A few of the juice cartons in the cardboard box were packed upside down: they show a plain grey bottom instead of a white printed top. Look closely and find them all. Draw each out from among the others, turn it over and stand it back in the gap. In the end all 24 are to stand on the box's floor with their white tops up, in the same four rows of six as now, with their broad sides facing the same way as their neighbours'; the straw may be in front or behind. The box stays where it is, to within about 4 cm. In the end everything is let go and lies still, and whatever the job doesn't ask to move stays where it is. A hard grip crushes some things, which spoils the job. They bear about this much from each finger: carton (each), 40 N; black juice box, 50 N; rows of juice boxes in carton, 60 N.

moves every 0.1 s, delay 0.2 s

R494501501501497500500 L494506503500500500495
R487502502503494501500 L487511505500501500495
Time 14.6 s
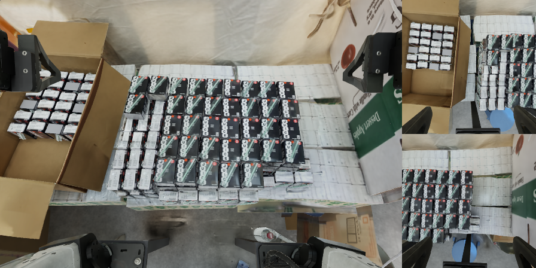C565 R569568304498588547600503499094 L434567306503588547600498498094

R477505503505489501500 L478520510499502500490
R467504504508485502500 L472525515500503500490
R470497503510486502500 L479520516501504500490
R466494505513484503500 L479520517502506500490
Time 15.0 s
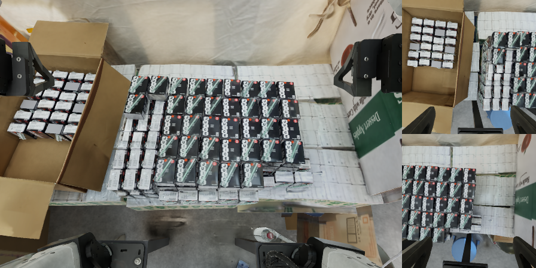C565 R564572305494589545600504505094 L428573306501590544600498501082

R463494507514482503500 L477520518503507500490
R465496506512483503500 L479518516503506500490
R463495507513482504500 L477521517502506500490
R461495508514481504500 L476521519503506500490
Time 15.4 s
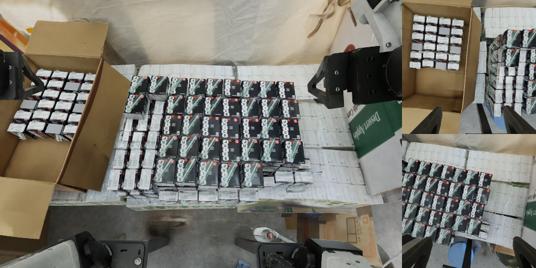C565 R554574306485585550598505521094 L420580310502591542600498499067

R465495506513483504500 L479518516503505500490
R463493507513482504500 L477521516502505500492
R461493508514481504500 L476522517502506500500
R465493506513483504500 L479519515502505499500
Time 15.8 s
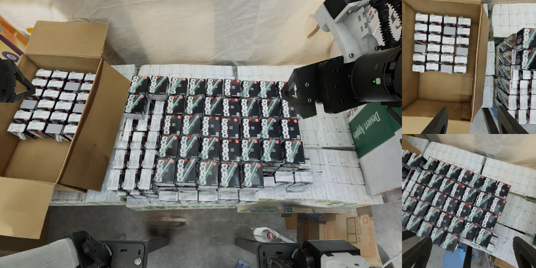C565 R545576307476582552593505535094 L413587314502591541600499497053

R463494506514482504500 L477523515502505499500
R461492506515481505500 L476524516502505499500
R464491505514482505500 L479521514502505499500
R462491506514481505500 L477524515501505499500
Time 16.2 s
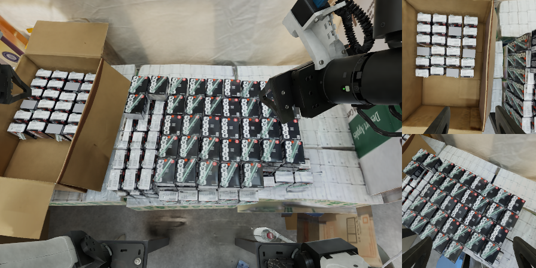C565 R535579309465578553586504551094 L405594317503591541600499495052

R459491506515480505500 L477525515502505500500
R463491505513482505500 L480521513502504500500
R460493506513481505500 L480525513502504500500
R458495508514479506500 L482530512502504499500
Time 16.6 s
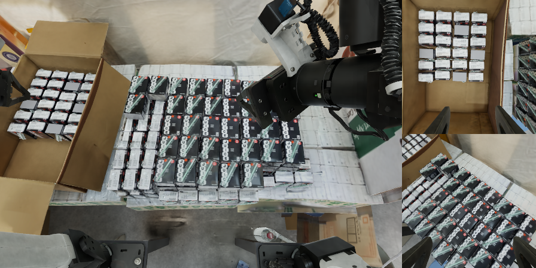C565 R524581310454572552576502565094 L397602321503592539600499493052

R463497506511482505500 L486526510502504499500
R460500506511480505500 L489532507502503498500
R456498507513479505500 L491534508502503499500
R463497505511482505500 L493527507503503499500
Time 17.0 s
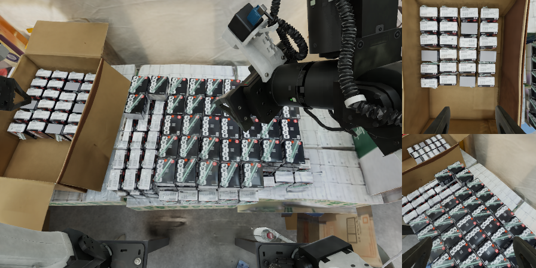C565 R515582311445567550566498576094 L392611323504592538600500491052

R460499505512480505500 L495532506502502499500
R457498506513479506500 L496534505503502499500
R463497504511482505500 L497527504503502499500
R460499503511480505500 L498532504502502498500
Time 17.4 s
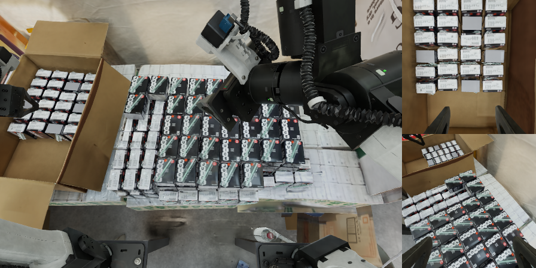C565 R504584313435562544552493585094 L391620324504592538600500490052

R457498503512478506500 L498533505503501499500
R463497502511481506500 L499528504503501499500
R460497502511480506500 L500529503503501498500
R457493503513478507500 L498527505503501499500
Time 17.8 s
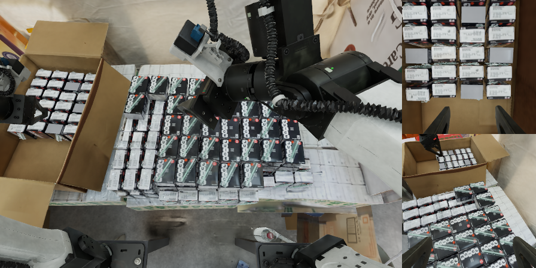C565 R493588315427558536537490592094 L391630324504593538599500490052

R463491502512481506500 L499521504503501499500
R459489503513480507500 L500521503502501498500
R456485503515478508500 L500519502502501498500
R461482503514481508500 L500515502502501498500
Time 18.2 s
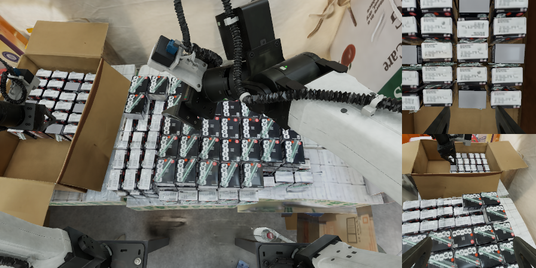C565 R485592315422556527523486596094 L390637324504592538599500490052

R459487502513479508500 L501512501502501497500
R457490502513478508500 L501507500502501498500
R463488502512481507500 L502505500501501498500
R460491500512479507500 L503505499501501497500
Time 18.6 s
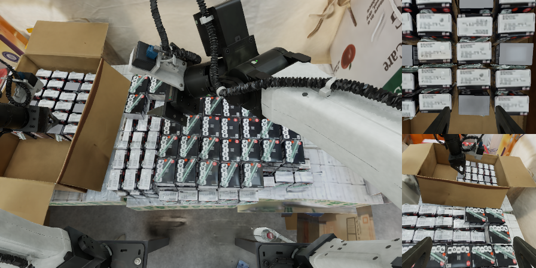C565 R474592318416551517507478597094 L390639325503592540599501490052

R458492498512477507500 L503505499501501497500
R464490499511481507500 L502505499500501497500
R462495497510479507500 L502504499
R463497496510479506500 L502502499
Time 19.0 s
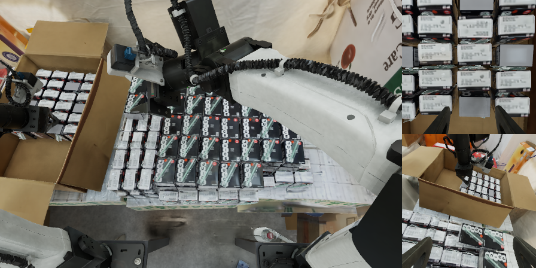C565 R462594320412547507491469595094 L390640325504591540599500490052

R465494497509481506500
R470499493506482504500
R475501490504483503500
R477502492503484503500
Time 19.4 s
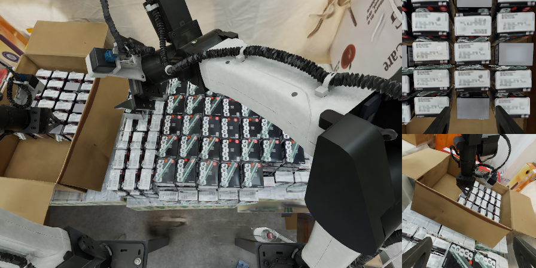C565 R453594321410543498479459589094 L390641325506591540599499489052

R480504490502486502500
R485504489501488501500
R487503489500489501500
R488502490500490501500
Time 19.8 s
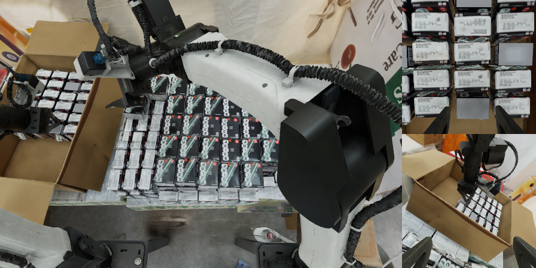C565 R447595322410542491470454584094 L390641325506591540599499489052

R488502491499490501500
R488504491499490501500
R488505490498490501500
R491504489498492500500
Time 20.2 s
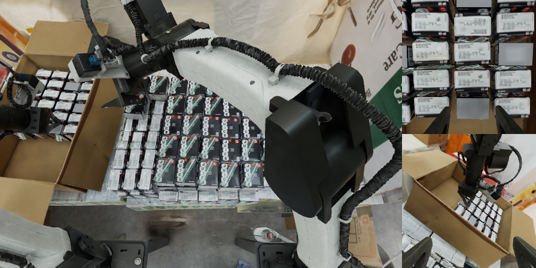C565 R444594323410542488466451580094 L390641325506591540599499489052

R493504489497493500500
R496502489497494500500
R496501490497495501500
R496502490496495501500
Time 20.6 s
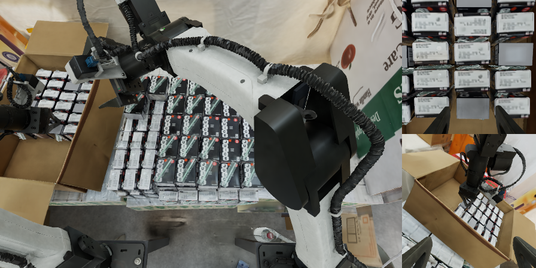C565 R442595323410542485464450579094 L390641325506591540599499489052

R496502491496495501500
R497502492497496500500
R498502494498497500500
R500500497
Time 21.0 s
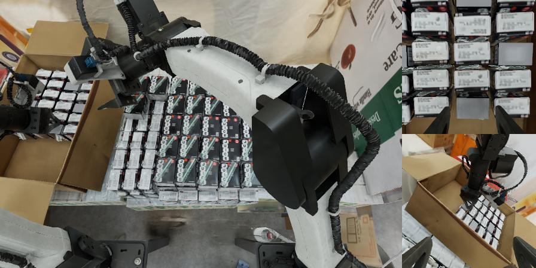C565 R441596321411541482462452579094 L391641325506591540599499489052

hold
hold
hold
hold
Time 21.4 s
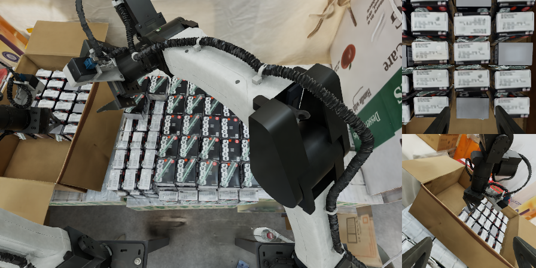C565 R441595320411541480460452579094 L391641325506591540599498489052

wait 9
L500502501
L500505501
L501506501500501500500
L501509500
L501512500
L501512500
L501512500
L501512500
L501512500
L502511499
L502508499
L502505498
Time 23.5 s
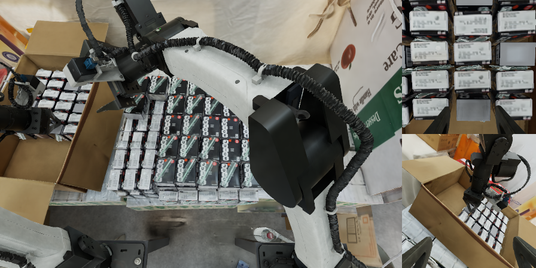C565 R441595320411541480460453579094 L390642325506591540599499488052

L502503499
L502502499
L502501499
hold
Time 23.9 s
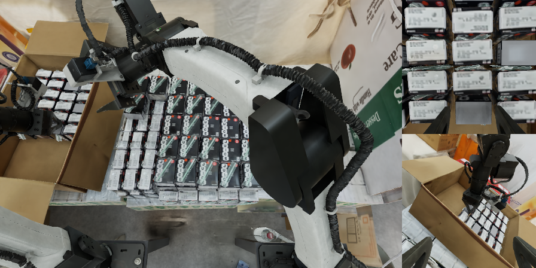C565 R441595320411541480460453579094 L391644325506591540599499488052

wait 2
L502503500
L502505500500500498500
L502507500
L502507501
L501504501
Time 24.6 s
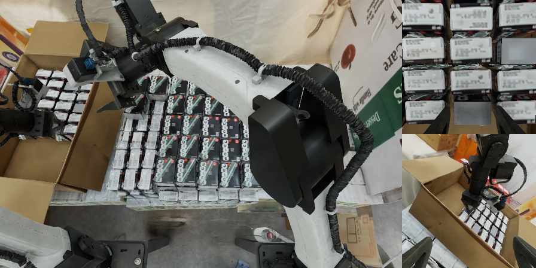C565 R441595320411541480460453579094 L391645324507592539599498488052

L500503502
L500502502
L501502502
L501503501
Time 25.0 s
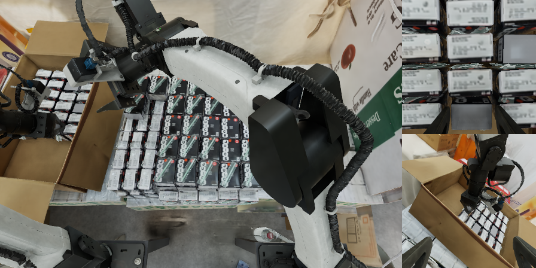C565 R441595320411541480460453579094 L391647324507592539599498488052

L501503501
L501504501
L500506500
L500507499
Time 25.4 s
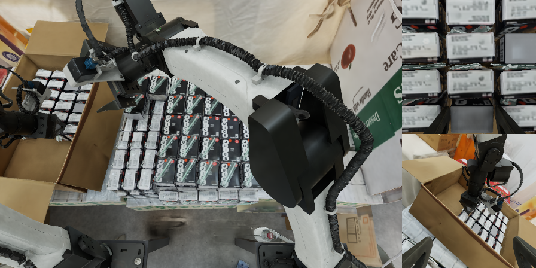C565 R441595320411541480460453579094 L391648324507592539599498488052

L501508498
L501505498
L501502499
hold
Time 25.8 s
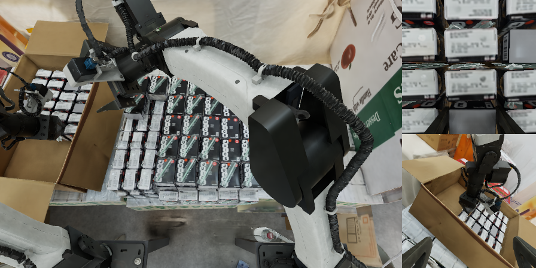C565 R441595320411541480460452579094 L391650324507592539599498488052

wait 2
L500500500501500499495
L500500500501500499495
L500500500501500500490
L501501500500500500490
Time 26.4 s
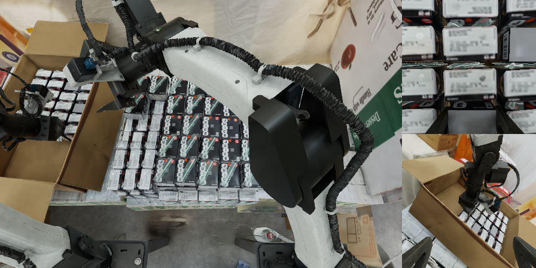C565 R441595320411541480460452579094 L391650324507591540599497488048

L501501500500500500495
L501500500500500500495
L501501500500500500495
L501501500500500500505
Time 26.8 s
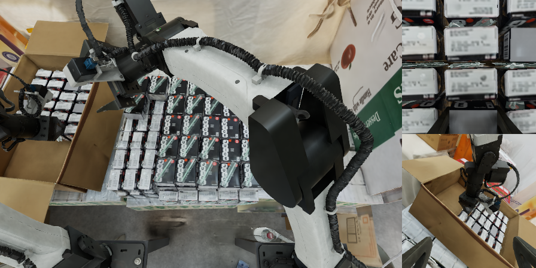C565 R441595320411541480460452579094 L391650324507591540599497488048

L501496501
L501491501
L501484502
L501477502
L501468502
L500459503
L499451505
L496445508503500502500
L497444508503500502500
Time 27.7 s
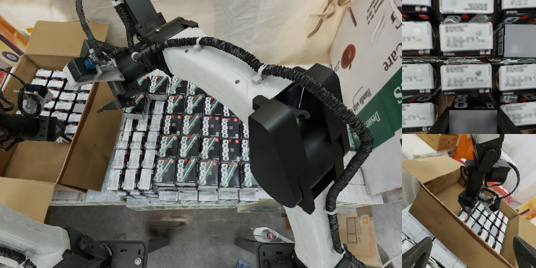C565 R441595320411541480460452579094 L392647322509592537599495488048

L498446506503500502500
L500445504
L501443503
L502431502504498500500
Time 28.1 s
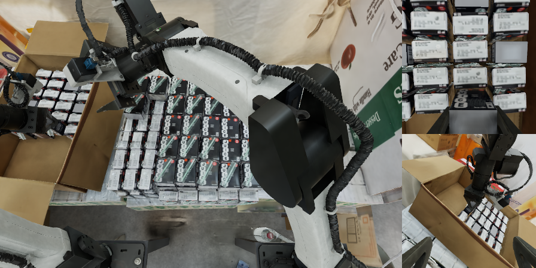C565 R441595320411541480460452579094 L391637324508592539599496488048

L504421501507496499500
L508422497512492496500
L510428493516488493500
L516438489519485489500
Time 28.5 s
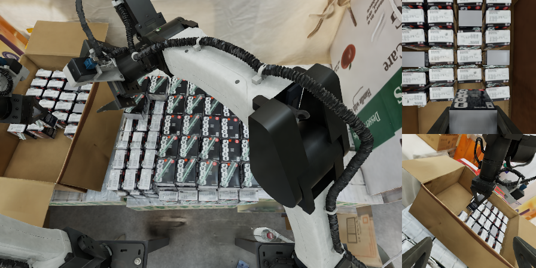C565 R441595320411541480460452579094 L391622325508590543599496489048

L523448488519484487500
L534457491520485487500
L537457497522485489500
L528461502520488493500
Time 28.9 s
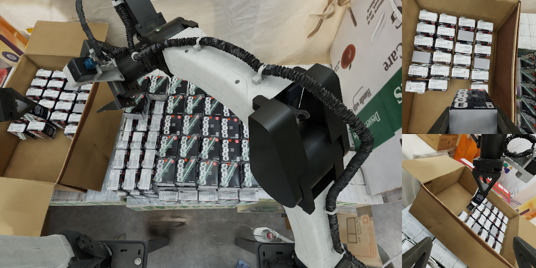C565 R441595320411541480460452579094 L398611319512582556599484503048

L528461505520488495500
L531462507520488495500
L533466504519489495500
L530463504519489496500
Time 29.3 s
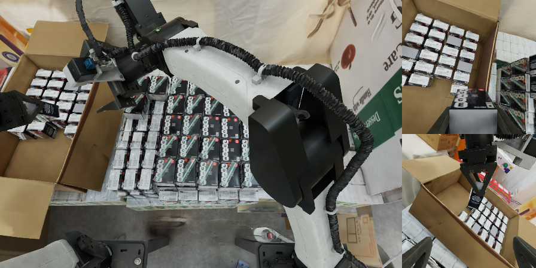C565 R441595320411541480460452579094 L408606316511573567596474513048

L523463505519489497500
L519466505517489498500
L513469505515489499500
L506471506513490500500
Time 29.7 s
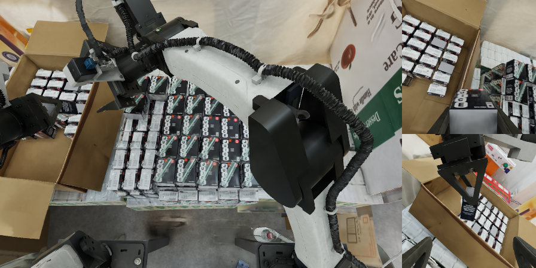C565 R441595320411541480460452579094 L421603315511564576593465516048

L502472506512490501500
L500473505512491502500
L501473504512492503500
L501473504512492503500
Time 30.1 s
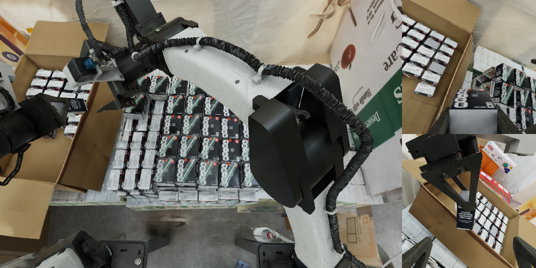C565 R441595320411541480460452579094 L425601314510560579590461519048

L500472505511493503500
L500472505511493503500
L498473505511493504500
L496475505510494504500
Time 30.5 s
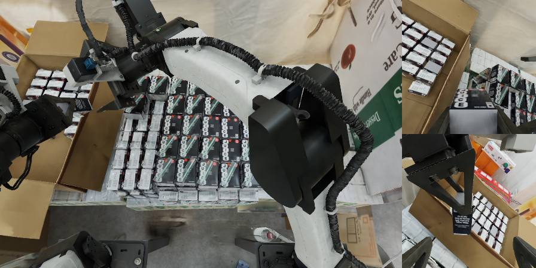C565 R441595320411541480460452579094 L428600314508558581589458520048

L493475505510495505500
L492475506509495505500
L492475506509495505500
L493475506509496505500
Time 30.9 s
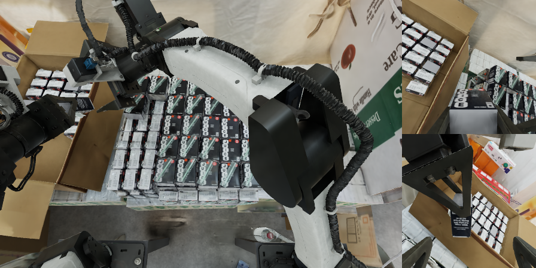C565 R441595320411541480460452579094 L429600314508557582588458521048

L494477505508497505500
L496482504506498504500
L498488503504499502500
L498492503
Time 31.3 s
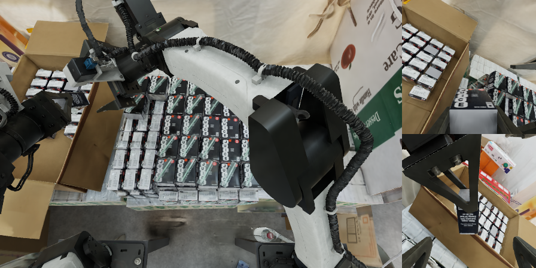C565 R441595320411541480460452579094 L427596314503552585589460521048

L499493502
L499495501
L500495501
L500496501
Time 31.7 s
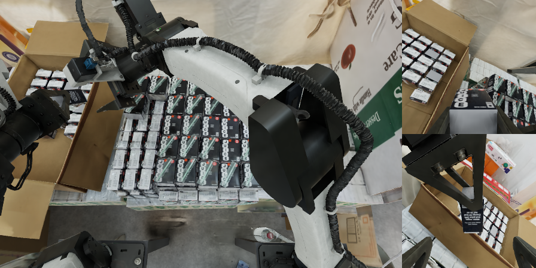C565 R441595320411541480460452579094 L427595315502551586589460521048

hold
hold
hold
hold
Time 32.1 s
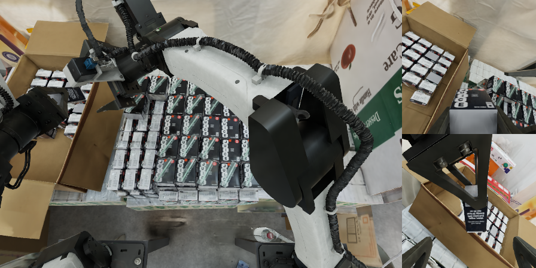C565 R441595320411541480460452579094 L427594315502550587589460521048

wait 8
R500500500500500500495 L506501501
R500500500500500500495 L512500503
R500500500500500500490 L518498505
R500500500500500500490 L517497504
R500500500500500500490 L512496504
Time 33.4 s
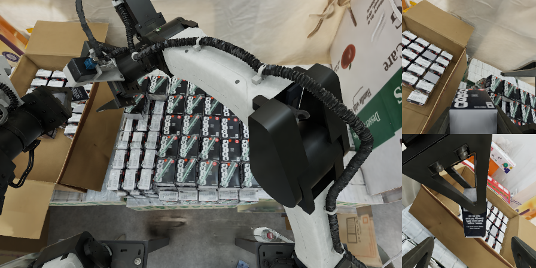C565 R441596320411541480460452579087 L431594316504551586590460519048

R500500500500500500490 L506495503501496500500
R500500499500500500490 L504495502501496500500
R500500500500500500490 L503495502501497501500
R500500500500500500490 L505495503
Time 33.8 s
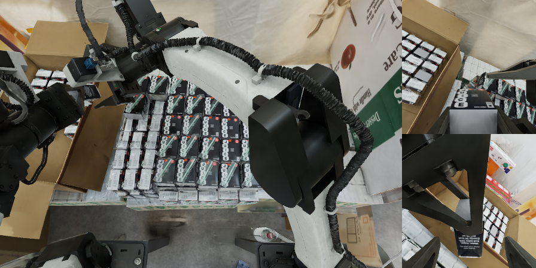C565 R441596320411541480460452579071 L435594317504552585590460520048

R500500500500500500490 L506494503
R500500500500500500492 L506495503
L502496502
L499497501
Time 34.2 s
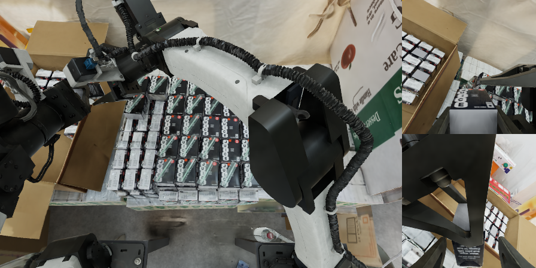C565 R441596320411541480460452579058 L438593318504551586590461519048

L498497501
L499498501
L499498501
L500498501
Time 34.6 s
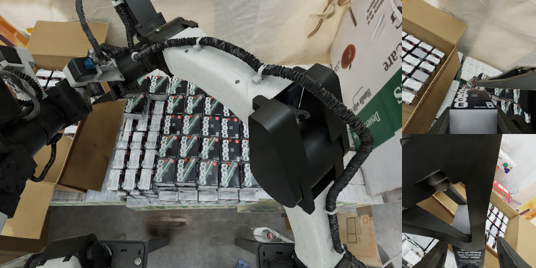C565 R441596320411541480460452579057 L438593318503551586590461521048

L500498501
L500498501
L499498501
L499498501
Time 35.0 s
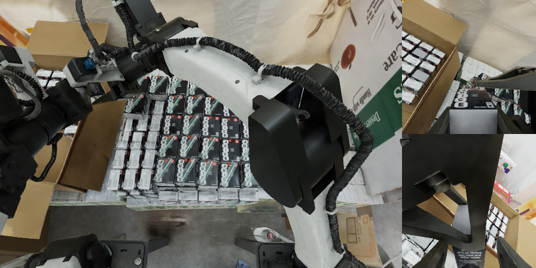C565 R441596320411541480460452579057 L438593318502552586590461521048

L499498501
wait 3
R500500500500500500495
R500500500500500500495
R500500499500500500490
R500500500500500500490
R500500500500500500490
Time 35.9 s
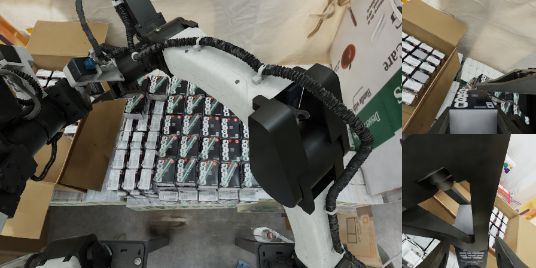C565 R441596320411541480460452579049 L438592318502551586590461521048

R500500500500500500490
R500500500500500500490
R500500500500500500490
R500500500500500500490
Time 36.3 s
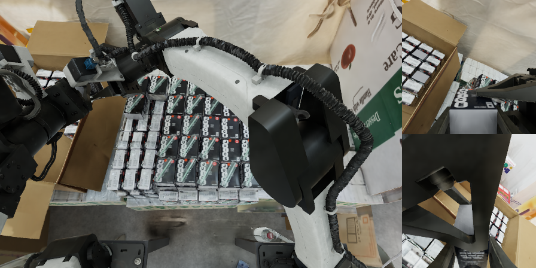C565 R441596320411541480460452579034 L438592318502551586590461521048

R500500500500500500495
R500500500500500500495
R500500500500500500495
R500500500500500500505
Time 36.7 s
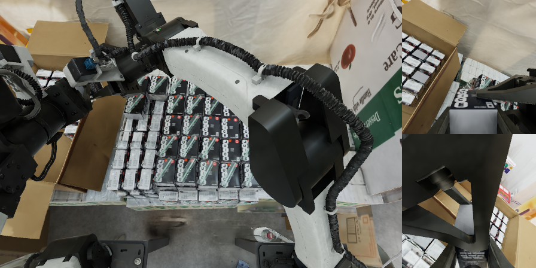C565 R441595320411541480460452579034 L438592318502551586590461521048

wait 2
L501500499500500499514
L501500499500500499509
L500501499
L500503498
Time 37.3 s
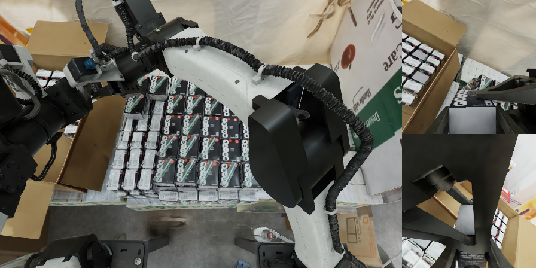C565 R441596320411541480460452579033 L438592319502550587590461521059

L501504498
L501504498
L501504498
L499498493
L498493490
L497491488
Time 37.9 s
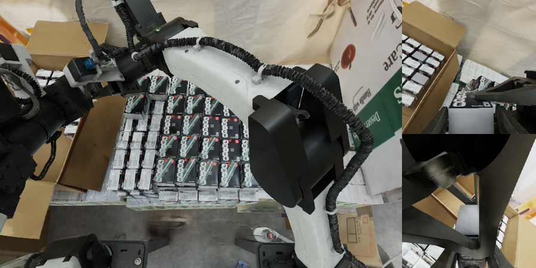C565 R441596320411541480460452579033 L438591319502549587589460520057

L497492488
L499496488496501500500
L499501488495501500500
L499502489494502500500
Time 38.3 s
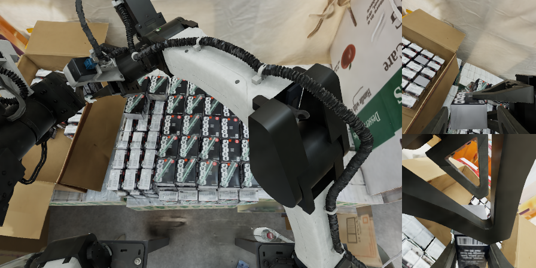C565 R441596320411541480460452579033 L437585316501546589589459520057

L499502489495502501500
L499501490495502501500
L500503490495502501500
R500500499490504498500 L500505492495501501500
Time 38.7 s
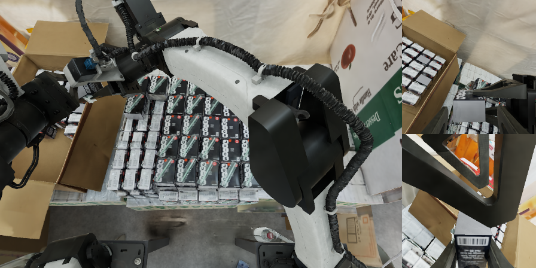C565 R441596320411541480460452579033 L436583314501547588589459520057

R500500499480509495500 L501507494495501501500
R500500499463516492500 L501507495496502501500
R500500500451522489500 L501507496496501501500
R500500500439527486500 L501506496496501501500
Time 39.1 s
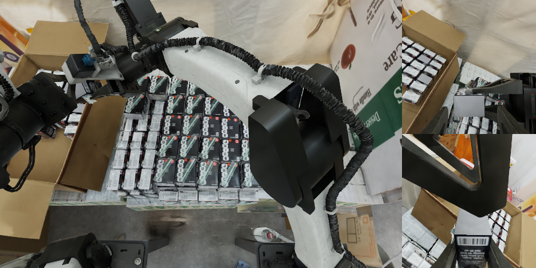C565 R441596320411541480464465586033 L436583313501548588589459521057

R500500500431530484500 L500505496497501500500
R500500500427532483500 L500503498
R500500500424533482500 L500502499
R500500499423534482500
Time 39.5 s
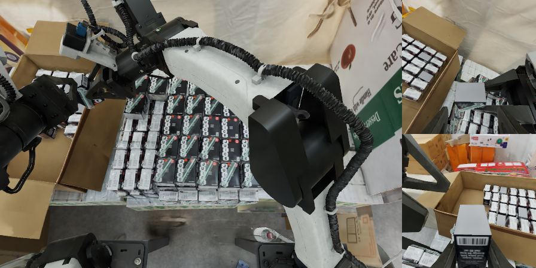C565 R441596320411541480490524596033 L436584312502550587589460521057

R500500500422534482500
R500500499422534482500
R500499500422534482500
R500500499422534482500
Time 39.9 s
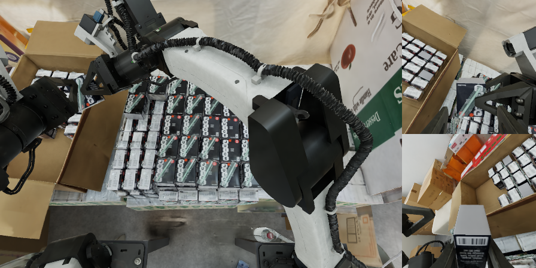C565 R441595320411541480525581553033 L436585312502550586589460521057

R500500500422534482500
R500500499425533482500
R500500500428531483500
R500499500439527486500
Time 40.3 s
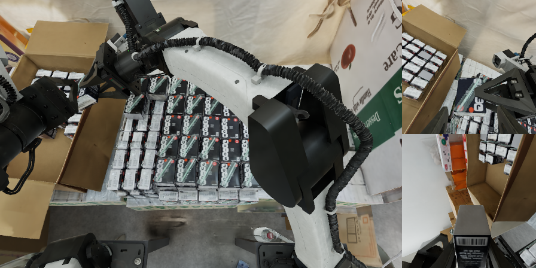C565 R441595320411541480545586476033 L436585312502550586589460521057

R500499500448523488500
R500499499465515492500
R500499500479509495500
R500498499489505498500
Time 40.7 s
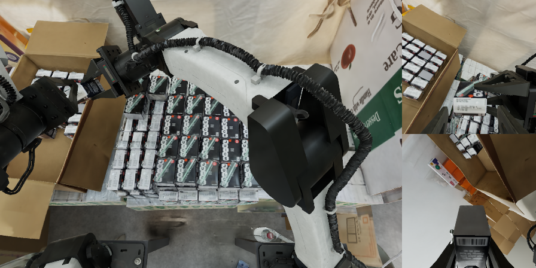C565 R441595320411541480541556428033 L436585312502550586589460521057

R500498499493503499500
R500499499496502499500
hold
hold
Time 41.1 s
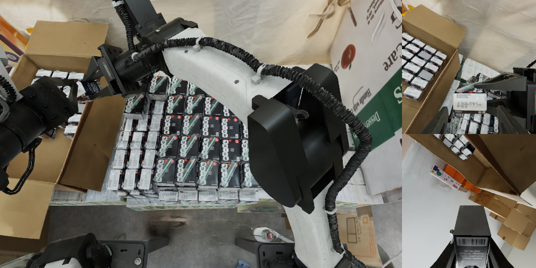C565 R441595320411541480539548422033 L436585312502550586589460521057

hold
L501505504500500500515
L502510508501500500515
L503515511501500501509
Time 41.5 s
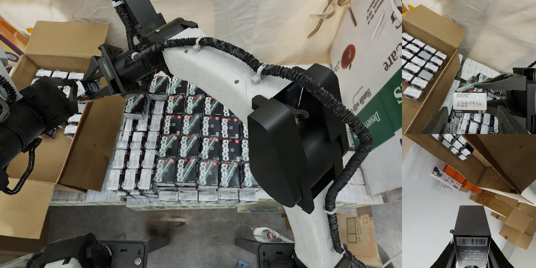C565 R441595320411541480539547421033 L436585312502550586589460521063

L502519512
L503523510
L500518507
L499516507500497500500
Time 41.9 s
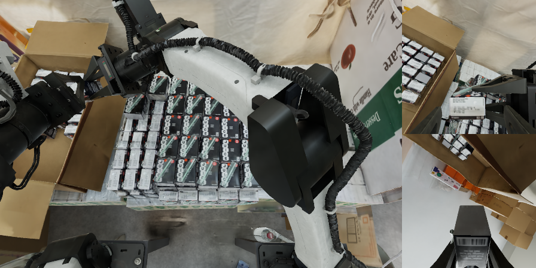C565 R441595320411541480539547421033 L437587315504549587590460519072

L499516507500497500500
L499519507499497500500
R500498500 L499520507499497500500
R500497500 L499519506499497501500
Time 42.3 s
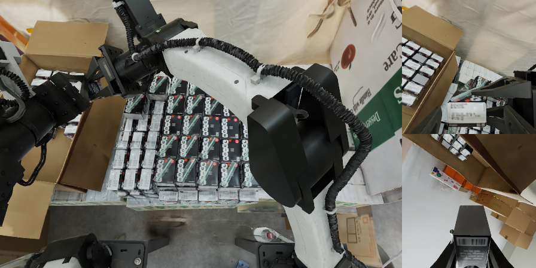C565 R441596320411541480539547421033 L438588317504548588590460518072

R500497500 L499516504499497501500
R500498500 L499514502499497501500
R500498500 L498512501499497500500
R500498500 L498513501498498500500
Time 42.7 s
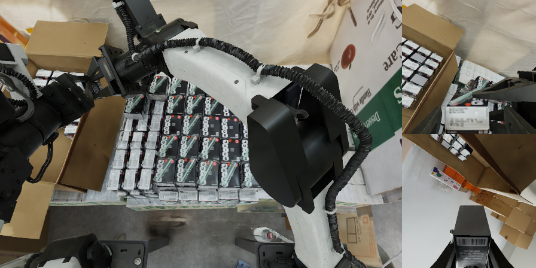C565 R441596320411541480539547421033 L438589318503547588590460518072

R500498500 L498514500498498500500
R500498500 L499514500498498500500
R500498500 L499512500498498500500
R500498500 L499507501
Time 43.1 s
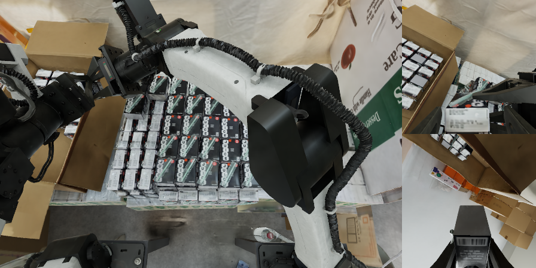C565 R441596320411541480539547421033 L438591318502548588590460519072

R500498500 L499502501
R500498500
R500498500
R500498500
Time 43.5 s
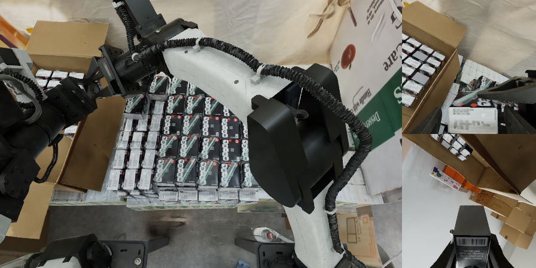C565 R441596320411541480539547421033 L437593318501548588589460521072

R500498500
hold
hold
R500498500
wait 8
L500500500499500500495
L500500500499500500495
L500500500500500500490
L500500500500500500490
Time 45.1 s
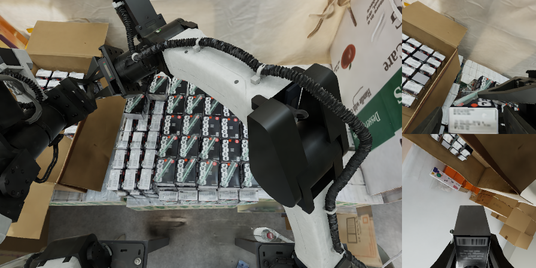C565 R441596320411541480539547421033 L437593318501548587589460521068

L500500500499500500490
L500500500500500500490
L500500500500500500490
L500499499500500500490
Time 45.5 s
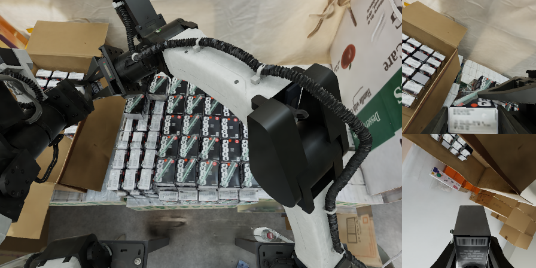C565 R441596320411541480539547421033 L437593318501549587589460521052

L500500499500500500490
L500500499500500500495
L500500499500500500495
L500500499500500500495
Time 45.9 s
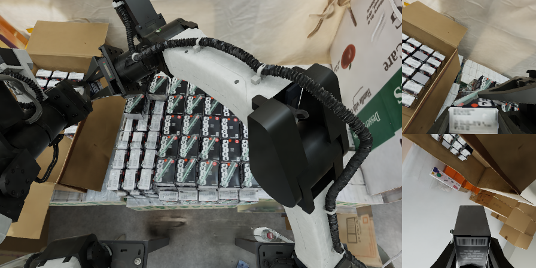C565 R441596320411541481539547421033 L437593318501549587589460521048

L500500500500500500505
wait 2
R500499500500500501540
R500499500500500500540
R500501500499500500540
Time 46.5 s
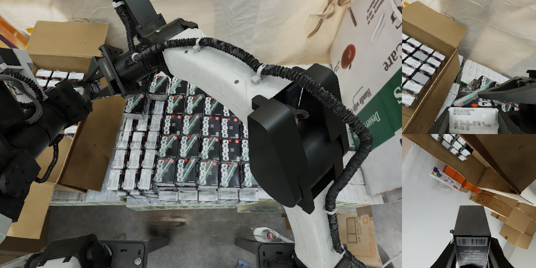C565 R441595320411541481539547421050 L437593318501549587589460521048

R500506500498500499518
R500508500498500499509
R500508500
R500508500
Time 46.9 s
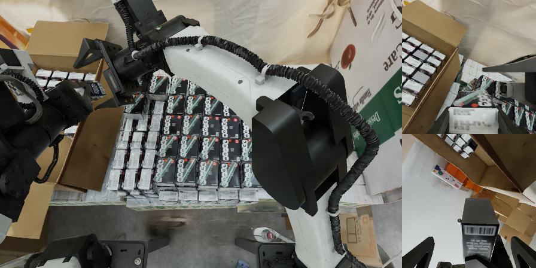C565 R441593320410540481538549422089 L437593318501549587589460521048

R500508500
R500507500
R500507500
R500506500 L491502498
R500505500 L482506496
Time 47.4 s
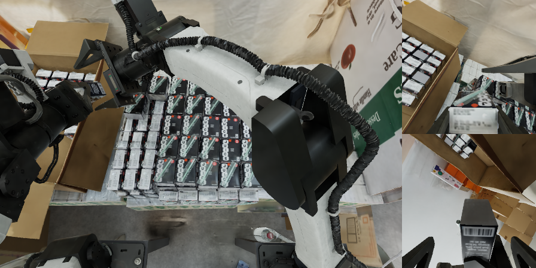C565 R441594320410540481538549422089 L437593318501549587589460521048

R499504501 L471511495499502501500
R499504501 L465513496498505503500
R499504501 L470511498497508503500
R499503501 L472509503494513505500
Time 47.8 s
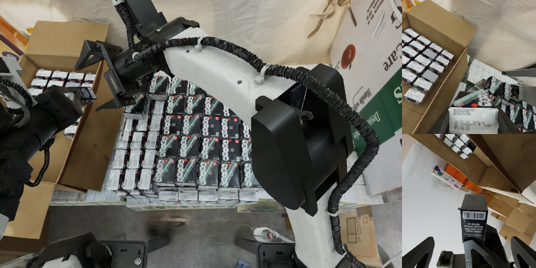C565 R441594320410540481538549421089 L427597316497552586588461527048

R499503501 L472504508491518508500
R499503501 L477496510493517508500
R499503501508496501500 L475494510492518509500
R499503501516492503500 L475498507489519509500
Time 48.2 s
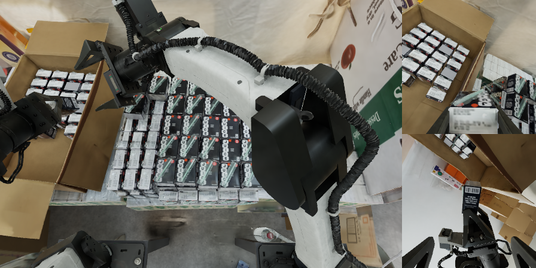C565 R441594320410540481538549421089 L414602318499561579591468526048

R500502501518491504500 L478501505489517507500
R500499500530486507500 L476504503488517507500
R500496500541482510500 L475506501486517506500
R500496500538483509500 L478505501488515505500
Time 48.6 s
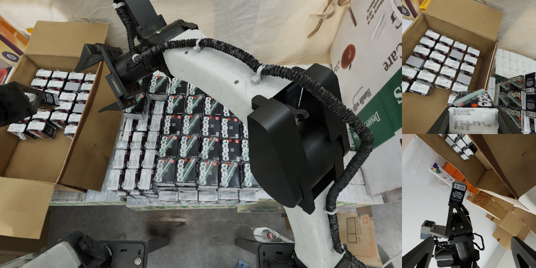C565 R441596320411541481542560432089 L405603321502569572596479517048

R500496500548478512500 L478511500486515505500
R500496500559474514500 L480519498482516506500
R500496500567470516500 L482531498480516507500
R500496500570469516500 L487541495479516508500
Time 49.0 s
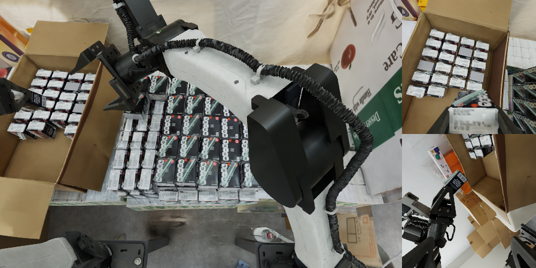C565 R441596320411541480545585471089 L395605324506578563599488506048

R500496500556475513500 L496536490482512506500
R500496500551478512500 L499532492486510504500
R500496500545480511500 L501525495490508504500
R500496500542482510500 L501524498491507503500
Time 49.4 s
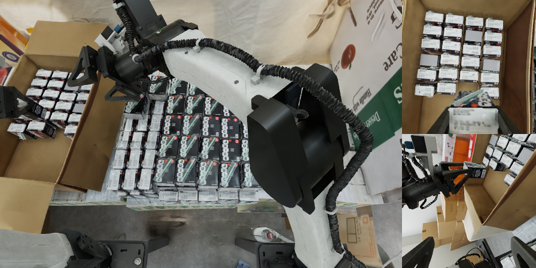C565 R441596319411541480533589532089 L391616323505587548600496497048

R500496500537484509500 L501524498492506502500
R500496500529487507500 L501521498494505501500
R500496500528488506500 L500518498496504500500
R500496500528488506500 L502517498497503499500
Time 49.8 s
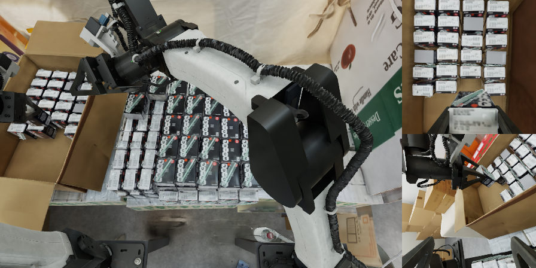C565 R441596319411541480519574565089 L390622323504590542600500492048

R500496500528488506500 L503519498497502498500
R500496500527488506500 L505521496497502498500
R500496500527488506500 L505520496497502498500
R500496500526489506500 L505520496497502498500
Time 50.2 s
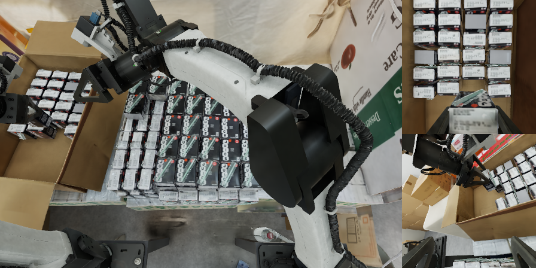C565 R441596320411541480508557582089 L390624324503590542600501491048

R500496500521491505500 L504516498497502498500
R500496500535485508500 L504514497497502497500
R500496500551478512500 L505512497497502497500
R500496500562473514500 L505510496497502497500
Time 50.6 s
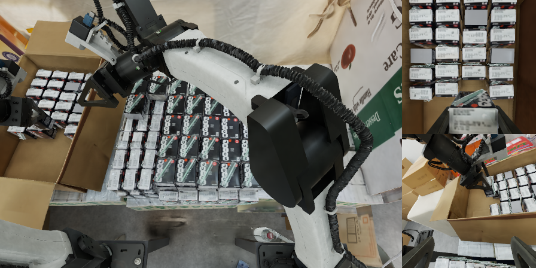C565 R441596320411541480496538592089 L389627323502591542600502491048

R500496500566471515500 L505510496498502497500
R500496500559474514500 L505510496497502497500
R500496501551478512500 L505509496498502497500
R500496500535485508500 L505506497498501497500
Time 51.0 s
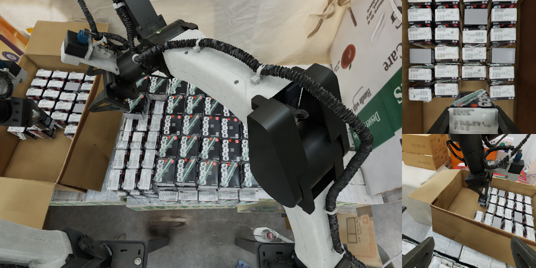C565 R441597320411541480470481594089 L390628323503591542599501490048

R500496500522491505500 L504503498
R500496500512495503500 L504501498
R500496500507497502500 L503500498
R500496500505498501500 L503500499
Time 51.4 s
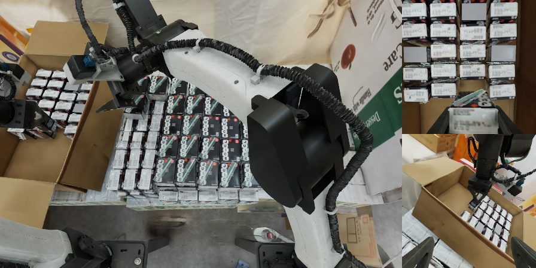C565 R441597320411541480462456581089 L390629323504591540599500489048

R500496500504499501500 L503500499
R500496500 L503500499
R500496500 L502500499
R500496500
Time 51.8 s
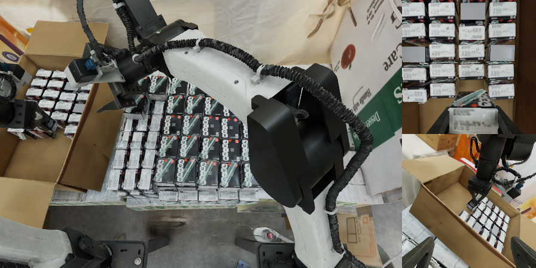C565 R441597320411541480461453579089 L390629323505591540599499489048

R500496501
R500496501
R500497500
R500497500
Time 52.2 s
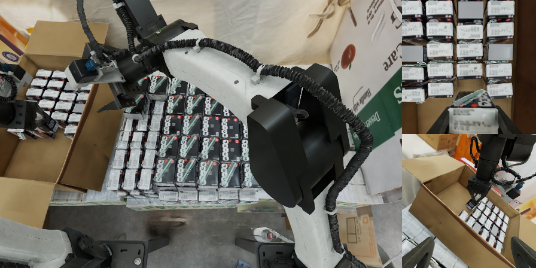C565 R441596320411541480461453579089 L391630322506592540599498489048

R500498500
R501498500
R500498500
R500498500
R501498500
R500498500
hold
R500498500
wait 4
R500498500 L499502502
R500498500 L498504503
R500498500 L498504503
R500498500 L498505504
R500498500 L497505504
L497503504502500502500
L497502504503500502500
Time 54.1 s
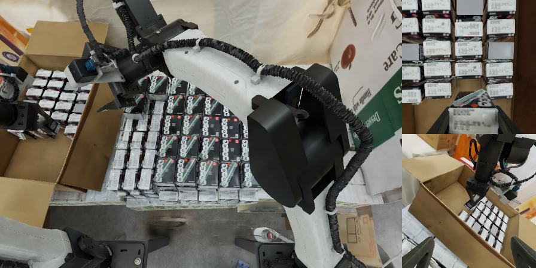C565 R441596320411541480461452579089 L391632322507592538599497489048

L497501504503500502500
L498501504502500502500
L498502503
L498502503
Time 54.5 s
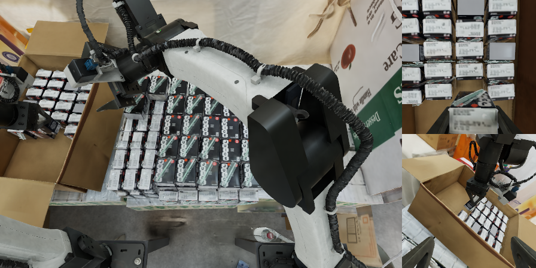C565 R441596320411541480461452579089 L391632323507592539599497489048

L499502502
L500502501
hold
hold
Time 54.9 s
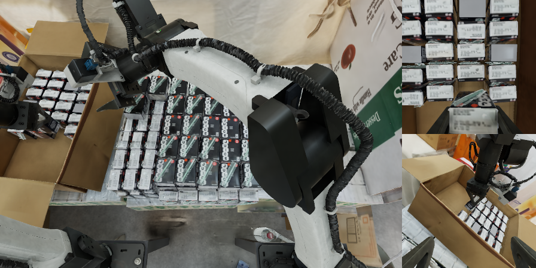C565 R441596320411541480461452579089 L390632323506592540599499489048

hold
hold
hold
hold
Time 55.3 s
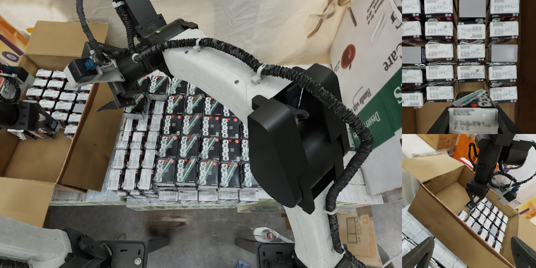C565 R441596320411541480461452579089 L391632323506591540599499489048

L500502499
L500505499
L500507499
L500508499
L499509500
L499510500
L498510501
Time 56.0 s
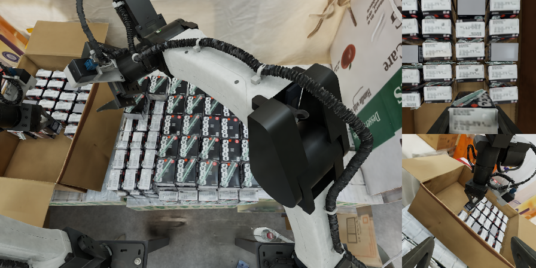C565 R441596320411541480461452579089 L391634323506591540599499489048

L498510500
L498508500
L497509500
L497509500
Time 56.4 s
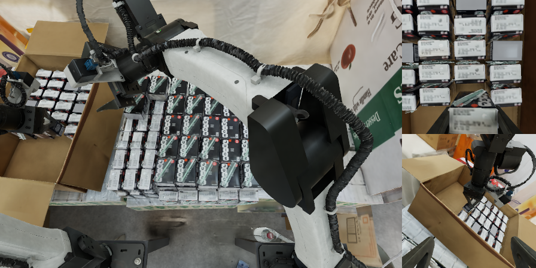C565 R441596320411541480461452579089 L391637323506591540599499489048

L497508500
L497509499
L497509500
L497508500
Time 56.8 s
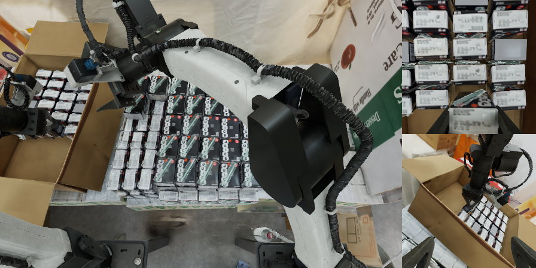C565 R441596320411541480461452579089 L391639323506591540599499489048

L497509499
L497509499
L497508499
L498509500
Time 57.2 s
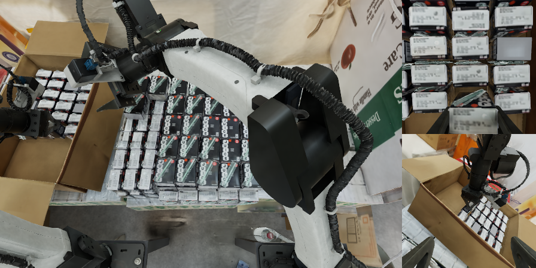C565 R441596320411541480461452579089 L391642323506591540599499489048

L498509500
L498509500
L498509499
L497510499
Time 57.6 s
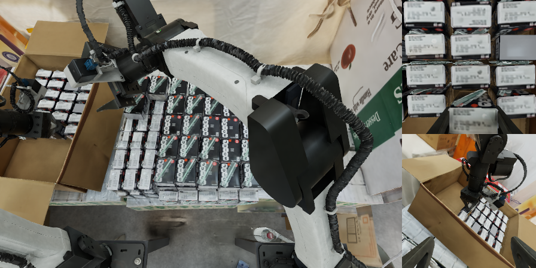C565 R441596320411541480461452579089 L391644323506591540599499489048

L497508500
L498509500
L498509500
L498508499
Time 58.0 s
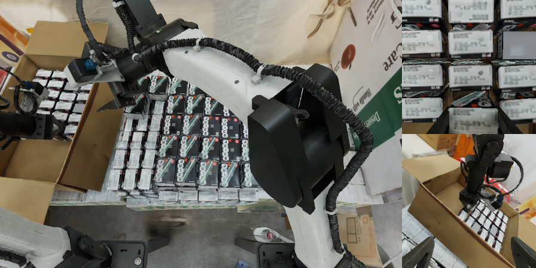C565 R441596320411541480461452579089 L391646323506591540599499489048

L498509499
L498509499
L498507499
L498504499
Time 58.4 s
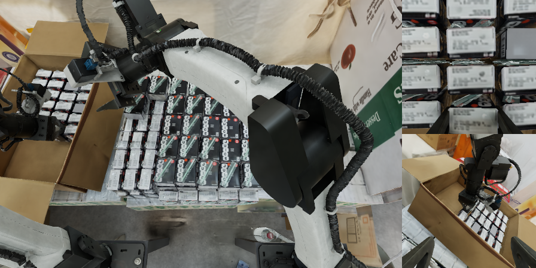C565 R441596320411541480461452579089 L391649323506591540599499489048

L498502500
L498501500
L498502499
L498502499
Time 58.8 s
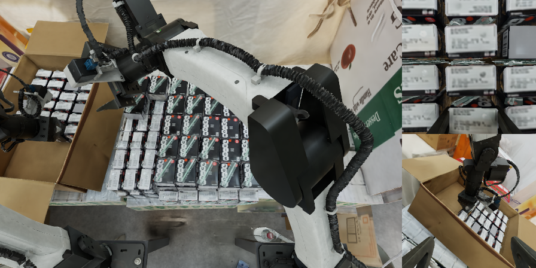C565 R441596320411541480461452579089 L391649323506591540599499489048

L498502499
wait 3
L499501500500500500514
hold
hold
L500500499500500500491
L500499499500500500495
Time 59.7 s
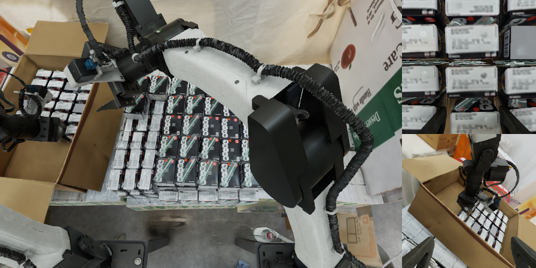C565 R441596320411541480461452579089 L391650323506591540599499489061

L500499499500500500495
hold
hold
hold
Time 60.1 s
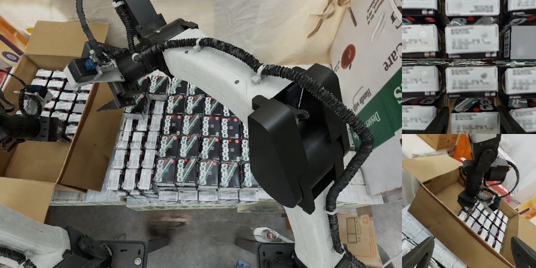C565 R441596320411541480461452579089 L391650323506591540599499489053

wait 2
L500495499
L500491499
L500486499
L500482499
L500475500
L499467502
L499455506
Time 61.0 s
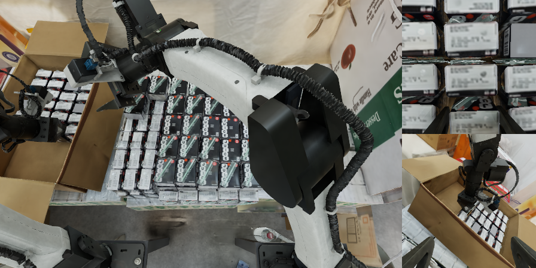C565 R441596320411541480461452579089 L391650322507592539599498489053

L500448510503501502500
L512456519
L525468527
L528480525
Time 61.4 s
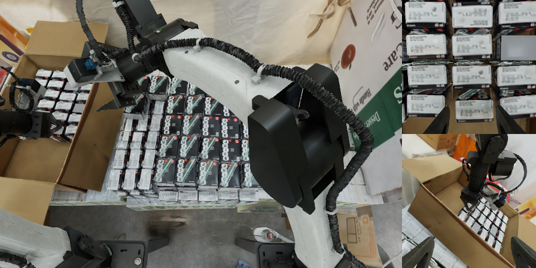C565 R441596320411541480461452579089 L390640324505591541599500489053

L529484526
L522485526499496501500
L517486526499495502500
L514492524499496502500
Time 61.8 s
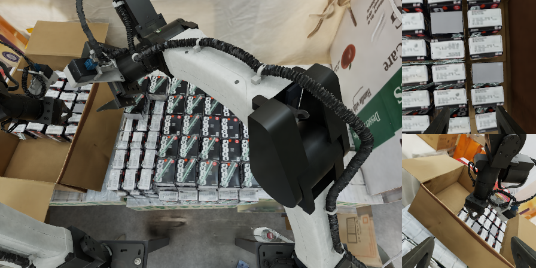C565 R441596320411541480461452579089 L401638332509591541599498484053

L513499519498496501500
L509504514497496501500
L506504513498496501500
L503499513499496502500
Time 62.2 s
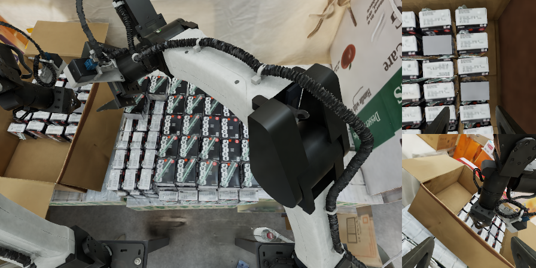C565 R441596320411541480461452579089 L407637338508591540599498485053

L500499512500497502500
L498501510501497503500
L497503509501497503500
L497505509501497503500
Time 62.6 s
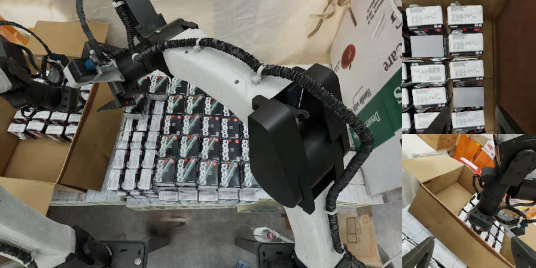C565 R441596320411541480461452579089 L408639339509592539599497486053

L498507507501498503500
L499506506
L499504505
L500504503
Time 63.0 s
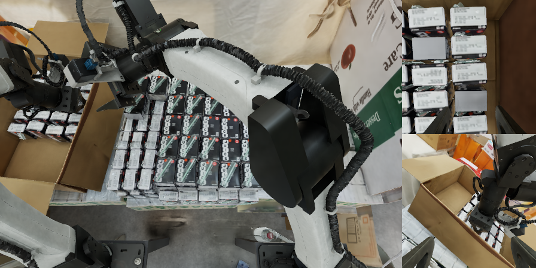C565 R441596320411541480461452579089 L407640340507591541599498486053

L500504502
L501504502
L501504502
L501504501
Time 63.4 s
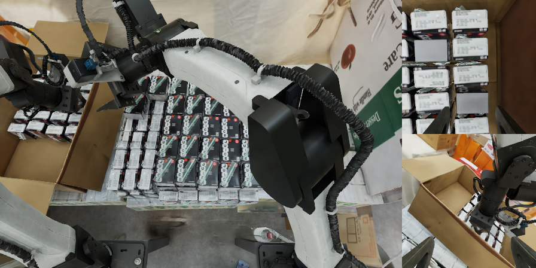C565 R441596320411541480461452579089 L407640341507591541599499486053

L500503500
hold
hold
hold
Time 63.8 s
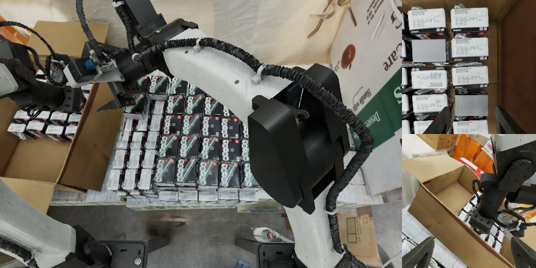C565 R441596320411541480461452579089 L407641341505591540599500488053

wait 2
L501502500
L501505500
L501508500
L501509500
L501505501
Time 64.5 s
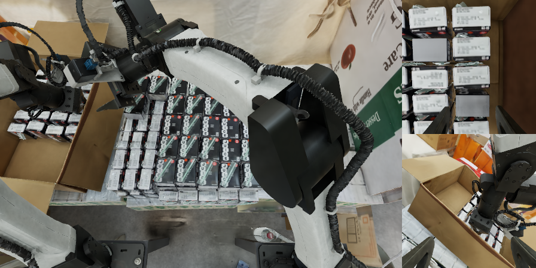C565 R441596320411541480461452579089 L407642341505591540599500488053

L500502502
L500499502
hold
hold
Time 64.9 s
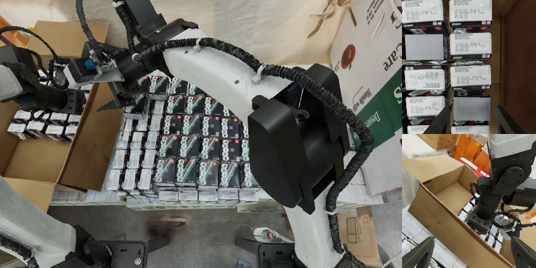C565 R441596320411541480461452579089 L407644341505592540599500488053

hold
L501502501
L501504501
L501506500
L500507499
L500506500
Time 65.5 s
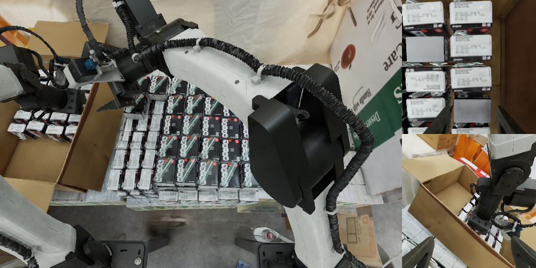C565 R441596320411541480461452579089 L408644341505591540599500488053

L500504501
L500503500
L500503500
L500503500
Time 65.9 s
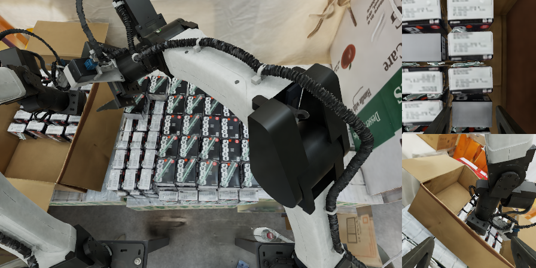C565 R441596320411541480461452579089 L408646341505591540599500488053

L500504500
L500506500
L500507499
L500508499
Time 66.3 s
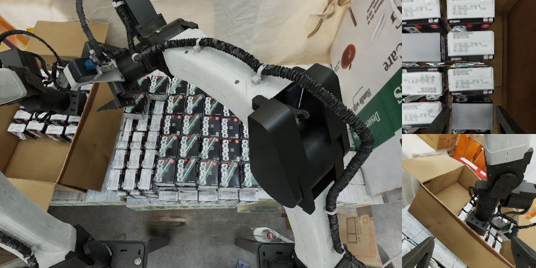C565 R441596320411541480461452579089 L408647341505591540599500488053

L500508500
L500505501
L499503501
hold
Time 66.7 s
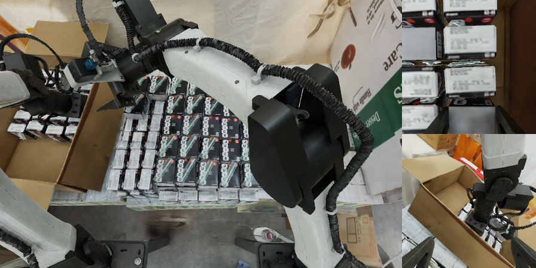C565 R441596320411541480461452579089 L408649341505592540599500488053

hold
hold
hold
L500501499500500499495
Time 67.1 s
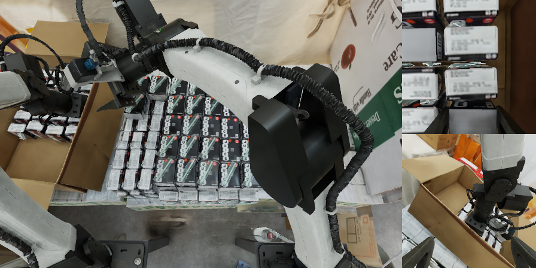C565 R441596320411541480461452579089 L408649341505591540599500488053

L500500499500500499495
L500500499500500499490
L501500500500500499490
L501500500500500499490
L501500500500500499495
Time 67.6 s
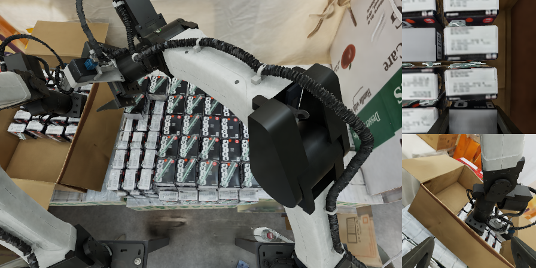C565 R441596320411541480461452579089 L408649341505591540599500488048

L501500500500500499495
L502500500500500499495
L502500500500501499505
L502495500
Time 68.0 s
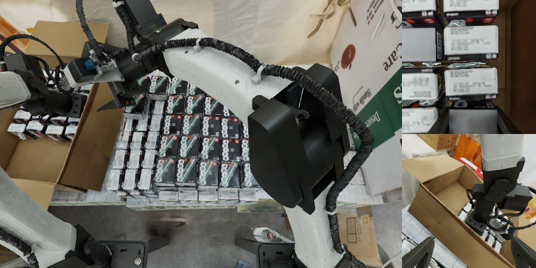C565 R441596320411541480461452579089 L408649341505591540599500488048

L501490501
L502483501
L502476501
L501467503
L500458504
L499451506
L499444507504500501500
L499442507505500502500
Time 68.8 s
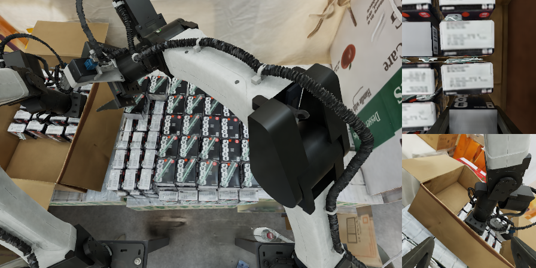C565 R441596320411541480461452579089 L408647340507593536599497488048

L499442506504500502500
L499441505504500501500
L499439504504500501500
L501428499506498500500
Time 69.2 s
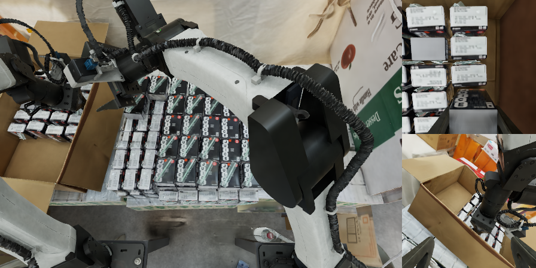C565 R441596320411541480461452579089 L408637341507593537599498488048

L503419494509496498500
L507420486514492495500
L509426480518489492500
L512438474521486490500
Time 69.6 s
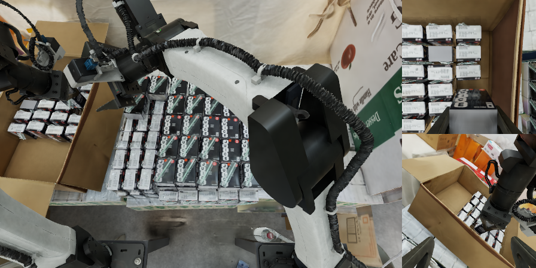C565 R441596320411541480461452579089 L409622340507591541599497490048

L515450471521485488500
L521456477523485488500
L523455483526485489500
L526455486528485491500
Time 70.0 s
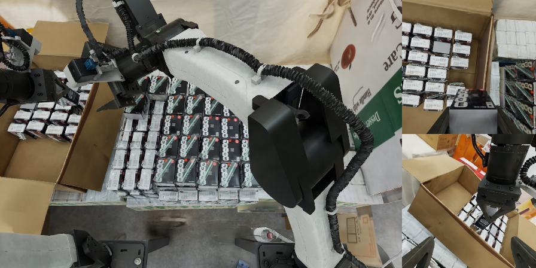C565 R441596320411541480461452579089 L414611329510583554599485504048

L526456490528485492500
L519461497524489494500
L516463501522490495500
L512465502520491496500
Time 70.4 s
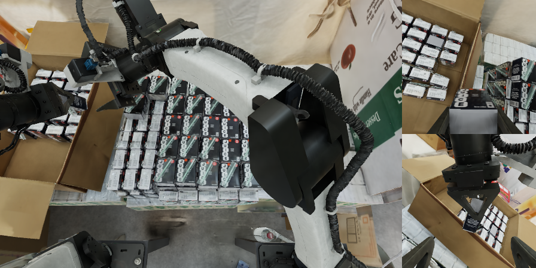C565 R441596320411541480461452579089 L423606320509572569595473516048

L512468499519492498500
L508467499518492499500
L503469501516492501500
L500471502514493502500
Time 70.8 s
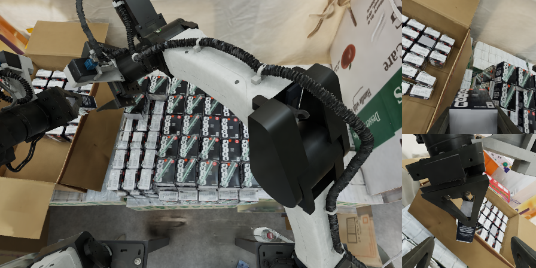C565 R441596320411541480461452579089 L429603318509564576592464519048

L499472502513493502500
L499473502513493503500
L500473501514494503500
L500473501514494503500
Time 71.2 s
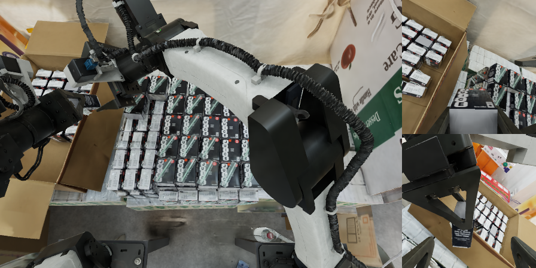C565 R441596320411541480461452579089 L432602316508561579589461521048

L497473502513494503500
L495473505512495504500
L493474506511496505500
L493475506511497505500
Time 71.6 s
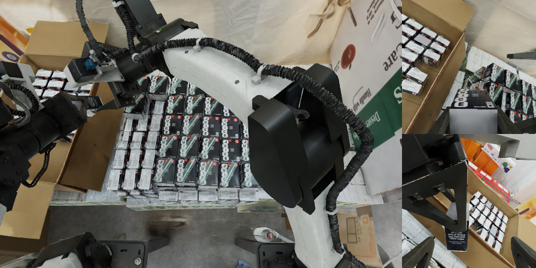C565 R441596320411541480461452579089 L434601315507558581588458523048

L494475505511497505500
L494475505511497505500
L495478505509498505500
L496485504506499503500
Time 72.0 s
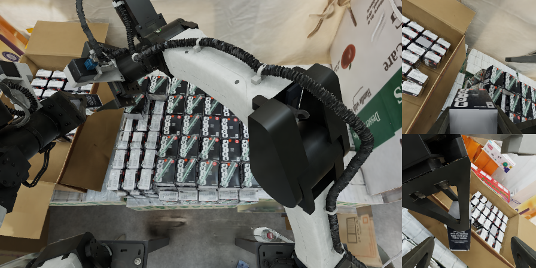C565 R441596320411541480461452579089 L433599316505555583588459522048

L498492503503499502500
L499495502
L499496501
L500497500
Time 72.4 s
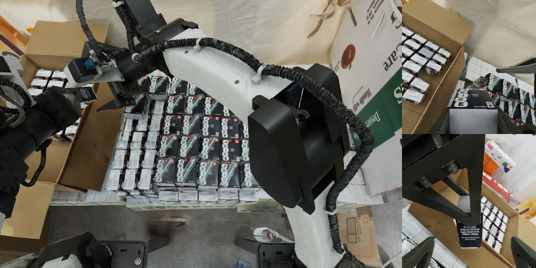C565 R441596320411541480461452579089 L432596317502551586589460521048

L500498500
L500498500
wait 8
R500500500500500500495 L505496501
R500500500500500500495 L509495502
R500500500500500500490 L510494503
R500500500500500500490 L508494502
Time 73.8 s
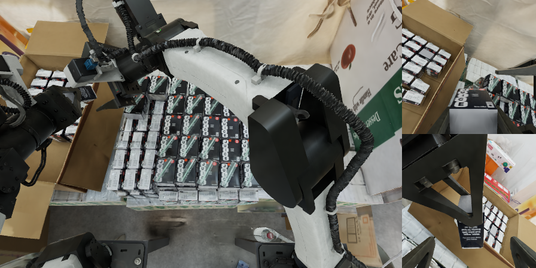C565 R441596320411541480461452579085 L433595317503551586590460520048

R500500500500500500490 L505495502
R500500500500500500490 L505496501
R500500500500500500490 L506496501
R500500500500500500490 L506497501
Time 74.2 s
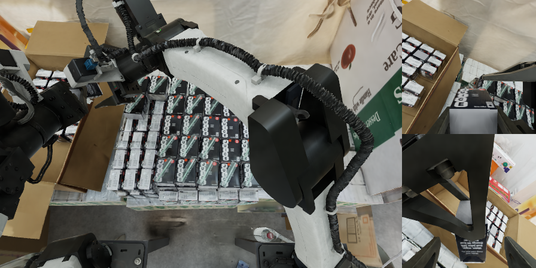C565 R441596320411541480461452579070 L436593318503550587590460519048

R500500500500500500490 L503499500
R500500500500500500490
R500500500500500500490 L498503498497498499500
R500500500500500500490 L499503498
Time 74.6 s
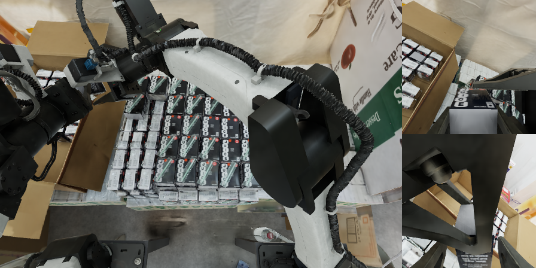C565 R441596320411541480461452579056 L438592319503549587590460519048

R500500500500500500490 L499503498
R500500500500500500490 L499504498
R500500500500500500490 L500505498
R500500500500500500490 L500504499
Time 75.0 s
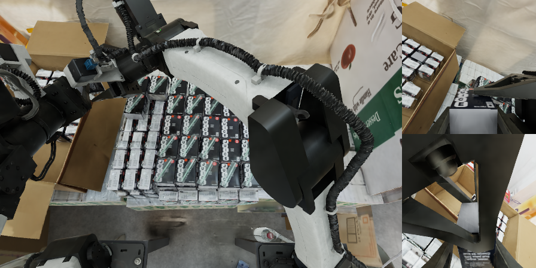C565 R441596320411541480461452579041 L438591318502549587589460520048

R500500500500500500490 L500502500
R500500500500500500490
R500500500500500500495
R500500500500500500495
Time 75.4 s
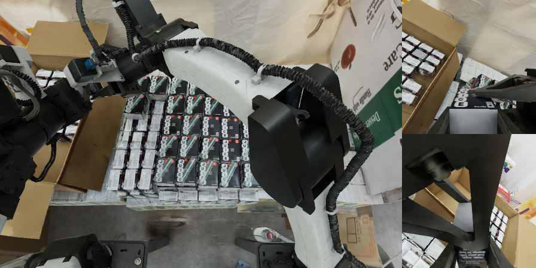C565 R441596320411541480461452579034 L438592318502551586589460521048

R501500500500500500495 L500501501500500501514
R500500500500500500505 L500501501500500501509
hold
hold
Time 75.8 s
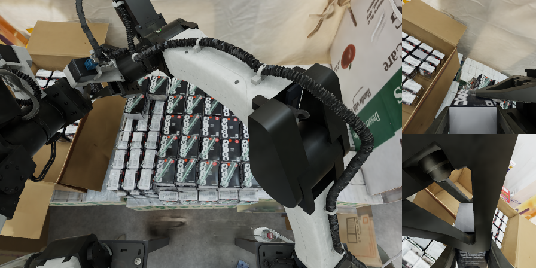C565 R441596320411541480461452579033 L438592318501551586589461522059

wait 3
L499495495
L497490491
L497486489
L498485487
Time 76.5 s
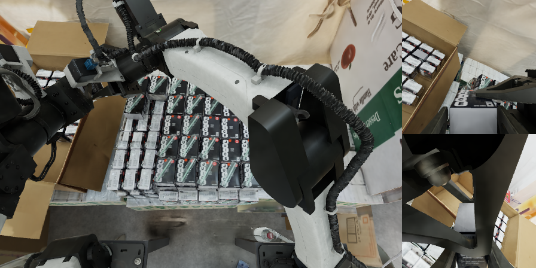C565 R441596320411541480461453579033 L438591318502551586589461522057

L498488486
L500492487
L501496487498503499500
L502497487497503499500
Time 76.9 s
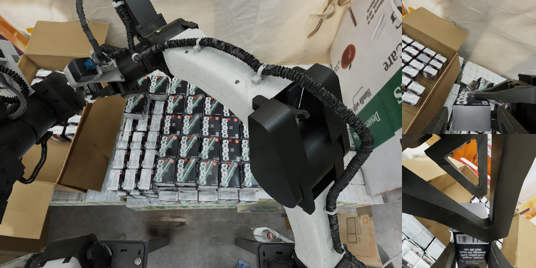C565 R441596320411541480461453579033 L436586316499548587589461522057

L501496487497503499500
L502496488498503499500
R500500500490504498500 L503498490498503500500
R500500500480508495500 L504501491498503500500
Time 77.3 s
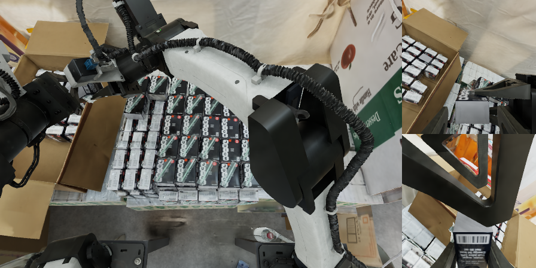C565 R441596320411541480461453579033 L435584315500549587589460523057

R500500500464515491500 L504502493498503499500
R500500500451521489500 L503501493498503499500
R500499500439527486500 L503501493498503499500
R500499501432530484500 L503501493498503500500
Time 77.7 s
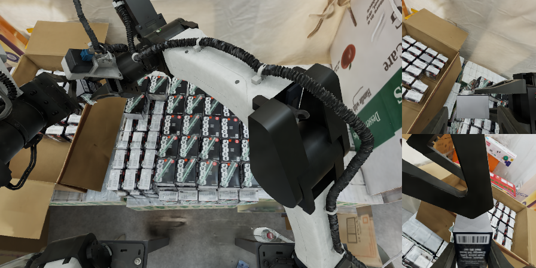C565 R441596320411541480469477592033 L435584314500549587589460522057

R500500500427532483500 L503501495
R500500500425533483500 L503501496
R499499501424534483500 L501501498
R499499501424534483500
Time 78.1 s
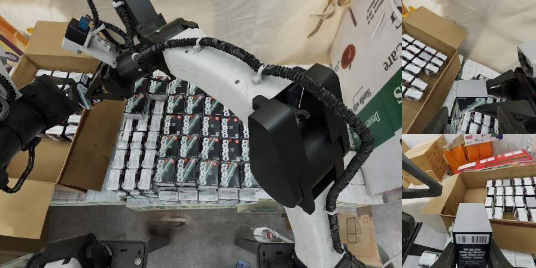C565 R441596320411541480500543590033 L436584312502551586590461521057

R499499501423534483500
R500499501424534483500
R499499501424533483500
R499499501424533483500
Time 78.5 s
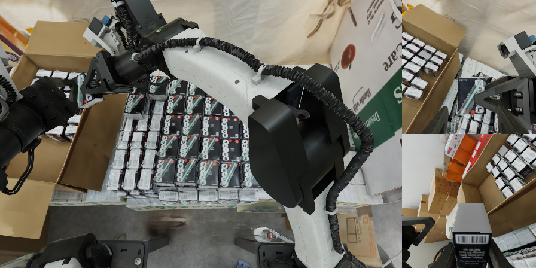C565 R441596319411541480533588533033 L436585312503551586590461521057

R499499501427532483500
R499499501430531484500
R499499501441526487500
R499499501450522489500
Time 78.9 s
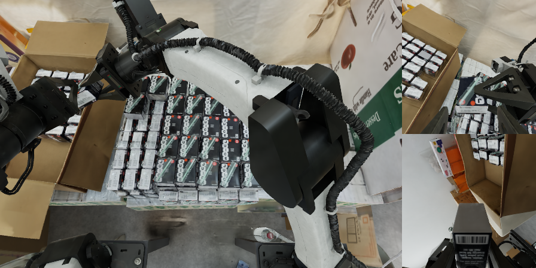C565 R441596319411541480546578457033 L436585312503551586590461521057

R499499501467514493500
R499499501481508496500
R499499501490504498500
R499499501495502500500
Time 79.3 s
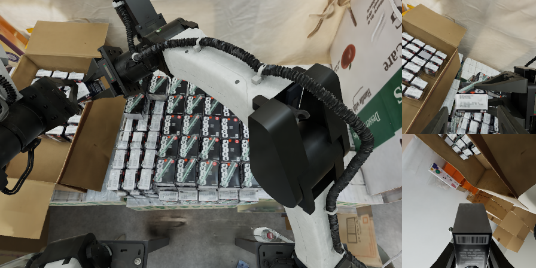C565 R441596320411541480540551424033 L436585312503551586590461521057

hold
hold
hold
hold
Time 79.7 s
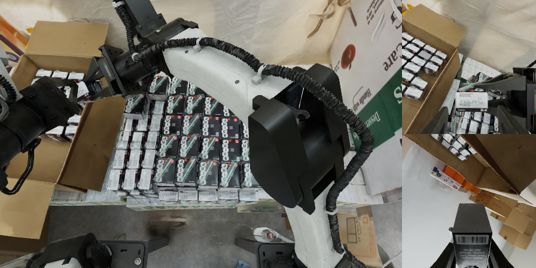C565 R441596320411541480539547421033 L436585312503551586590461521057

hold
hold
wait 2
L501505505500500500515
L503511509500500499515
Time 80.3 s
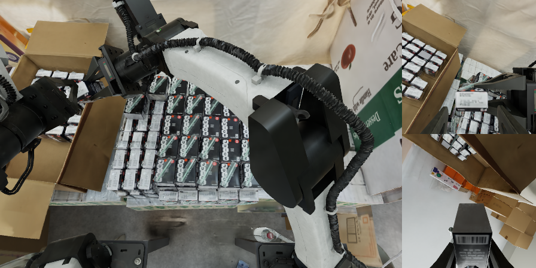C565 R441596320411541481539547421033 L436585312503551586590461521057

L505516513500500499508
L505521514
L504525512497499499500
L501522508497498499500
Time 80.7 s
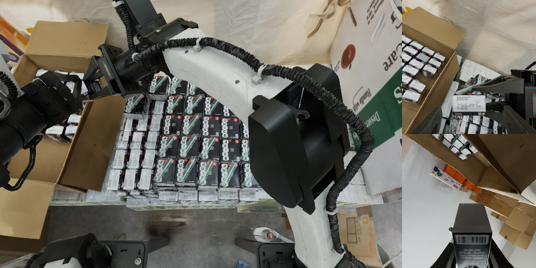C565 R441595320411541480539548421033 L437585315504550587590460519071

L500519507
L501520506
L502522506497499499500
L502524506496499499500
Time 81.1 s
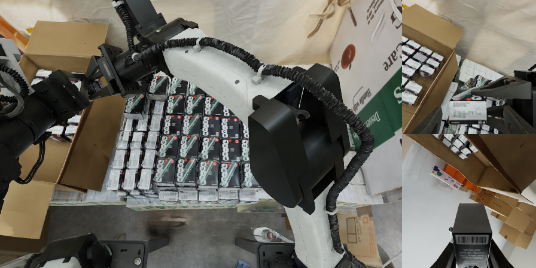C565 R441595320411540480539548421033 L438587317504550587590460519071

L501523506497499499500
L502521505497499499500
L501519503497499499500
L501517502
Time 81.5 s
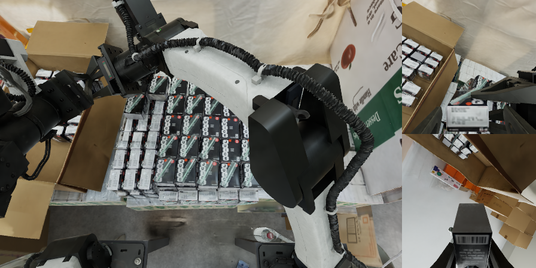C565 R441595320411540480539548421033 L438589318504550586590460519071

L500516501497499499500
L501517500497499499500
L501517500497499499500
L501515500497499500500
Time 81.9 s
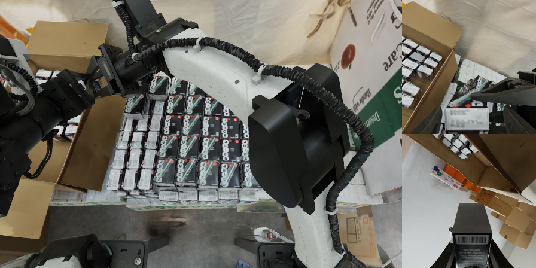C565 R441595320411540480539548421033 L439590319504550586590460519071

L500508500
L499502501
hold
hold
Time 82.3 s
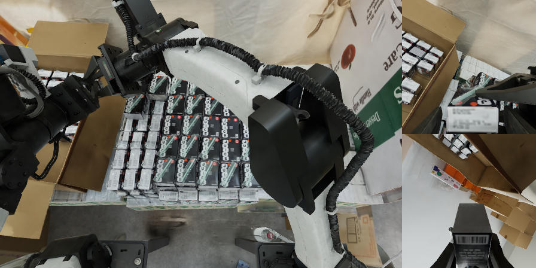C565 R441595320411540480539548421033 L439593319503552585589460521071

hold
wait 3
L500501499500500500495
L500501499500500500495
L500500499500500500490
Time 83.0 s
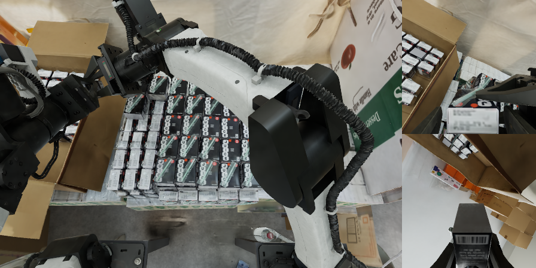C565 R441595320411540480539548421033 L439594319503552585589461521069

L500498500500500500490
L500498500500500500490
L500498500500500500490
L500498500500500500490
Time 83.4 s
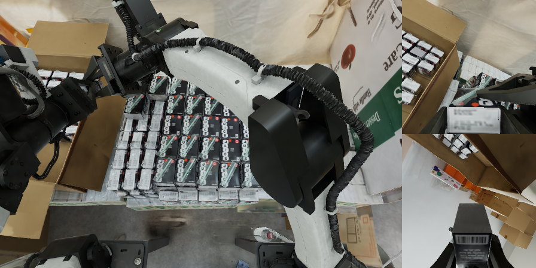C565 R441595320411540480539548421033 L439594319503552585589461521056

L500498500500500500490
L500499500500500500490
L500499500500500500495
L500499500500500500495
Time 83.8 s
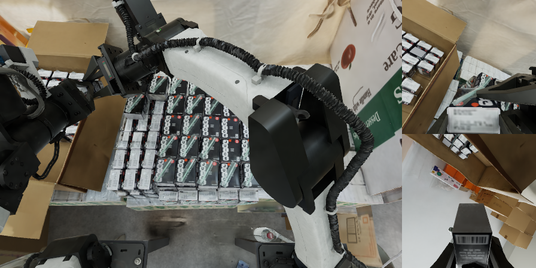C565 R441595320411540480539548421033 L439594319503552585589461521048

L500499500500500500495
L500499500500500500505
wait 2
R500500500500500499540
R500500500500500500540
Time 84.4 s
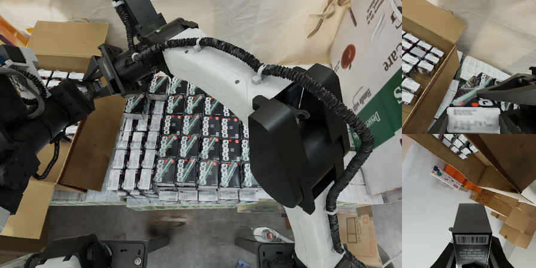C565 R441595320411540480539548421033 L439594319503552585589461521048

R500500500500500500540
R501501500500500499518 L500498500
R500501500500500499509 L500498500
L500498501
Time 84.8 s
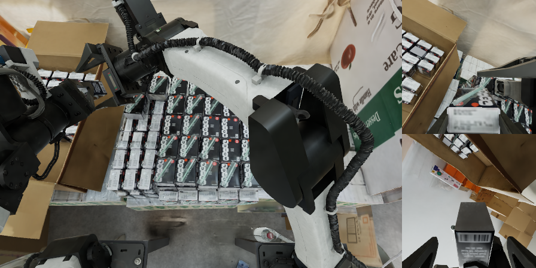C565 R441595320411540480539548421089 L439594319503553585589461521048

L500497501
R501503500 L500497501
R501504500 L500497501
R501504500 L500497501
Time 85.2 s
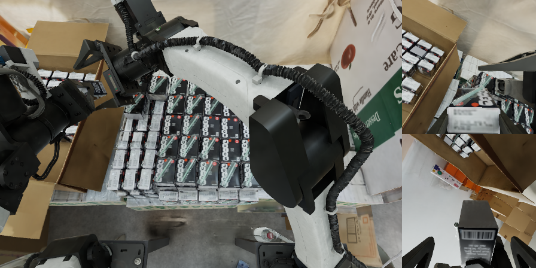C565 R441594320410540480539549422089 L439594319503553585589461521048

R501504500 L492501499
R501504500 L483505497
R500504500 L472511497499502501500
R500503501 L467516499497506502500
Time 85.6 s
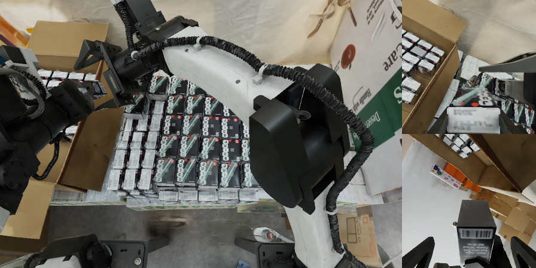C565 R441594320411540480539548422089 L436594318501553585589461523048

R500503501 L475518501496509502500
R500502501 L482514511493515505500
L486505520491520508500
R500500500510496503500 L483502527488521510500
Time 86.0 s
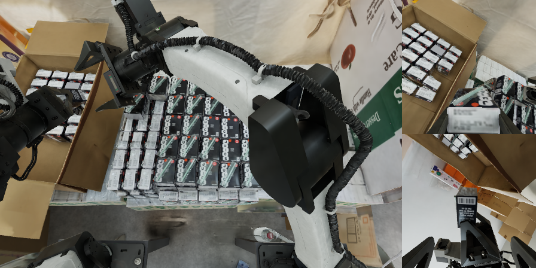C565 R441595320411541480539547421089 L424601318499559580589464528048

R500500501520492505500 L482506525486521511500
R500500500536485509500 L483512521483521511500
R500500500548479512500 L483517518481521510500
R500500500560474514500 L485524515479520509500
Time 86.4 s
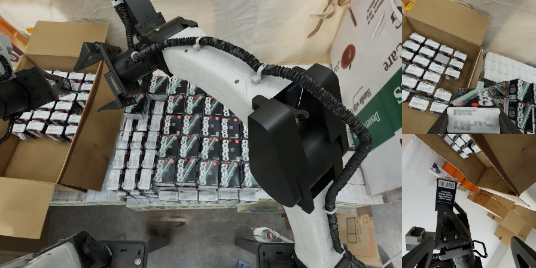C565 R441595320411541480543559431089 L415600330504569572596478516048

R500500501568471516500 L487531512478519509500
R500500501570470517500 L492542507478517509500
R500500501568470516500 L497549504478516509500
R500500501556476513500 L501545499481513507500
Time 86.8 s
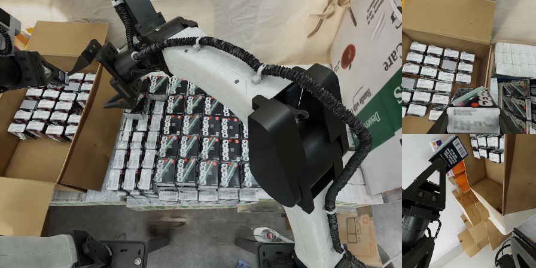C565 R441595319411541480543589488089 L408605339506580559600491503048

R500500500551478512500 L504541498485511505500
R500500501546481511500 L504535496489509503500
R500500501541483510500 L502531496491507502500
R500500501535485509500 L502529498492506502500
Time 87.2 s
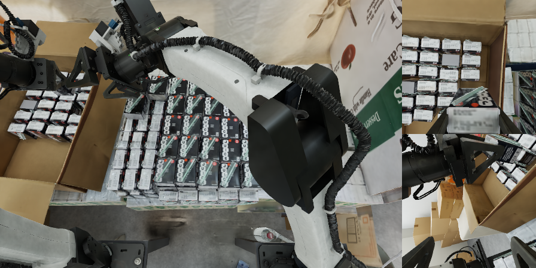C565 R441595319411541479529585544089 L407616341505588547600498494048

R500500501528488507500 L503523499494505501500
R500500500528489507500 L504520499496504500500
R500500500527489506500 L503516499498503500500
R500500500527489506500 L503516499499503499500
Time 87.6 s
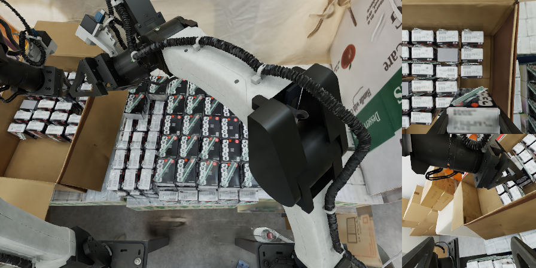C565 R441595319411541479516570570089 L407622340504591541600499490048

R500500501527489506500 L504520498498503499500
R500500501526489506500 L505524496497502498500
R500500501526490506500 L506527494496502498500
R500500501540483509500 L507525492496502498500
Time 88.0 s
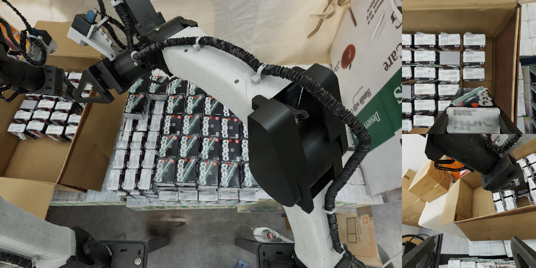C565 R441595319411541479503551586089 L406622342503590544599501490048

R500500501554477513500 L507522492496502497500
R500499501563473515500 L507520492496502497500
R500499501565472516500 L507519492496502497500
R500499501558476514500 L507519492495502497500
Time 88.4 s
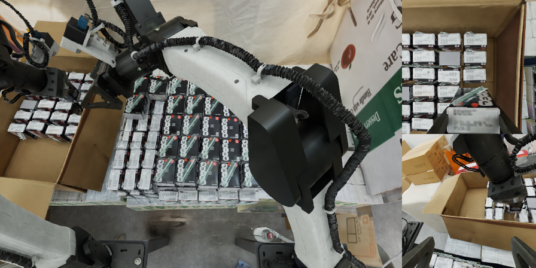C565 R441596319411541479482510598089 L406624342503590544599502490048

R500500501549479512500 L507519491495502497500
R500500501533486508500 L507517492496502497500
R500499501520492505500 L506511494497502498500
R500499500511496503500 L504503498
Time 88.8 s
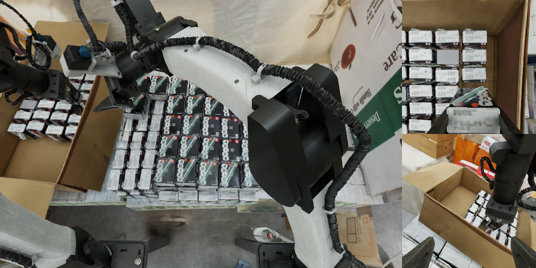C565 R441596320411541479462461584089 L407628341504591541599500489048

R500499500506498501500 L503499501
R500500501503500501500 L502498501
L502498501
L501498501
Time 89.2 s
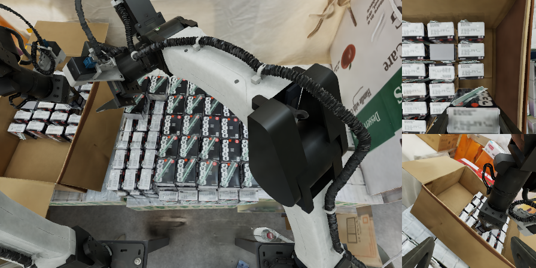C565 R441596320411541479460453579089 L407629340505592539599500488048

hold
hold
hold
hold
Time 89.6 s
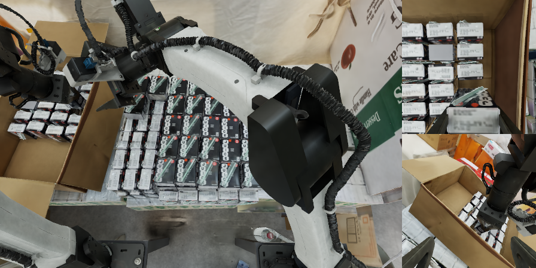C565 R441596320411541480460453579089 L408629340505592540599499488048

R500497499
R500496499
R500496499
R500496499
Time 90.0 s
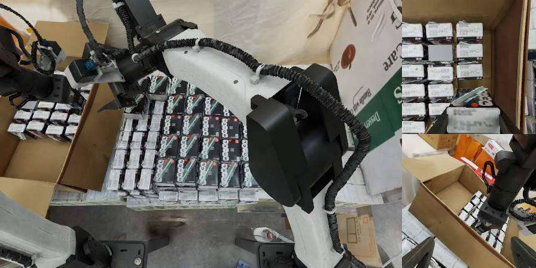C565 R441597320411541480460453579089 L408629340506592540599499488048

R501496499
R501496499
R500496499
R500496499
R500496499
R500496499
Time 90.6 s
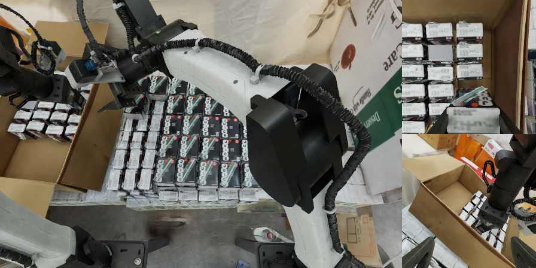C565 R441597320411541480461453579089 L408629340506592540599499488048

R500496499
R500496499
R500496499
R500496499
R500496499 L499503500
R500497499 L497505500
R500498500 L497506501
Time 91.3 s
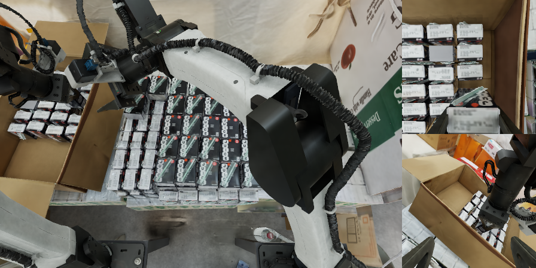C565 R441597320411541480461453579089 L408629340506592540599499488048

L497509501
L499510502
L499508502
L499506502
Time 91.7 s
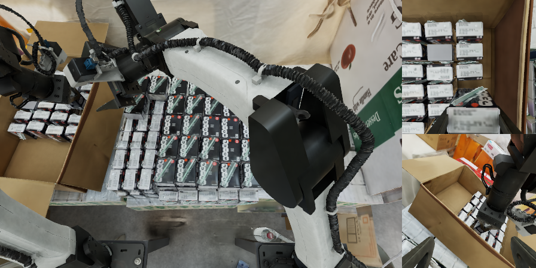C565 R441596320411541480461453579089 L408630340506592539599498488048

L498505502
L498505502
L498505503
L499505502
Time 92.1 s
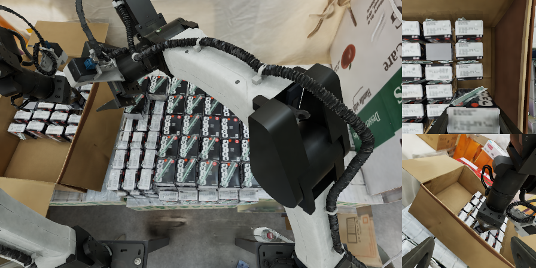C565 R441596320411541480461453579089 L408631340506592539599499488048

L500505500
L500504498
L501503497
L500501498
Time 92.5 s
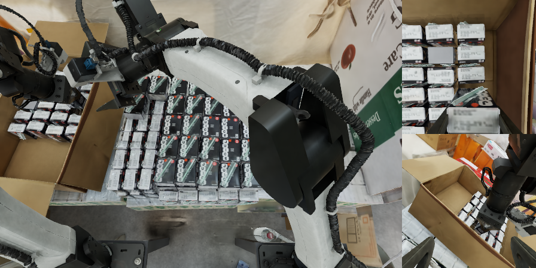C565 R441596320411541480461453579089 L407631341506591540599499487048

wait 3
L500502499
L500505499
L500507499
L500508499
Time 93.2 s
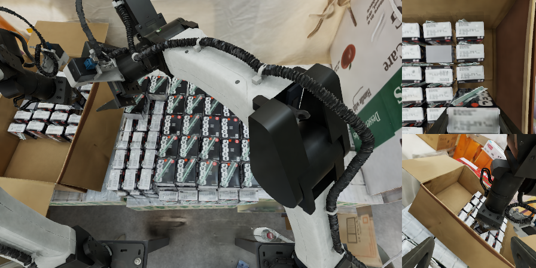C565 R441596320411541480461453579089 L407632341506592540599499487048

L499509500
L499509500
L499510501
L499510501
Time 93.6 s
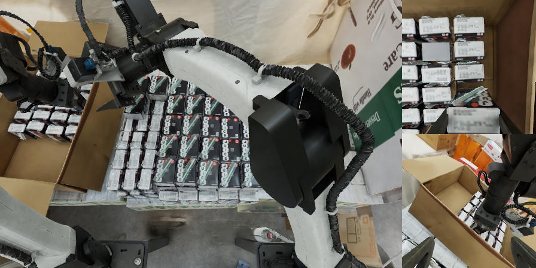C565 R441596320411541480461453579089 L408635340506592539599499487048

L498508501
L498508501
L498507501
L498507501
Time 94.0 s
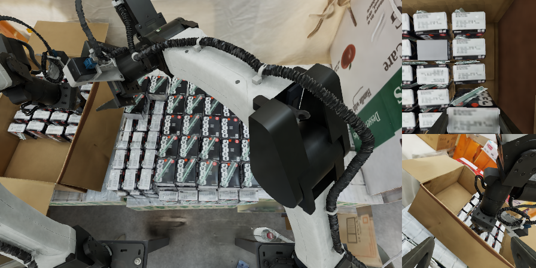C565 R441596320411541481461452579089 L408637340506592539599499487048

L498508500
L498509500
L498508500
L498508500
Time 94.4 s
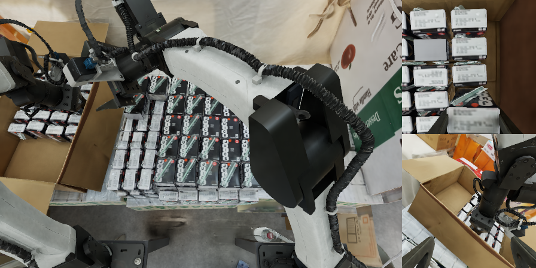C565 R441595320411541481461452579089 L408640340506592540599499487048

L498508501
L498507501
L498508500
L498509500
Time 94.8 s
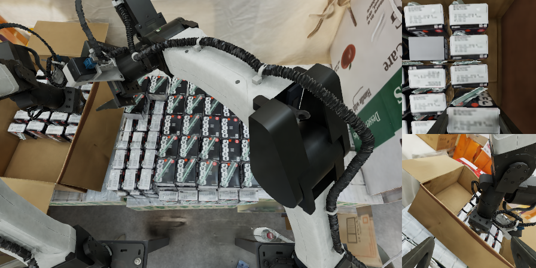C565 R441595320411541481461452579089 L408642340506592540599499487048

L498508500
L498508500
L498508500
L498508500
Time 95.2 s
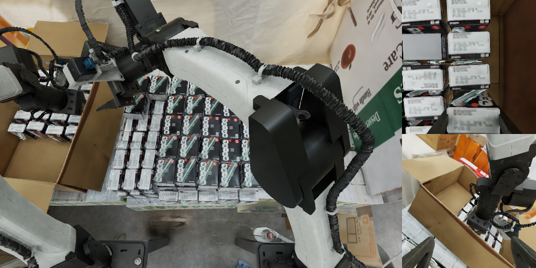C565 R441596320411541481461453579089 L408644340506592539599499487048

L498509501
L498509501
L498508500
L498507500
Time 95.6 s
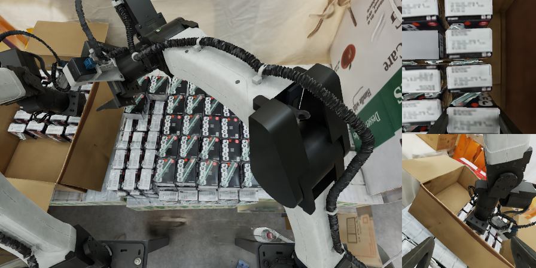C565 R441596320411541480461453579089 L408647340506592540599499487048

L498507500
L498505500
L498504500
L498502500
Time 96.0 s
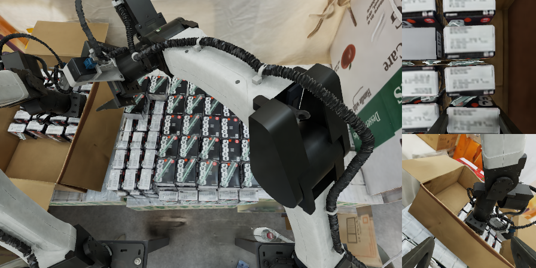C565 R441596320411541480461453579089 L408649340506592540599499487048

L498502500
L498502500
L498501499
L499501499
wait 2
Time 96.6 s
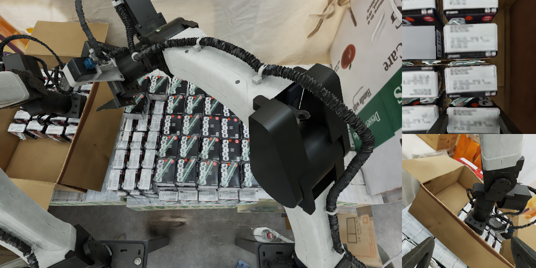C565 R441596320411541480461453579089 L407649340506592540599499487048

hold
L500501500500500500514
hold
hold
L500501499500500500491
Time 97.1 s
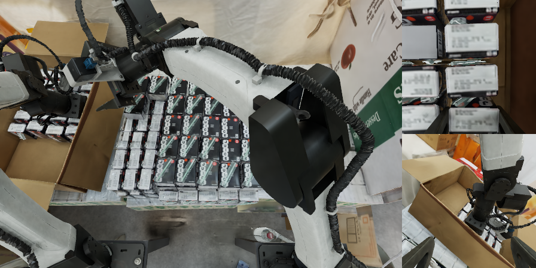C565 R441596320411541480461453579089 L407649341506591540599499487061

L500501499500500500495
L500501499499500500495
hold
hold
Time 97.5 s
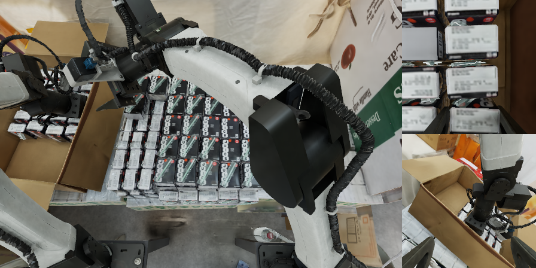C565 R441596320411541480461453579089 L407649341506591541599499487054

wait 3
L500495499
L500490499
L500486499
L500481500
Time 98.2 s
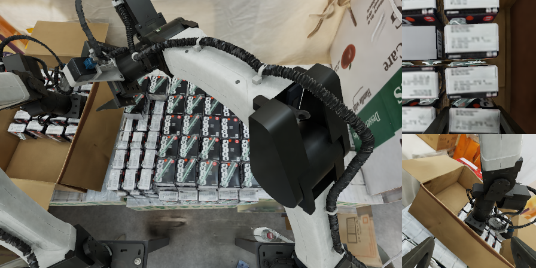C565 R441596320411541480461453579089 L407650340506592540599499487053

L498473502
L498466504
L496456507503500501500
L495446510504499502500
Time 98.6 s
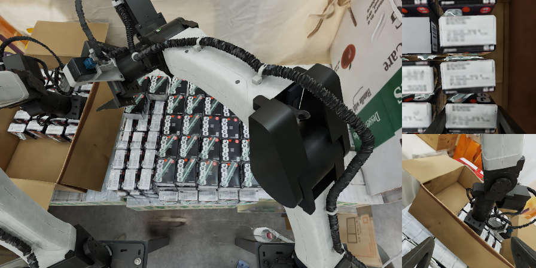C565 R441596320411541480461453579089 L408649339508593537599497487053

L487451523506499502500
L482461532506499501500
L484474528505499500500
L485490528502499499500
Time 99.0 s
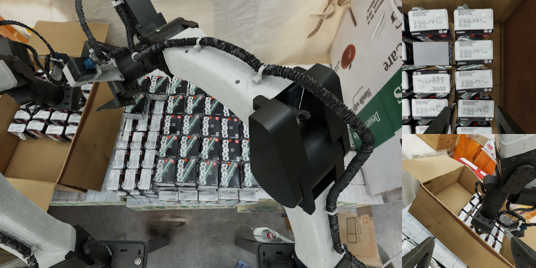C565 R441596320411541480461453579089 L404637346505591542599500488053

L488501523500500497500
L488501525
L489499523
L491498519502500498500
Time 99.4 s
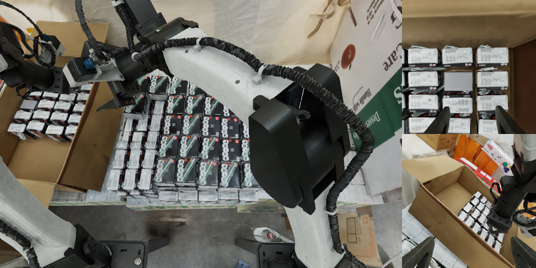C565 R441596320411541480461453579089 L399637356505590544599500488053

L494500515
L496501511
L497499509
L498500506
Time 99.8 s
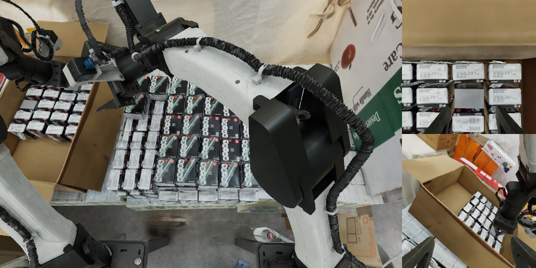C565 R441596320411541480461453579089 L396638361506589545599499488053

L500501504
L500504503
L500505503
L500505503
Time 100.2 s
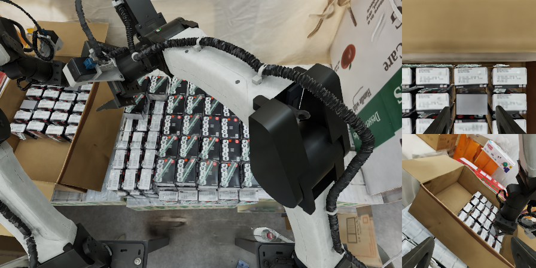C565 R441596320411541480461453579089 L396639362506589545599499488053

L500502504
L499500504
L499500504
L499500504
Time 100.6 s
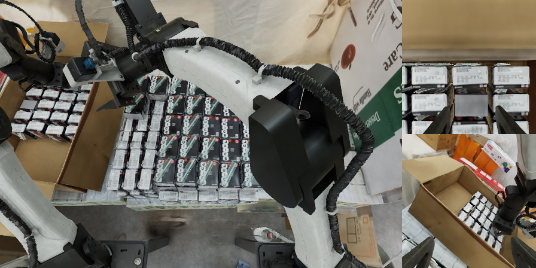C565 R441596320411541480461453579089 L396641362507589544599498488053

L499500504
L499500504
L500500504
L500499503
L500499502
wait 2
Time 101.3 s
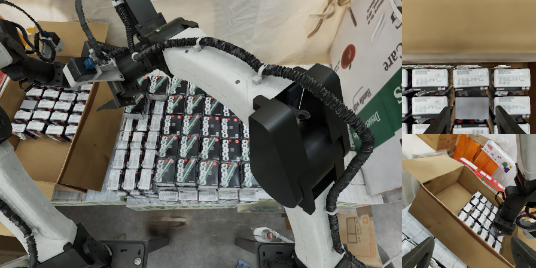C565 R441596320411541480461453579089 L396641362507589546599498488053

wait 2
L501503500
L501505500
L501508499
L502510498
L502509498
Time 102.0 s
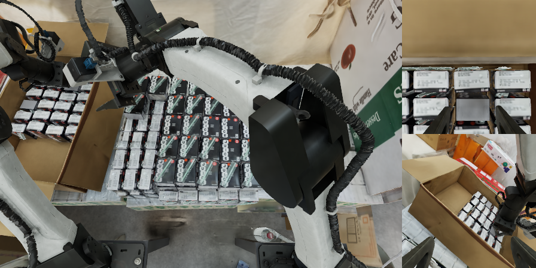C565 R441596320411541480461453579089 L395641363506588546599499488053

L502507498
L502505498
L502503498
L502503498
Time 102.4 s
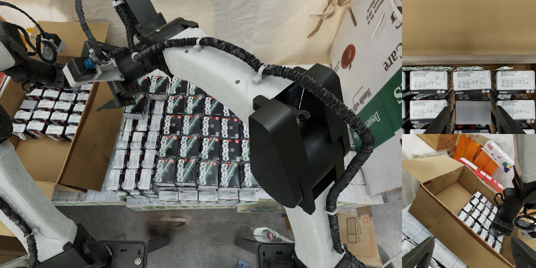C565 R441596320411541480461453579089 L395642363507588546599499488053

L502503498
L502503498
L501502498
hold
hold
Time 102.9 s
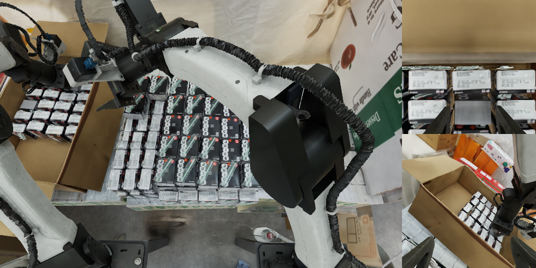C565 R441596320411541480461453579089 L396643362507589546599499488053

hold
L501503500
L501505500
L501506500
L501506501
L500506501
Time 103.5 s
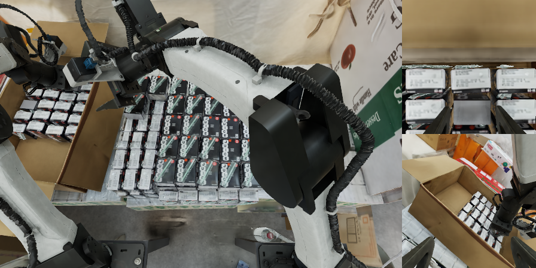C565 R441596320411541480461453579089 L396644362507589546599498488053

L500505501
L500504501
L501504501
L501504501
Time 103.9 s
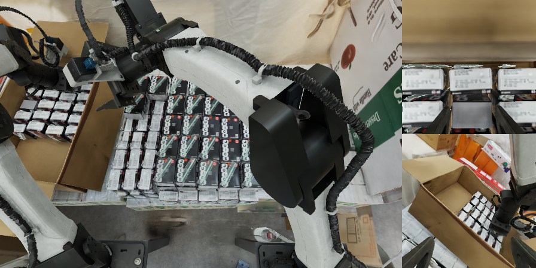C565 R441596320411541480461453579089 L396645362507589545599498488053

L501505501
L501506501
L501508501
L501509501
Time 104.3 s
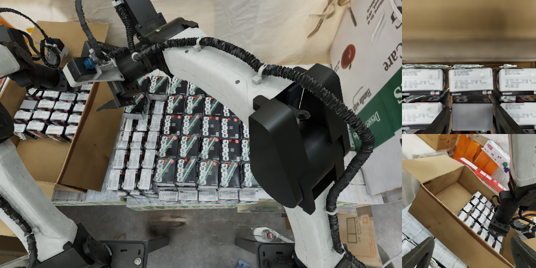C565 R441596320411541480461453579089 L396646362507589546599498488053

L501509501
L501507501
L501504500
L501503500
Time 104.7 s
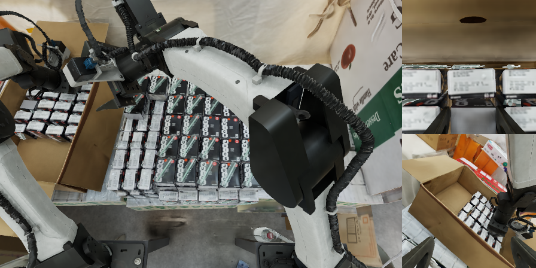C565 R441596320411541480461453579089 L396648362507589546599499488053

L501502500
L501502500
L501502500
L501502500
L501502500
hold
L501502500
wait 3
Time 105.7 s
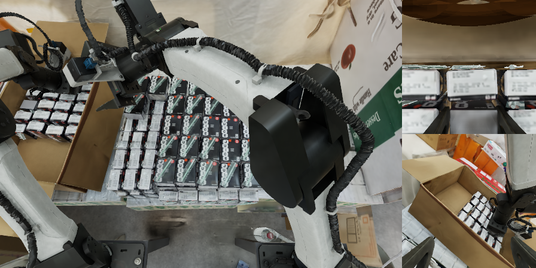C565 R441596320411541480461453579089 L396649362507589546599499488053

hold
L500500499500500500495
L500500499500500500495
L499499500501500500490
L499498501501500500490
L500498501501500500495
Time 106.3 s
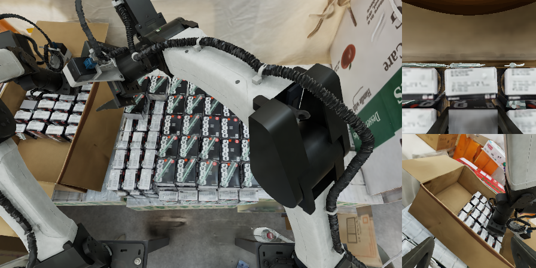C565 R441596320411541480461453579089 L396650362507589545599498488048

L500498501501500500495
L500498501501500500495
L500498501501500500505
L500493502
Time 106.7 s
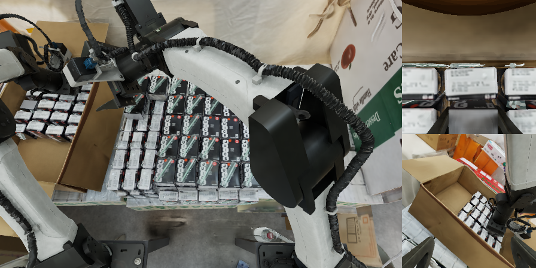C565 R441596320411541480461453579089 L396650362507589545599498488048

L500489502
L500482502
L500476503
L500468503
L500459503
L499451504
L498444505
L497439506504500502500
L497436506504500502500
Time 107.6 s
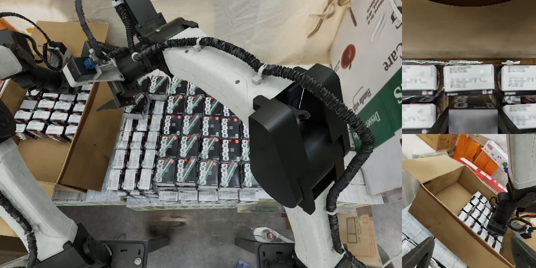C565 R441596320411541480461453579089 L396647361508590543599496489048

L498434506504500502500
L498434505504500502500
L499427500504500501500
L500419497505500501500
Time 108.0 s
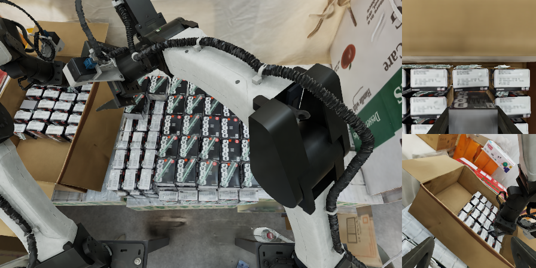C565 R441596320411541480461453579089 L395638363508590543599496489048

L501429497505500501500
L506428484509496498500
L508430471513493495500
L511433458517489492500
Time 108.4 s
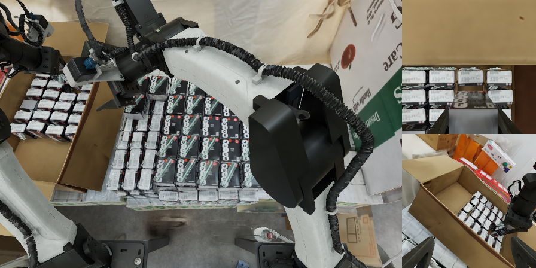C565 R441596320411541480461453579089 L396625363508589546599497489048

L507431459522487492500
L509437468525487493500
L514444476525488494500
L515452485523490495500
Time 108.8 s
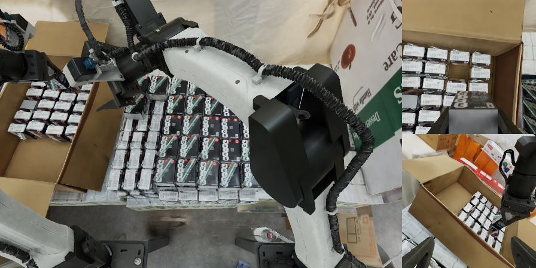C565 R441596320411541480461453579089 L401614345510583555599487502048

L519457486521491496500
L521458486521491496500
L526460483521491497500
L528459484522491497500
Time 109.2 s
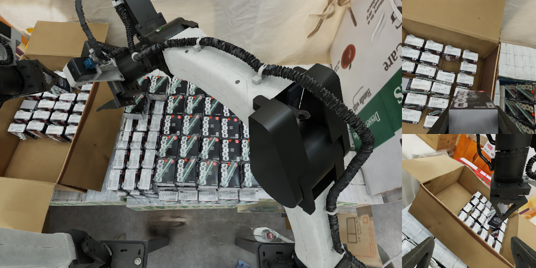C565 R441596320411541480461453579089 L408609336509575566597478511048

L530459485522491497500
L529461486522491497500
L526462486520490497500
L520464488519490498500
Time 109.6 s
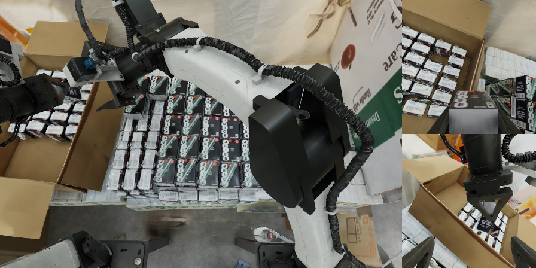C565 R441596320411541480461453579089 L419606327509565575594470515048

L513466491517490500500
L508469493515490501500
L504471496513491501500
L502472497512492502500
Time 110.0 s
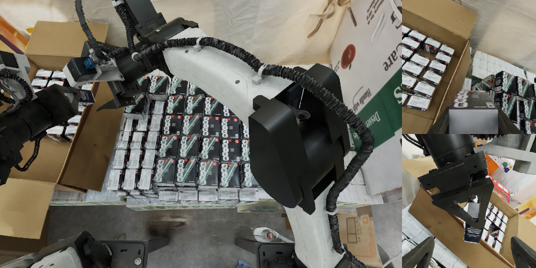C565 R441596320411541480461453579089 L428603321507557582591463518048

L499474498512493502500
L499474499511494503500
L499474499511494503500
L500473500511494504500
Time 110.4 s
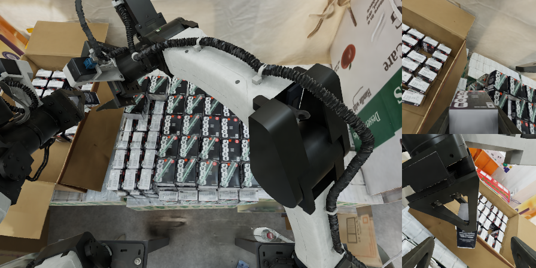C565 R441596320411541480461453579089 L431602318505554584589460520048

L499474499511494504500
L498475499511495503500
L495475501510495504500
L494475503510496504500
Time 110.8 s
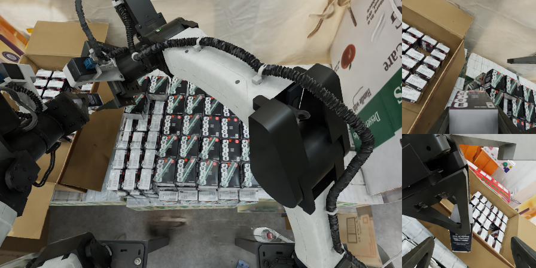C565 R441596320411541480461453579089 L433602317504552585589459521048

L494475504509496505500
L494475504509497505500
L494475504509497505500
L493475504509497504500
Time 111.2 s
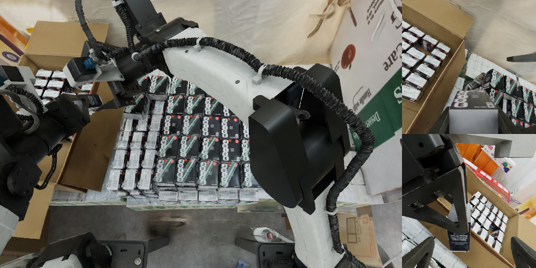C565 R441596320411541480461453579089 L434602316503552585588458522048

L494477504509497504500
L496483504506498503500
L497488503504499502500
L499493502
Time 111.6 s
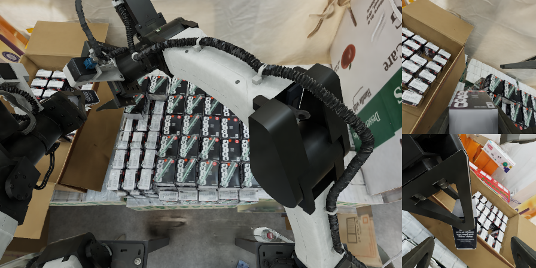C565 R441596320411541480461453579089 L432597317500547588589460522048

L500494502
L500495502
L500495502
L500495501
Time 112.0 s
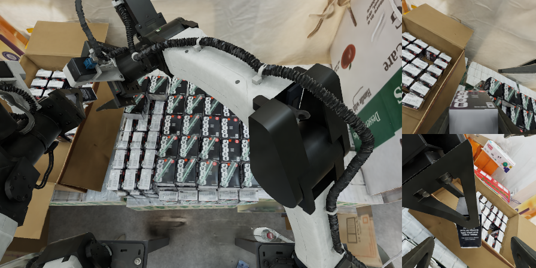C565 R441596320411541480461453579089 L432597317499546589589460522048

L500496501
hold
hold
hold
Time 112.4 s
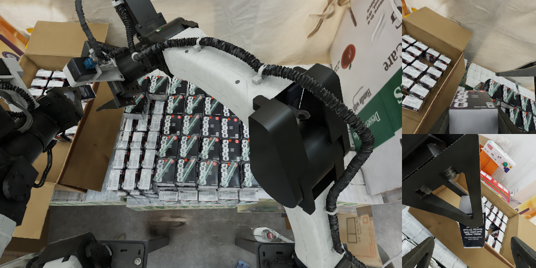C565 R441596320411541480461453579089 L432595318499545589589460521048

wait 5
R500500500500500500495 L505499501
R500500499500500500495 L509498502
R500500500500500500490 L510497502
R500500500500500500490 L508498501
R500500500500500500490 L505500500498497500500
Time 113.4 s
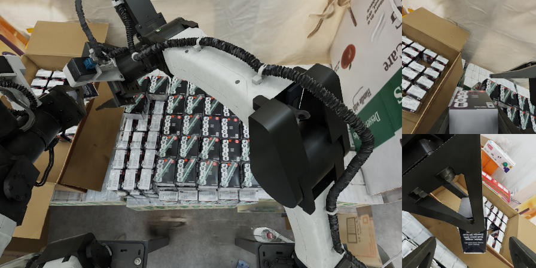C565 R441596320411541480461453579082 L435594318501544590590460518048

R500500500500500500490 L505500500498497500500
R500500500500500500490 L504501500498497499500
R500500500500500500490 L503502499497497499500
R500500500500500500490 L501505498497497499500
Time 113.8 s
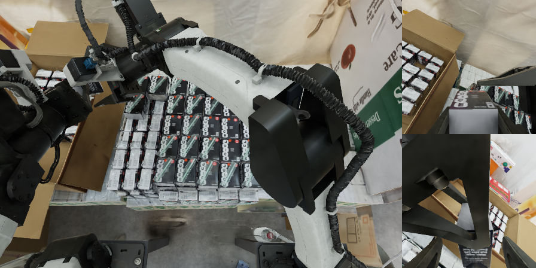C565 R441596320411541480461453579067 L438592319501543590590460518048

R500500500500500500490 L500506498497497500500
R500500500500500500490 L498508497496497500500
R500500500500500500490 L498508497496498500500
R500500500500500500490 L497508497496498500500
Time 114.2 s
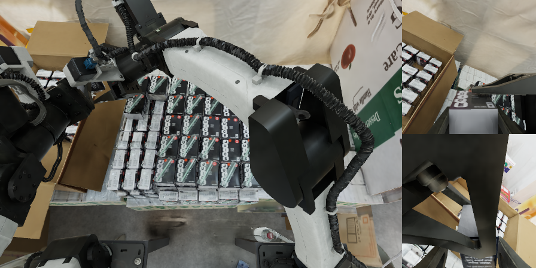C565 R441596320411541480461453579052 L439591320501542591590460518048

R500500500500500500490 L498508497496498499500
R500500499500499500490 L498507498497498500500
R500500499500499500490 L498505498
R500500499500500500490 L498503499
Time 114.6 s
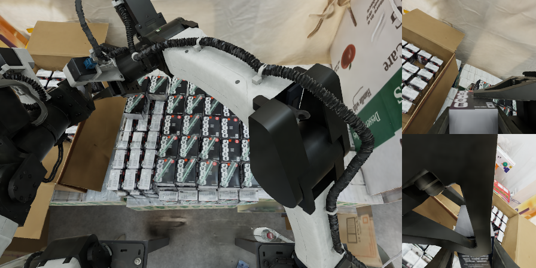C565 R441596320411541481461453579037 L438592319500544590589460520048

R500500499500500500490 L498501500
R500500499500500500495 L498501500
R500500499500500500495 L498501500
R500500499500500500495 L498501500
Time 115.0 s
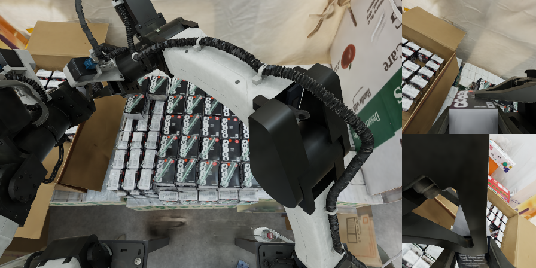C565 R441596320411541481461452579034 L438592319500545589590460520048

R500500499500500500505 L498501500
L498501500
L498501500
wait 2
L499501500500500500514
L499501500500500500509
hold
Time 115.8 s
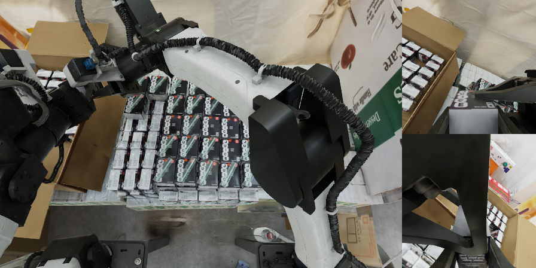C565 R441596320411541481461452578033 L438592319499545589590461521051

L504501500
L504501500
L504501500
R500498500 L504501500
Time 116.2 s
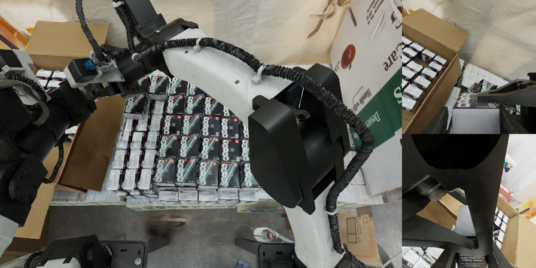C565 R441596320411541480461453579033 L437592319497545589590461522057

R500498500 L502495495
L500490491
L499487489
L500485488
R500498500 L501488488
L501494488497502500500
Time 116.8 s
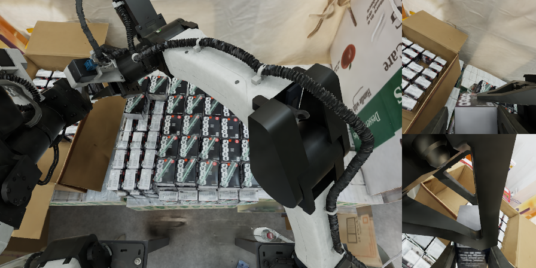C565 R441596320411541480461453579033 L436589318498543590589460521057

L501496488497502500500
L502496489497502501500
L501495489498502501500
L501495490498502501500
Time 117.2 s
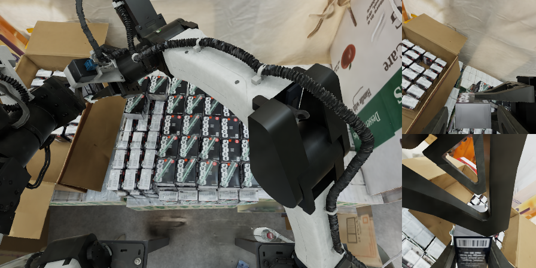C565 R441596320411541480461453579033 L436586316498543590589459522057

R500498501490504498500 L502497491
R500498501480508496500 L503499493498502501500
R500498500464516492500 L503500494498502501500
R500498500452521489500 L503500495498502501500
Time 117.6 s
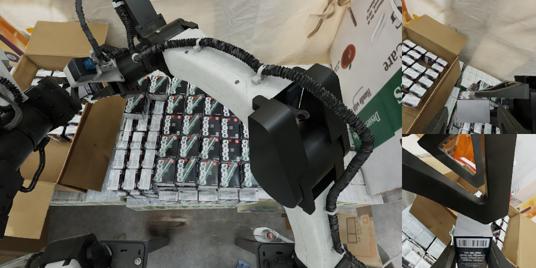C565 R441596320411541480462458583033 L435585314498544590589459522057

R500498500440526486500 L503499495
R500498500433529485500 L503498496
R500498500428532483500 L503499496
R500498500425533483500 L502500498
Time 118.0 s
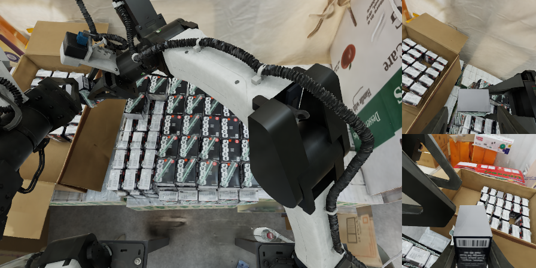C565 R441596320411541480482508598033 L436585314498545589589460522057

R500498500424533483500 L501501499
R500498500424533482500
R500498500424533482500
R500498500423534482500
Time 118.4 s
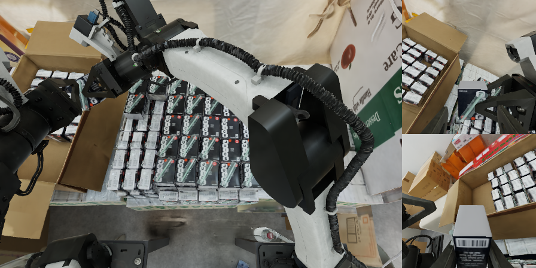C565 R441596320411541481518571568033 L436585313499545589589460521057

R499498501423534483500
R499497501424534483500
R499497501428532484500
R499497501431531485500
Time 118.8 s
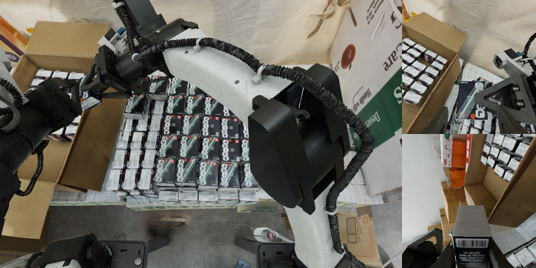C565 R441596319411541480543590493033 L436585313499545589589460521057

R499497501442526487500
R499497501451522489500
R499497501468514493500
R499497501481508497500
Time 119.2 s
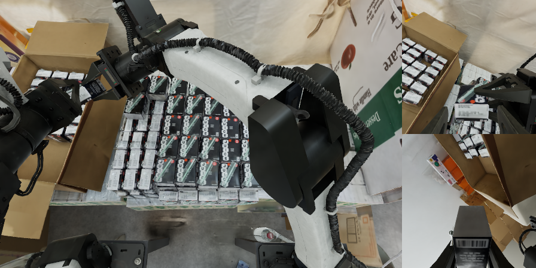C565 R441596320411542481543561433033 L436585313499545589589460521057

R499497501491504499500
R499497501496502500500
R499497501
R499497501
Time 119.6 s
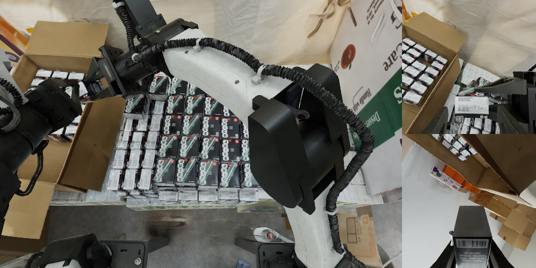C565 R441596320411542481539547421033 L436585313499545589589460521057

R499497501
R499497501
R499497501
R499497501
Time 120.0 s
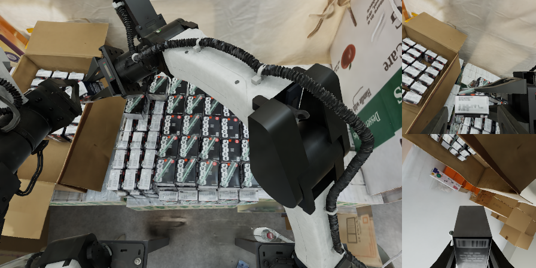C565 R441596320411542481539546420033 L436585313499546589589460521057

R499497501
R499497501
R500498501
R500498501
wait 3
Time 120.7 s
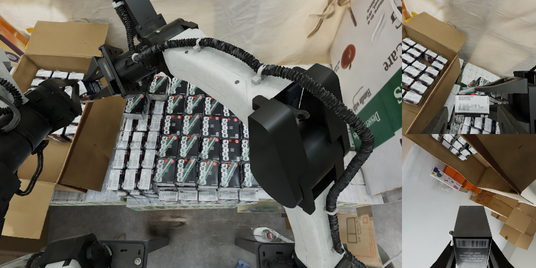C565 R441596320411541481539547421033 L436585313499546589589460521057

L502504504500501500515
L503509507500501500515
L504512510500501500509
L504514510
L504517508
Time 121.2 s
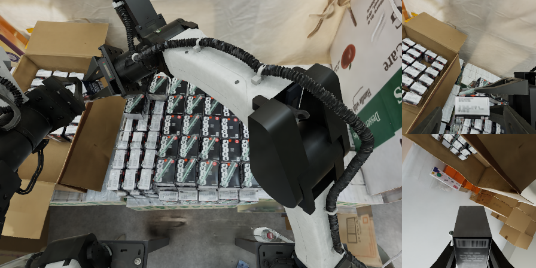C565 R441596320411541481539547421033 L436585314499545589589460521071

L504517505
L503515504
L502516504498499499500
L502519504
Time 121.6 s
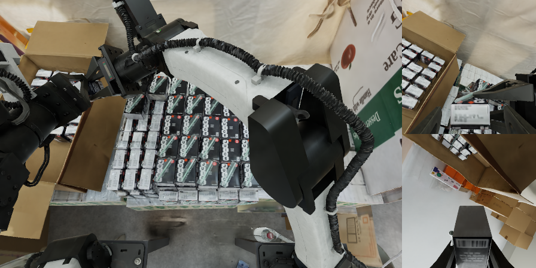C565 R441596320411541481539547421033 L437587317501545589590460519072

L502521504497499499500
L502520503
L501517501
L501514500
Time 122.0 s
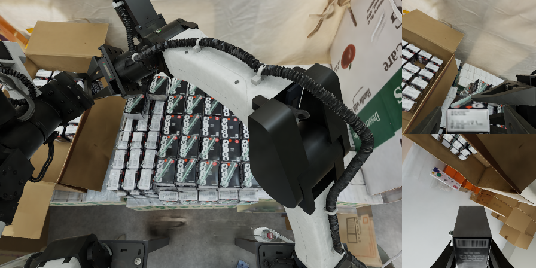C565 R441596320411541481539547421033 L438589319502546589590460519072

L500513499
L500514498
L500514498498498500500
L500515498498498500500
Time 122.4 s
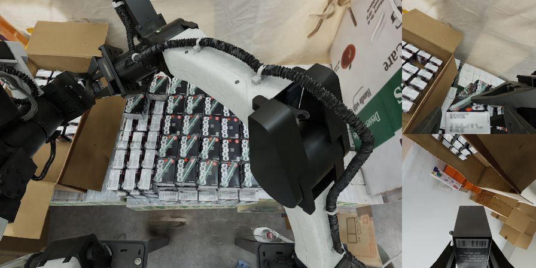C565 R441595320411541481539547421033 L438589319502545589590460518072

L499512498
L499505499
hold
hold
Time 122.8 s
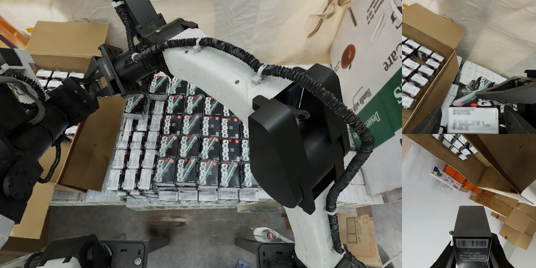C565 R441595320411541481539547421033 L438593319501547588589460520072

hold
hold
hold
hold
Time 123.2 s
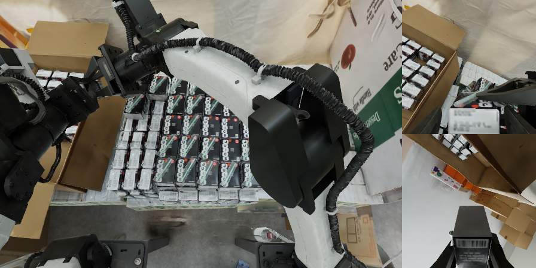C565 R441595320411541481539547421033 L438593319500546589589460521072

hold
L500500500500500500495
L500500500500500500495
L500500500500500500490
L500500500499500500490
L500500500500500500490
L500500500500500500490
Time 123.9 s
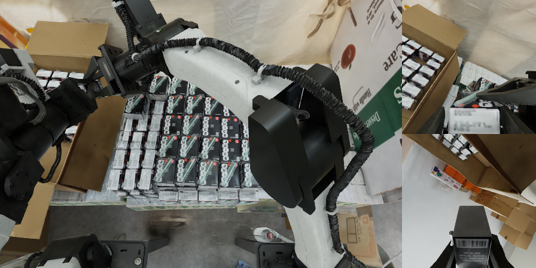C565 R441595320411541481539547421033 L438593319500546589589460521060

L500500500500500500490
L500500500500500500490
L500500500499500500490
L500500499499500500495
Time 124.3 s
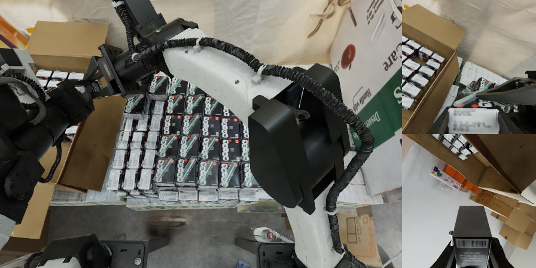C565 R441595320411541481539547421033 L438593319500546589589460521048

L500500500500500500495
L500500500500500500495
L500500499499500500505
hold
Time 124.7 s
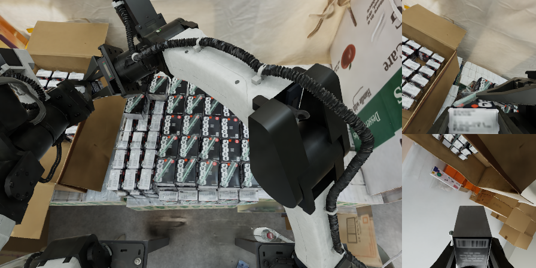C565 R441595320411541481539547421033 L438593319500546589589460521048

hold
R500500500500500500540
R500500500500500500540
R500501500500500500540
R500502500499500499518 L500497501
R500503500499500499510 L500496502
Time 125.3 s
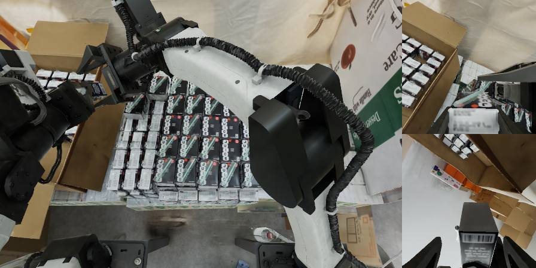C565 R441595320411540480539548421080 L438594318500548588589460521048

R501503500 L499495502
R501505499 L500496502
R501506499 L500496502
R501506499 L500496502
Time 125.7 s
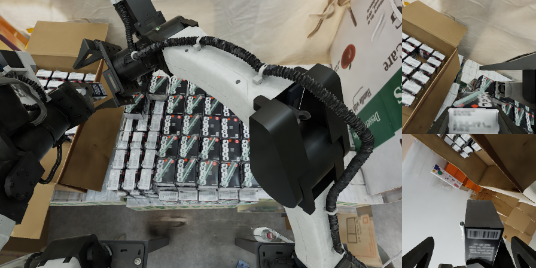C565 R441594320410540481539549422090 L438594318500548588589460522048

R501505499 L500496502
R501505499 L491499500
R501505499 L482503498
R501505499 L471509500500502501500
R501505499 L466514503499505502500
R501505499 L473515506498508503500
R501504499 L479509516497513505500
R500504500 L483500526496516507500
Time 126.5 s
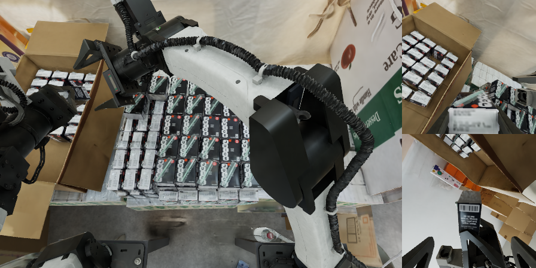C565 R441594320411540480539548421090 L424599318495553585588462529048

R500504500 L479495534495517508500
R500503500506497501500 L478497534494517509500
R500503500513495503500 L479505530490516508500
R500503500518492504500 L480511526488516507500
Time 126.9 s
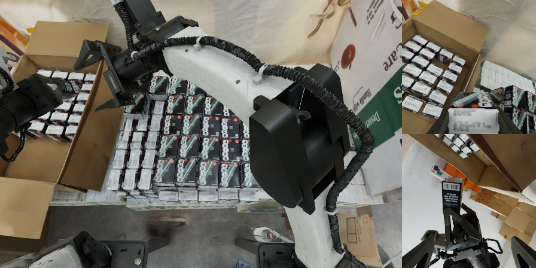C565 R441594320411540480539549422090 L415598329499557582593470522048

R500503500527489506500 L480514524486515506500
R500502501534486508500 L479515523485515505500
R500502501539483509500 L480516522484515505500
R500502501545481510500 L482522521483515505500
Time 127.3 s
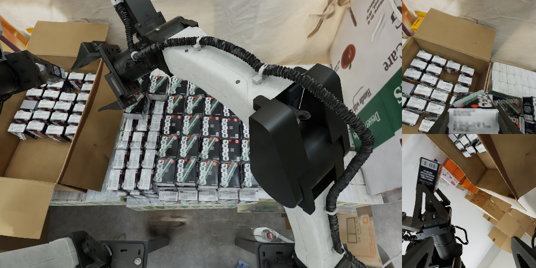C565 R441595319411541480544566438090 L406599341502566575597481514048

R500501501550478511500 L485529519482514505500
R500501501549479511500 L488532514482512504500
R499501501550479512500 L493540512481512504500
R499500501551478512500 L498544512481512504500
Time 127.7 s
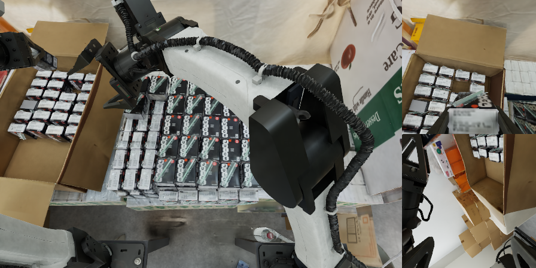C565 R441595319411541480545587481090 L397602353504574567599491504048

R499500502551478512500 L501547513481512504500
R499500502538484509500 L506539505484509502500
R499500502537485509500 L508538499486508501500
R499500502536485509500 L506535495488506500500
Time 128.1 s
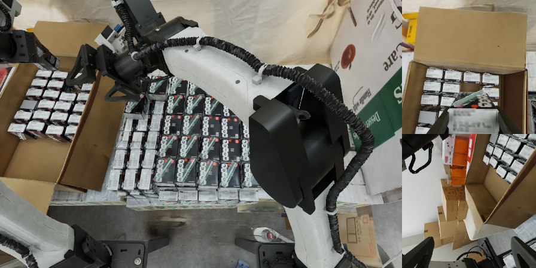C565 R441595319411541479534589530090 L394611361504582557600498496048

R499500502537485509500 L504534498490505500500
R499500502534486508500 L504534498490505500500
R499500502528489507500 L506531496491504499500
R499500502527489507500 L506526495492504498500
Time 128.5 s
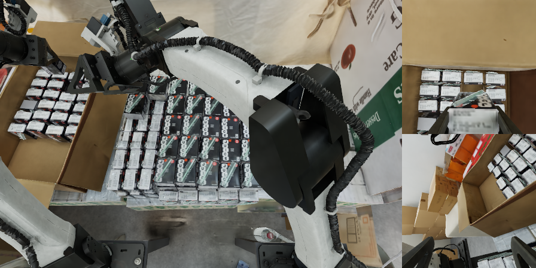C565 R441595319411541479521577560090 L394618363503585552600501492048

R499500502526489507500 L506523493494503498500
R499500503527489507500 L506522492494502498500
R499500502526489507500 L506523492495502497500
R499500502526489506500 L506526492495502497500
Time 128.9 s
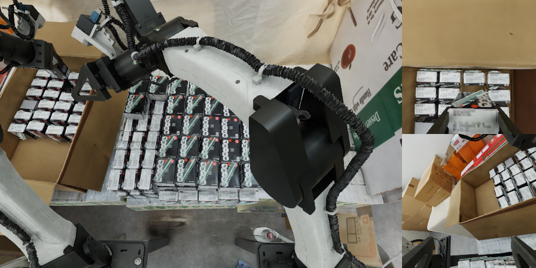C565 R441595319411541479510561579090 L394621363503586550600502491048

R498500502526489506500 L507529492495502497500
R498500502519492505500 L507529491495502497500
R498499502534486508500 L507528491494502496500
R499499502549479512500 L507525491494502496500
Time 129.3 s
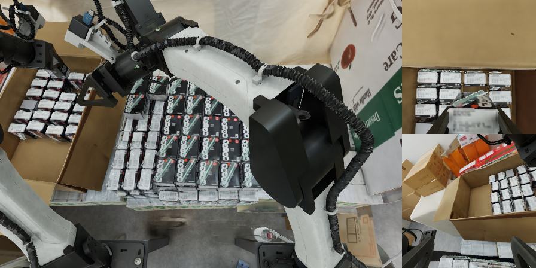C565 R441596319411541479498542591090 L394622364502586550600502491048

R499499503560474515500 L507523492495502497500
R499499503564473516500 L507521492495502497500
R498499502557476514500 L507520492495502497500
R498499502550479512500 L506519492495502497500
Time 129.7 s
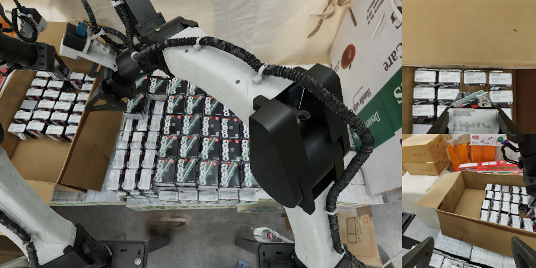C565 R441596319411541479475495597090 L394624363503587550600502491048

R498499502534486509500 L506515494496502497500
R499499503521492505500 L505508495498501498500
R499499503511496503500 L504502497
R499499503506499502500 L503498499
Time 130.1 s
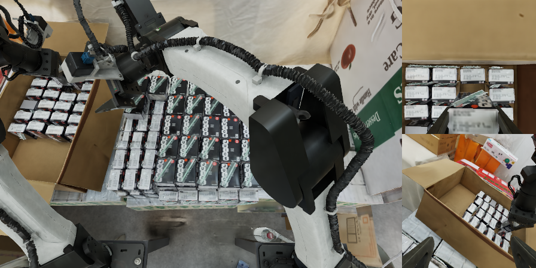C565 R441596319411542479461458582090 L395629362505589546599500490048

R498499502504500501500 L501495501
R498499502 L501494502
R499499503 L501494501
R499499503 L501495501
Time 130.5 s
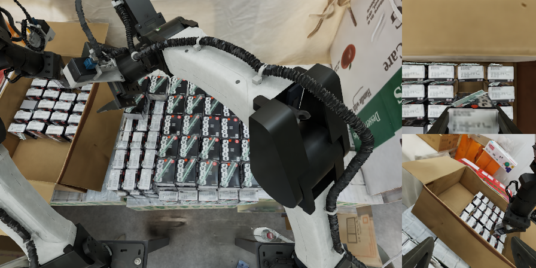C565 R441596319411542479460454579090 L396630361505589545599499490048

R499499503 L500495501
R499499502 L500495501
L500495501
L500495501
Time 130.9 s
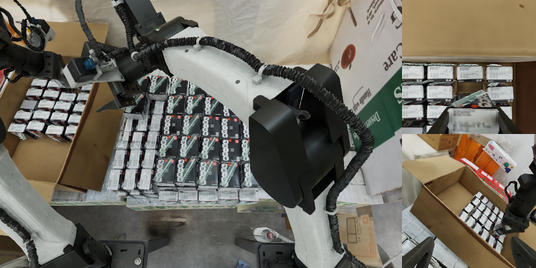C565 R441596320411541480460453579090 L396630361506589546599499489048

L499495501
L499496501
L499496501
L499496501
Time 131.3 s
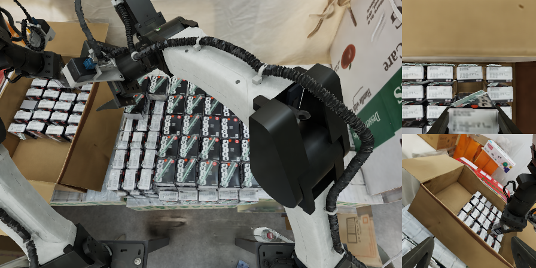C565 R441596320411542481461452578090 L396630361506589546599499489048

L499496501
L499496501
L499496501
L499496501
L499496501
L499496501
L500496501
L500496501
L500496501
L498498502
L496501503
L496502503
L496507502
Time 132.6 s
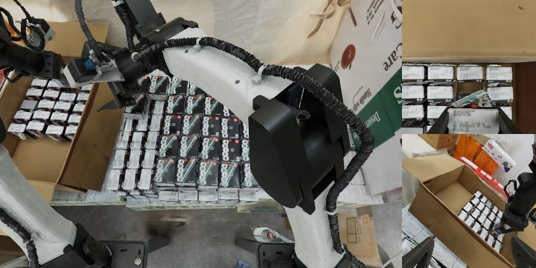C565 R441596320411542481460452578090 L396629362506588546599499489048

L498512500
L498513500
L499513500
L499513500
L499513500
L499513500
L499513500
L499513500
L499513500
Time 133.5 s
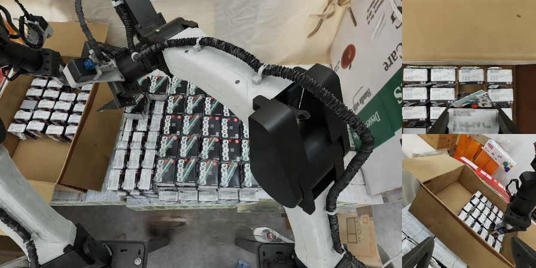C565 R441596320411542481461452579090 L395628362505588547599500489048

L500513499
L501513498
L501513497497501499500
L501510497
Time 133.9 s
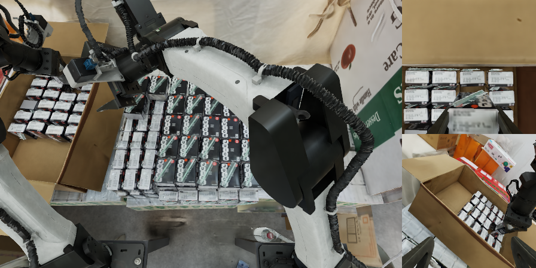C565 R441596320411542481461452579090 L395629363505588548599500489048

L501506498
L501502498
L501500498
hold
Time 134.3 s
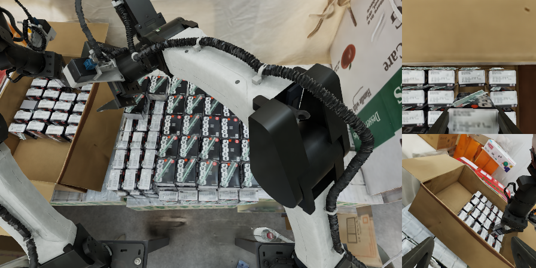C565 R441596320411542481461452579090 L395631363506588547599500489048

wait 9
L501503498
L501505497
L501507498
L500506500
L498504503
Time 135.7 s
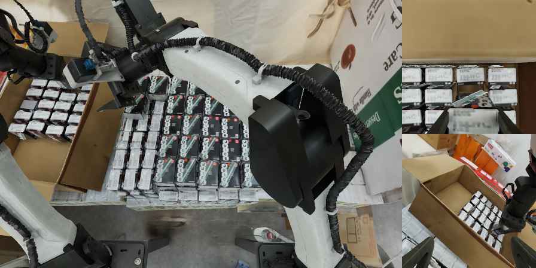C565 R441596320411542481461452579090 L396633361507589544599498488048

L497503505503500501500
L497505506503500501500
L496508505
L500500500500500500500
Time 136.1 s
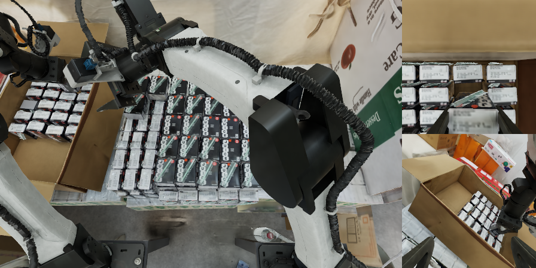C565 R441596320411542481461452579090 L397634361508589545599498488048

L500500500
hold
hold
L499496499
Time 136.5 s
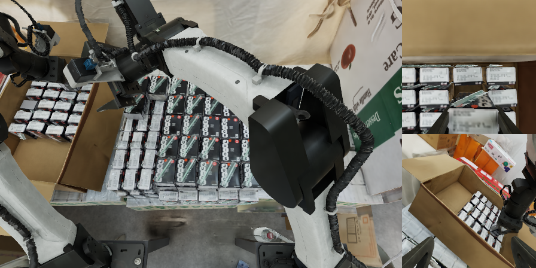C565 R441596320411542481461452579090 L397634361508589546599498488048

L498491499500499501500
L497486499
L497480499
L496475500
L495471501
L494471504503499503500
L493474505504499503500
L494477504504499503500
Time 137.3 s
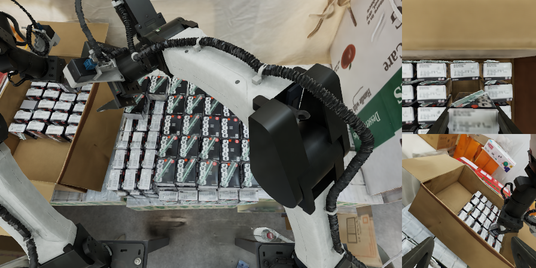C565 R441596320411542481461452579090 L397633360509590542599496488048

L493477505505499504500
L493477506505499504500
L493477506505499504500
L493477506505499504500
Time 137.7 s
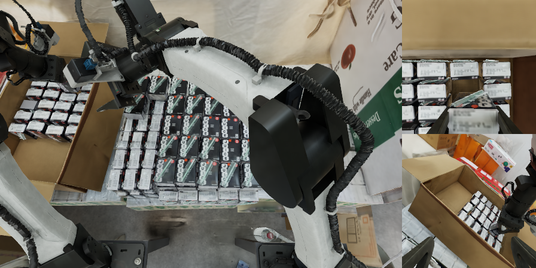C565 R441596320411542481461452579090 L397633360510590542599495488048

L493478505505499503500
L494483504504499503500
L496492502
L497501500
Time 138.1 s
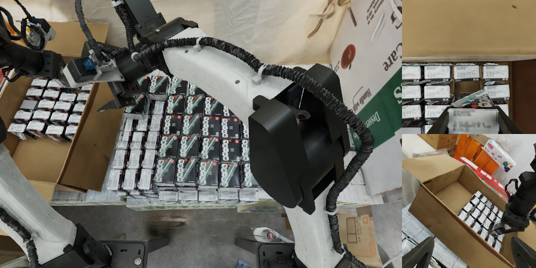C565 R441596320411542481461452579090 L397627361508588546599498488048

L497505499
L498505500
L499505500
L500505500
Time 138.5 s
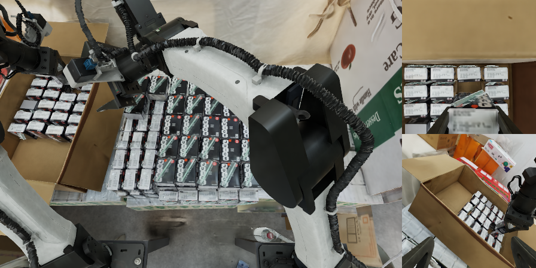C565 R441596320411542481461452579090 L396626361506588546599499488048

L500504500
L500504501
L500504500
L500504500
L500504501
L500504501
L500504500
L500504500
L500504500
L500504500
L501504499
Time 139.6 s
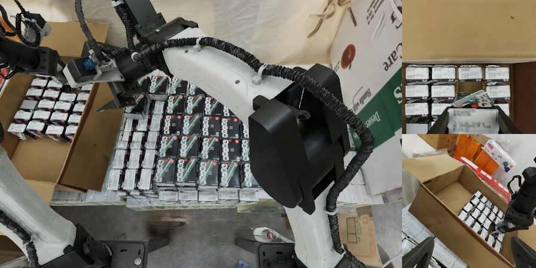C565 R441596320411542481461452579090 L396626361506588547599499489048

L501504499
L502508501
L502511502498500499500
L502511502
L503514501
L503512502
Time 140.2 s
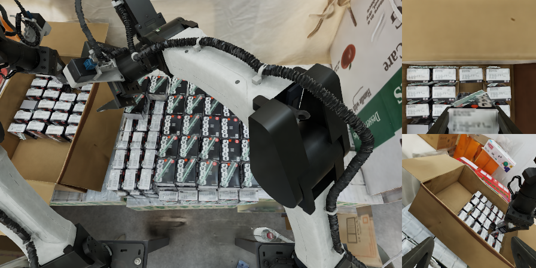C565 R441596320411542481461452579090 L395627362506588547599499489048

L503510503
L503512502
L504516501
L505516500
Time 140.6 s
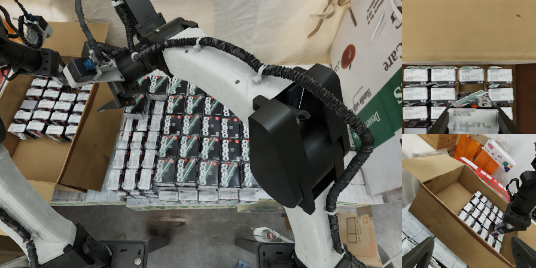C565 R441596320411542481461452579090 L395628362506588547599500489048

L505514499
L505511499
L505509499
L505509499
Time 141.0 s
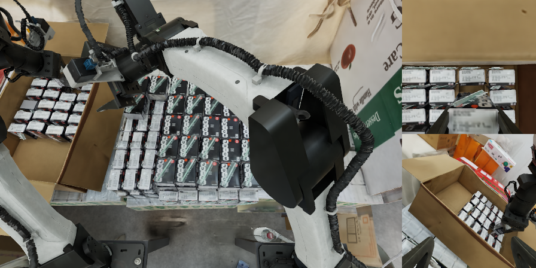C565 R441596320411542481461452579090 L395630363506588547599500489048

L505509499
L504508499
L502505499
L502503499
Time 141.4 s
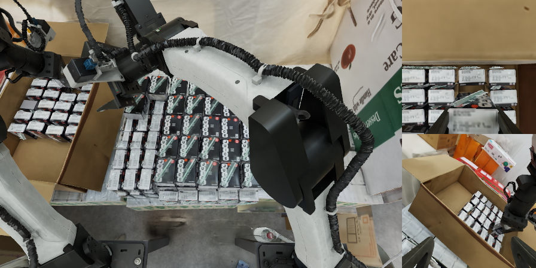C565 R441596320411542481461452579090 L395631362506588546599499489048

hold
hold
hold
L501498501
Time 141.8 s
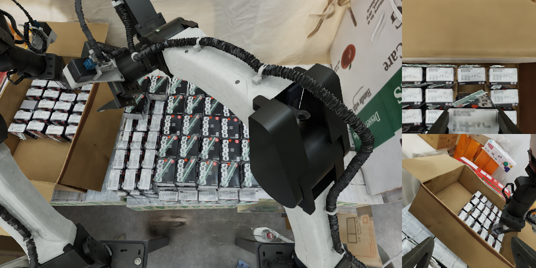C565 R441596320411542481461452579090 L396632362506589545599499489048

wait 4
L500501501
L500502501
L500504501
L499505501
L499507501
L500509501
L500509500
L500509500
L500510500
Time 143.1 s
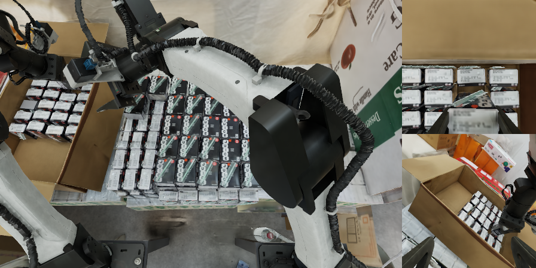C565 R441596320411542481461452579090 L395634362506589546599499489048

L500511500
L501511500
L501512500
L500511500
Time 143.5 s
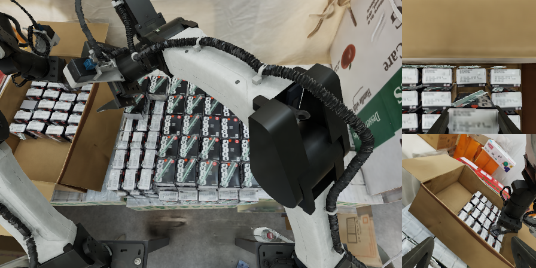C565 R441596320411542481461452579090 L396636362506589545599499489048

L500510500
L500510500
L500511500
L500511500
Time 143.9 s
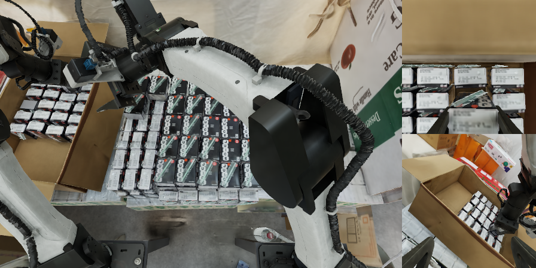C565 R441596320411542481461452579090 L396638362506589545599499489048

L501511500
L500511500
L500510501
L500511501
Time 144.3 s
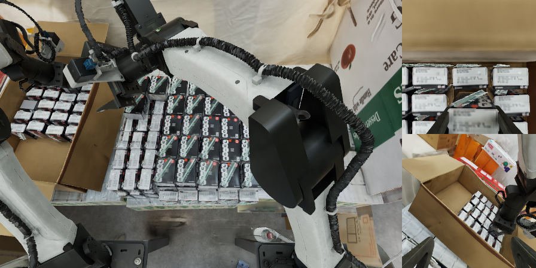C565 R441596320411542481461452579090 L396641362506589545599499489048

L500512500
L500511500
L500511500
L500511500
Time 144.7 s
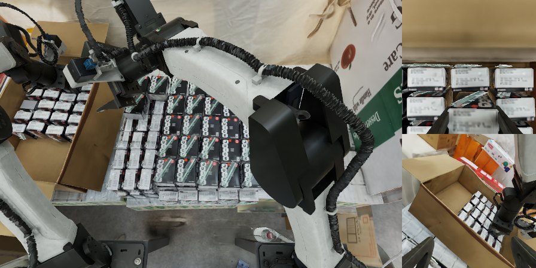C565 R441596320411542481461452579090 L396643362506589545599499489048

L500510500
L500511500
L500511500
L500510500
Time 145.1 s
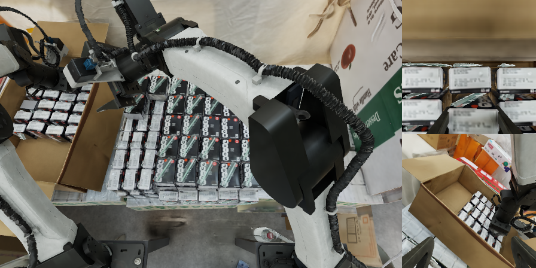C565 R441596320411542481461452579090 L396646362506589545599499489048

L500510500
L500510500
L500509500
L500507499
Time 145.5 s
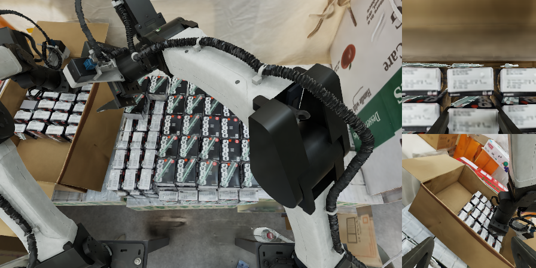C565 R441596320411542481461452579090 L396648362506589546599499489048

L500505499
L500503499
L500503499
L500503499
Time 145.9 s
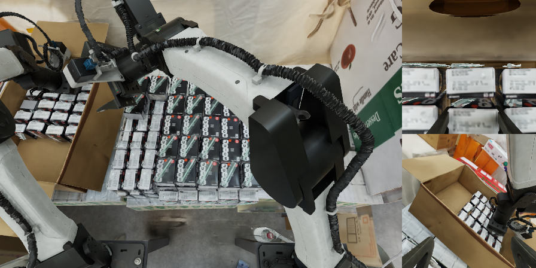C565 R441596320411542481461452579090 L396649362506589546599499489048

L500503499
L500502500
hold
hold
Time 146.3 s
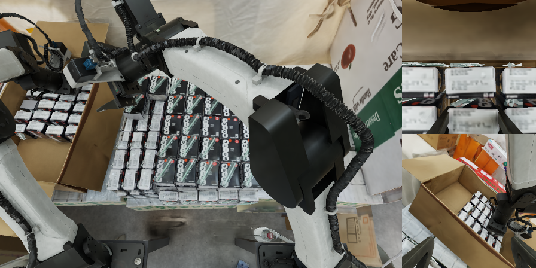C565 R441596320411542481461452579090 L396649362506589546599499489048

hold
hold
L500500500500500500514
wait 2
L501501499499500499491
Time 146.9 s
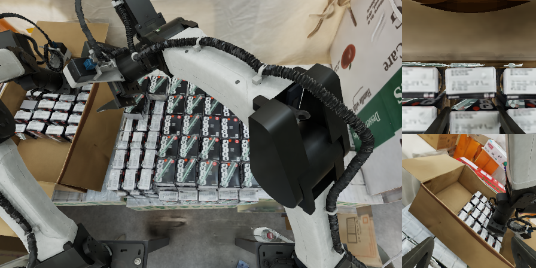C565 R441596320411542481461452579090 L396649362506589546599499489061

L501501499499500499495
L501501499499500499495
hold
hold
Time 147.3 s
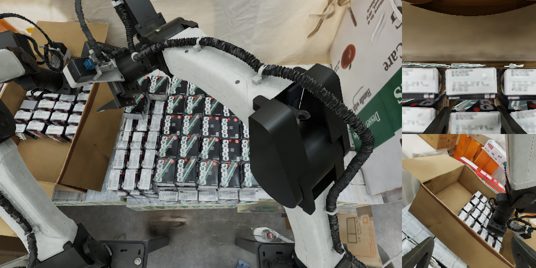C565 R441596320411542481461452579090 L396650362506589546599499489054

hold
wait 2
L500494499
L500489500
L500484500
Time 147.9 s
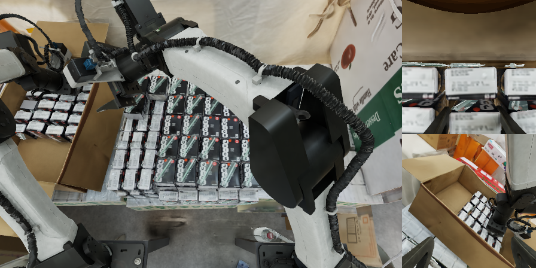C565 R441596320411542481461452579090 L396650362506589545599499489053

L500480501
L500473501
L500464501
L496456501503497501500
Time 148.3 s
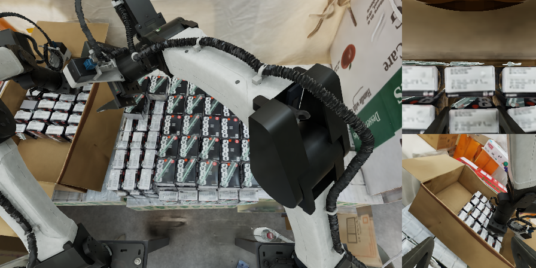C565 R441596320411542481461452579090 L396649361507590543599497489053

L493450499505493500500
L487453496507486500500
L482457496508480500500
L479467492508476500500
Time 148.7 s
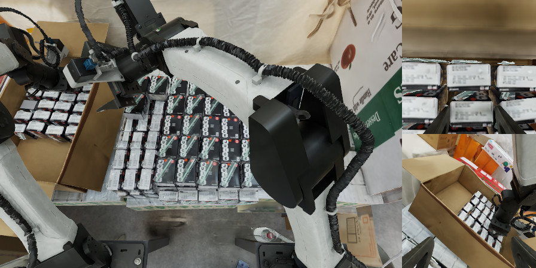C565 R441596320411542481461452579090 L396643361507590543600495494053

L474476490508473500500
L470479490508472500500
L468476493510471501500
L467472496511471502500
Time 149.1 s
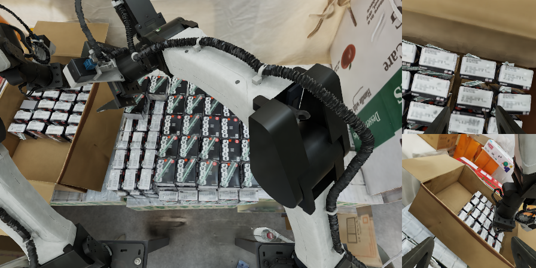C565 R441596320411542481461452579090 L393641357501589545598491516053

L468469496512471503500
L468469497512471503500
L467470495512470503500
L466471494511470503500
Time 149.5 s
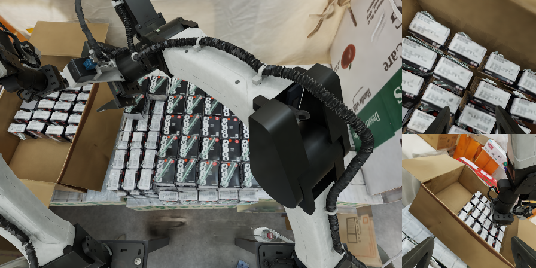C565 R441596320411542481461452579090 L388640355492588546591487540053

L466472493511470503500
L467471492511470504500
L467471491511470504500
L467471491511470504500
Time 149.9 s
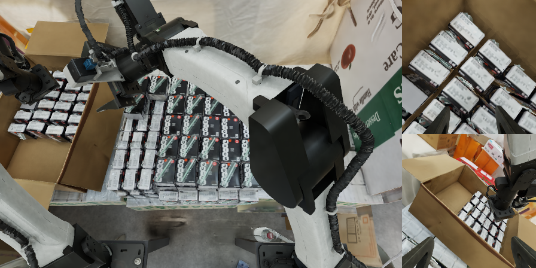C565 R441596320411542481461452579090 L382640352481587545577484562053

L466470491511470504500
L466471490511469504500
L467471489510469503500
L467470489510469504500
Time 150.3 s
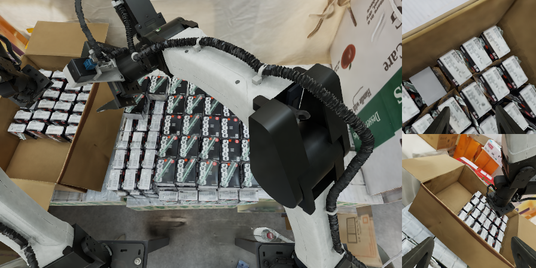C565 R441596320411542481461452579090 L376639350471586542557480580053

L466470489510470504500
L466470488510470504500
L465470489509470504500
L469477490508474504500
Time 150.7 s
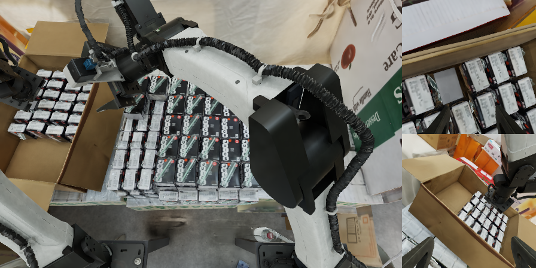C565 R441596320411542481461452579090 L371639347462585537534476591053

L475486491506480504500
L481496490503485503500
L484497491502489503500
L486500493501492504500
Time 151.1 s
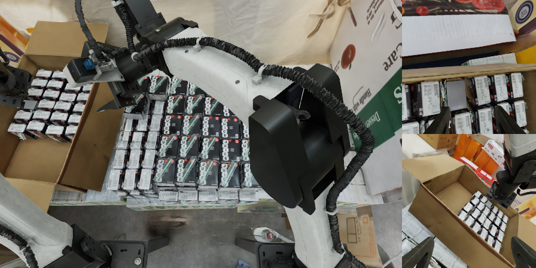C565 R441596320411542481461452579090 L366636346456583534516470594053

L487503494500494504500
L487505494500495504500
L487506495500496505500
L487505495501496505500
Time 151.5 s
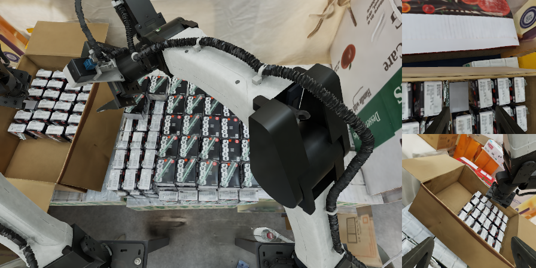C565 R441596320411542481461452579090 L366637345456584532512470595053

L487503495501496505500
L488502494501496505500
L489502493500496505500
L489501493500497505500
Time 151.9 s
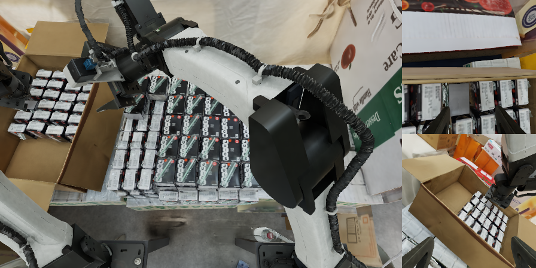C565 R441596320411542481461452579090 L365638346455583533512469594053

L489501493500497504500
L489501493500497504500
L491500494500497504500
L493499496500498503500
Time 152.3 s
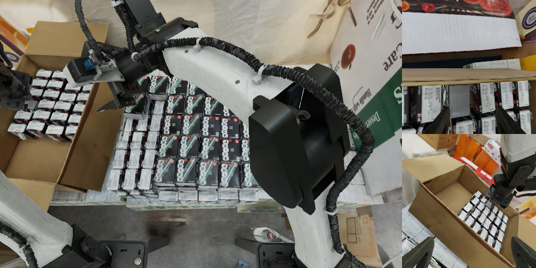C565 R441596320411542481461452579090 L364639345454583532511469594053

L497498499
L498497501
hold
hold
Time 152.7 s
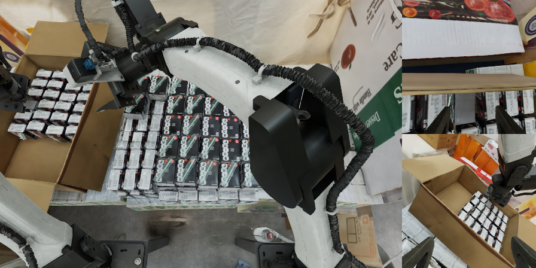C565 R441596320411542481461452579090 L362639344451581531510470595053

hold
L502502501500501500495
L503505502500501500495
L503507502500501500490
L504510502499501500492
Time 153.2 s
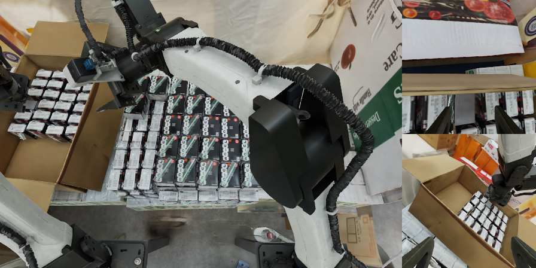C565 R441596320411542481461452579090 L362639344451581532510469595048

L504513501499501500495
L504514501
L505511501
L504507502
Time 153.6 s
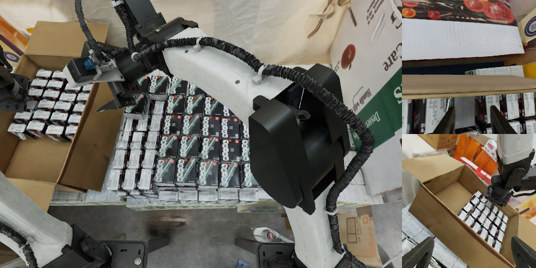C565 R441596320411542481461452579090 L362641344450581532510469595040

L504504502
L504504502
L504504501
L505504501
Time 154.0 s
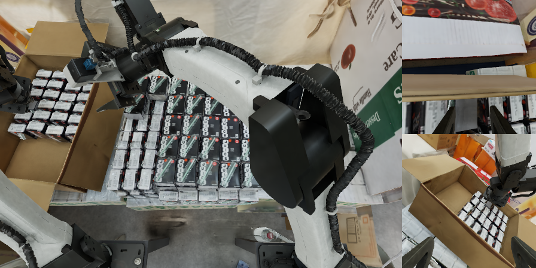C565 R441596320411542481461452579090 L362642345450581532510469595040

L504505501
L503504500
L501502500
hold
hold
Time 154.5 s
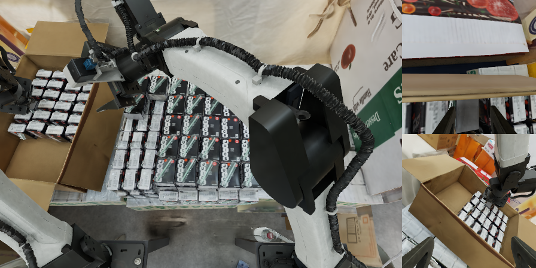C565 R441596320411542481461452579090 L362643344450581531510470595040

hold
L501501501
L501502502
L501504501
L501504501
L501504501
L500503501
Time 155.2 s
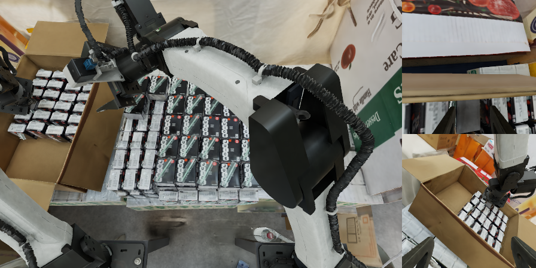C565 R441596320411542481461452579090 L362644344451581531510470595040

L501504501
L501504500
L501503500
L501502500
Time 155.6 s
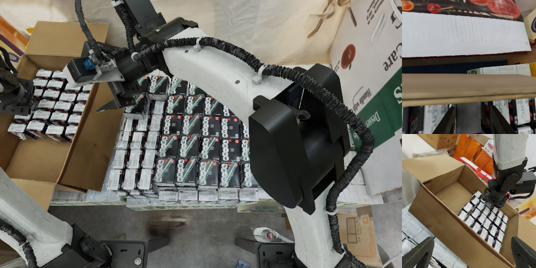C565 R441596320411542481461452579090 L362645344450581531510470595040

hold
hold
L501502500499500500500
L501502500497500500500
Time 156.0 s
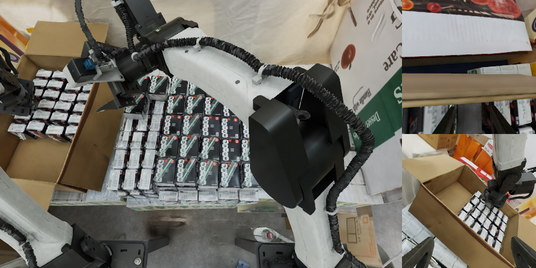C565 R441596320411542481461452579090 L362645344450581531510470595040

L500502500496500500500
L500500500495500500500
L499499500495500500500
L499498499494500500500
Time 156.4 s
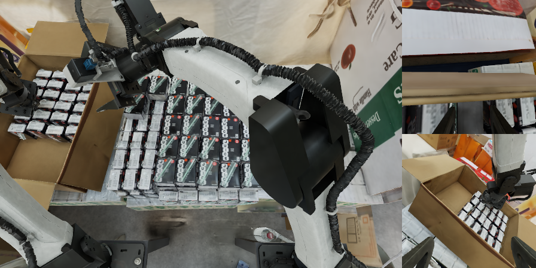C565 R441596320411542481461452579090 L363646345450581530511472595040

L499498499494500500500
L499498498494500500500
L500499498494499499500
L500499498494499499500
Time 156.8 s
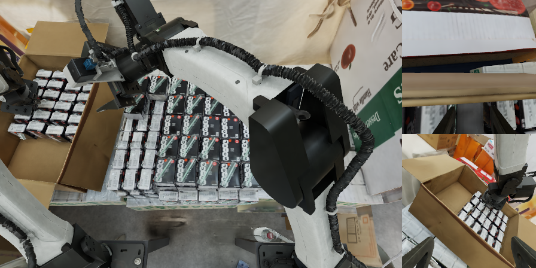C565 R441596320411542481461452579090 L363647345449582527512476596040

L500499498493499499500
L500499498493500499500
L500498498493500499500
L500498498494500499500
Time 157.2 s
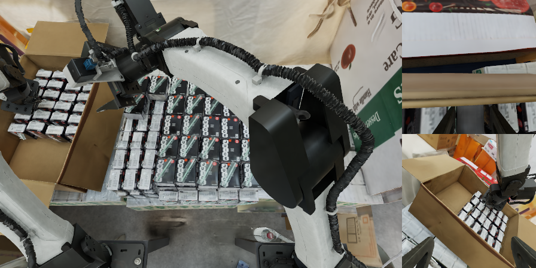C565 R441596320411542481461452579090 L363647345449583523511480597040

L500498498494500500500
L501498498493500500500
L501498498493500500500
L500498498493499499500
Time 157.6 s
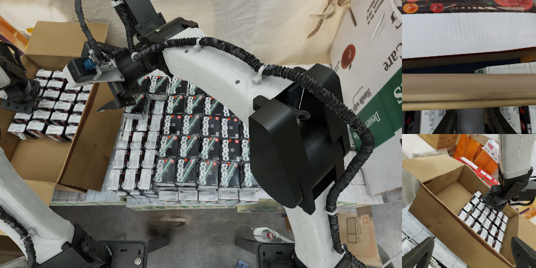C565 R441596320411542481461452579090 L363648345448583520512484598040

L501498498494499499500
L500498498494499499500
L501498498494500499500
L501498498494500499500
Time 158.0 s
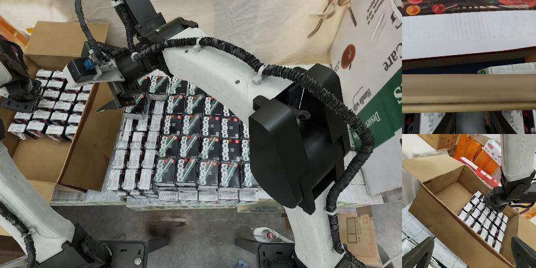C565 R441596320411542481461452579090 L362648345448584516512489599040

L501497498494500499500
L501497498494500499500
L501498498493500499500
L502498498493500499500
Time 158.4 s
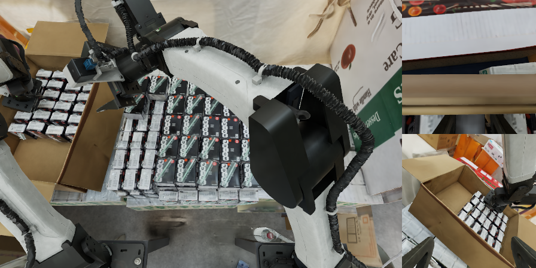C565 R441596320411542481461452579090 L362648345447584513512492599040

L502498498493499500500
L502498497494500500500
L502499498495500499500
L502500498496500499500
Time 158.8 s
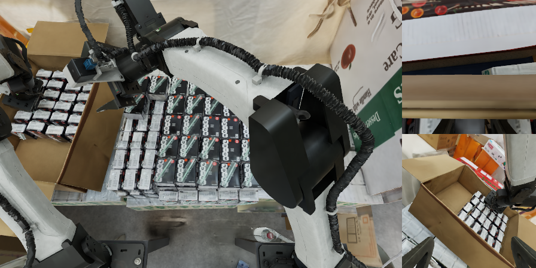C565 R441596320411542481461452579090 L362649345447584509512497599040

L502502499496499499500
L502504499497499499500
L502503499497500498500
L502502498498500498500
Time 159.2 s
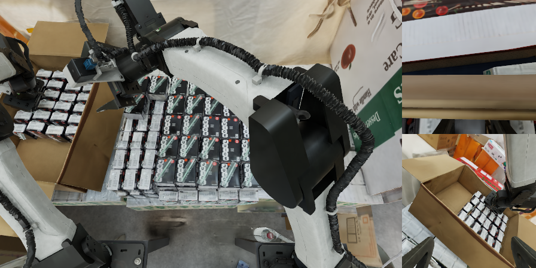C565 R441596320411542481461452579090 L362650345446584507512499599040

L502501499
L502500499
L502500499
L502500499
L502500499
L502500499
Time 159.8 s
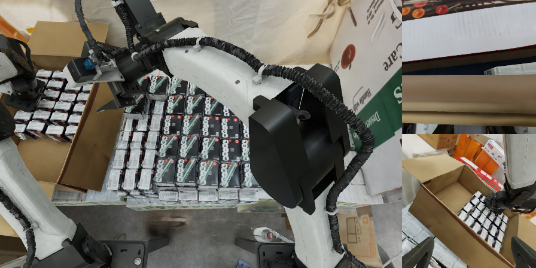C565 R441596320411542481461452579090 L362650345446584506512500599040

L502500499
hold
hold
hold
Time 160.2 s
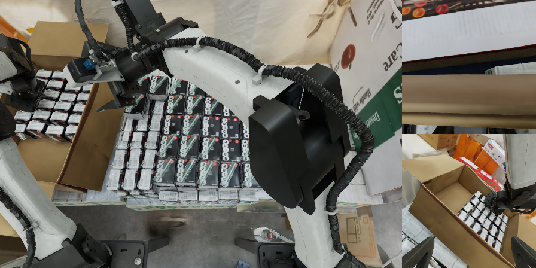C565 R441596320411542481461452579090 L362650345447584506512501599040

hold
L501499501501500499495
L501500501501500499495
L500499501501500500490
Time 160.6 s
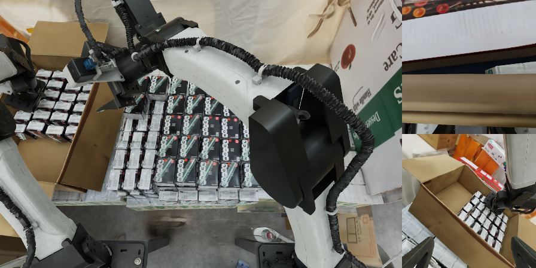C565 R441596320411542481461452579090 L363650345447585505512501599038

L500499501501500500490
L500499501501500500490
L500499501501500500495
L500499501501500500495
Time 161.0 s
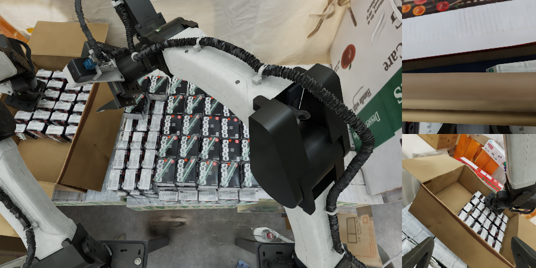C565 R441596320411542481461452579090 L363650344447585505512502599033

L500499501501500500495
L500499501501500500505
L500494502
L500490502
L500483502
L500476503
L500467503
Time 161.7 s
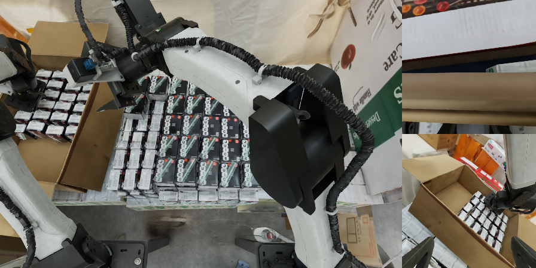C565 R441596320411542481461452579090 L363650344448585505512501599033

L498460503
L497455502501499503500
L497449502502499503500
L497445502502498504500
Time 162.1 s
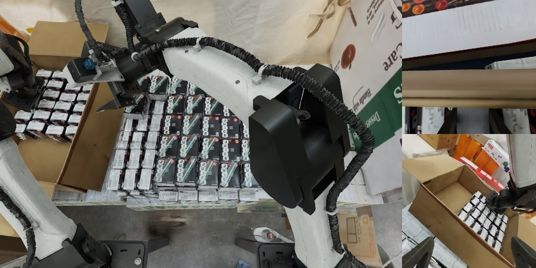C565 R441596320411542481461452579090 L364648345450587504513503599033

L497442501503498504500
L497439500503498504500
L497437498503499504500
L500429497504501505500
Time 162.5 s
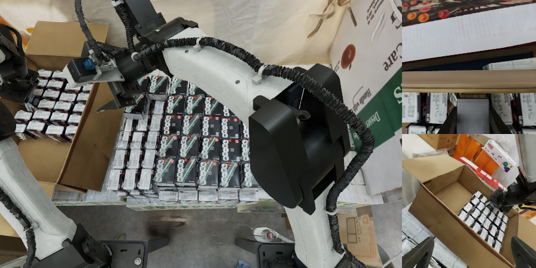C565 R441596320411542481461452579090 L364640346451587504513503599033

L503421495505503505500
L513427492509509506500
L520437491513515507500
L527451488515520507500
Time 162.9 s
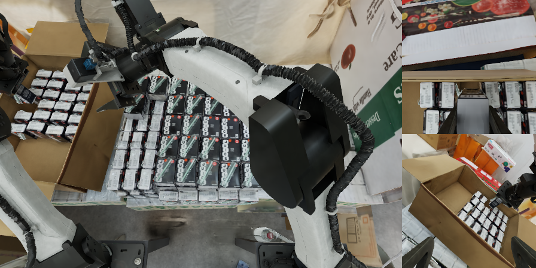C565 R441596320411542481461452579090 L365626345450586507515500599033

L525461496518522508500
L522464504521523509500
L521462508523523510500
L522458509524524510500
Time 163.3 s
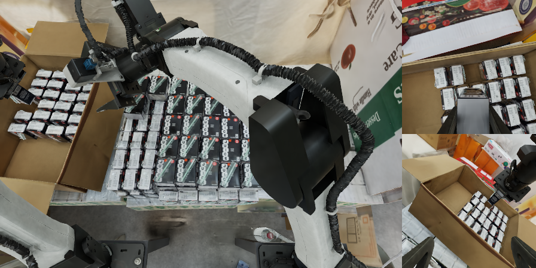C565 R441596320411542481461452579090 L376619337454586524533492594033

L522455509525524511500
L523454509526524511500
L524455507526524510500
L528456505525524510500
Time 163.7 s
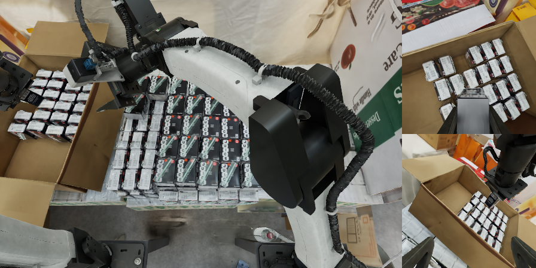C565 R441596320411542481461452579090 L386615334460579546552478583033

L532457502525523510500
L524460503521518510500
L526462502520516509500
L529463500519515509500
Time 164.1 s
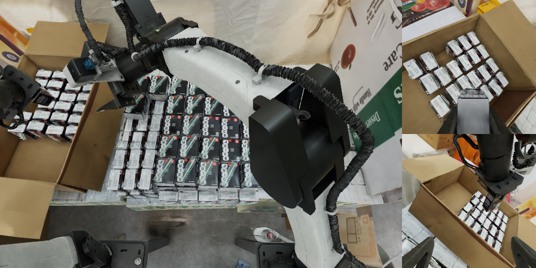C565 R441596320411542481461452579090 L396611331470571564567468566033

L536466494519515509500
L527467498517512508500
L526467498517511508500
L528468497517511508500
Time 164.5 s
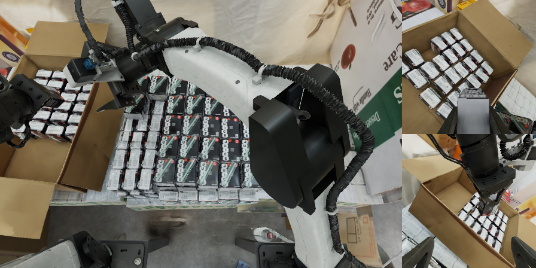C565 R441596320411542481461452579090 L407608327478564574576463554033

L537471491517513507500
L527471495516510507500
L525470496516509507500
L523472497516509507500
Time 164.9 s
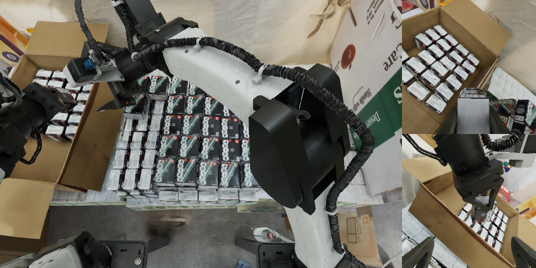C565 R441596320411542481461452579090 L417605323485558580581461543033

L526474495515509506500
L522474496515508506500
L516474498514506506500
L513477499513505505500
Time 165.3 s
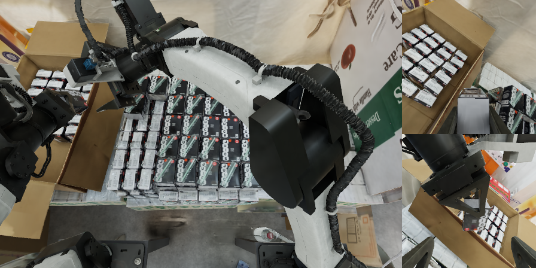C565 R441596320411542481461452579090 L425603320491553585585460534033

L511477500513504505500
L509478500512504505500
L508478501512504504500
L507478501512503504500
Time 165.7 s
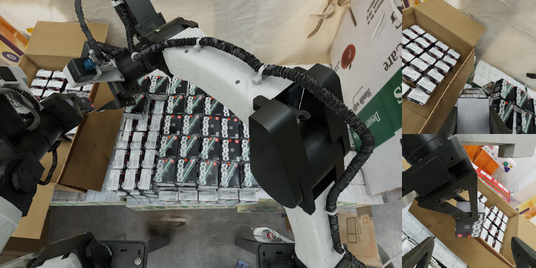C565 R441596320411542481461452579090 L429602318494550586587460529033

L508479500512503504500
L509479500512503504500
L504479501511502504500
L501480503511501504500
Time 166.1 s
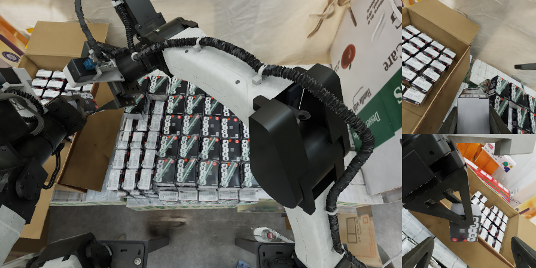C565 R441596320411542481461452579090 L432601317497548588588459526033

L499481503510500503500
L499481503510500503500
L498481504510500504500
L498481504510500504500
L498482504509500503500
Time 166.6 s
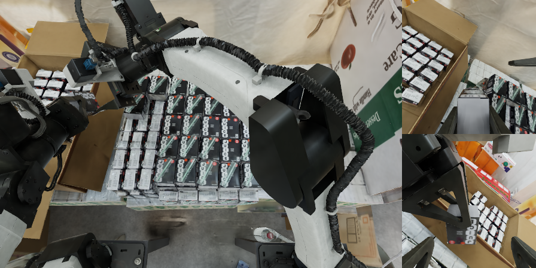C565 R441596320411542481461452579090 L432601317497547588588459525033

L498484504508500503500
L499489504505500502500
L499494502503500502500
L499498501
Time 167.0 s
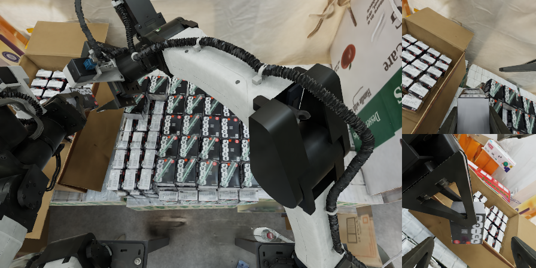C565 R441596320411542481461452579090 L432597317496541591589459522033

hold
hold
hold
hold
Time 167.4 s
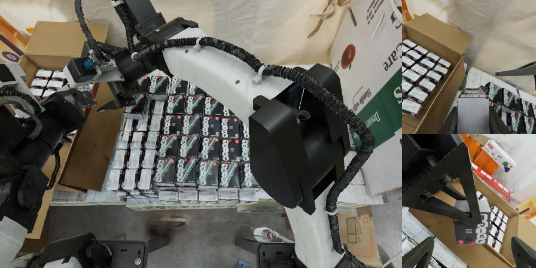C565 R441596320411542481461452579090 L432596318496539592589460521033

R500500500500500500495 L505499501
R500500500500500500495 L509498501
R500500500500500500490 L509497501
R500501500500500500490 L505496501
R500501500500500500490 L502495501499496499500
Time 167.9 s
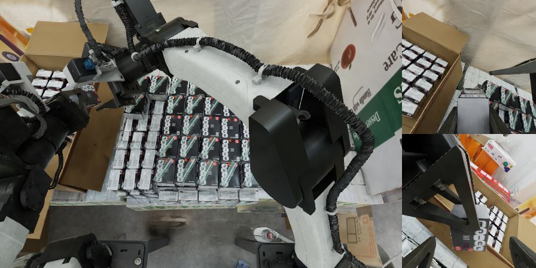C565 R441596320411542481461452579083 L436596318499539592590461518033

R500501500500500500490 L503494501500496498500
R500500500500500500490 L503492501500496498500
R500500500500500500493 L502491501500496498500
L499491501500496498500
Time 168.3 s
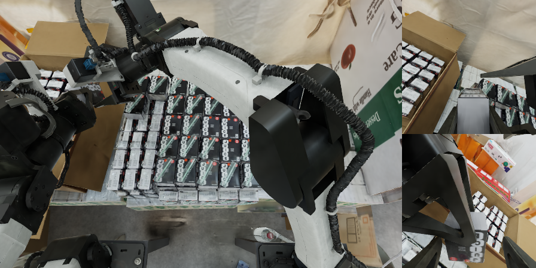C565 R441596320411542481461452579067 L439596319499539592591462517033

L498491501500497498500
L498492500500497498500
L499491501500497498500
L499491501500498498500
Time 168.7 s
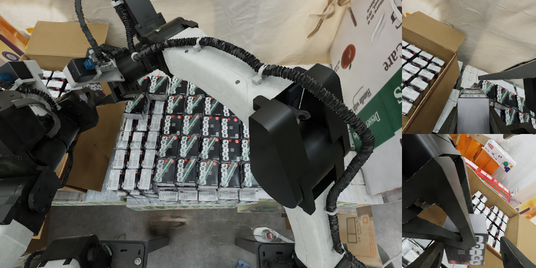C565 R441596320411542480460453579065 L439596319498539592591462519033

L498491501
L498492500
L498491501
L499492500
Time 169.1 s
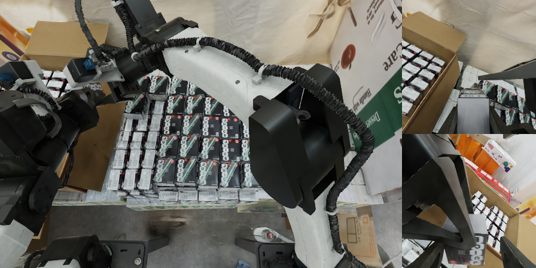C565 R441596320411542480460453579065 L439596319497539592590462519033

L499495500
hold
L500502499
hold
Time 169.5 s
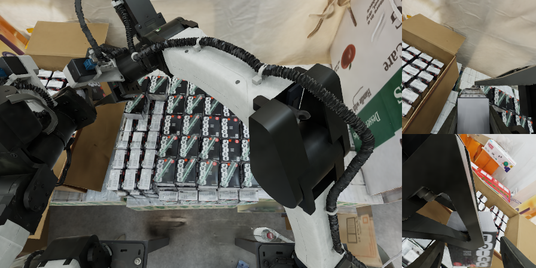C565 R441596320411542480460453579065 L439594319497539592590460520033

hold
hold
hold
R500500501500500500495
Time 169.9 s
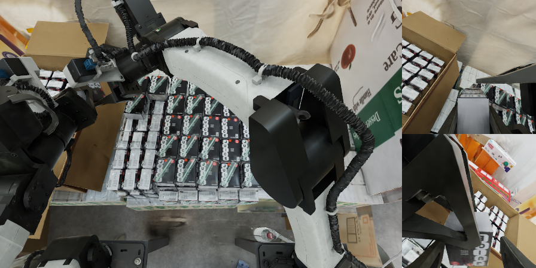C565 R441596320411542480460453579064 L439594319497540592589460520033

R500500501500500500495
R500500501500500500490
R500500501500500500490
R500500501500500500490
R500500502500500500490
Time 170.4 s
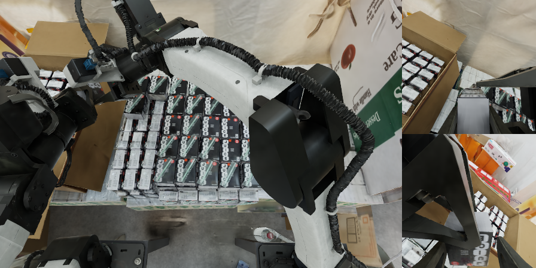C565 R441596320411542480460453579053 L439594319497540592589460521033

R500500502500500500490
R500500503501501500490 L501502500
R500500502501500500495
R500500502501500500495
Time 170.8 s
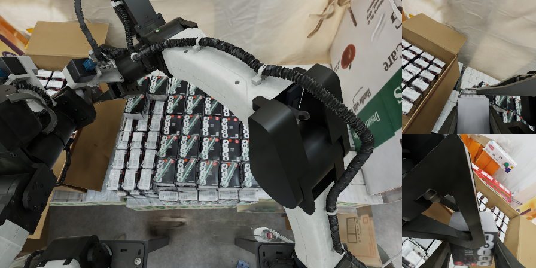C565 R441596319411541480460453579048 L438594319496539592589461521033

R500500502501500500495
R499500502500500500505
L501502500
L501502500
R499502501 L501504499
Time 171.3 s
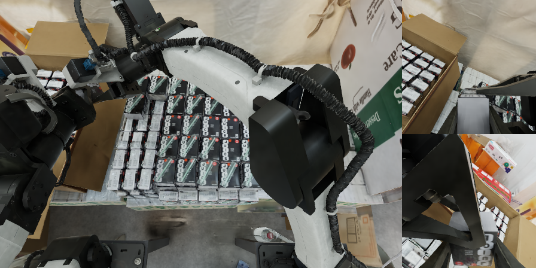C565 R441595319411542480460452578048 L438593319496539592589460521033

R499503500 L501504499
R499503500 L501504499
R499503500 L501504499
R499502500 L502504499
R500503500 L502504499
R500503500 L501504499
R500503500 L500504499
R499502500 L501504499
R499502500 L502504499
R499502500 L502504499
R500502500 L501504499
L501503499
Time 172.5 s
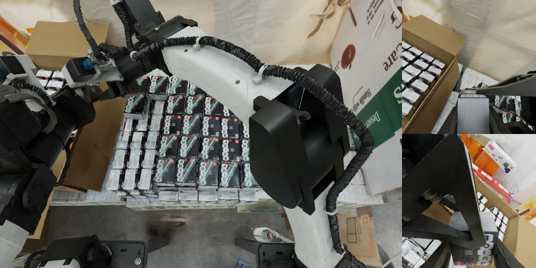C565 R441595319411542480460452578048 L438593319496539592589460521033

L501502500
L501502500
L501502500
L501502500
L501502500
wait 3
L500502500499500500519
L500502500499500500519
L498502499499499500512
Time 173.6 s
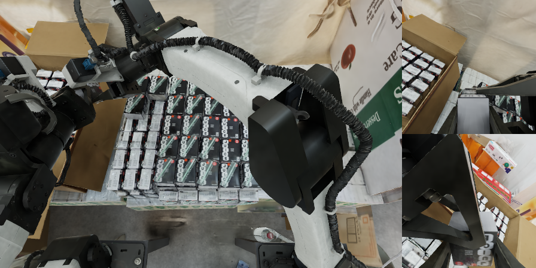C565 R441595320411541480460453578048 L439593319497539592589460520039

R501502499 L495501500499497501500
R501502499 L495501500499497501500
R501502499 L496501500499497501500
R501502499 L494497496499497501500
L494492493
L493487489
L494482488
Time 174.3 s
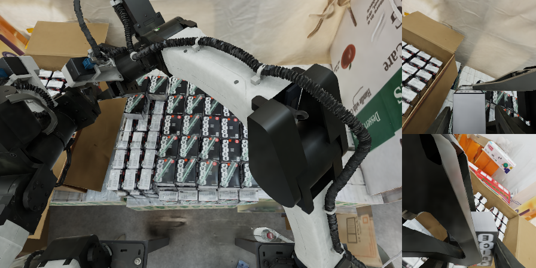C565 R441596320411541480460453579048 L439594318499540592589459519051

L494477490
L495474494504499502500
L496473496505500502500
L496474496505500502500
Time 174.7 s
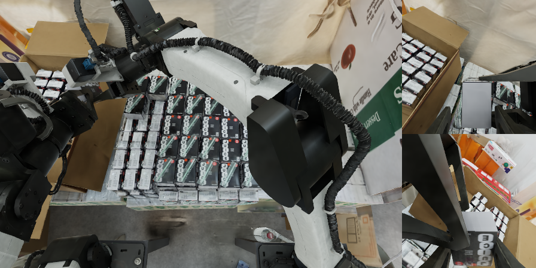C565 R441596320411541480460453579048 L438594315497543590589460522051

L496473496505500501500
L497471496505501501500
L498472496506501501500
R501499500490505498500 L498475498506501502500
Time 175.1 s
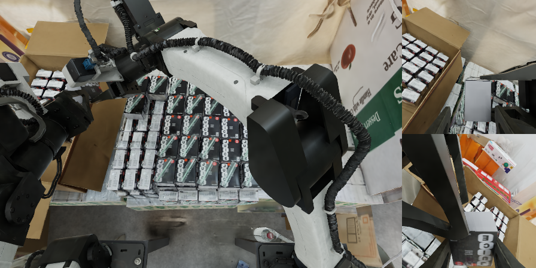C565 R441596320411541480460453579048 L437592313496544590589460523051

R501500500480509495500 L499478499506501502500
R500499500464516492500 L499479500505501502500
R500497500452522489500 L499478501506500502500
R500497500439527486500 L498478501506500502500
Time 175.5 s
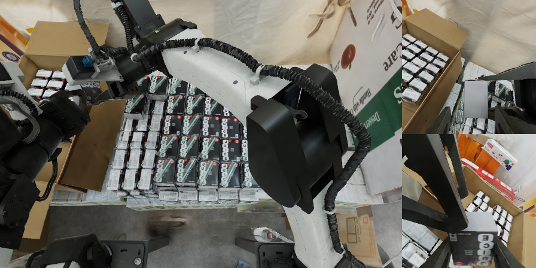C565 R441596319411541479464465586048 L437591312497544590589460523051

R500497500432531484500 L498477502506500502500
R500497500427533483500 L498480502506500502500
R500497500424534483500 L499487501504500501500
R500497500423535482500 L500495500
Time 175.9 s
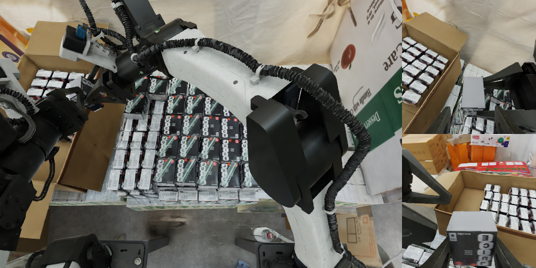C565 R441596319411541479489524596048 L437587312497541591589460521051

R500496500423535482500 L500497501
R499495501423535482500 L500498501
R500495501423535482500 L500498501
R500495501423535482500 L500498501
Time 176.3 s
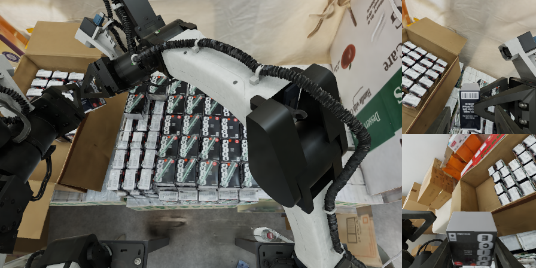C565 R441597319411541479525581553048 L437586312496540591589460521051

R499495501423535482500 L500498501
R499494501426534483500 L500498501
R499494501430533484500 L500498501
R500494502440528487500
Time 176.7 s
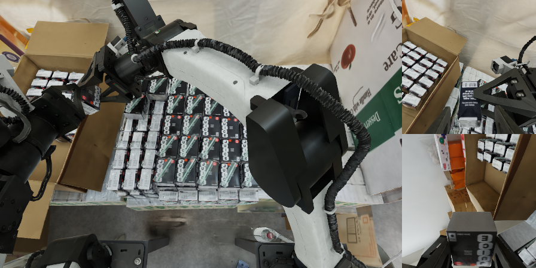C565 R441597319411541480546586476048 L437586312496540592589460521051

R500494502450524489500
R500494502467516493500
R499494501480510496500
R499494501490505498500
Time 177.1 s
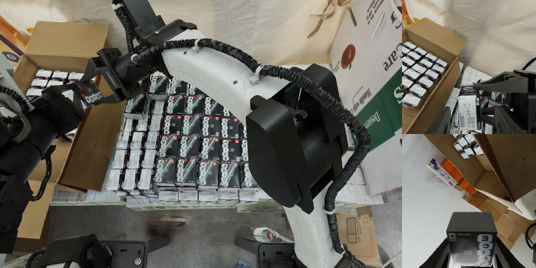C565 R441597319411542480542555428048 L437586312496540592589460521051

R499494501495503500500
R499494501498502500500
R499494501
R499494501
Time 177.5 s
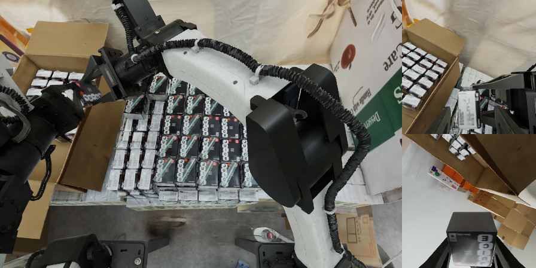C565 R441597319411542480540548422048 L437586312496540592589460521051

R500494502
R500494502
R499494501
R499495501
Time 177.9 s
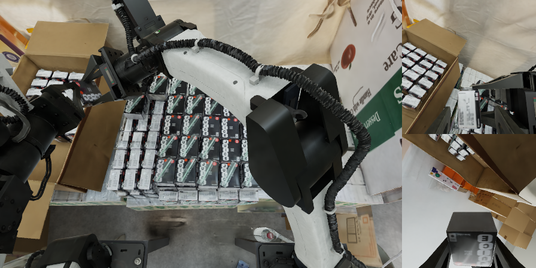C565 R441597319411542480540546421048 L437586312496539592589460520051

R499494501
R500494501
R500495501
R500496500
R500496500
R500496500
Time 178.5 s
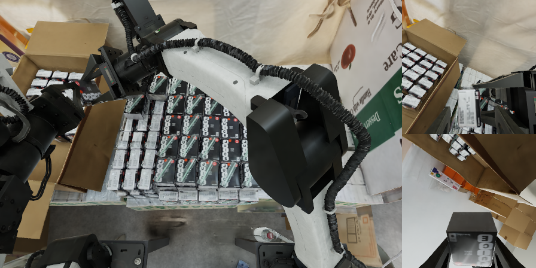C565 R441596319411542480540547421048 L437586312496539592589460520051

R500497500
R500498500
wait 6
L501505503499500500505
L502510507499500500505
L502514509
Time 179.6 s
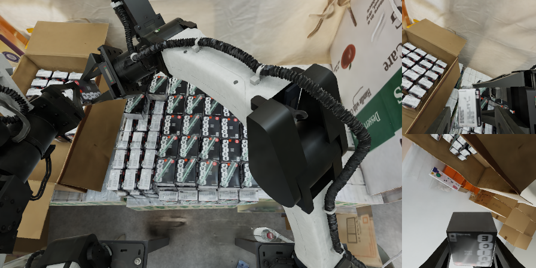C565 R441596320411542480540547421048 L437586313496539592589460520053

L502517509
L502519507
L501520503
L500520502497499500500
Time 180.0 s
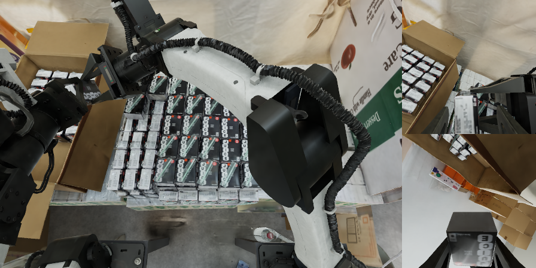C565 R441596320411542480540547421048 L438587316498538592590460519056

L499520502497498500500
L500524503496498500500
L500525502496498500500
L499523501496498500500
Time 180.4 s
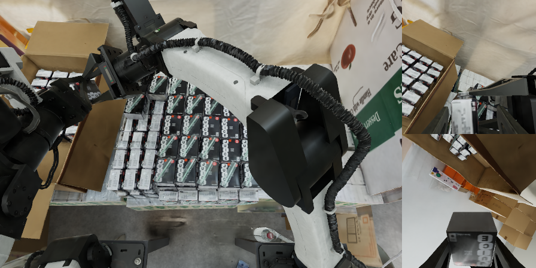C565 R441596320411542480540547421048 L438588318499538593590460518056

L498519500497498500500
L498518498497498500500
L498517497496498500500
L498518497496498500500
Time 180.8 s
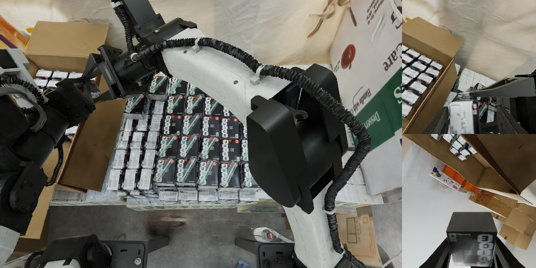C565 R441596320411542480540547421048 L438589319499538593590460518056

L499518497496498500500
L498518497496498500500
L499516497496498500500
L499509498
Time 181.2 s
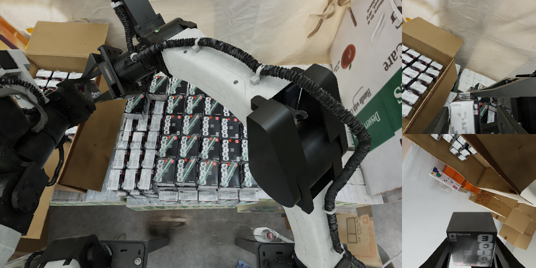C565 R441596320411542480540547421048 L438591318498539592590460519056

L499504499
L499502499
L500502499
hold
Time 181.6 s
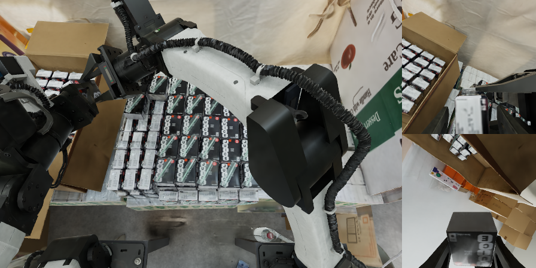C565 R441596320411542480540547421048 L438593318497541591590460521056

hold
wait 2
L501500500500500500495
L500501500500500500495
L500501500500500500490
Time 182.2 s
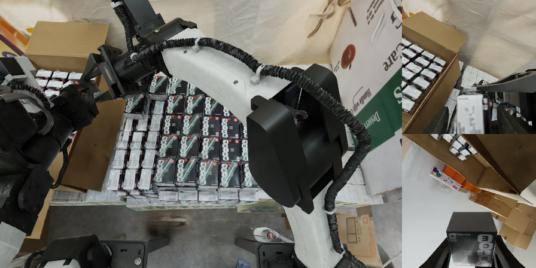C565 R441596320411542480540547421048 L438594318497541591589460521054

L500500500500500500490
L500499500500500500490
L499499500500500500490
L499499500500500500490
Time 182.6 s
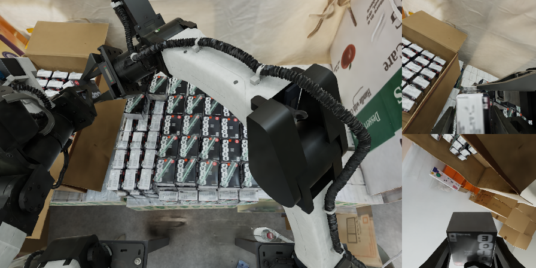C565 R441596320411542480540547421048 L438594318497541591589461521040

L500499500500500500490
L500499500500501500490
L500499500500500500495
L500499500500500500495
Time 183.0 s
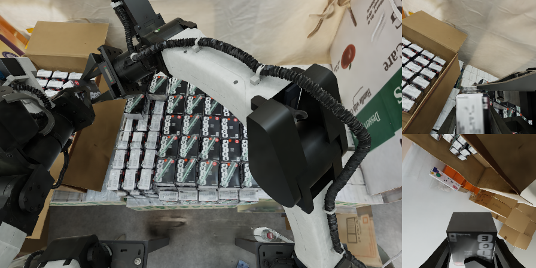C565 R441596320411542480540547421048 L438594318497541591589461521034

L501499500500501500495
L500499500500500500505
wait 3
L500499500500500500514
L500499500500500500509
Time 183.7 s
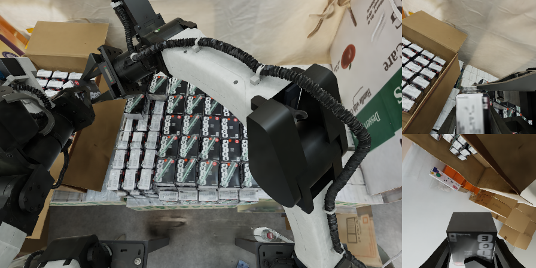C565 R441596320411542480540547421048 L438594318497541591589460521034

hold
hold
hold
hold
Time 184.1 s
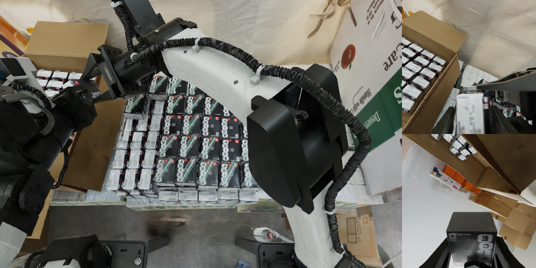C565 R441596320411542480540547421048 L438594318497541591589460521043

hold
L497495498
L494491497
L495491497
L498490498
L500492499
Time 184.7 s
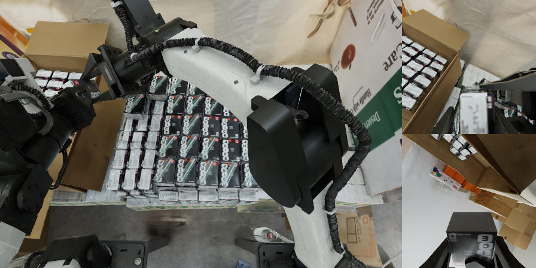C565 R441596320411542480540547421048 L437594317496542591589460522043

L500493499
L500493499
L500493499
L500494500
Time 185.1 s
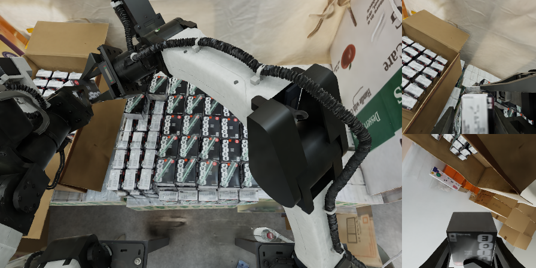C565 R441596320411542480540547421048 L437593317496543590589460522043

L500496500
hold
hold
hold
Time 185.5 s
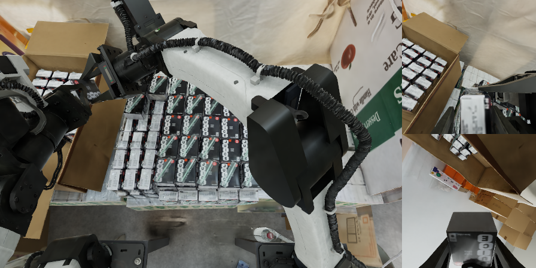C565 R441596320411542480540547421048 L437592317497541591589460521043

hold
L500500500500500500495
L500500500500500500495
L500500500500500500490
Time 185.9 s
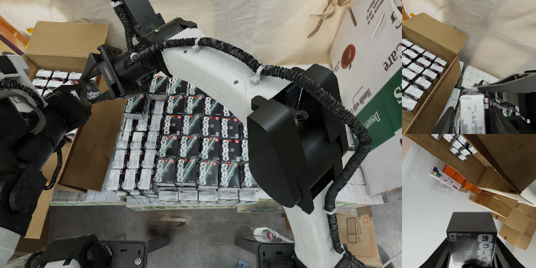C565 R441596320411542480540547421048 L437592317497541591589460521041

L500500500500500500490
L499500500500500500490
L499501500500499500490
L498501500500499500495
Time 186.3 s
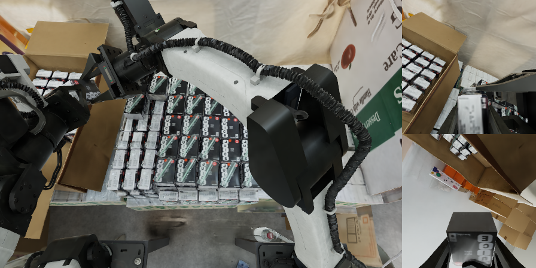C565 R441596319411542480540547421048 L437592317498541591590460520034

L498501500500499500495
L499501500500500500495
L499501500500500500505
hold
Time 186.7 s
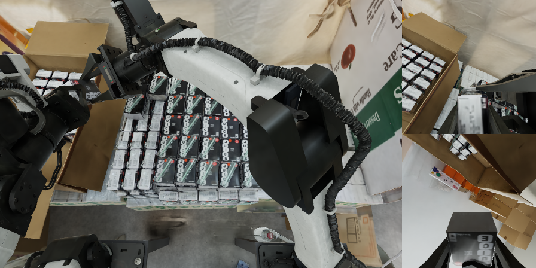C565 R441596319411542480540547421048 L437592317498541591589460520034

hold
R500500500499500500540
R500500500499500500540
R500500499499500500526
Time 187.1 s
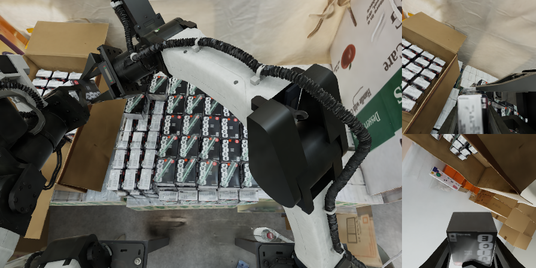C565 R441595319411541480540548421064 L437592317498541591589460520034

hold
R500502499
R500503499
R500503500
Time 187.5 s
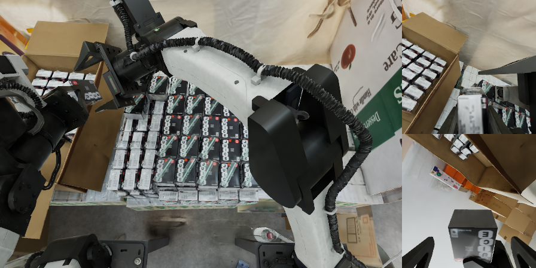C565 R441595320411541481539548422090 L437592317498541591589460520034

R500503500
R500503500
R500503499
R500503500 L493504499
R500503500 L484507497
R500503500 L472513497499498500500
R500503500 L466515498498498499500
R500503500 L473513501499500499500
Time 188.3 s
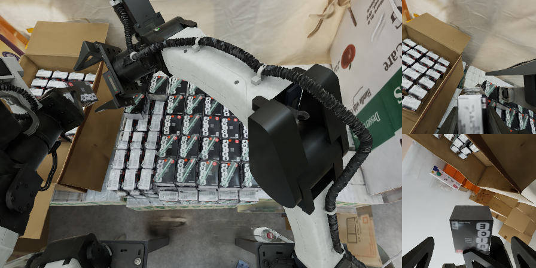C565 R440595319411541480539548421090 L431594316494543590589461525034

R500503500 L476509511497496498500
R500503500 L477505520494492498500
R500503500 L472502527492487498500
R500503500 L465492530493481499500
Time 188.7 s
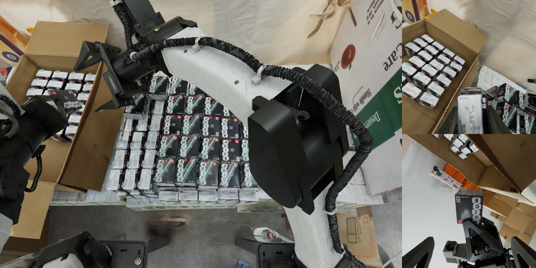C565 R440595319411541480539548421090 L422601316490551586586461533034

R500503500 L462490528492478499500
R500502500 L462496526490476498500
R500502500 L461503522487475497500
R500502500 L462507520486474496500
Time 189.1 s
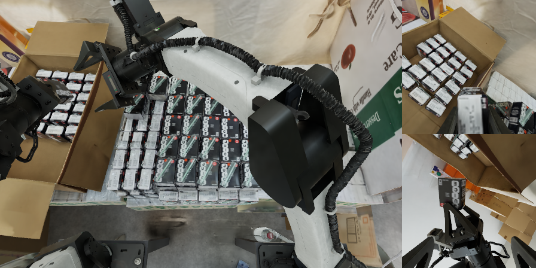C565 R440595319411541480539548421090 L412600327477558578579465550034

R501502500 L462509517485474496500
R500502500 L462510515485474496500
R500502500 L460514511485474496500
R500502499 L459518507484474496500
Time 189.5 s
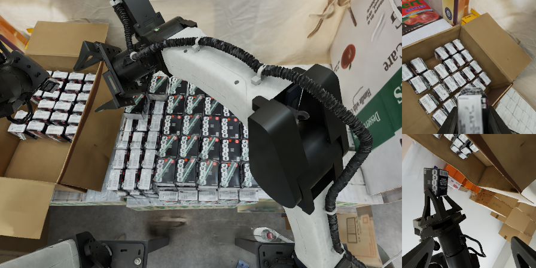C565 R440595319411541480539548421090 L400601336463568564565470570034

R500502500 L470517499487480497500
R500502500 L468520495487480497500
R501502500 L463522493486479497500
R501502500 L464518495488481498500
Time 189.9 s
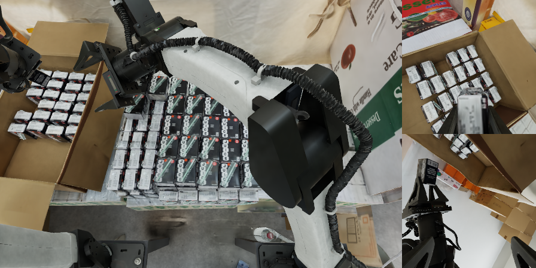C565 R440595319411541480539548421090 L392605341455575549552477582034

R500502500 L463521495487480498500
R500502499 L463523493485480497500
R500502499 L467520494487482498500
R501502500 L465524491485481498500
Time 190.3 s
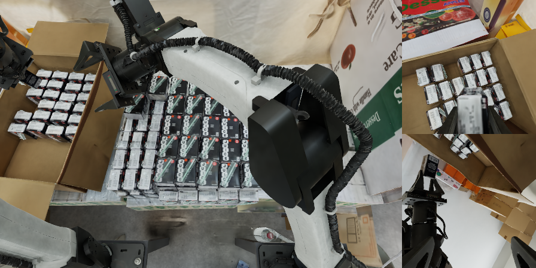C565 R440595319411541480539548421090 L382609345450579535538483591034

L467526487483480497500
L469522489485482498500
L476527484486485498500
L484529479487488498500
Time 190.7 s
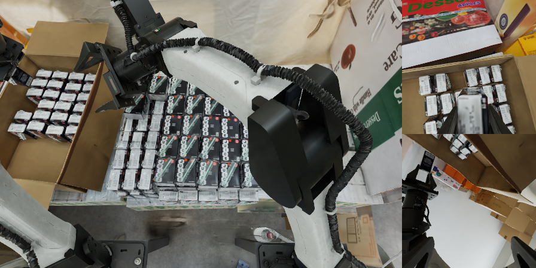C565 R441595319411541480539547421090 L371614350448582523524489596034

L487528481489490498500
L487526484490491499500
L489521485492493500500
L491518486493494500500
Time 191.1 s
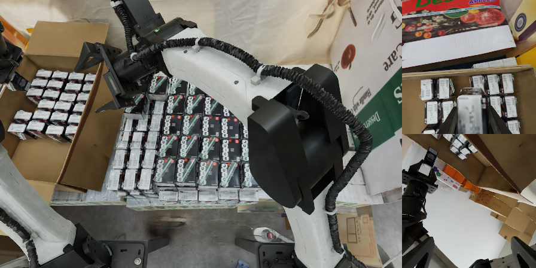C565 R441595319411541480539547421090 L367620348448584514518494598034

L493516486493494500500
L493518487493495500500
L493521487493495500500
L493522487494495501500
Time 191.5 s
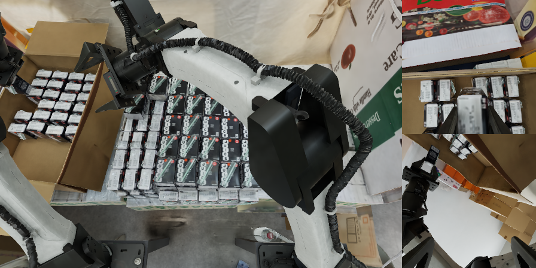C565 R441595319411541480539547421090 L367622348449585513517495598034

L493521488494495501500
L493520488494495501500
L494518487494495501500
L494518487494495501500
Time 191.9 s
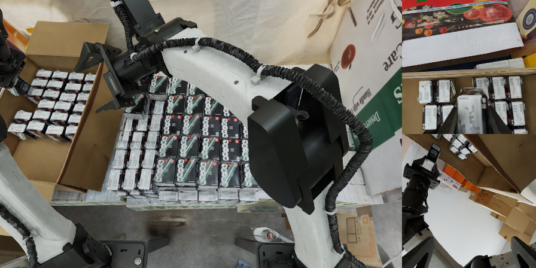C565 R441595319411541480539547421090 L366624348449585512517496598034

L494517487494495501500
L494517486494495500500
L494517486494495500500
L496516487494496500500
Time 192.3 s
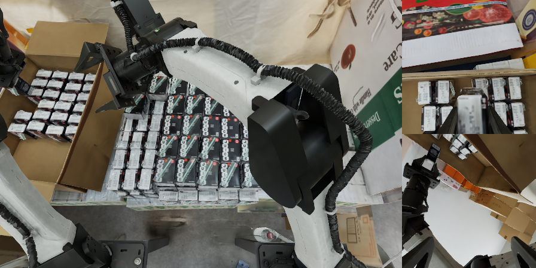C565 R441595319411541480539547421090 L366624348448584512516496599034

L498511490495497500500
L500505494497499500500
L501500497
L502499497
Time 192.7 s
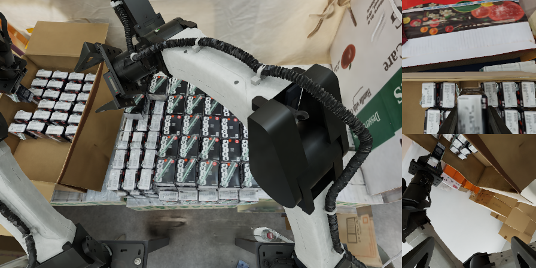C565 R441595319411541480539547421090 L364629345447585507513500599034

L502499498
L502499498
L502498499
L502498499
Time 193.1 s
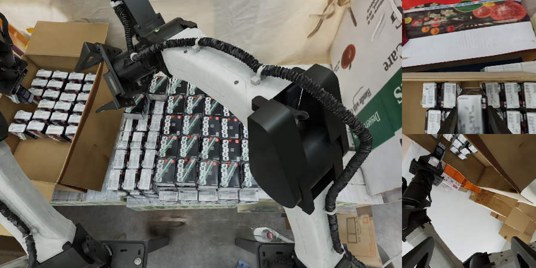C565 R441595319411541480539547421090 L364629345447585506512500599034

L501498500
L501498500
L501498500
L501498501
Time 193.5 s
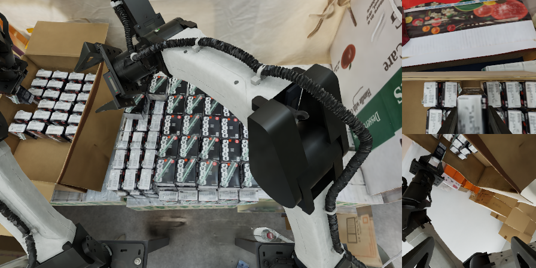C565 R441595319411541480539547421090 L365629345447585506512501599034

L500498501
L500497501
L500497501
L500497501
L500497501
L500497501
L499500501
L498503501
L498504501
L498507501
L497509501
L496509502
L495509504
L494509505
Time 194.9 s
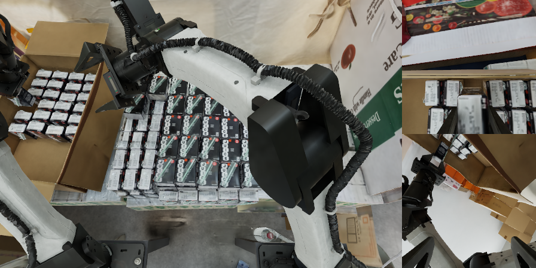C565 R441595319411541480539547421090 L365631343448586504512503599034

L494510505
L494511505
L494512506
L495512506
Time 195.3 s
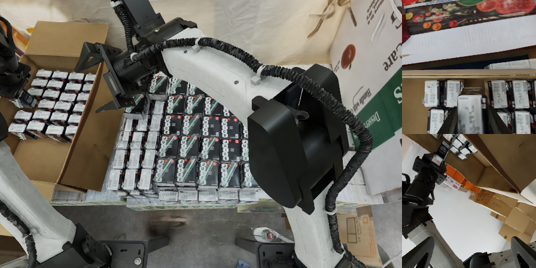C565 R441595319411541480539547421090 L365632343448585504512503599034

L495514506
L496516505
L495516505
L496518505
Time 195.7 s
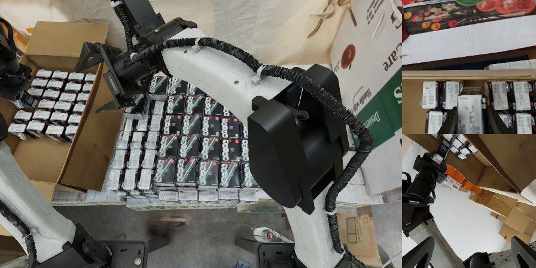C565 R441595319411541480539547421090 L365633343448585505512502599034

L495519505
L495519505
L496520505
L496522504
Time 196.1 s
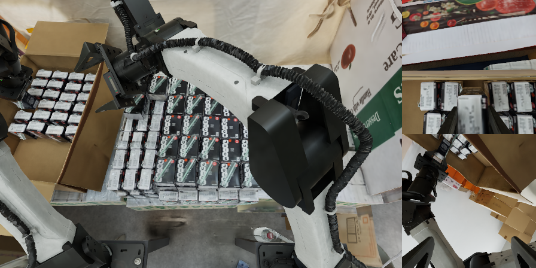C565 R441595319411541480539547421090 L365635343447585505512501599034

L496522504
L496524504
L496524504
L496522504
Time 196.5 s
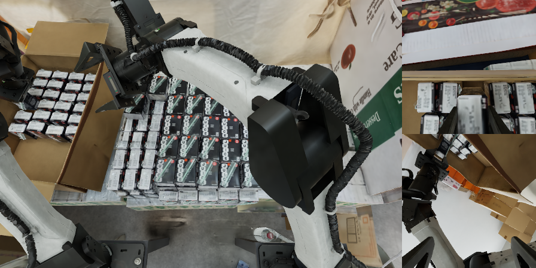C565 R441595319411541480539547421090 L365636344447585505512501599034

L496520503
L496517504
L496516503
L496515504
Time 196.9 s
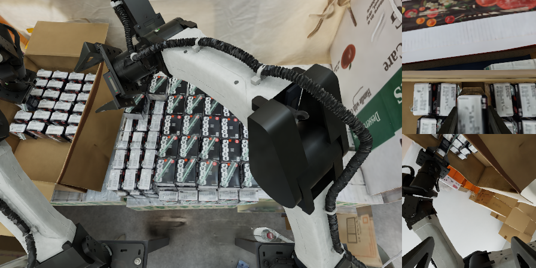C565 R441595319411541480539547421090 L365638344447585505512501599034

L497515503
L498513502
L499508502
L499502502
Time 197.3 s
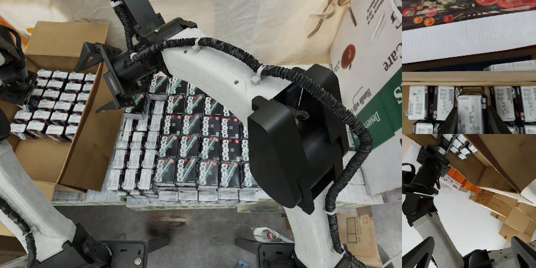C565 R441595319411541480539547421090 L364642344447585505512502599034

L500499502
hold
hold
hold
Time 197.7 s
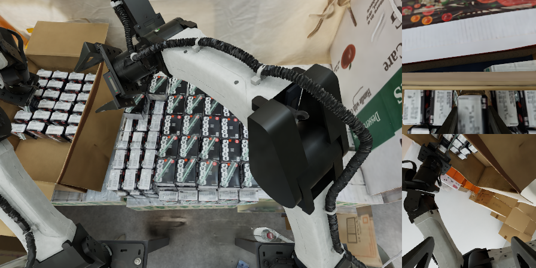C565 R441595319411541480539547421090 L363642344447585506513501599034

hold
L501503500
L500505500
L500506500
L500508500
L500511500
L500511500
L499511500
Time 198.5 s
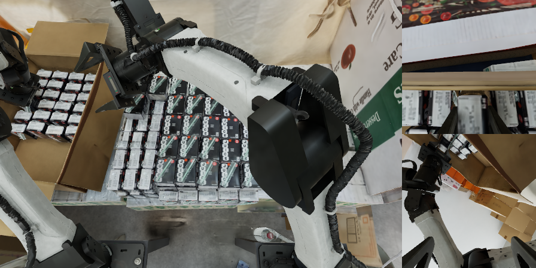C565 R441595319411541480539547421090 L364643344447585506513500599034

L499511500
L499509500
L500510500
L500510501
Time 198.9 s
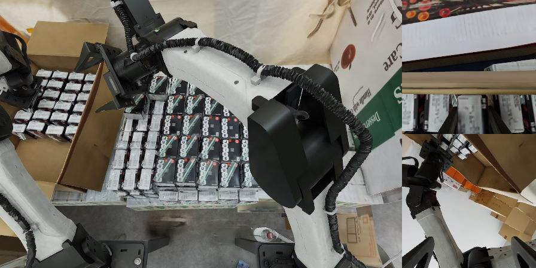C565 R441595319411541480539547421090 L364646344447585506513501599034

L499510501
L500510500
L500507500
L500505500
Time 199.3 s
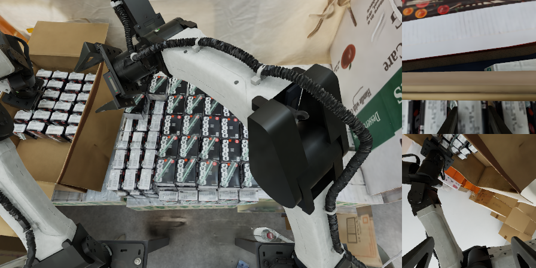C565 R441595319411541480539547421090 L363648344447585506513501599034

L499503501
L500503500
L500503500
L500502500
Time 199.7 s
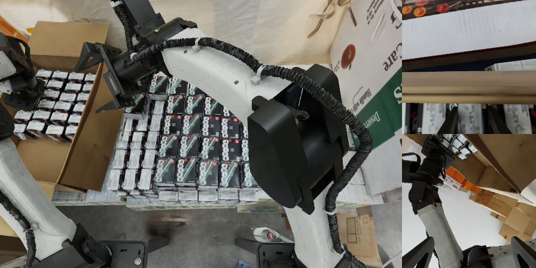C565 R441595319411541480539547421090 L364649344447585506513501599034

hold
hold
hold
hold
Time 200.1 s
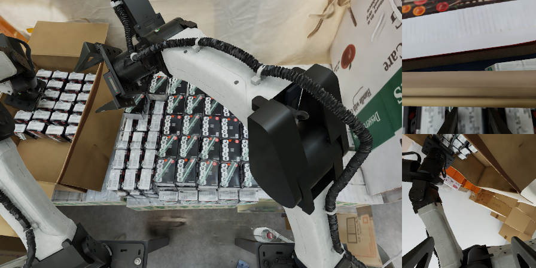C565 R441595319411541480539547421090 L364650344447585506513501599034

L500500500500499500514
L500500500500499500506
hold
hold
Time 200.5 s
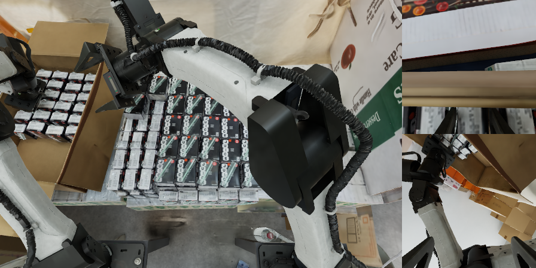C565 R441595319411541480539547421090 L364649344447585506513501599043

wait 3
L500495500
L500490500
L500485500
L500481500
L500473500
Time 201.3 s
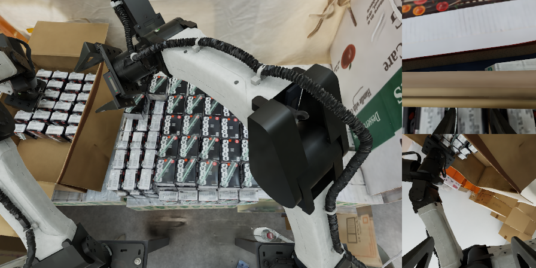C565 R441595319411541480539547421090 L364649344448585506513501599040

L500466500
L501453499
L503442498
L517432496
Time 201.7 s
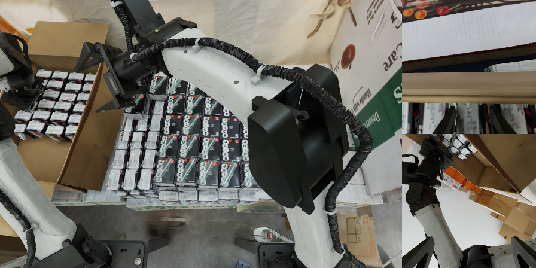C565 R441595319411541480539547421090 L363646345448585505513502599040

L529422494
L526434495503500502500
L537436495502500502500
L545441490
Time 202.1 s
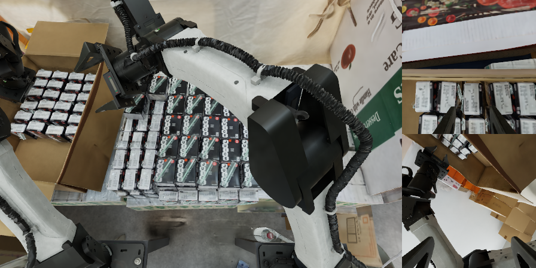C565 R441595319411541480539547421090 L367632344448586506512501599040

L552440486
L555434484
L546440483
L536448481500498503500
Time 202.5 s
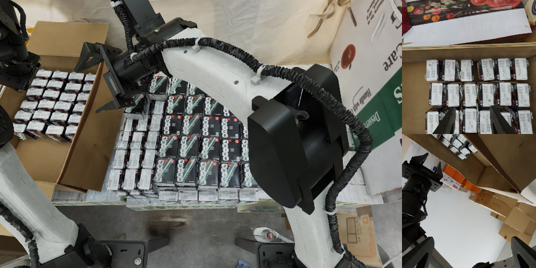C565 R441595319411541480539547421090 L382620345449586507514500599040

L520461483500497503500
L509470485500497502500
L502474487501498503500
L501474490501499503500
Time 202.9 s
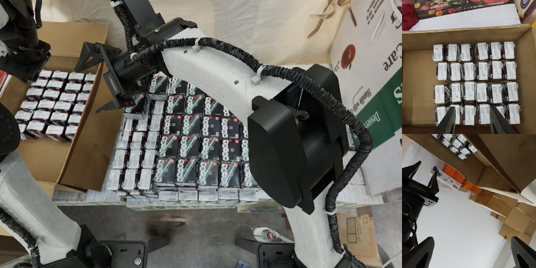C565 R441595319411541480539547421090 L391613343449586506514501599040

L501475491501499503500
L501475491502499503500
L501476494502499503500
L500482496502500502500
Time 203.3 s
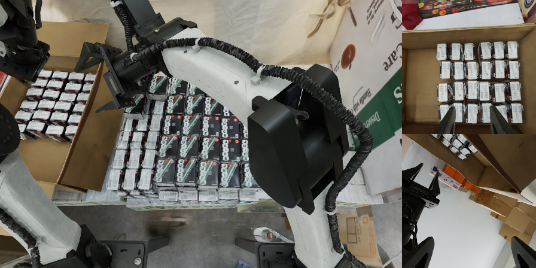C565 R441595319411541480539547421090 L391611341449586504513502599040

L500492498
L500502499
L501506500
L501505501
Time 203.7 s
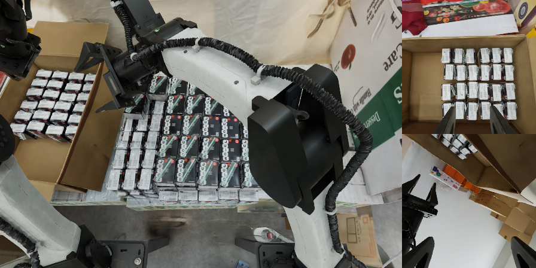C565 R441595319411541480539547421090 L391605340447584507512500599040

L501505501
L501505501
L500505501
L500505500
L500505501
L500505501
L500505501
L500504501
L501504501
L501504501
L500504500
L500504500
L500504501
L501503501
L500502500
hold
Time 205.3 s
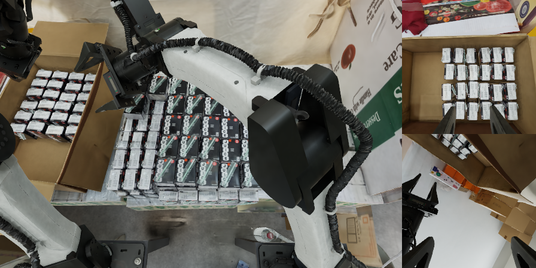C565 R441595319411541480539547421090 L391606340447584506512501599040

hold
hold
hold
hold
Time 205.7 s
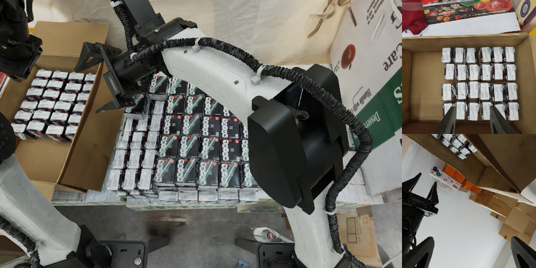C565 R441595319411541480539547421090 L391606340447584506512501599040

hold
hold
hold
hold
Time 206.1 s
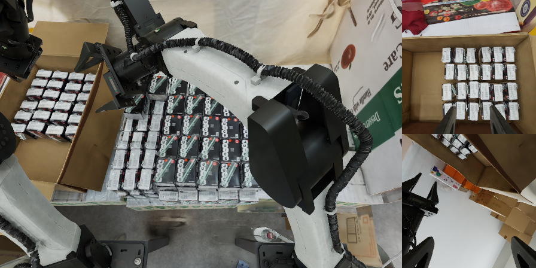C565 R441595319411541480539547421090 L391607340447585506512501599040

hold
hold
hold
hold
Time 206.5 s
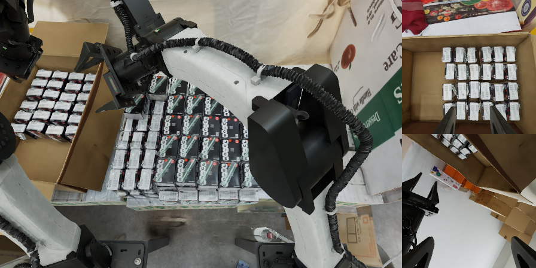C565 R441595319411541480539547421090 L391607340447585505512501599040

done
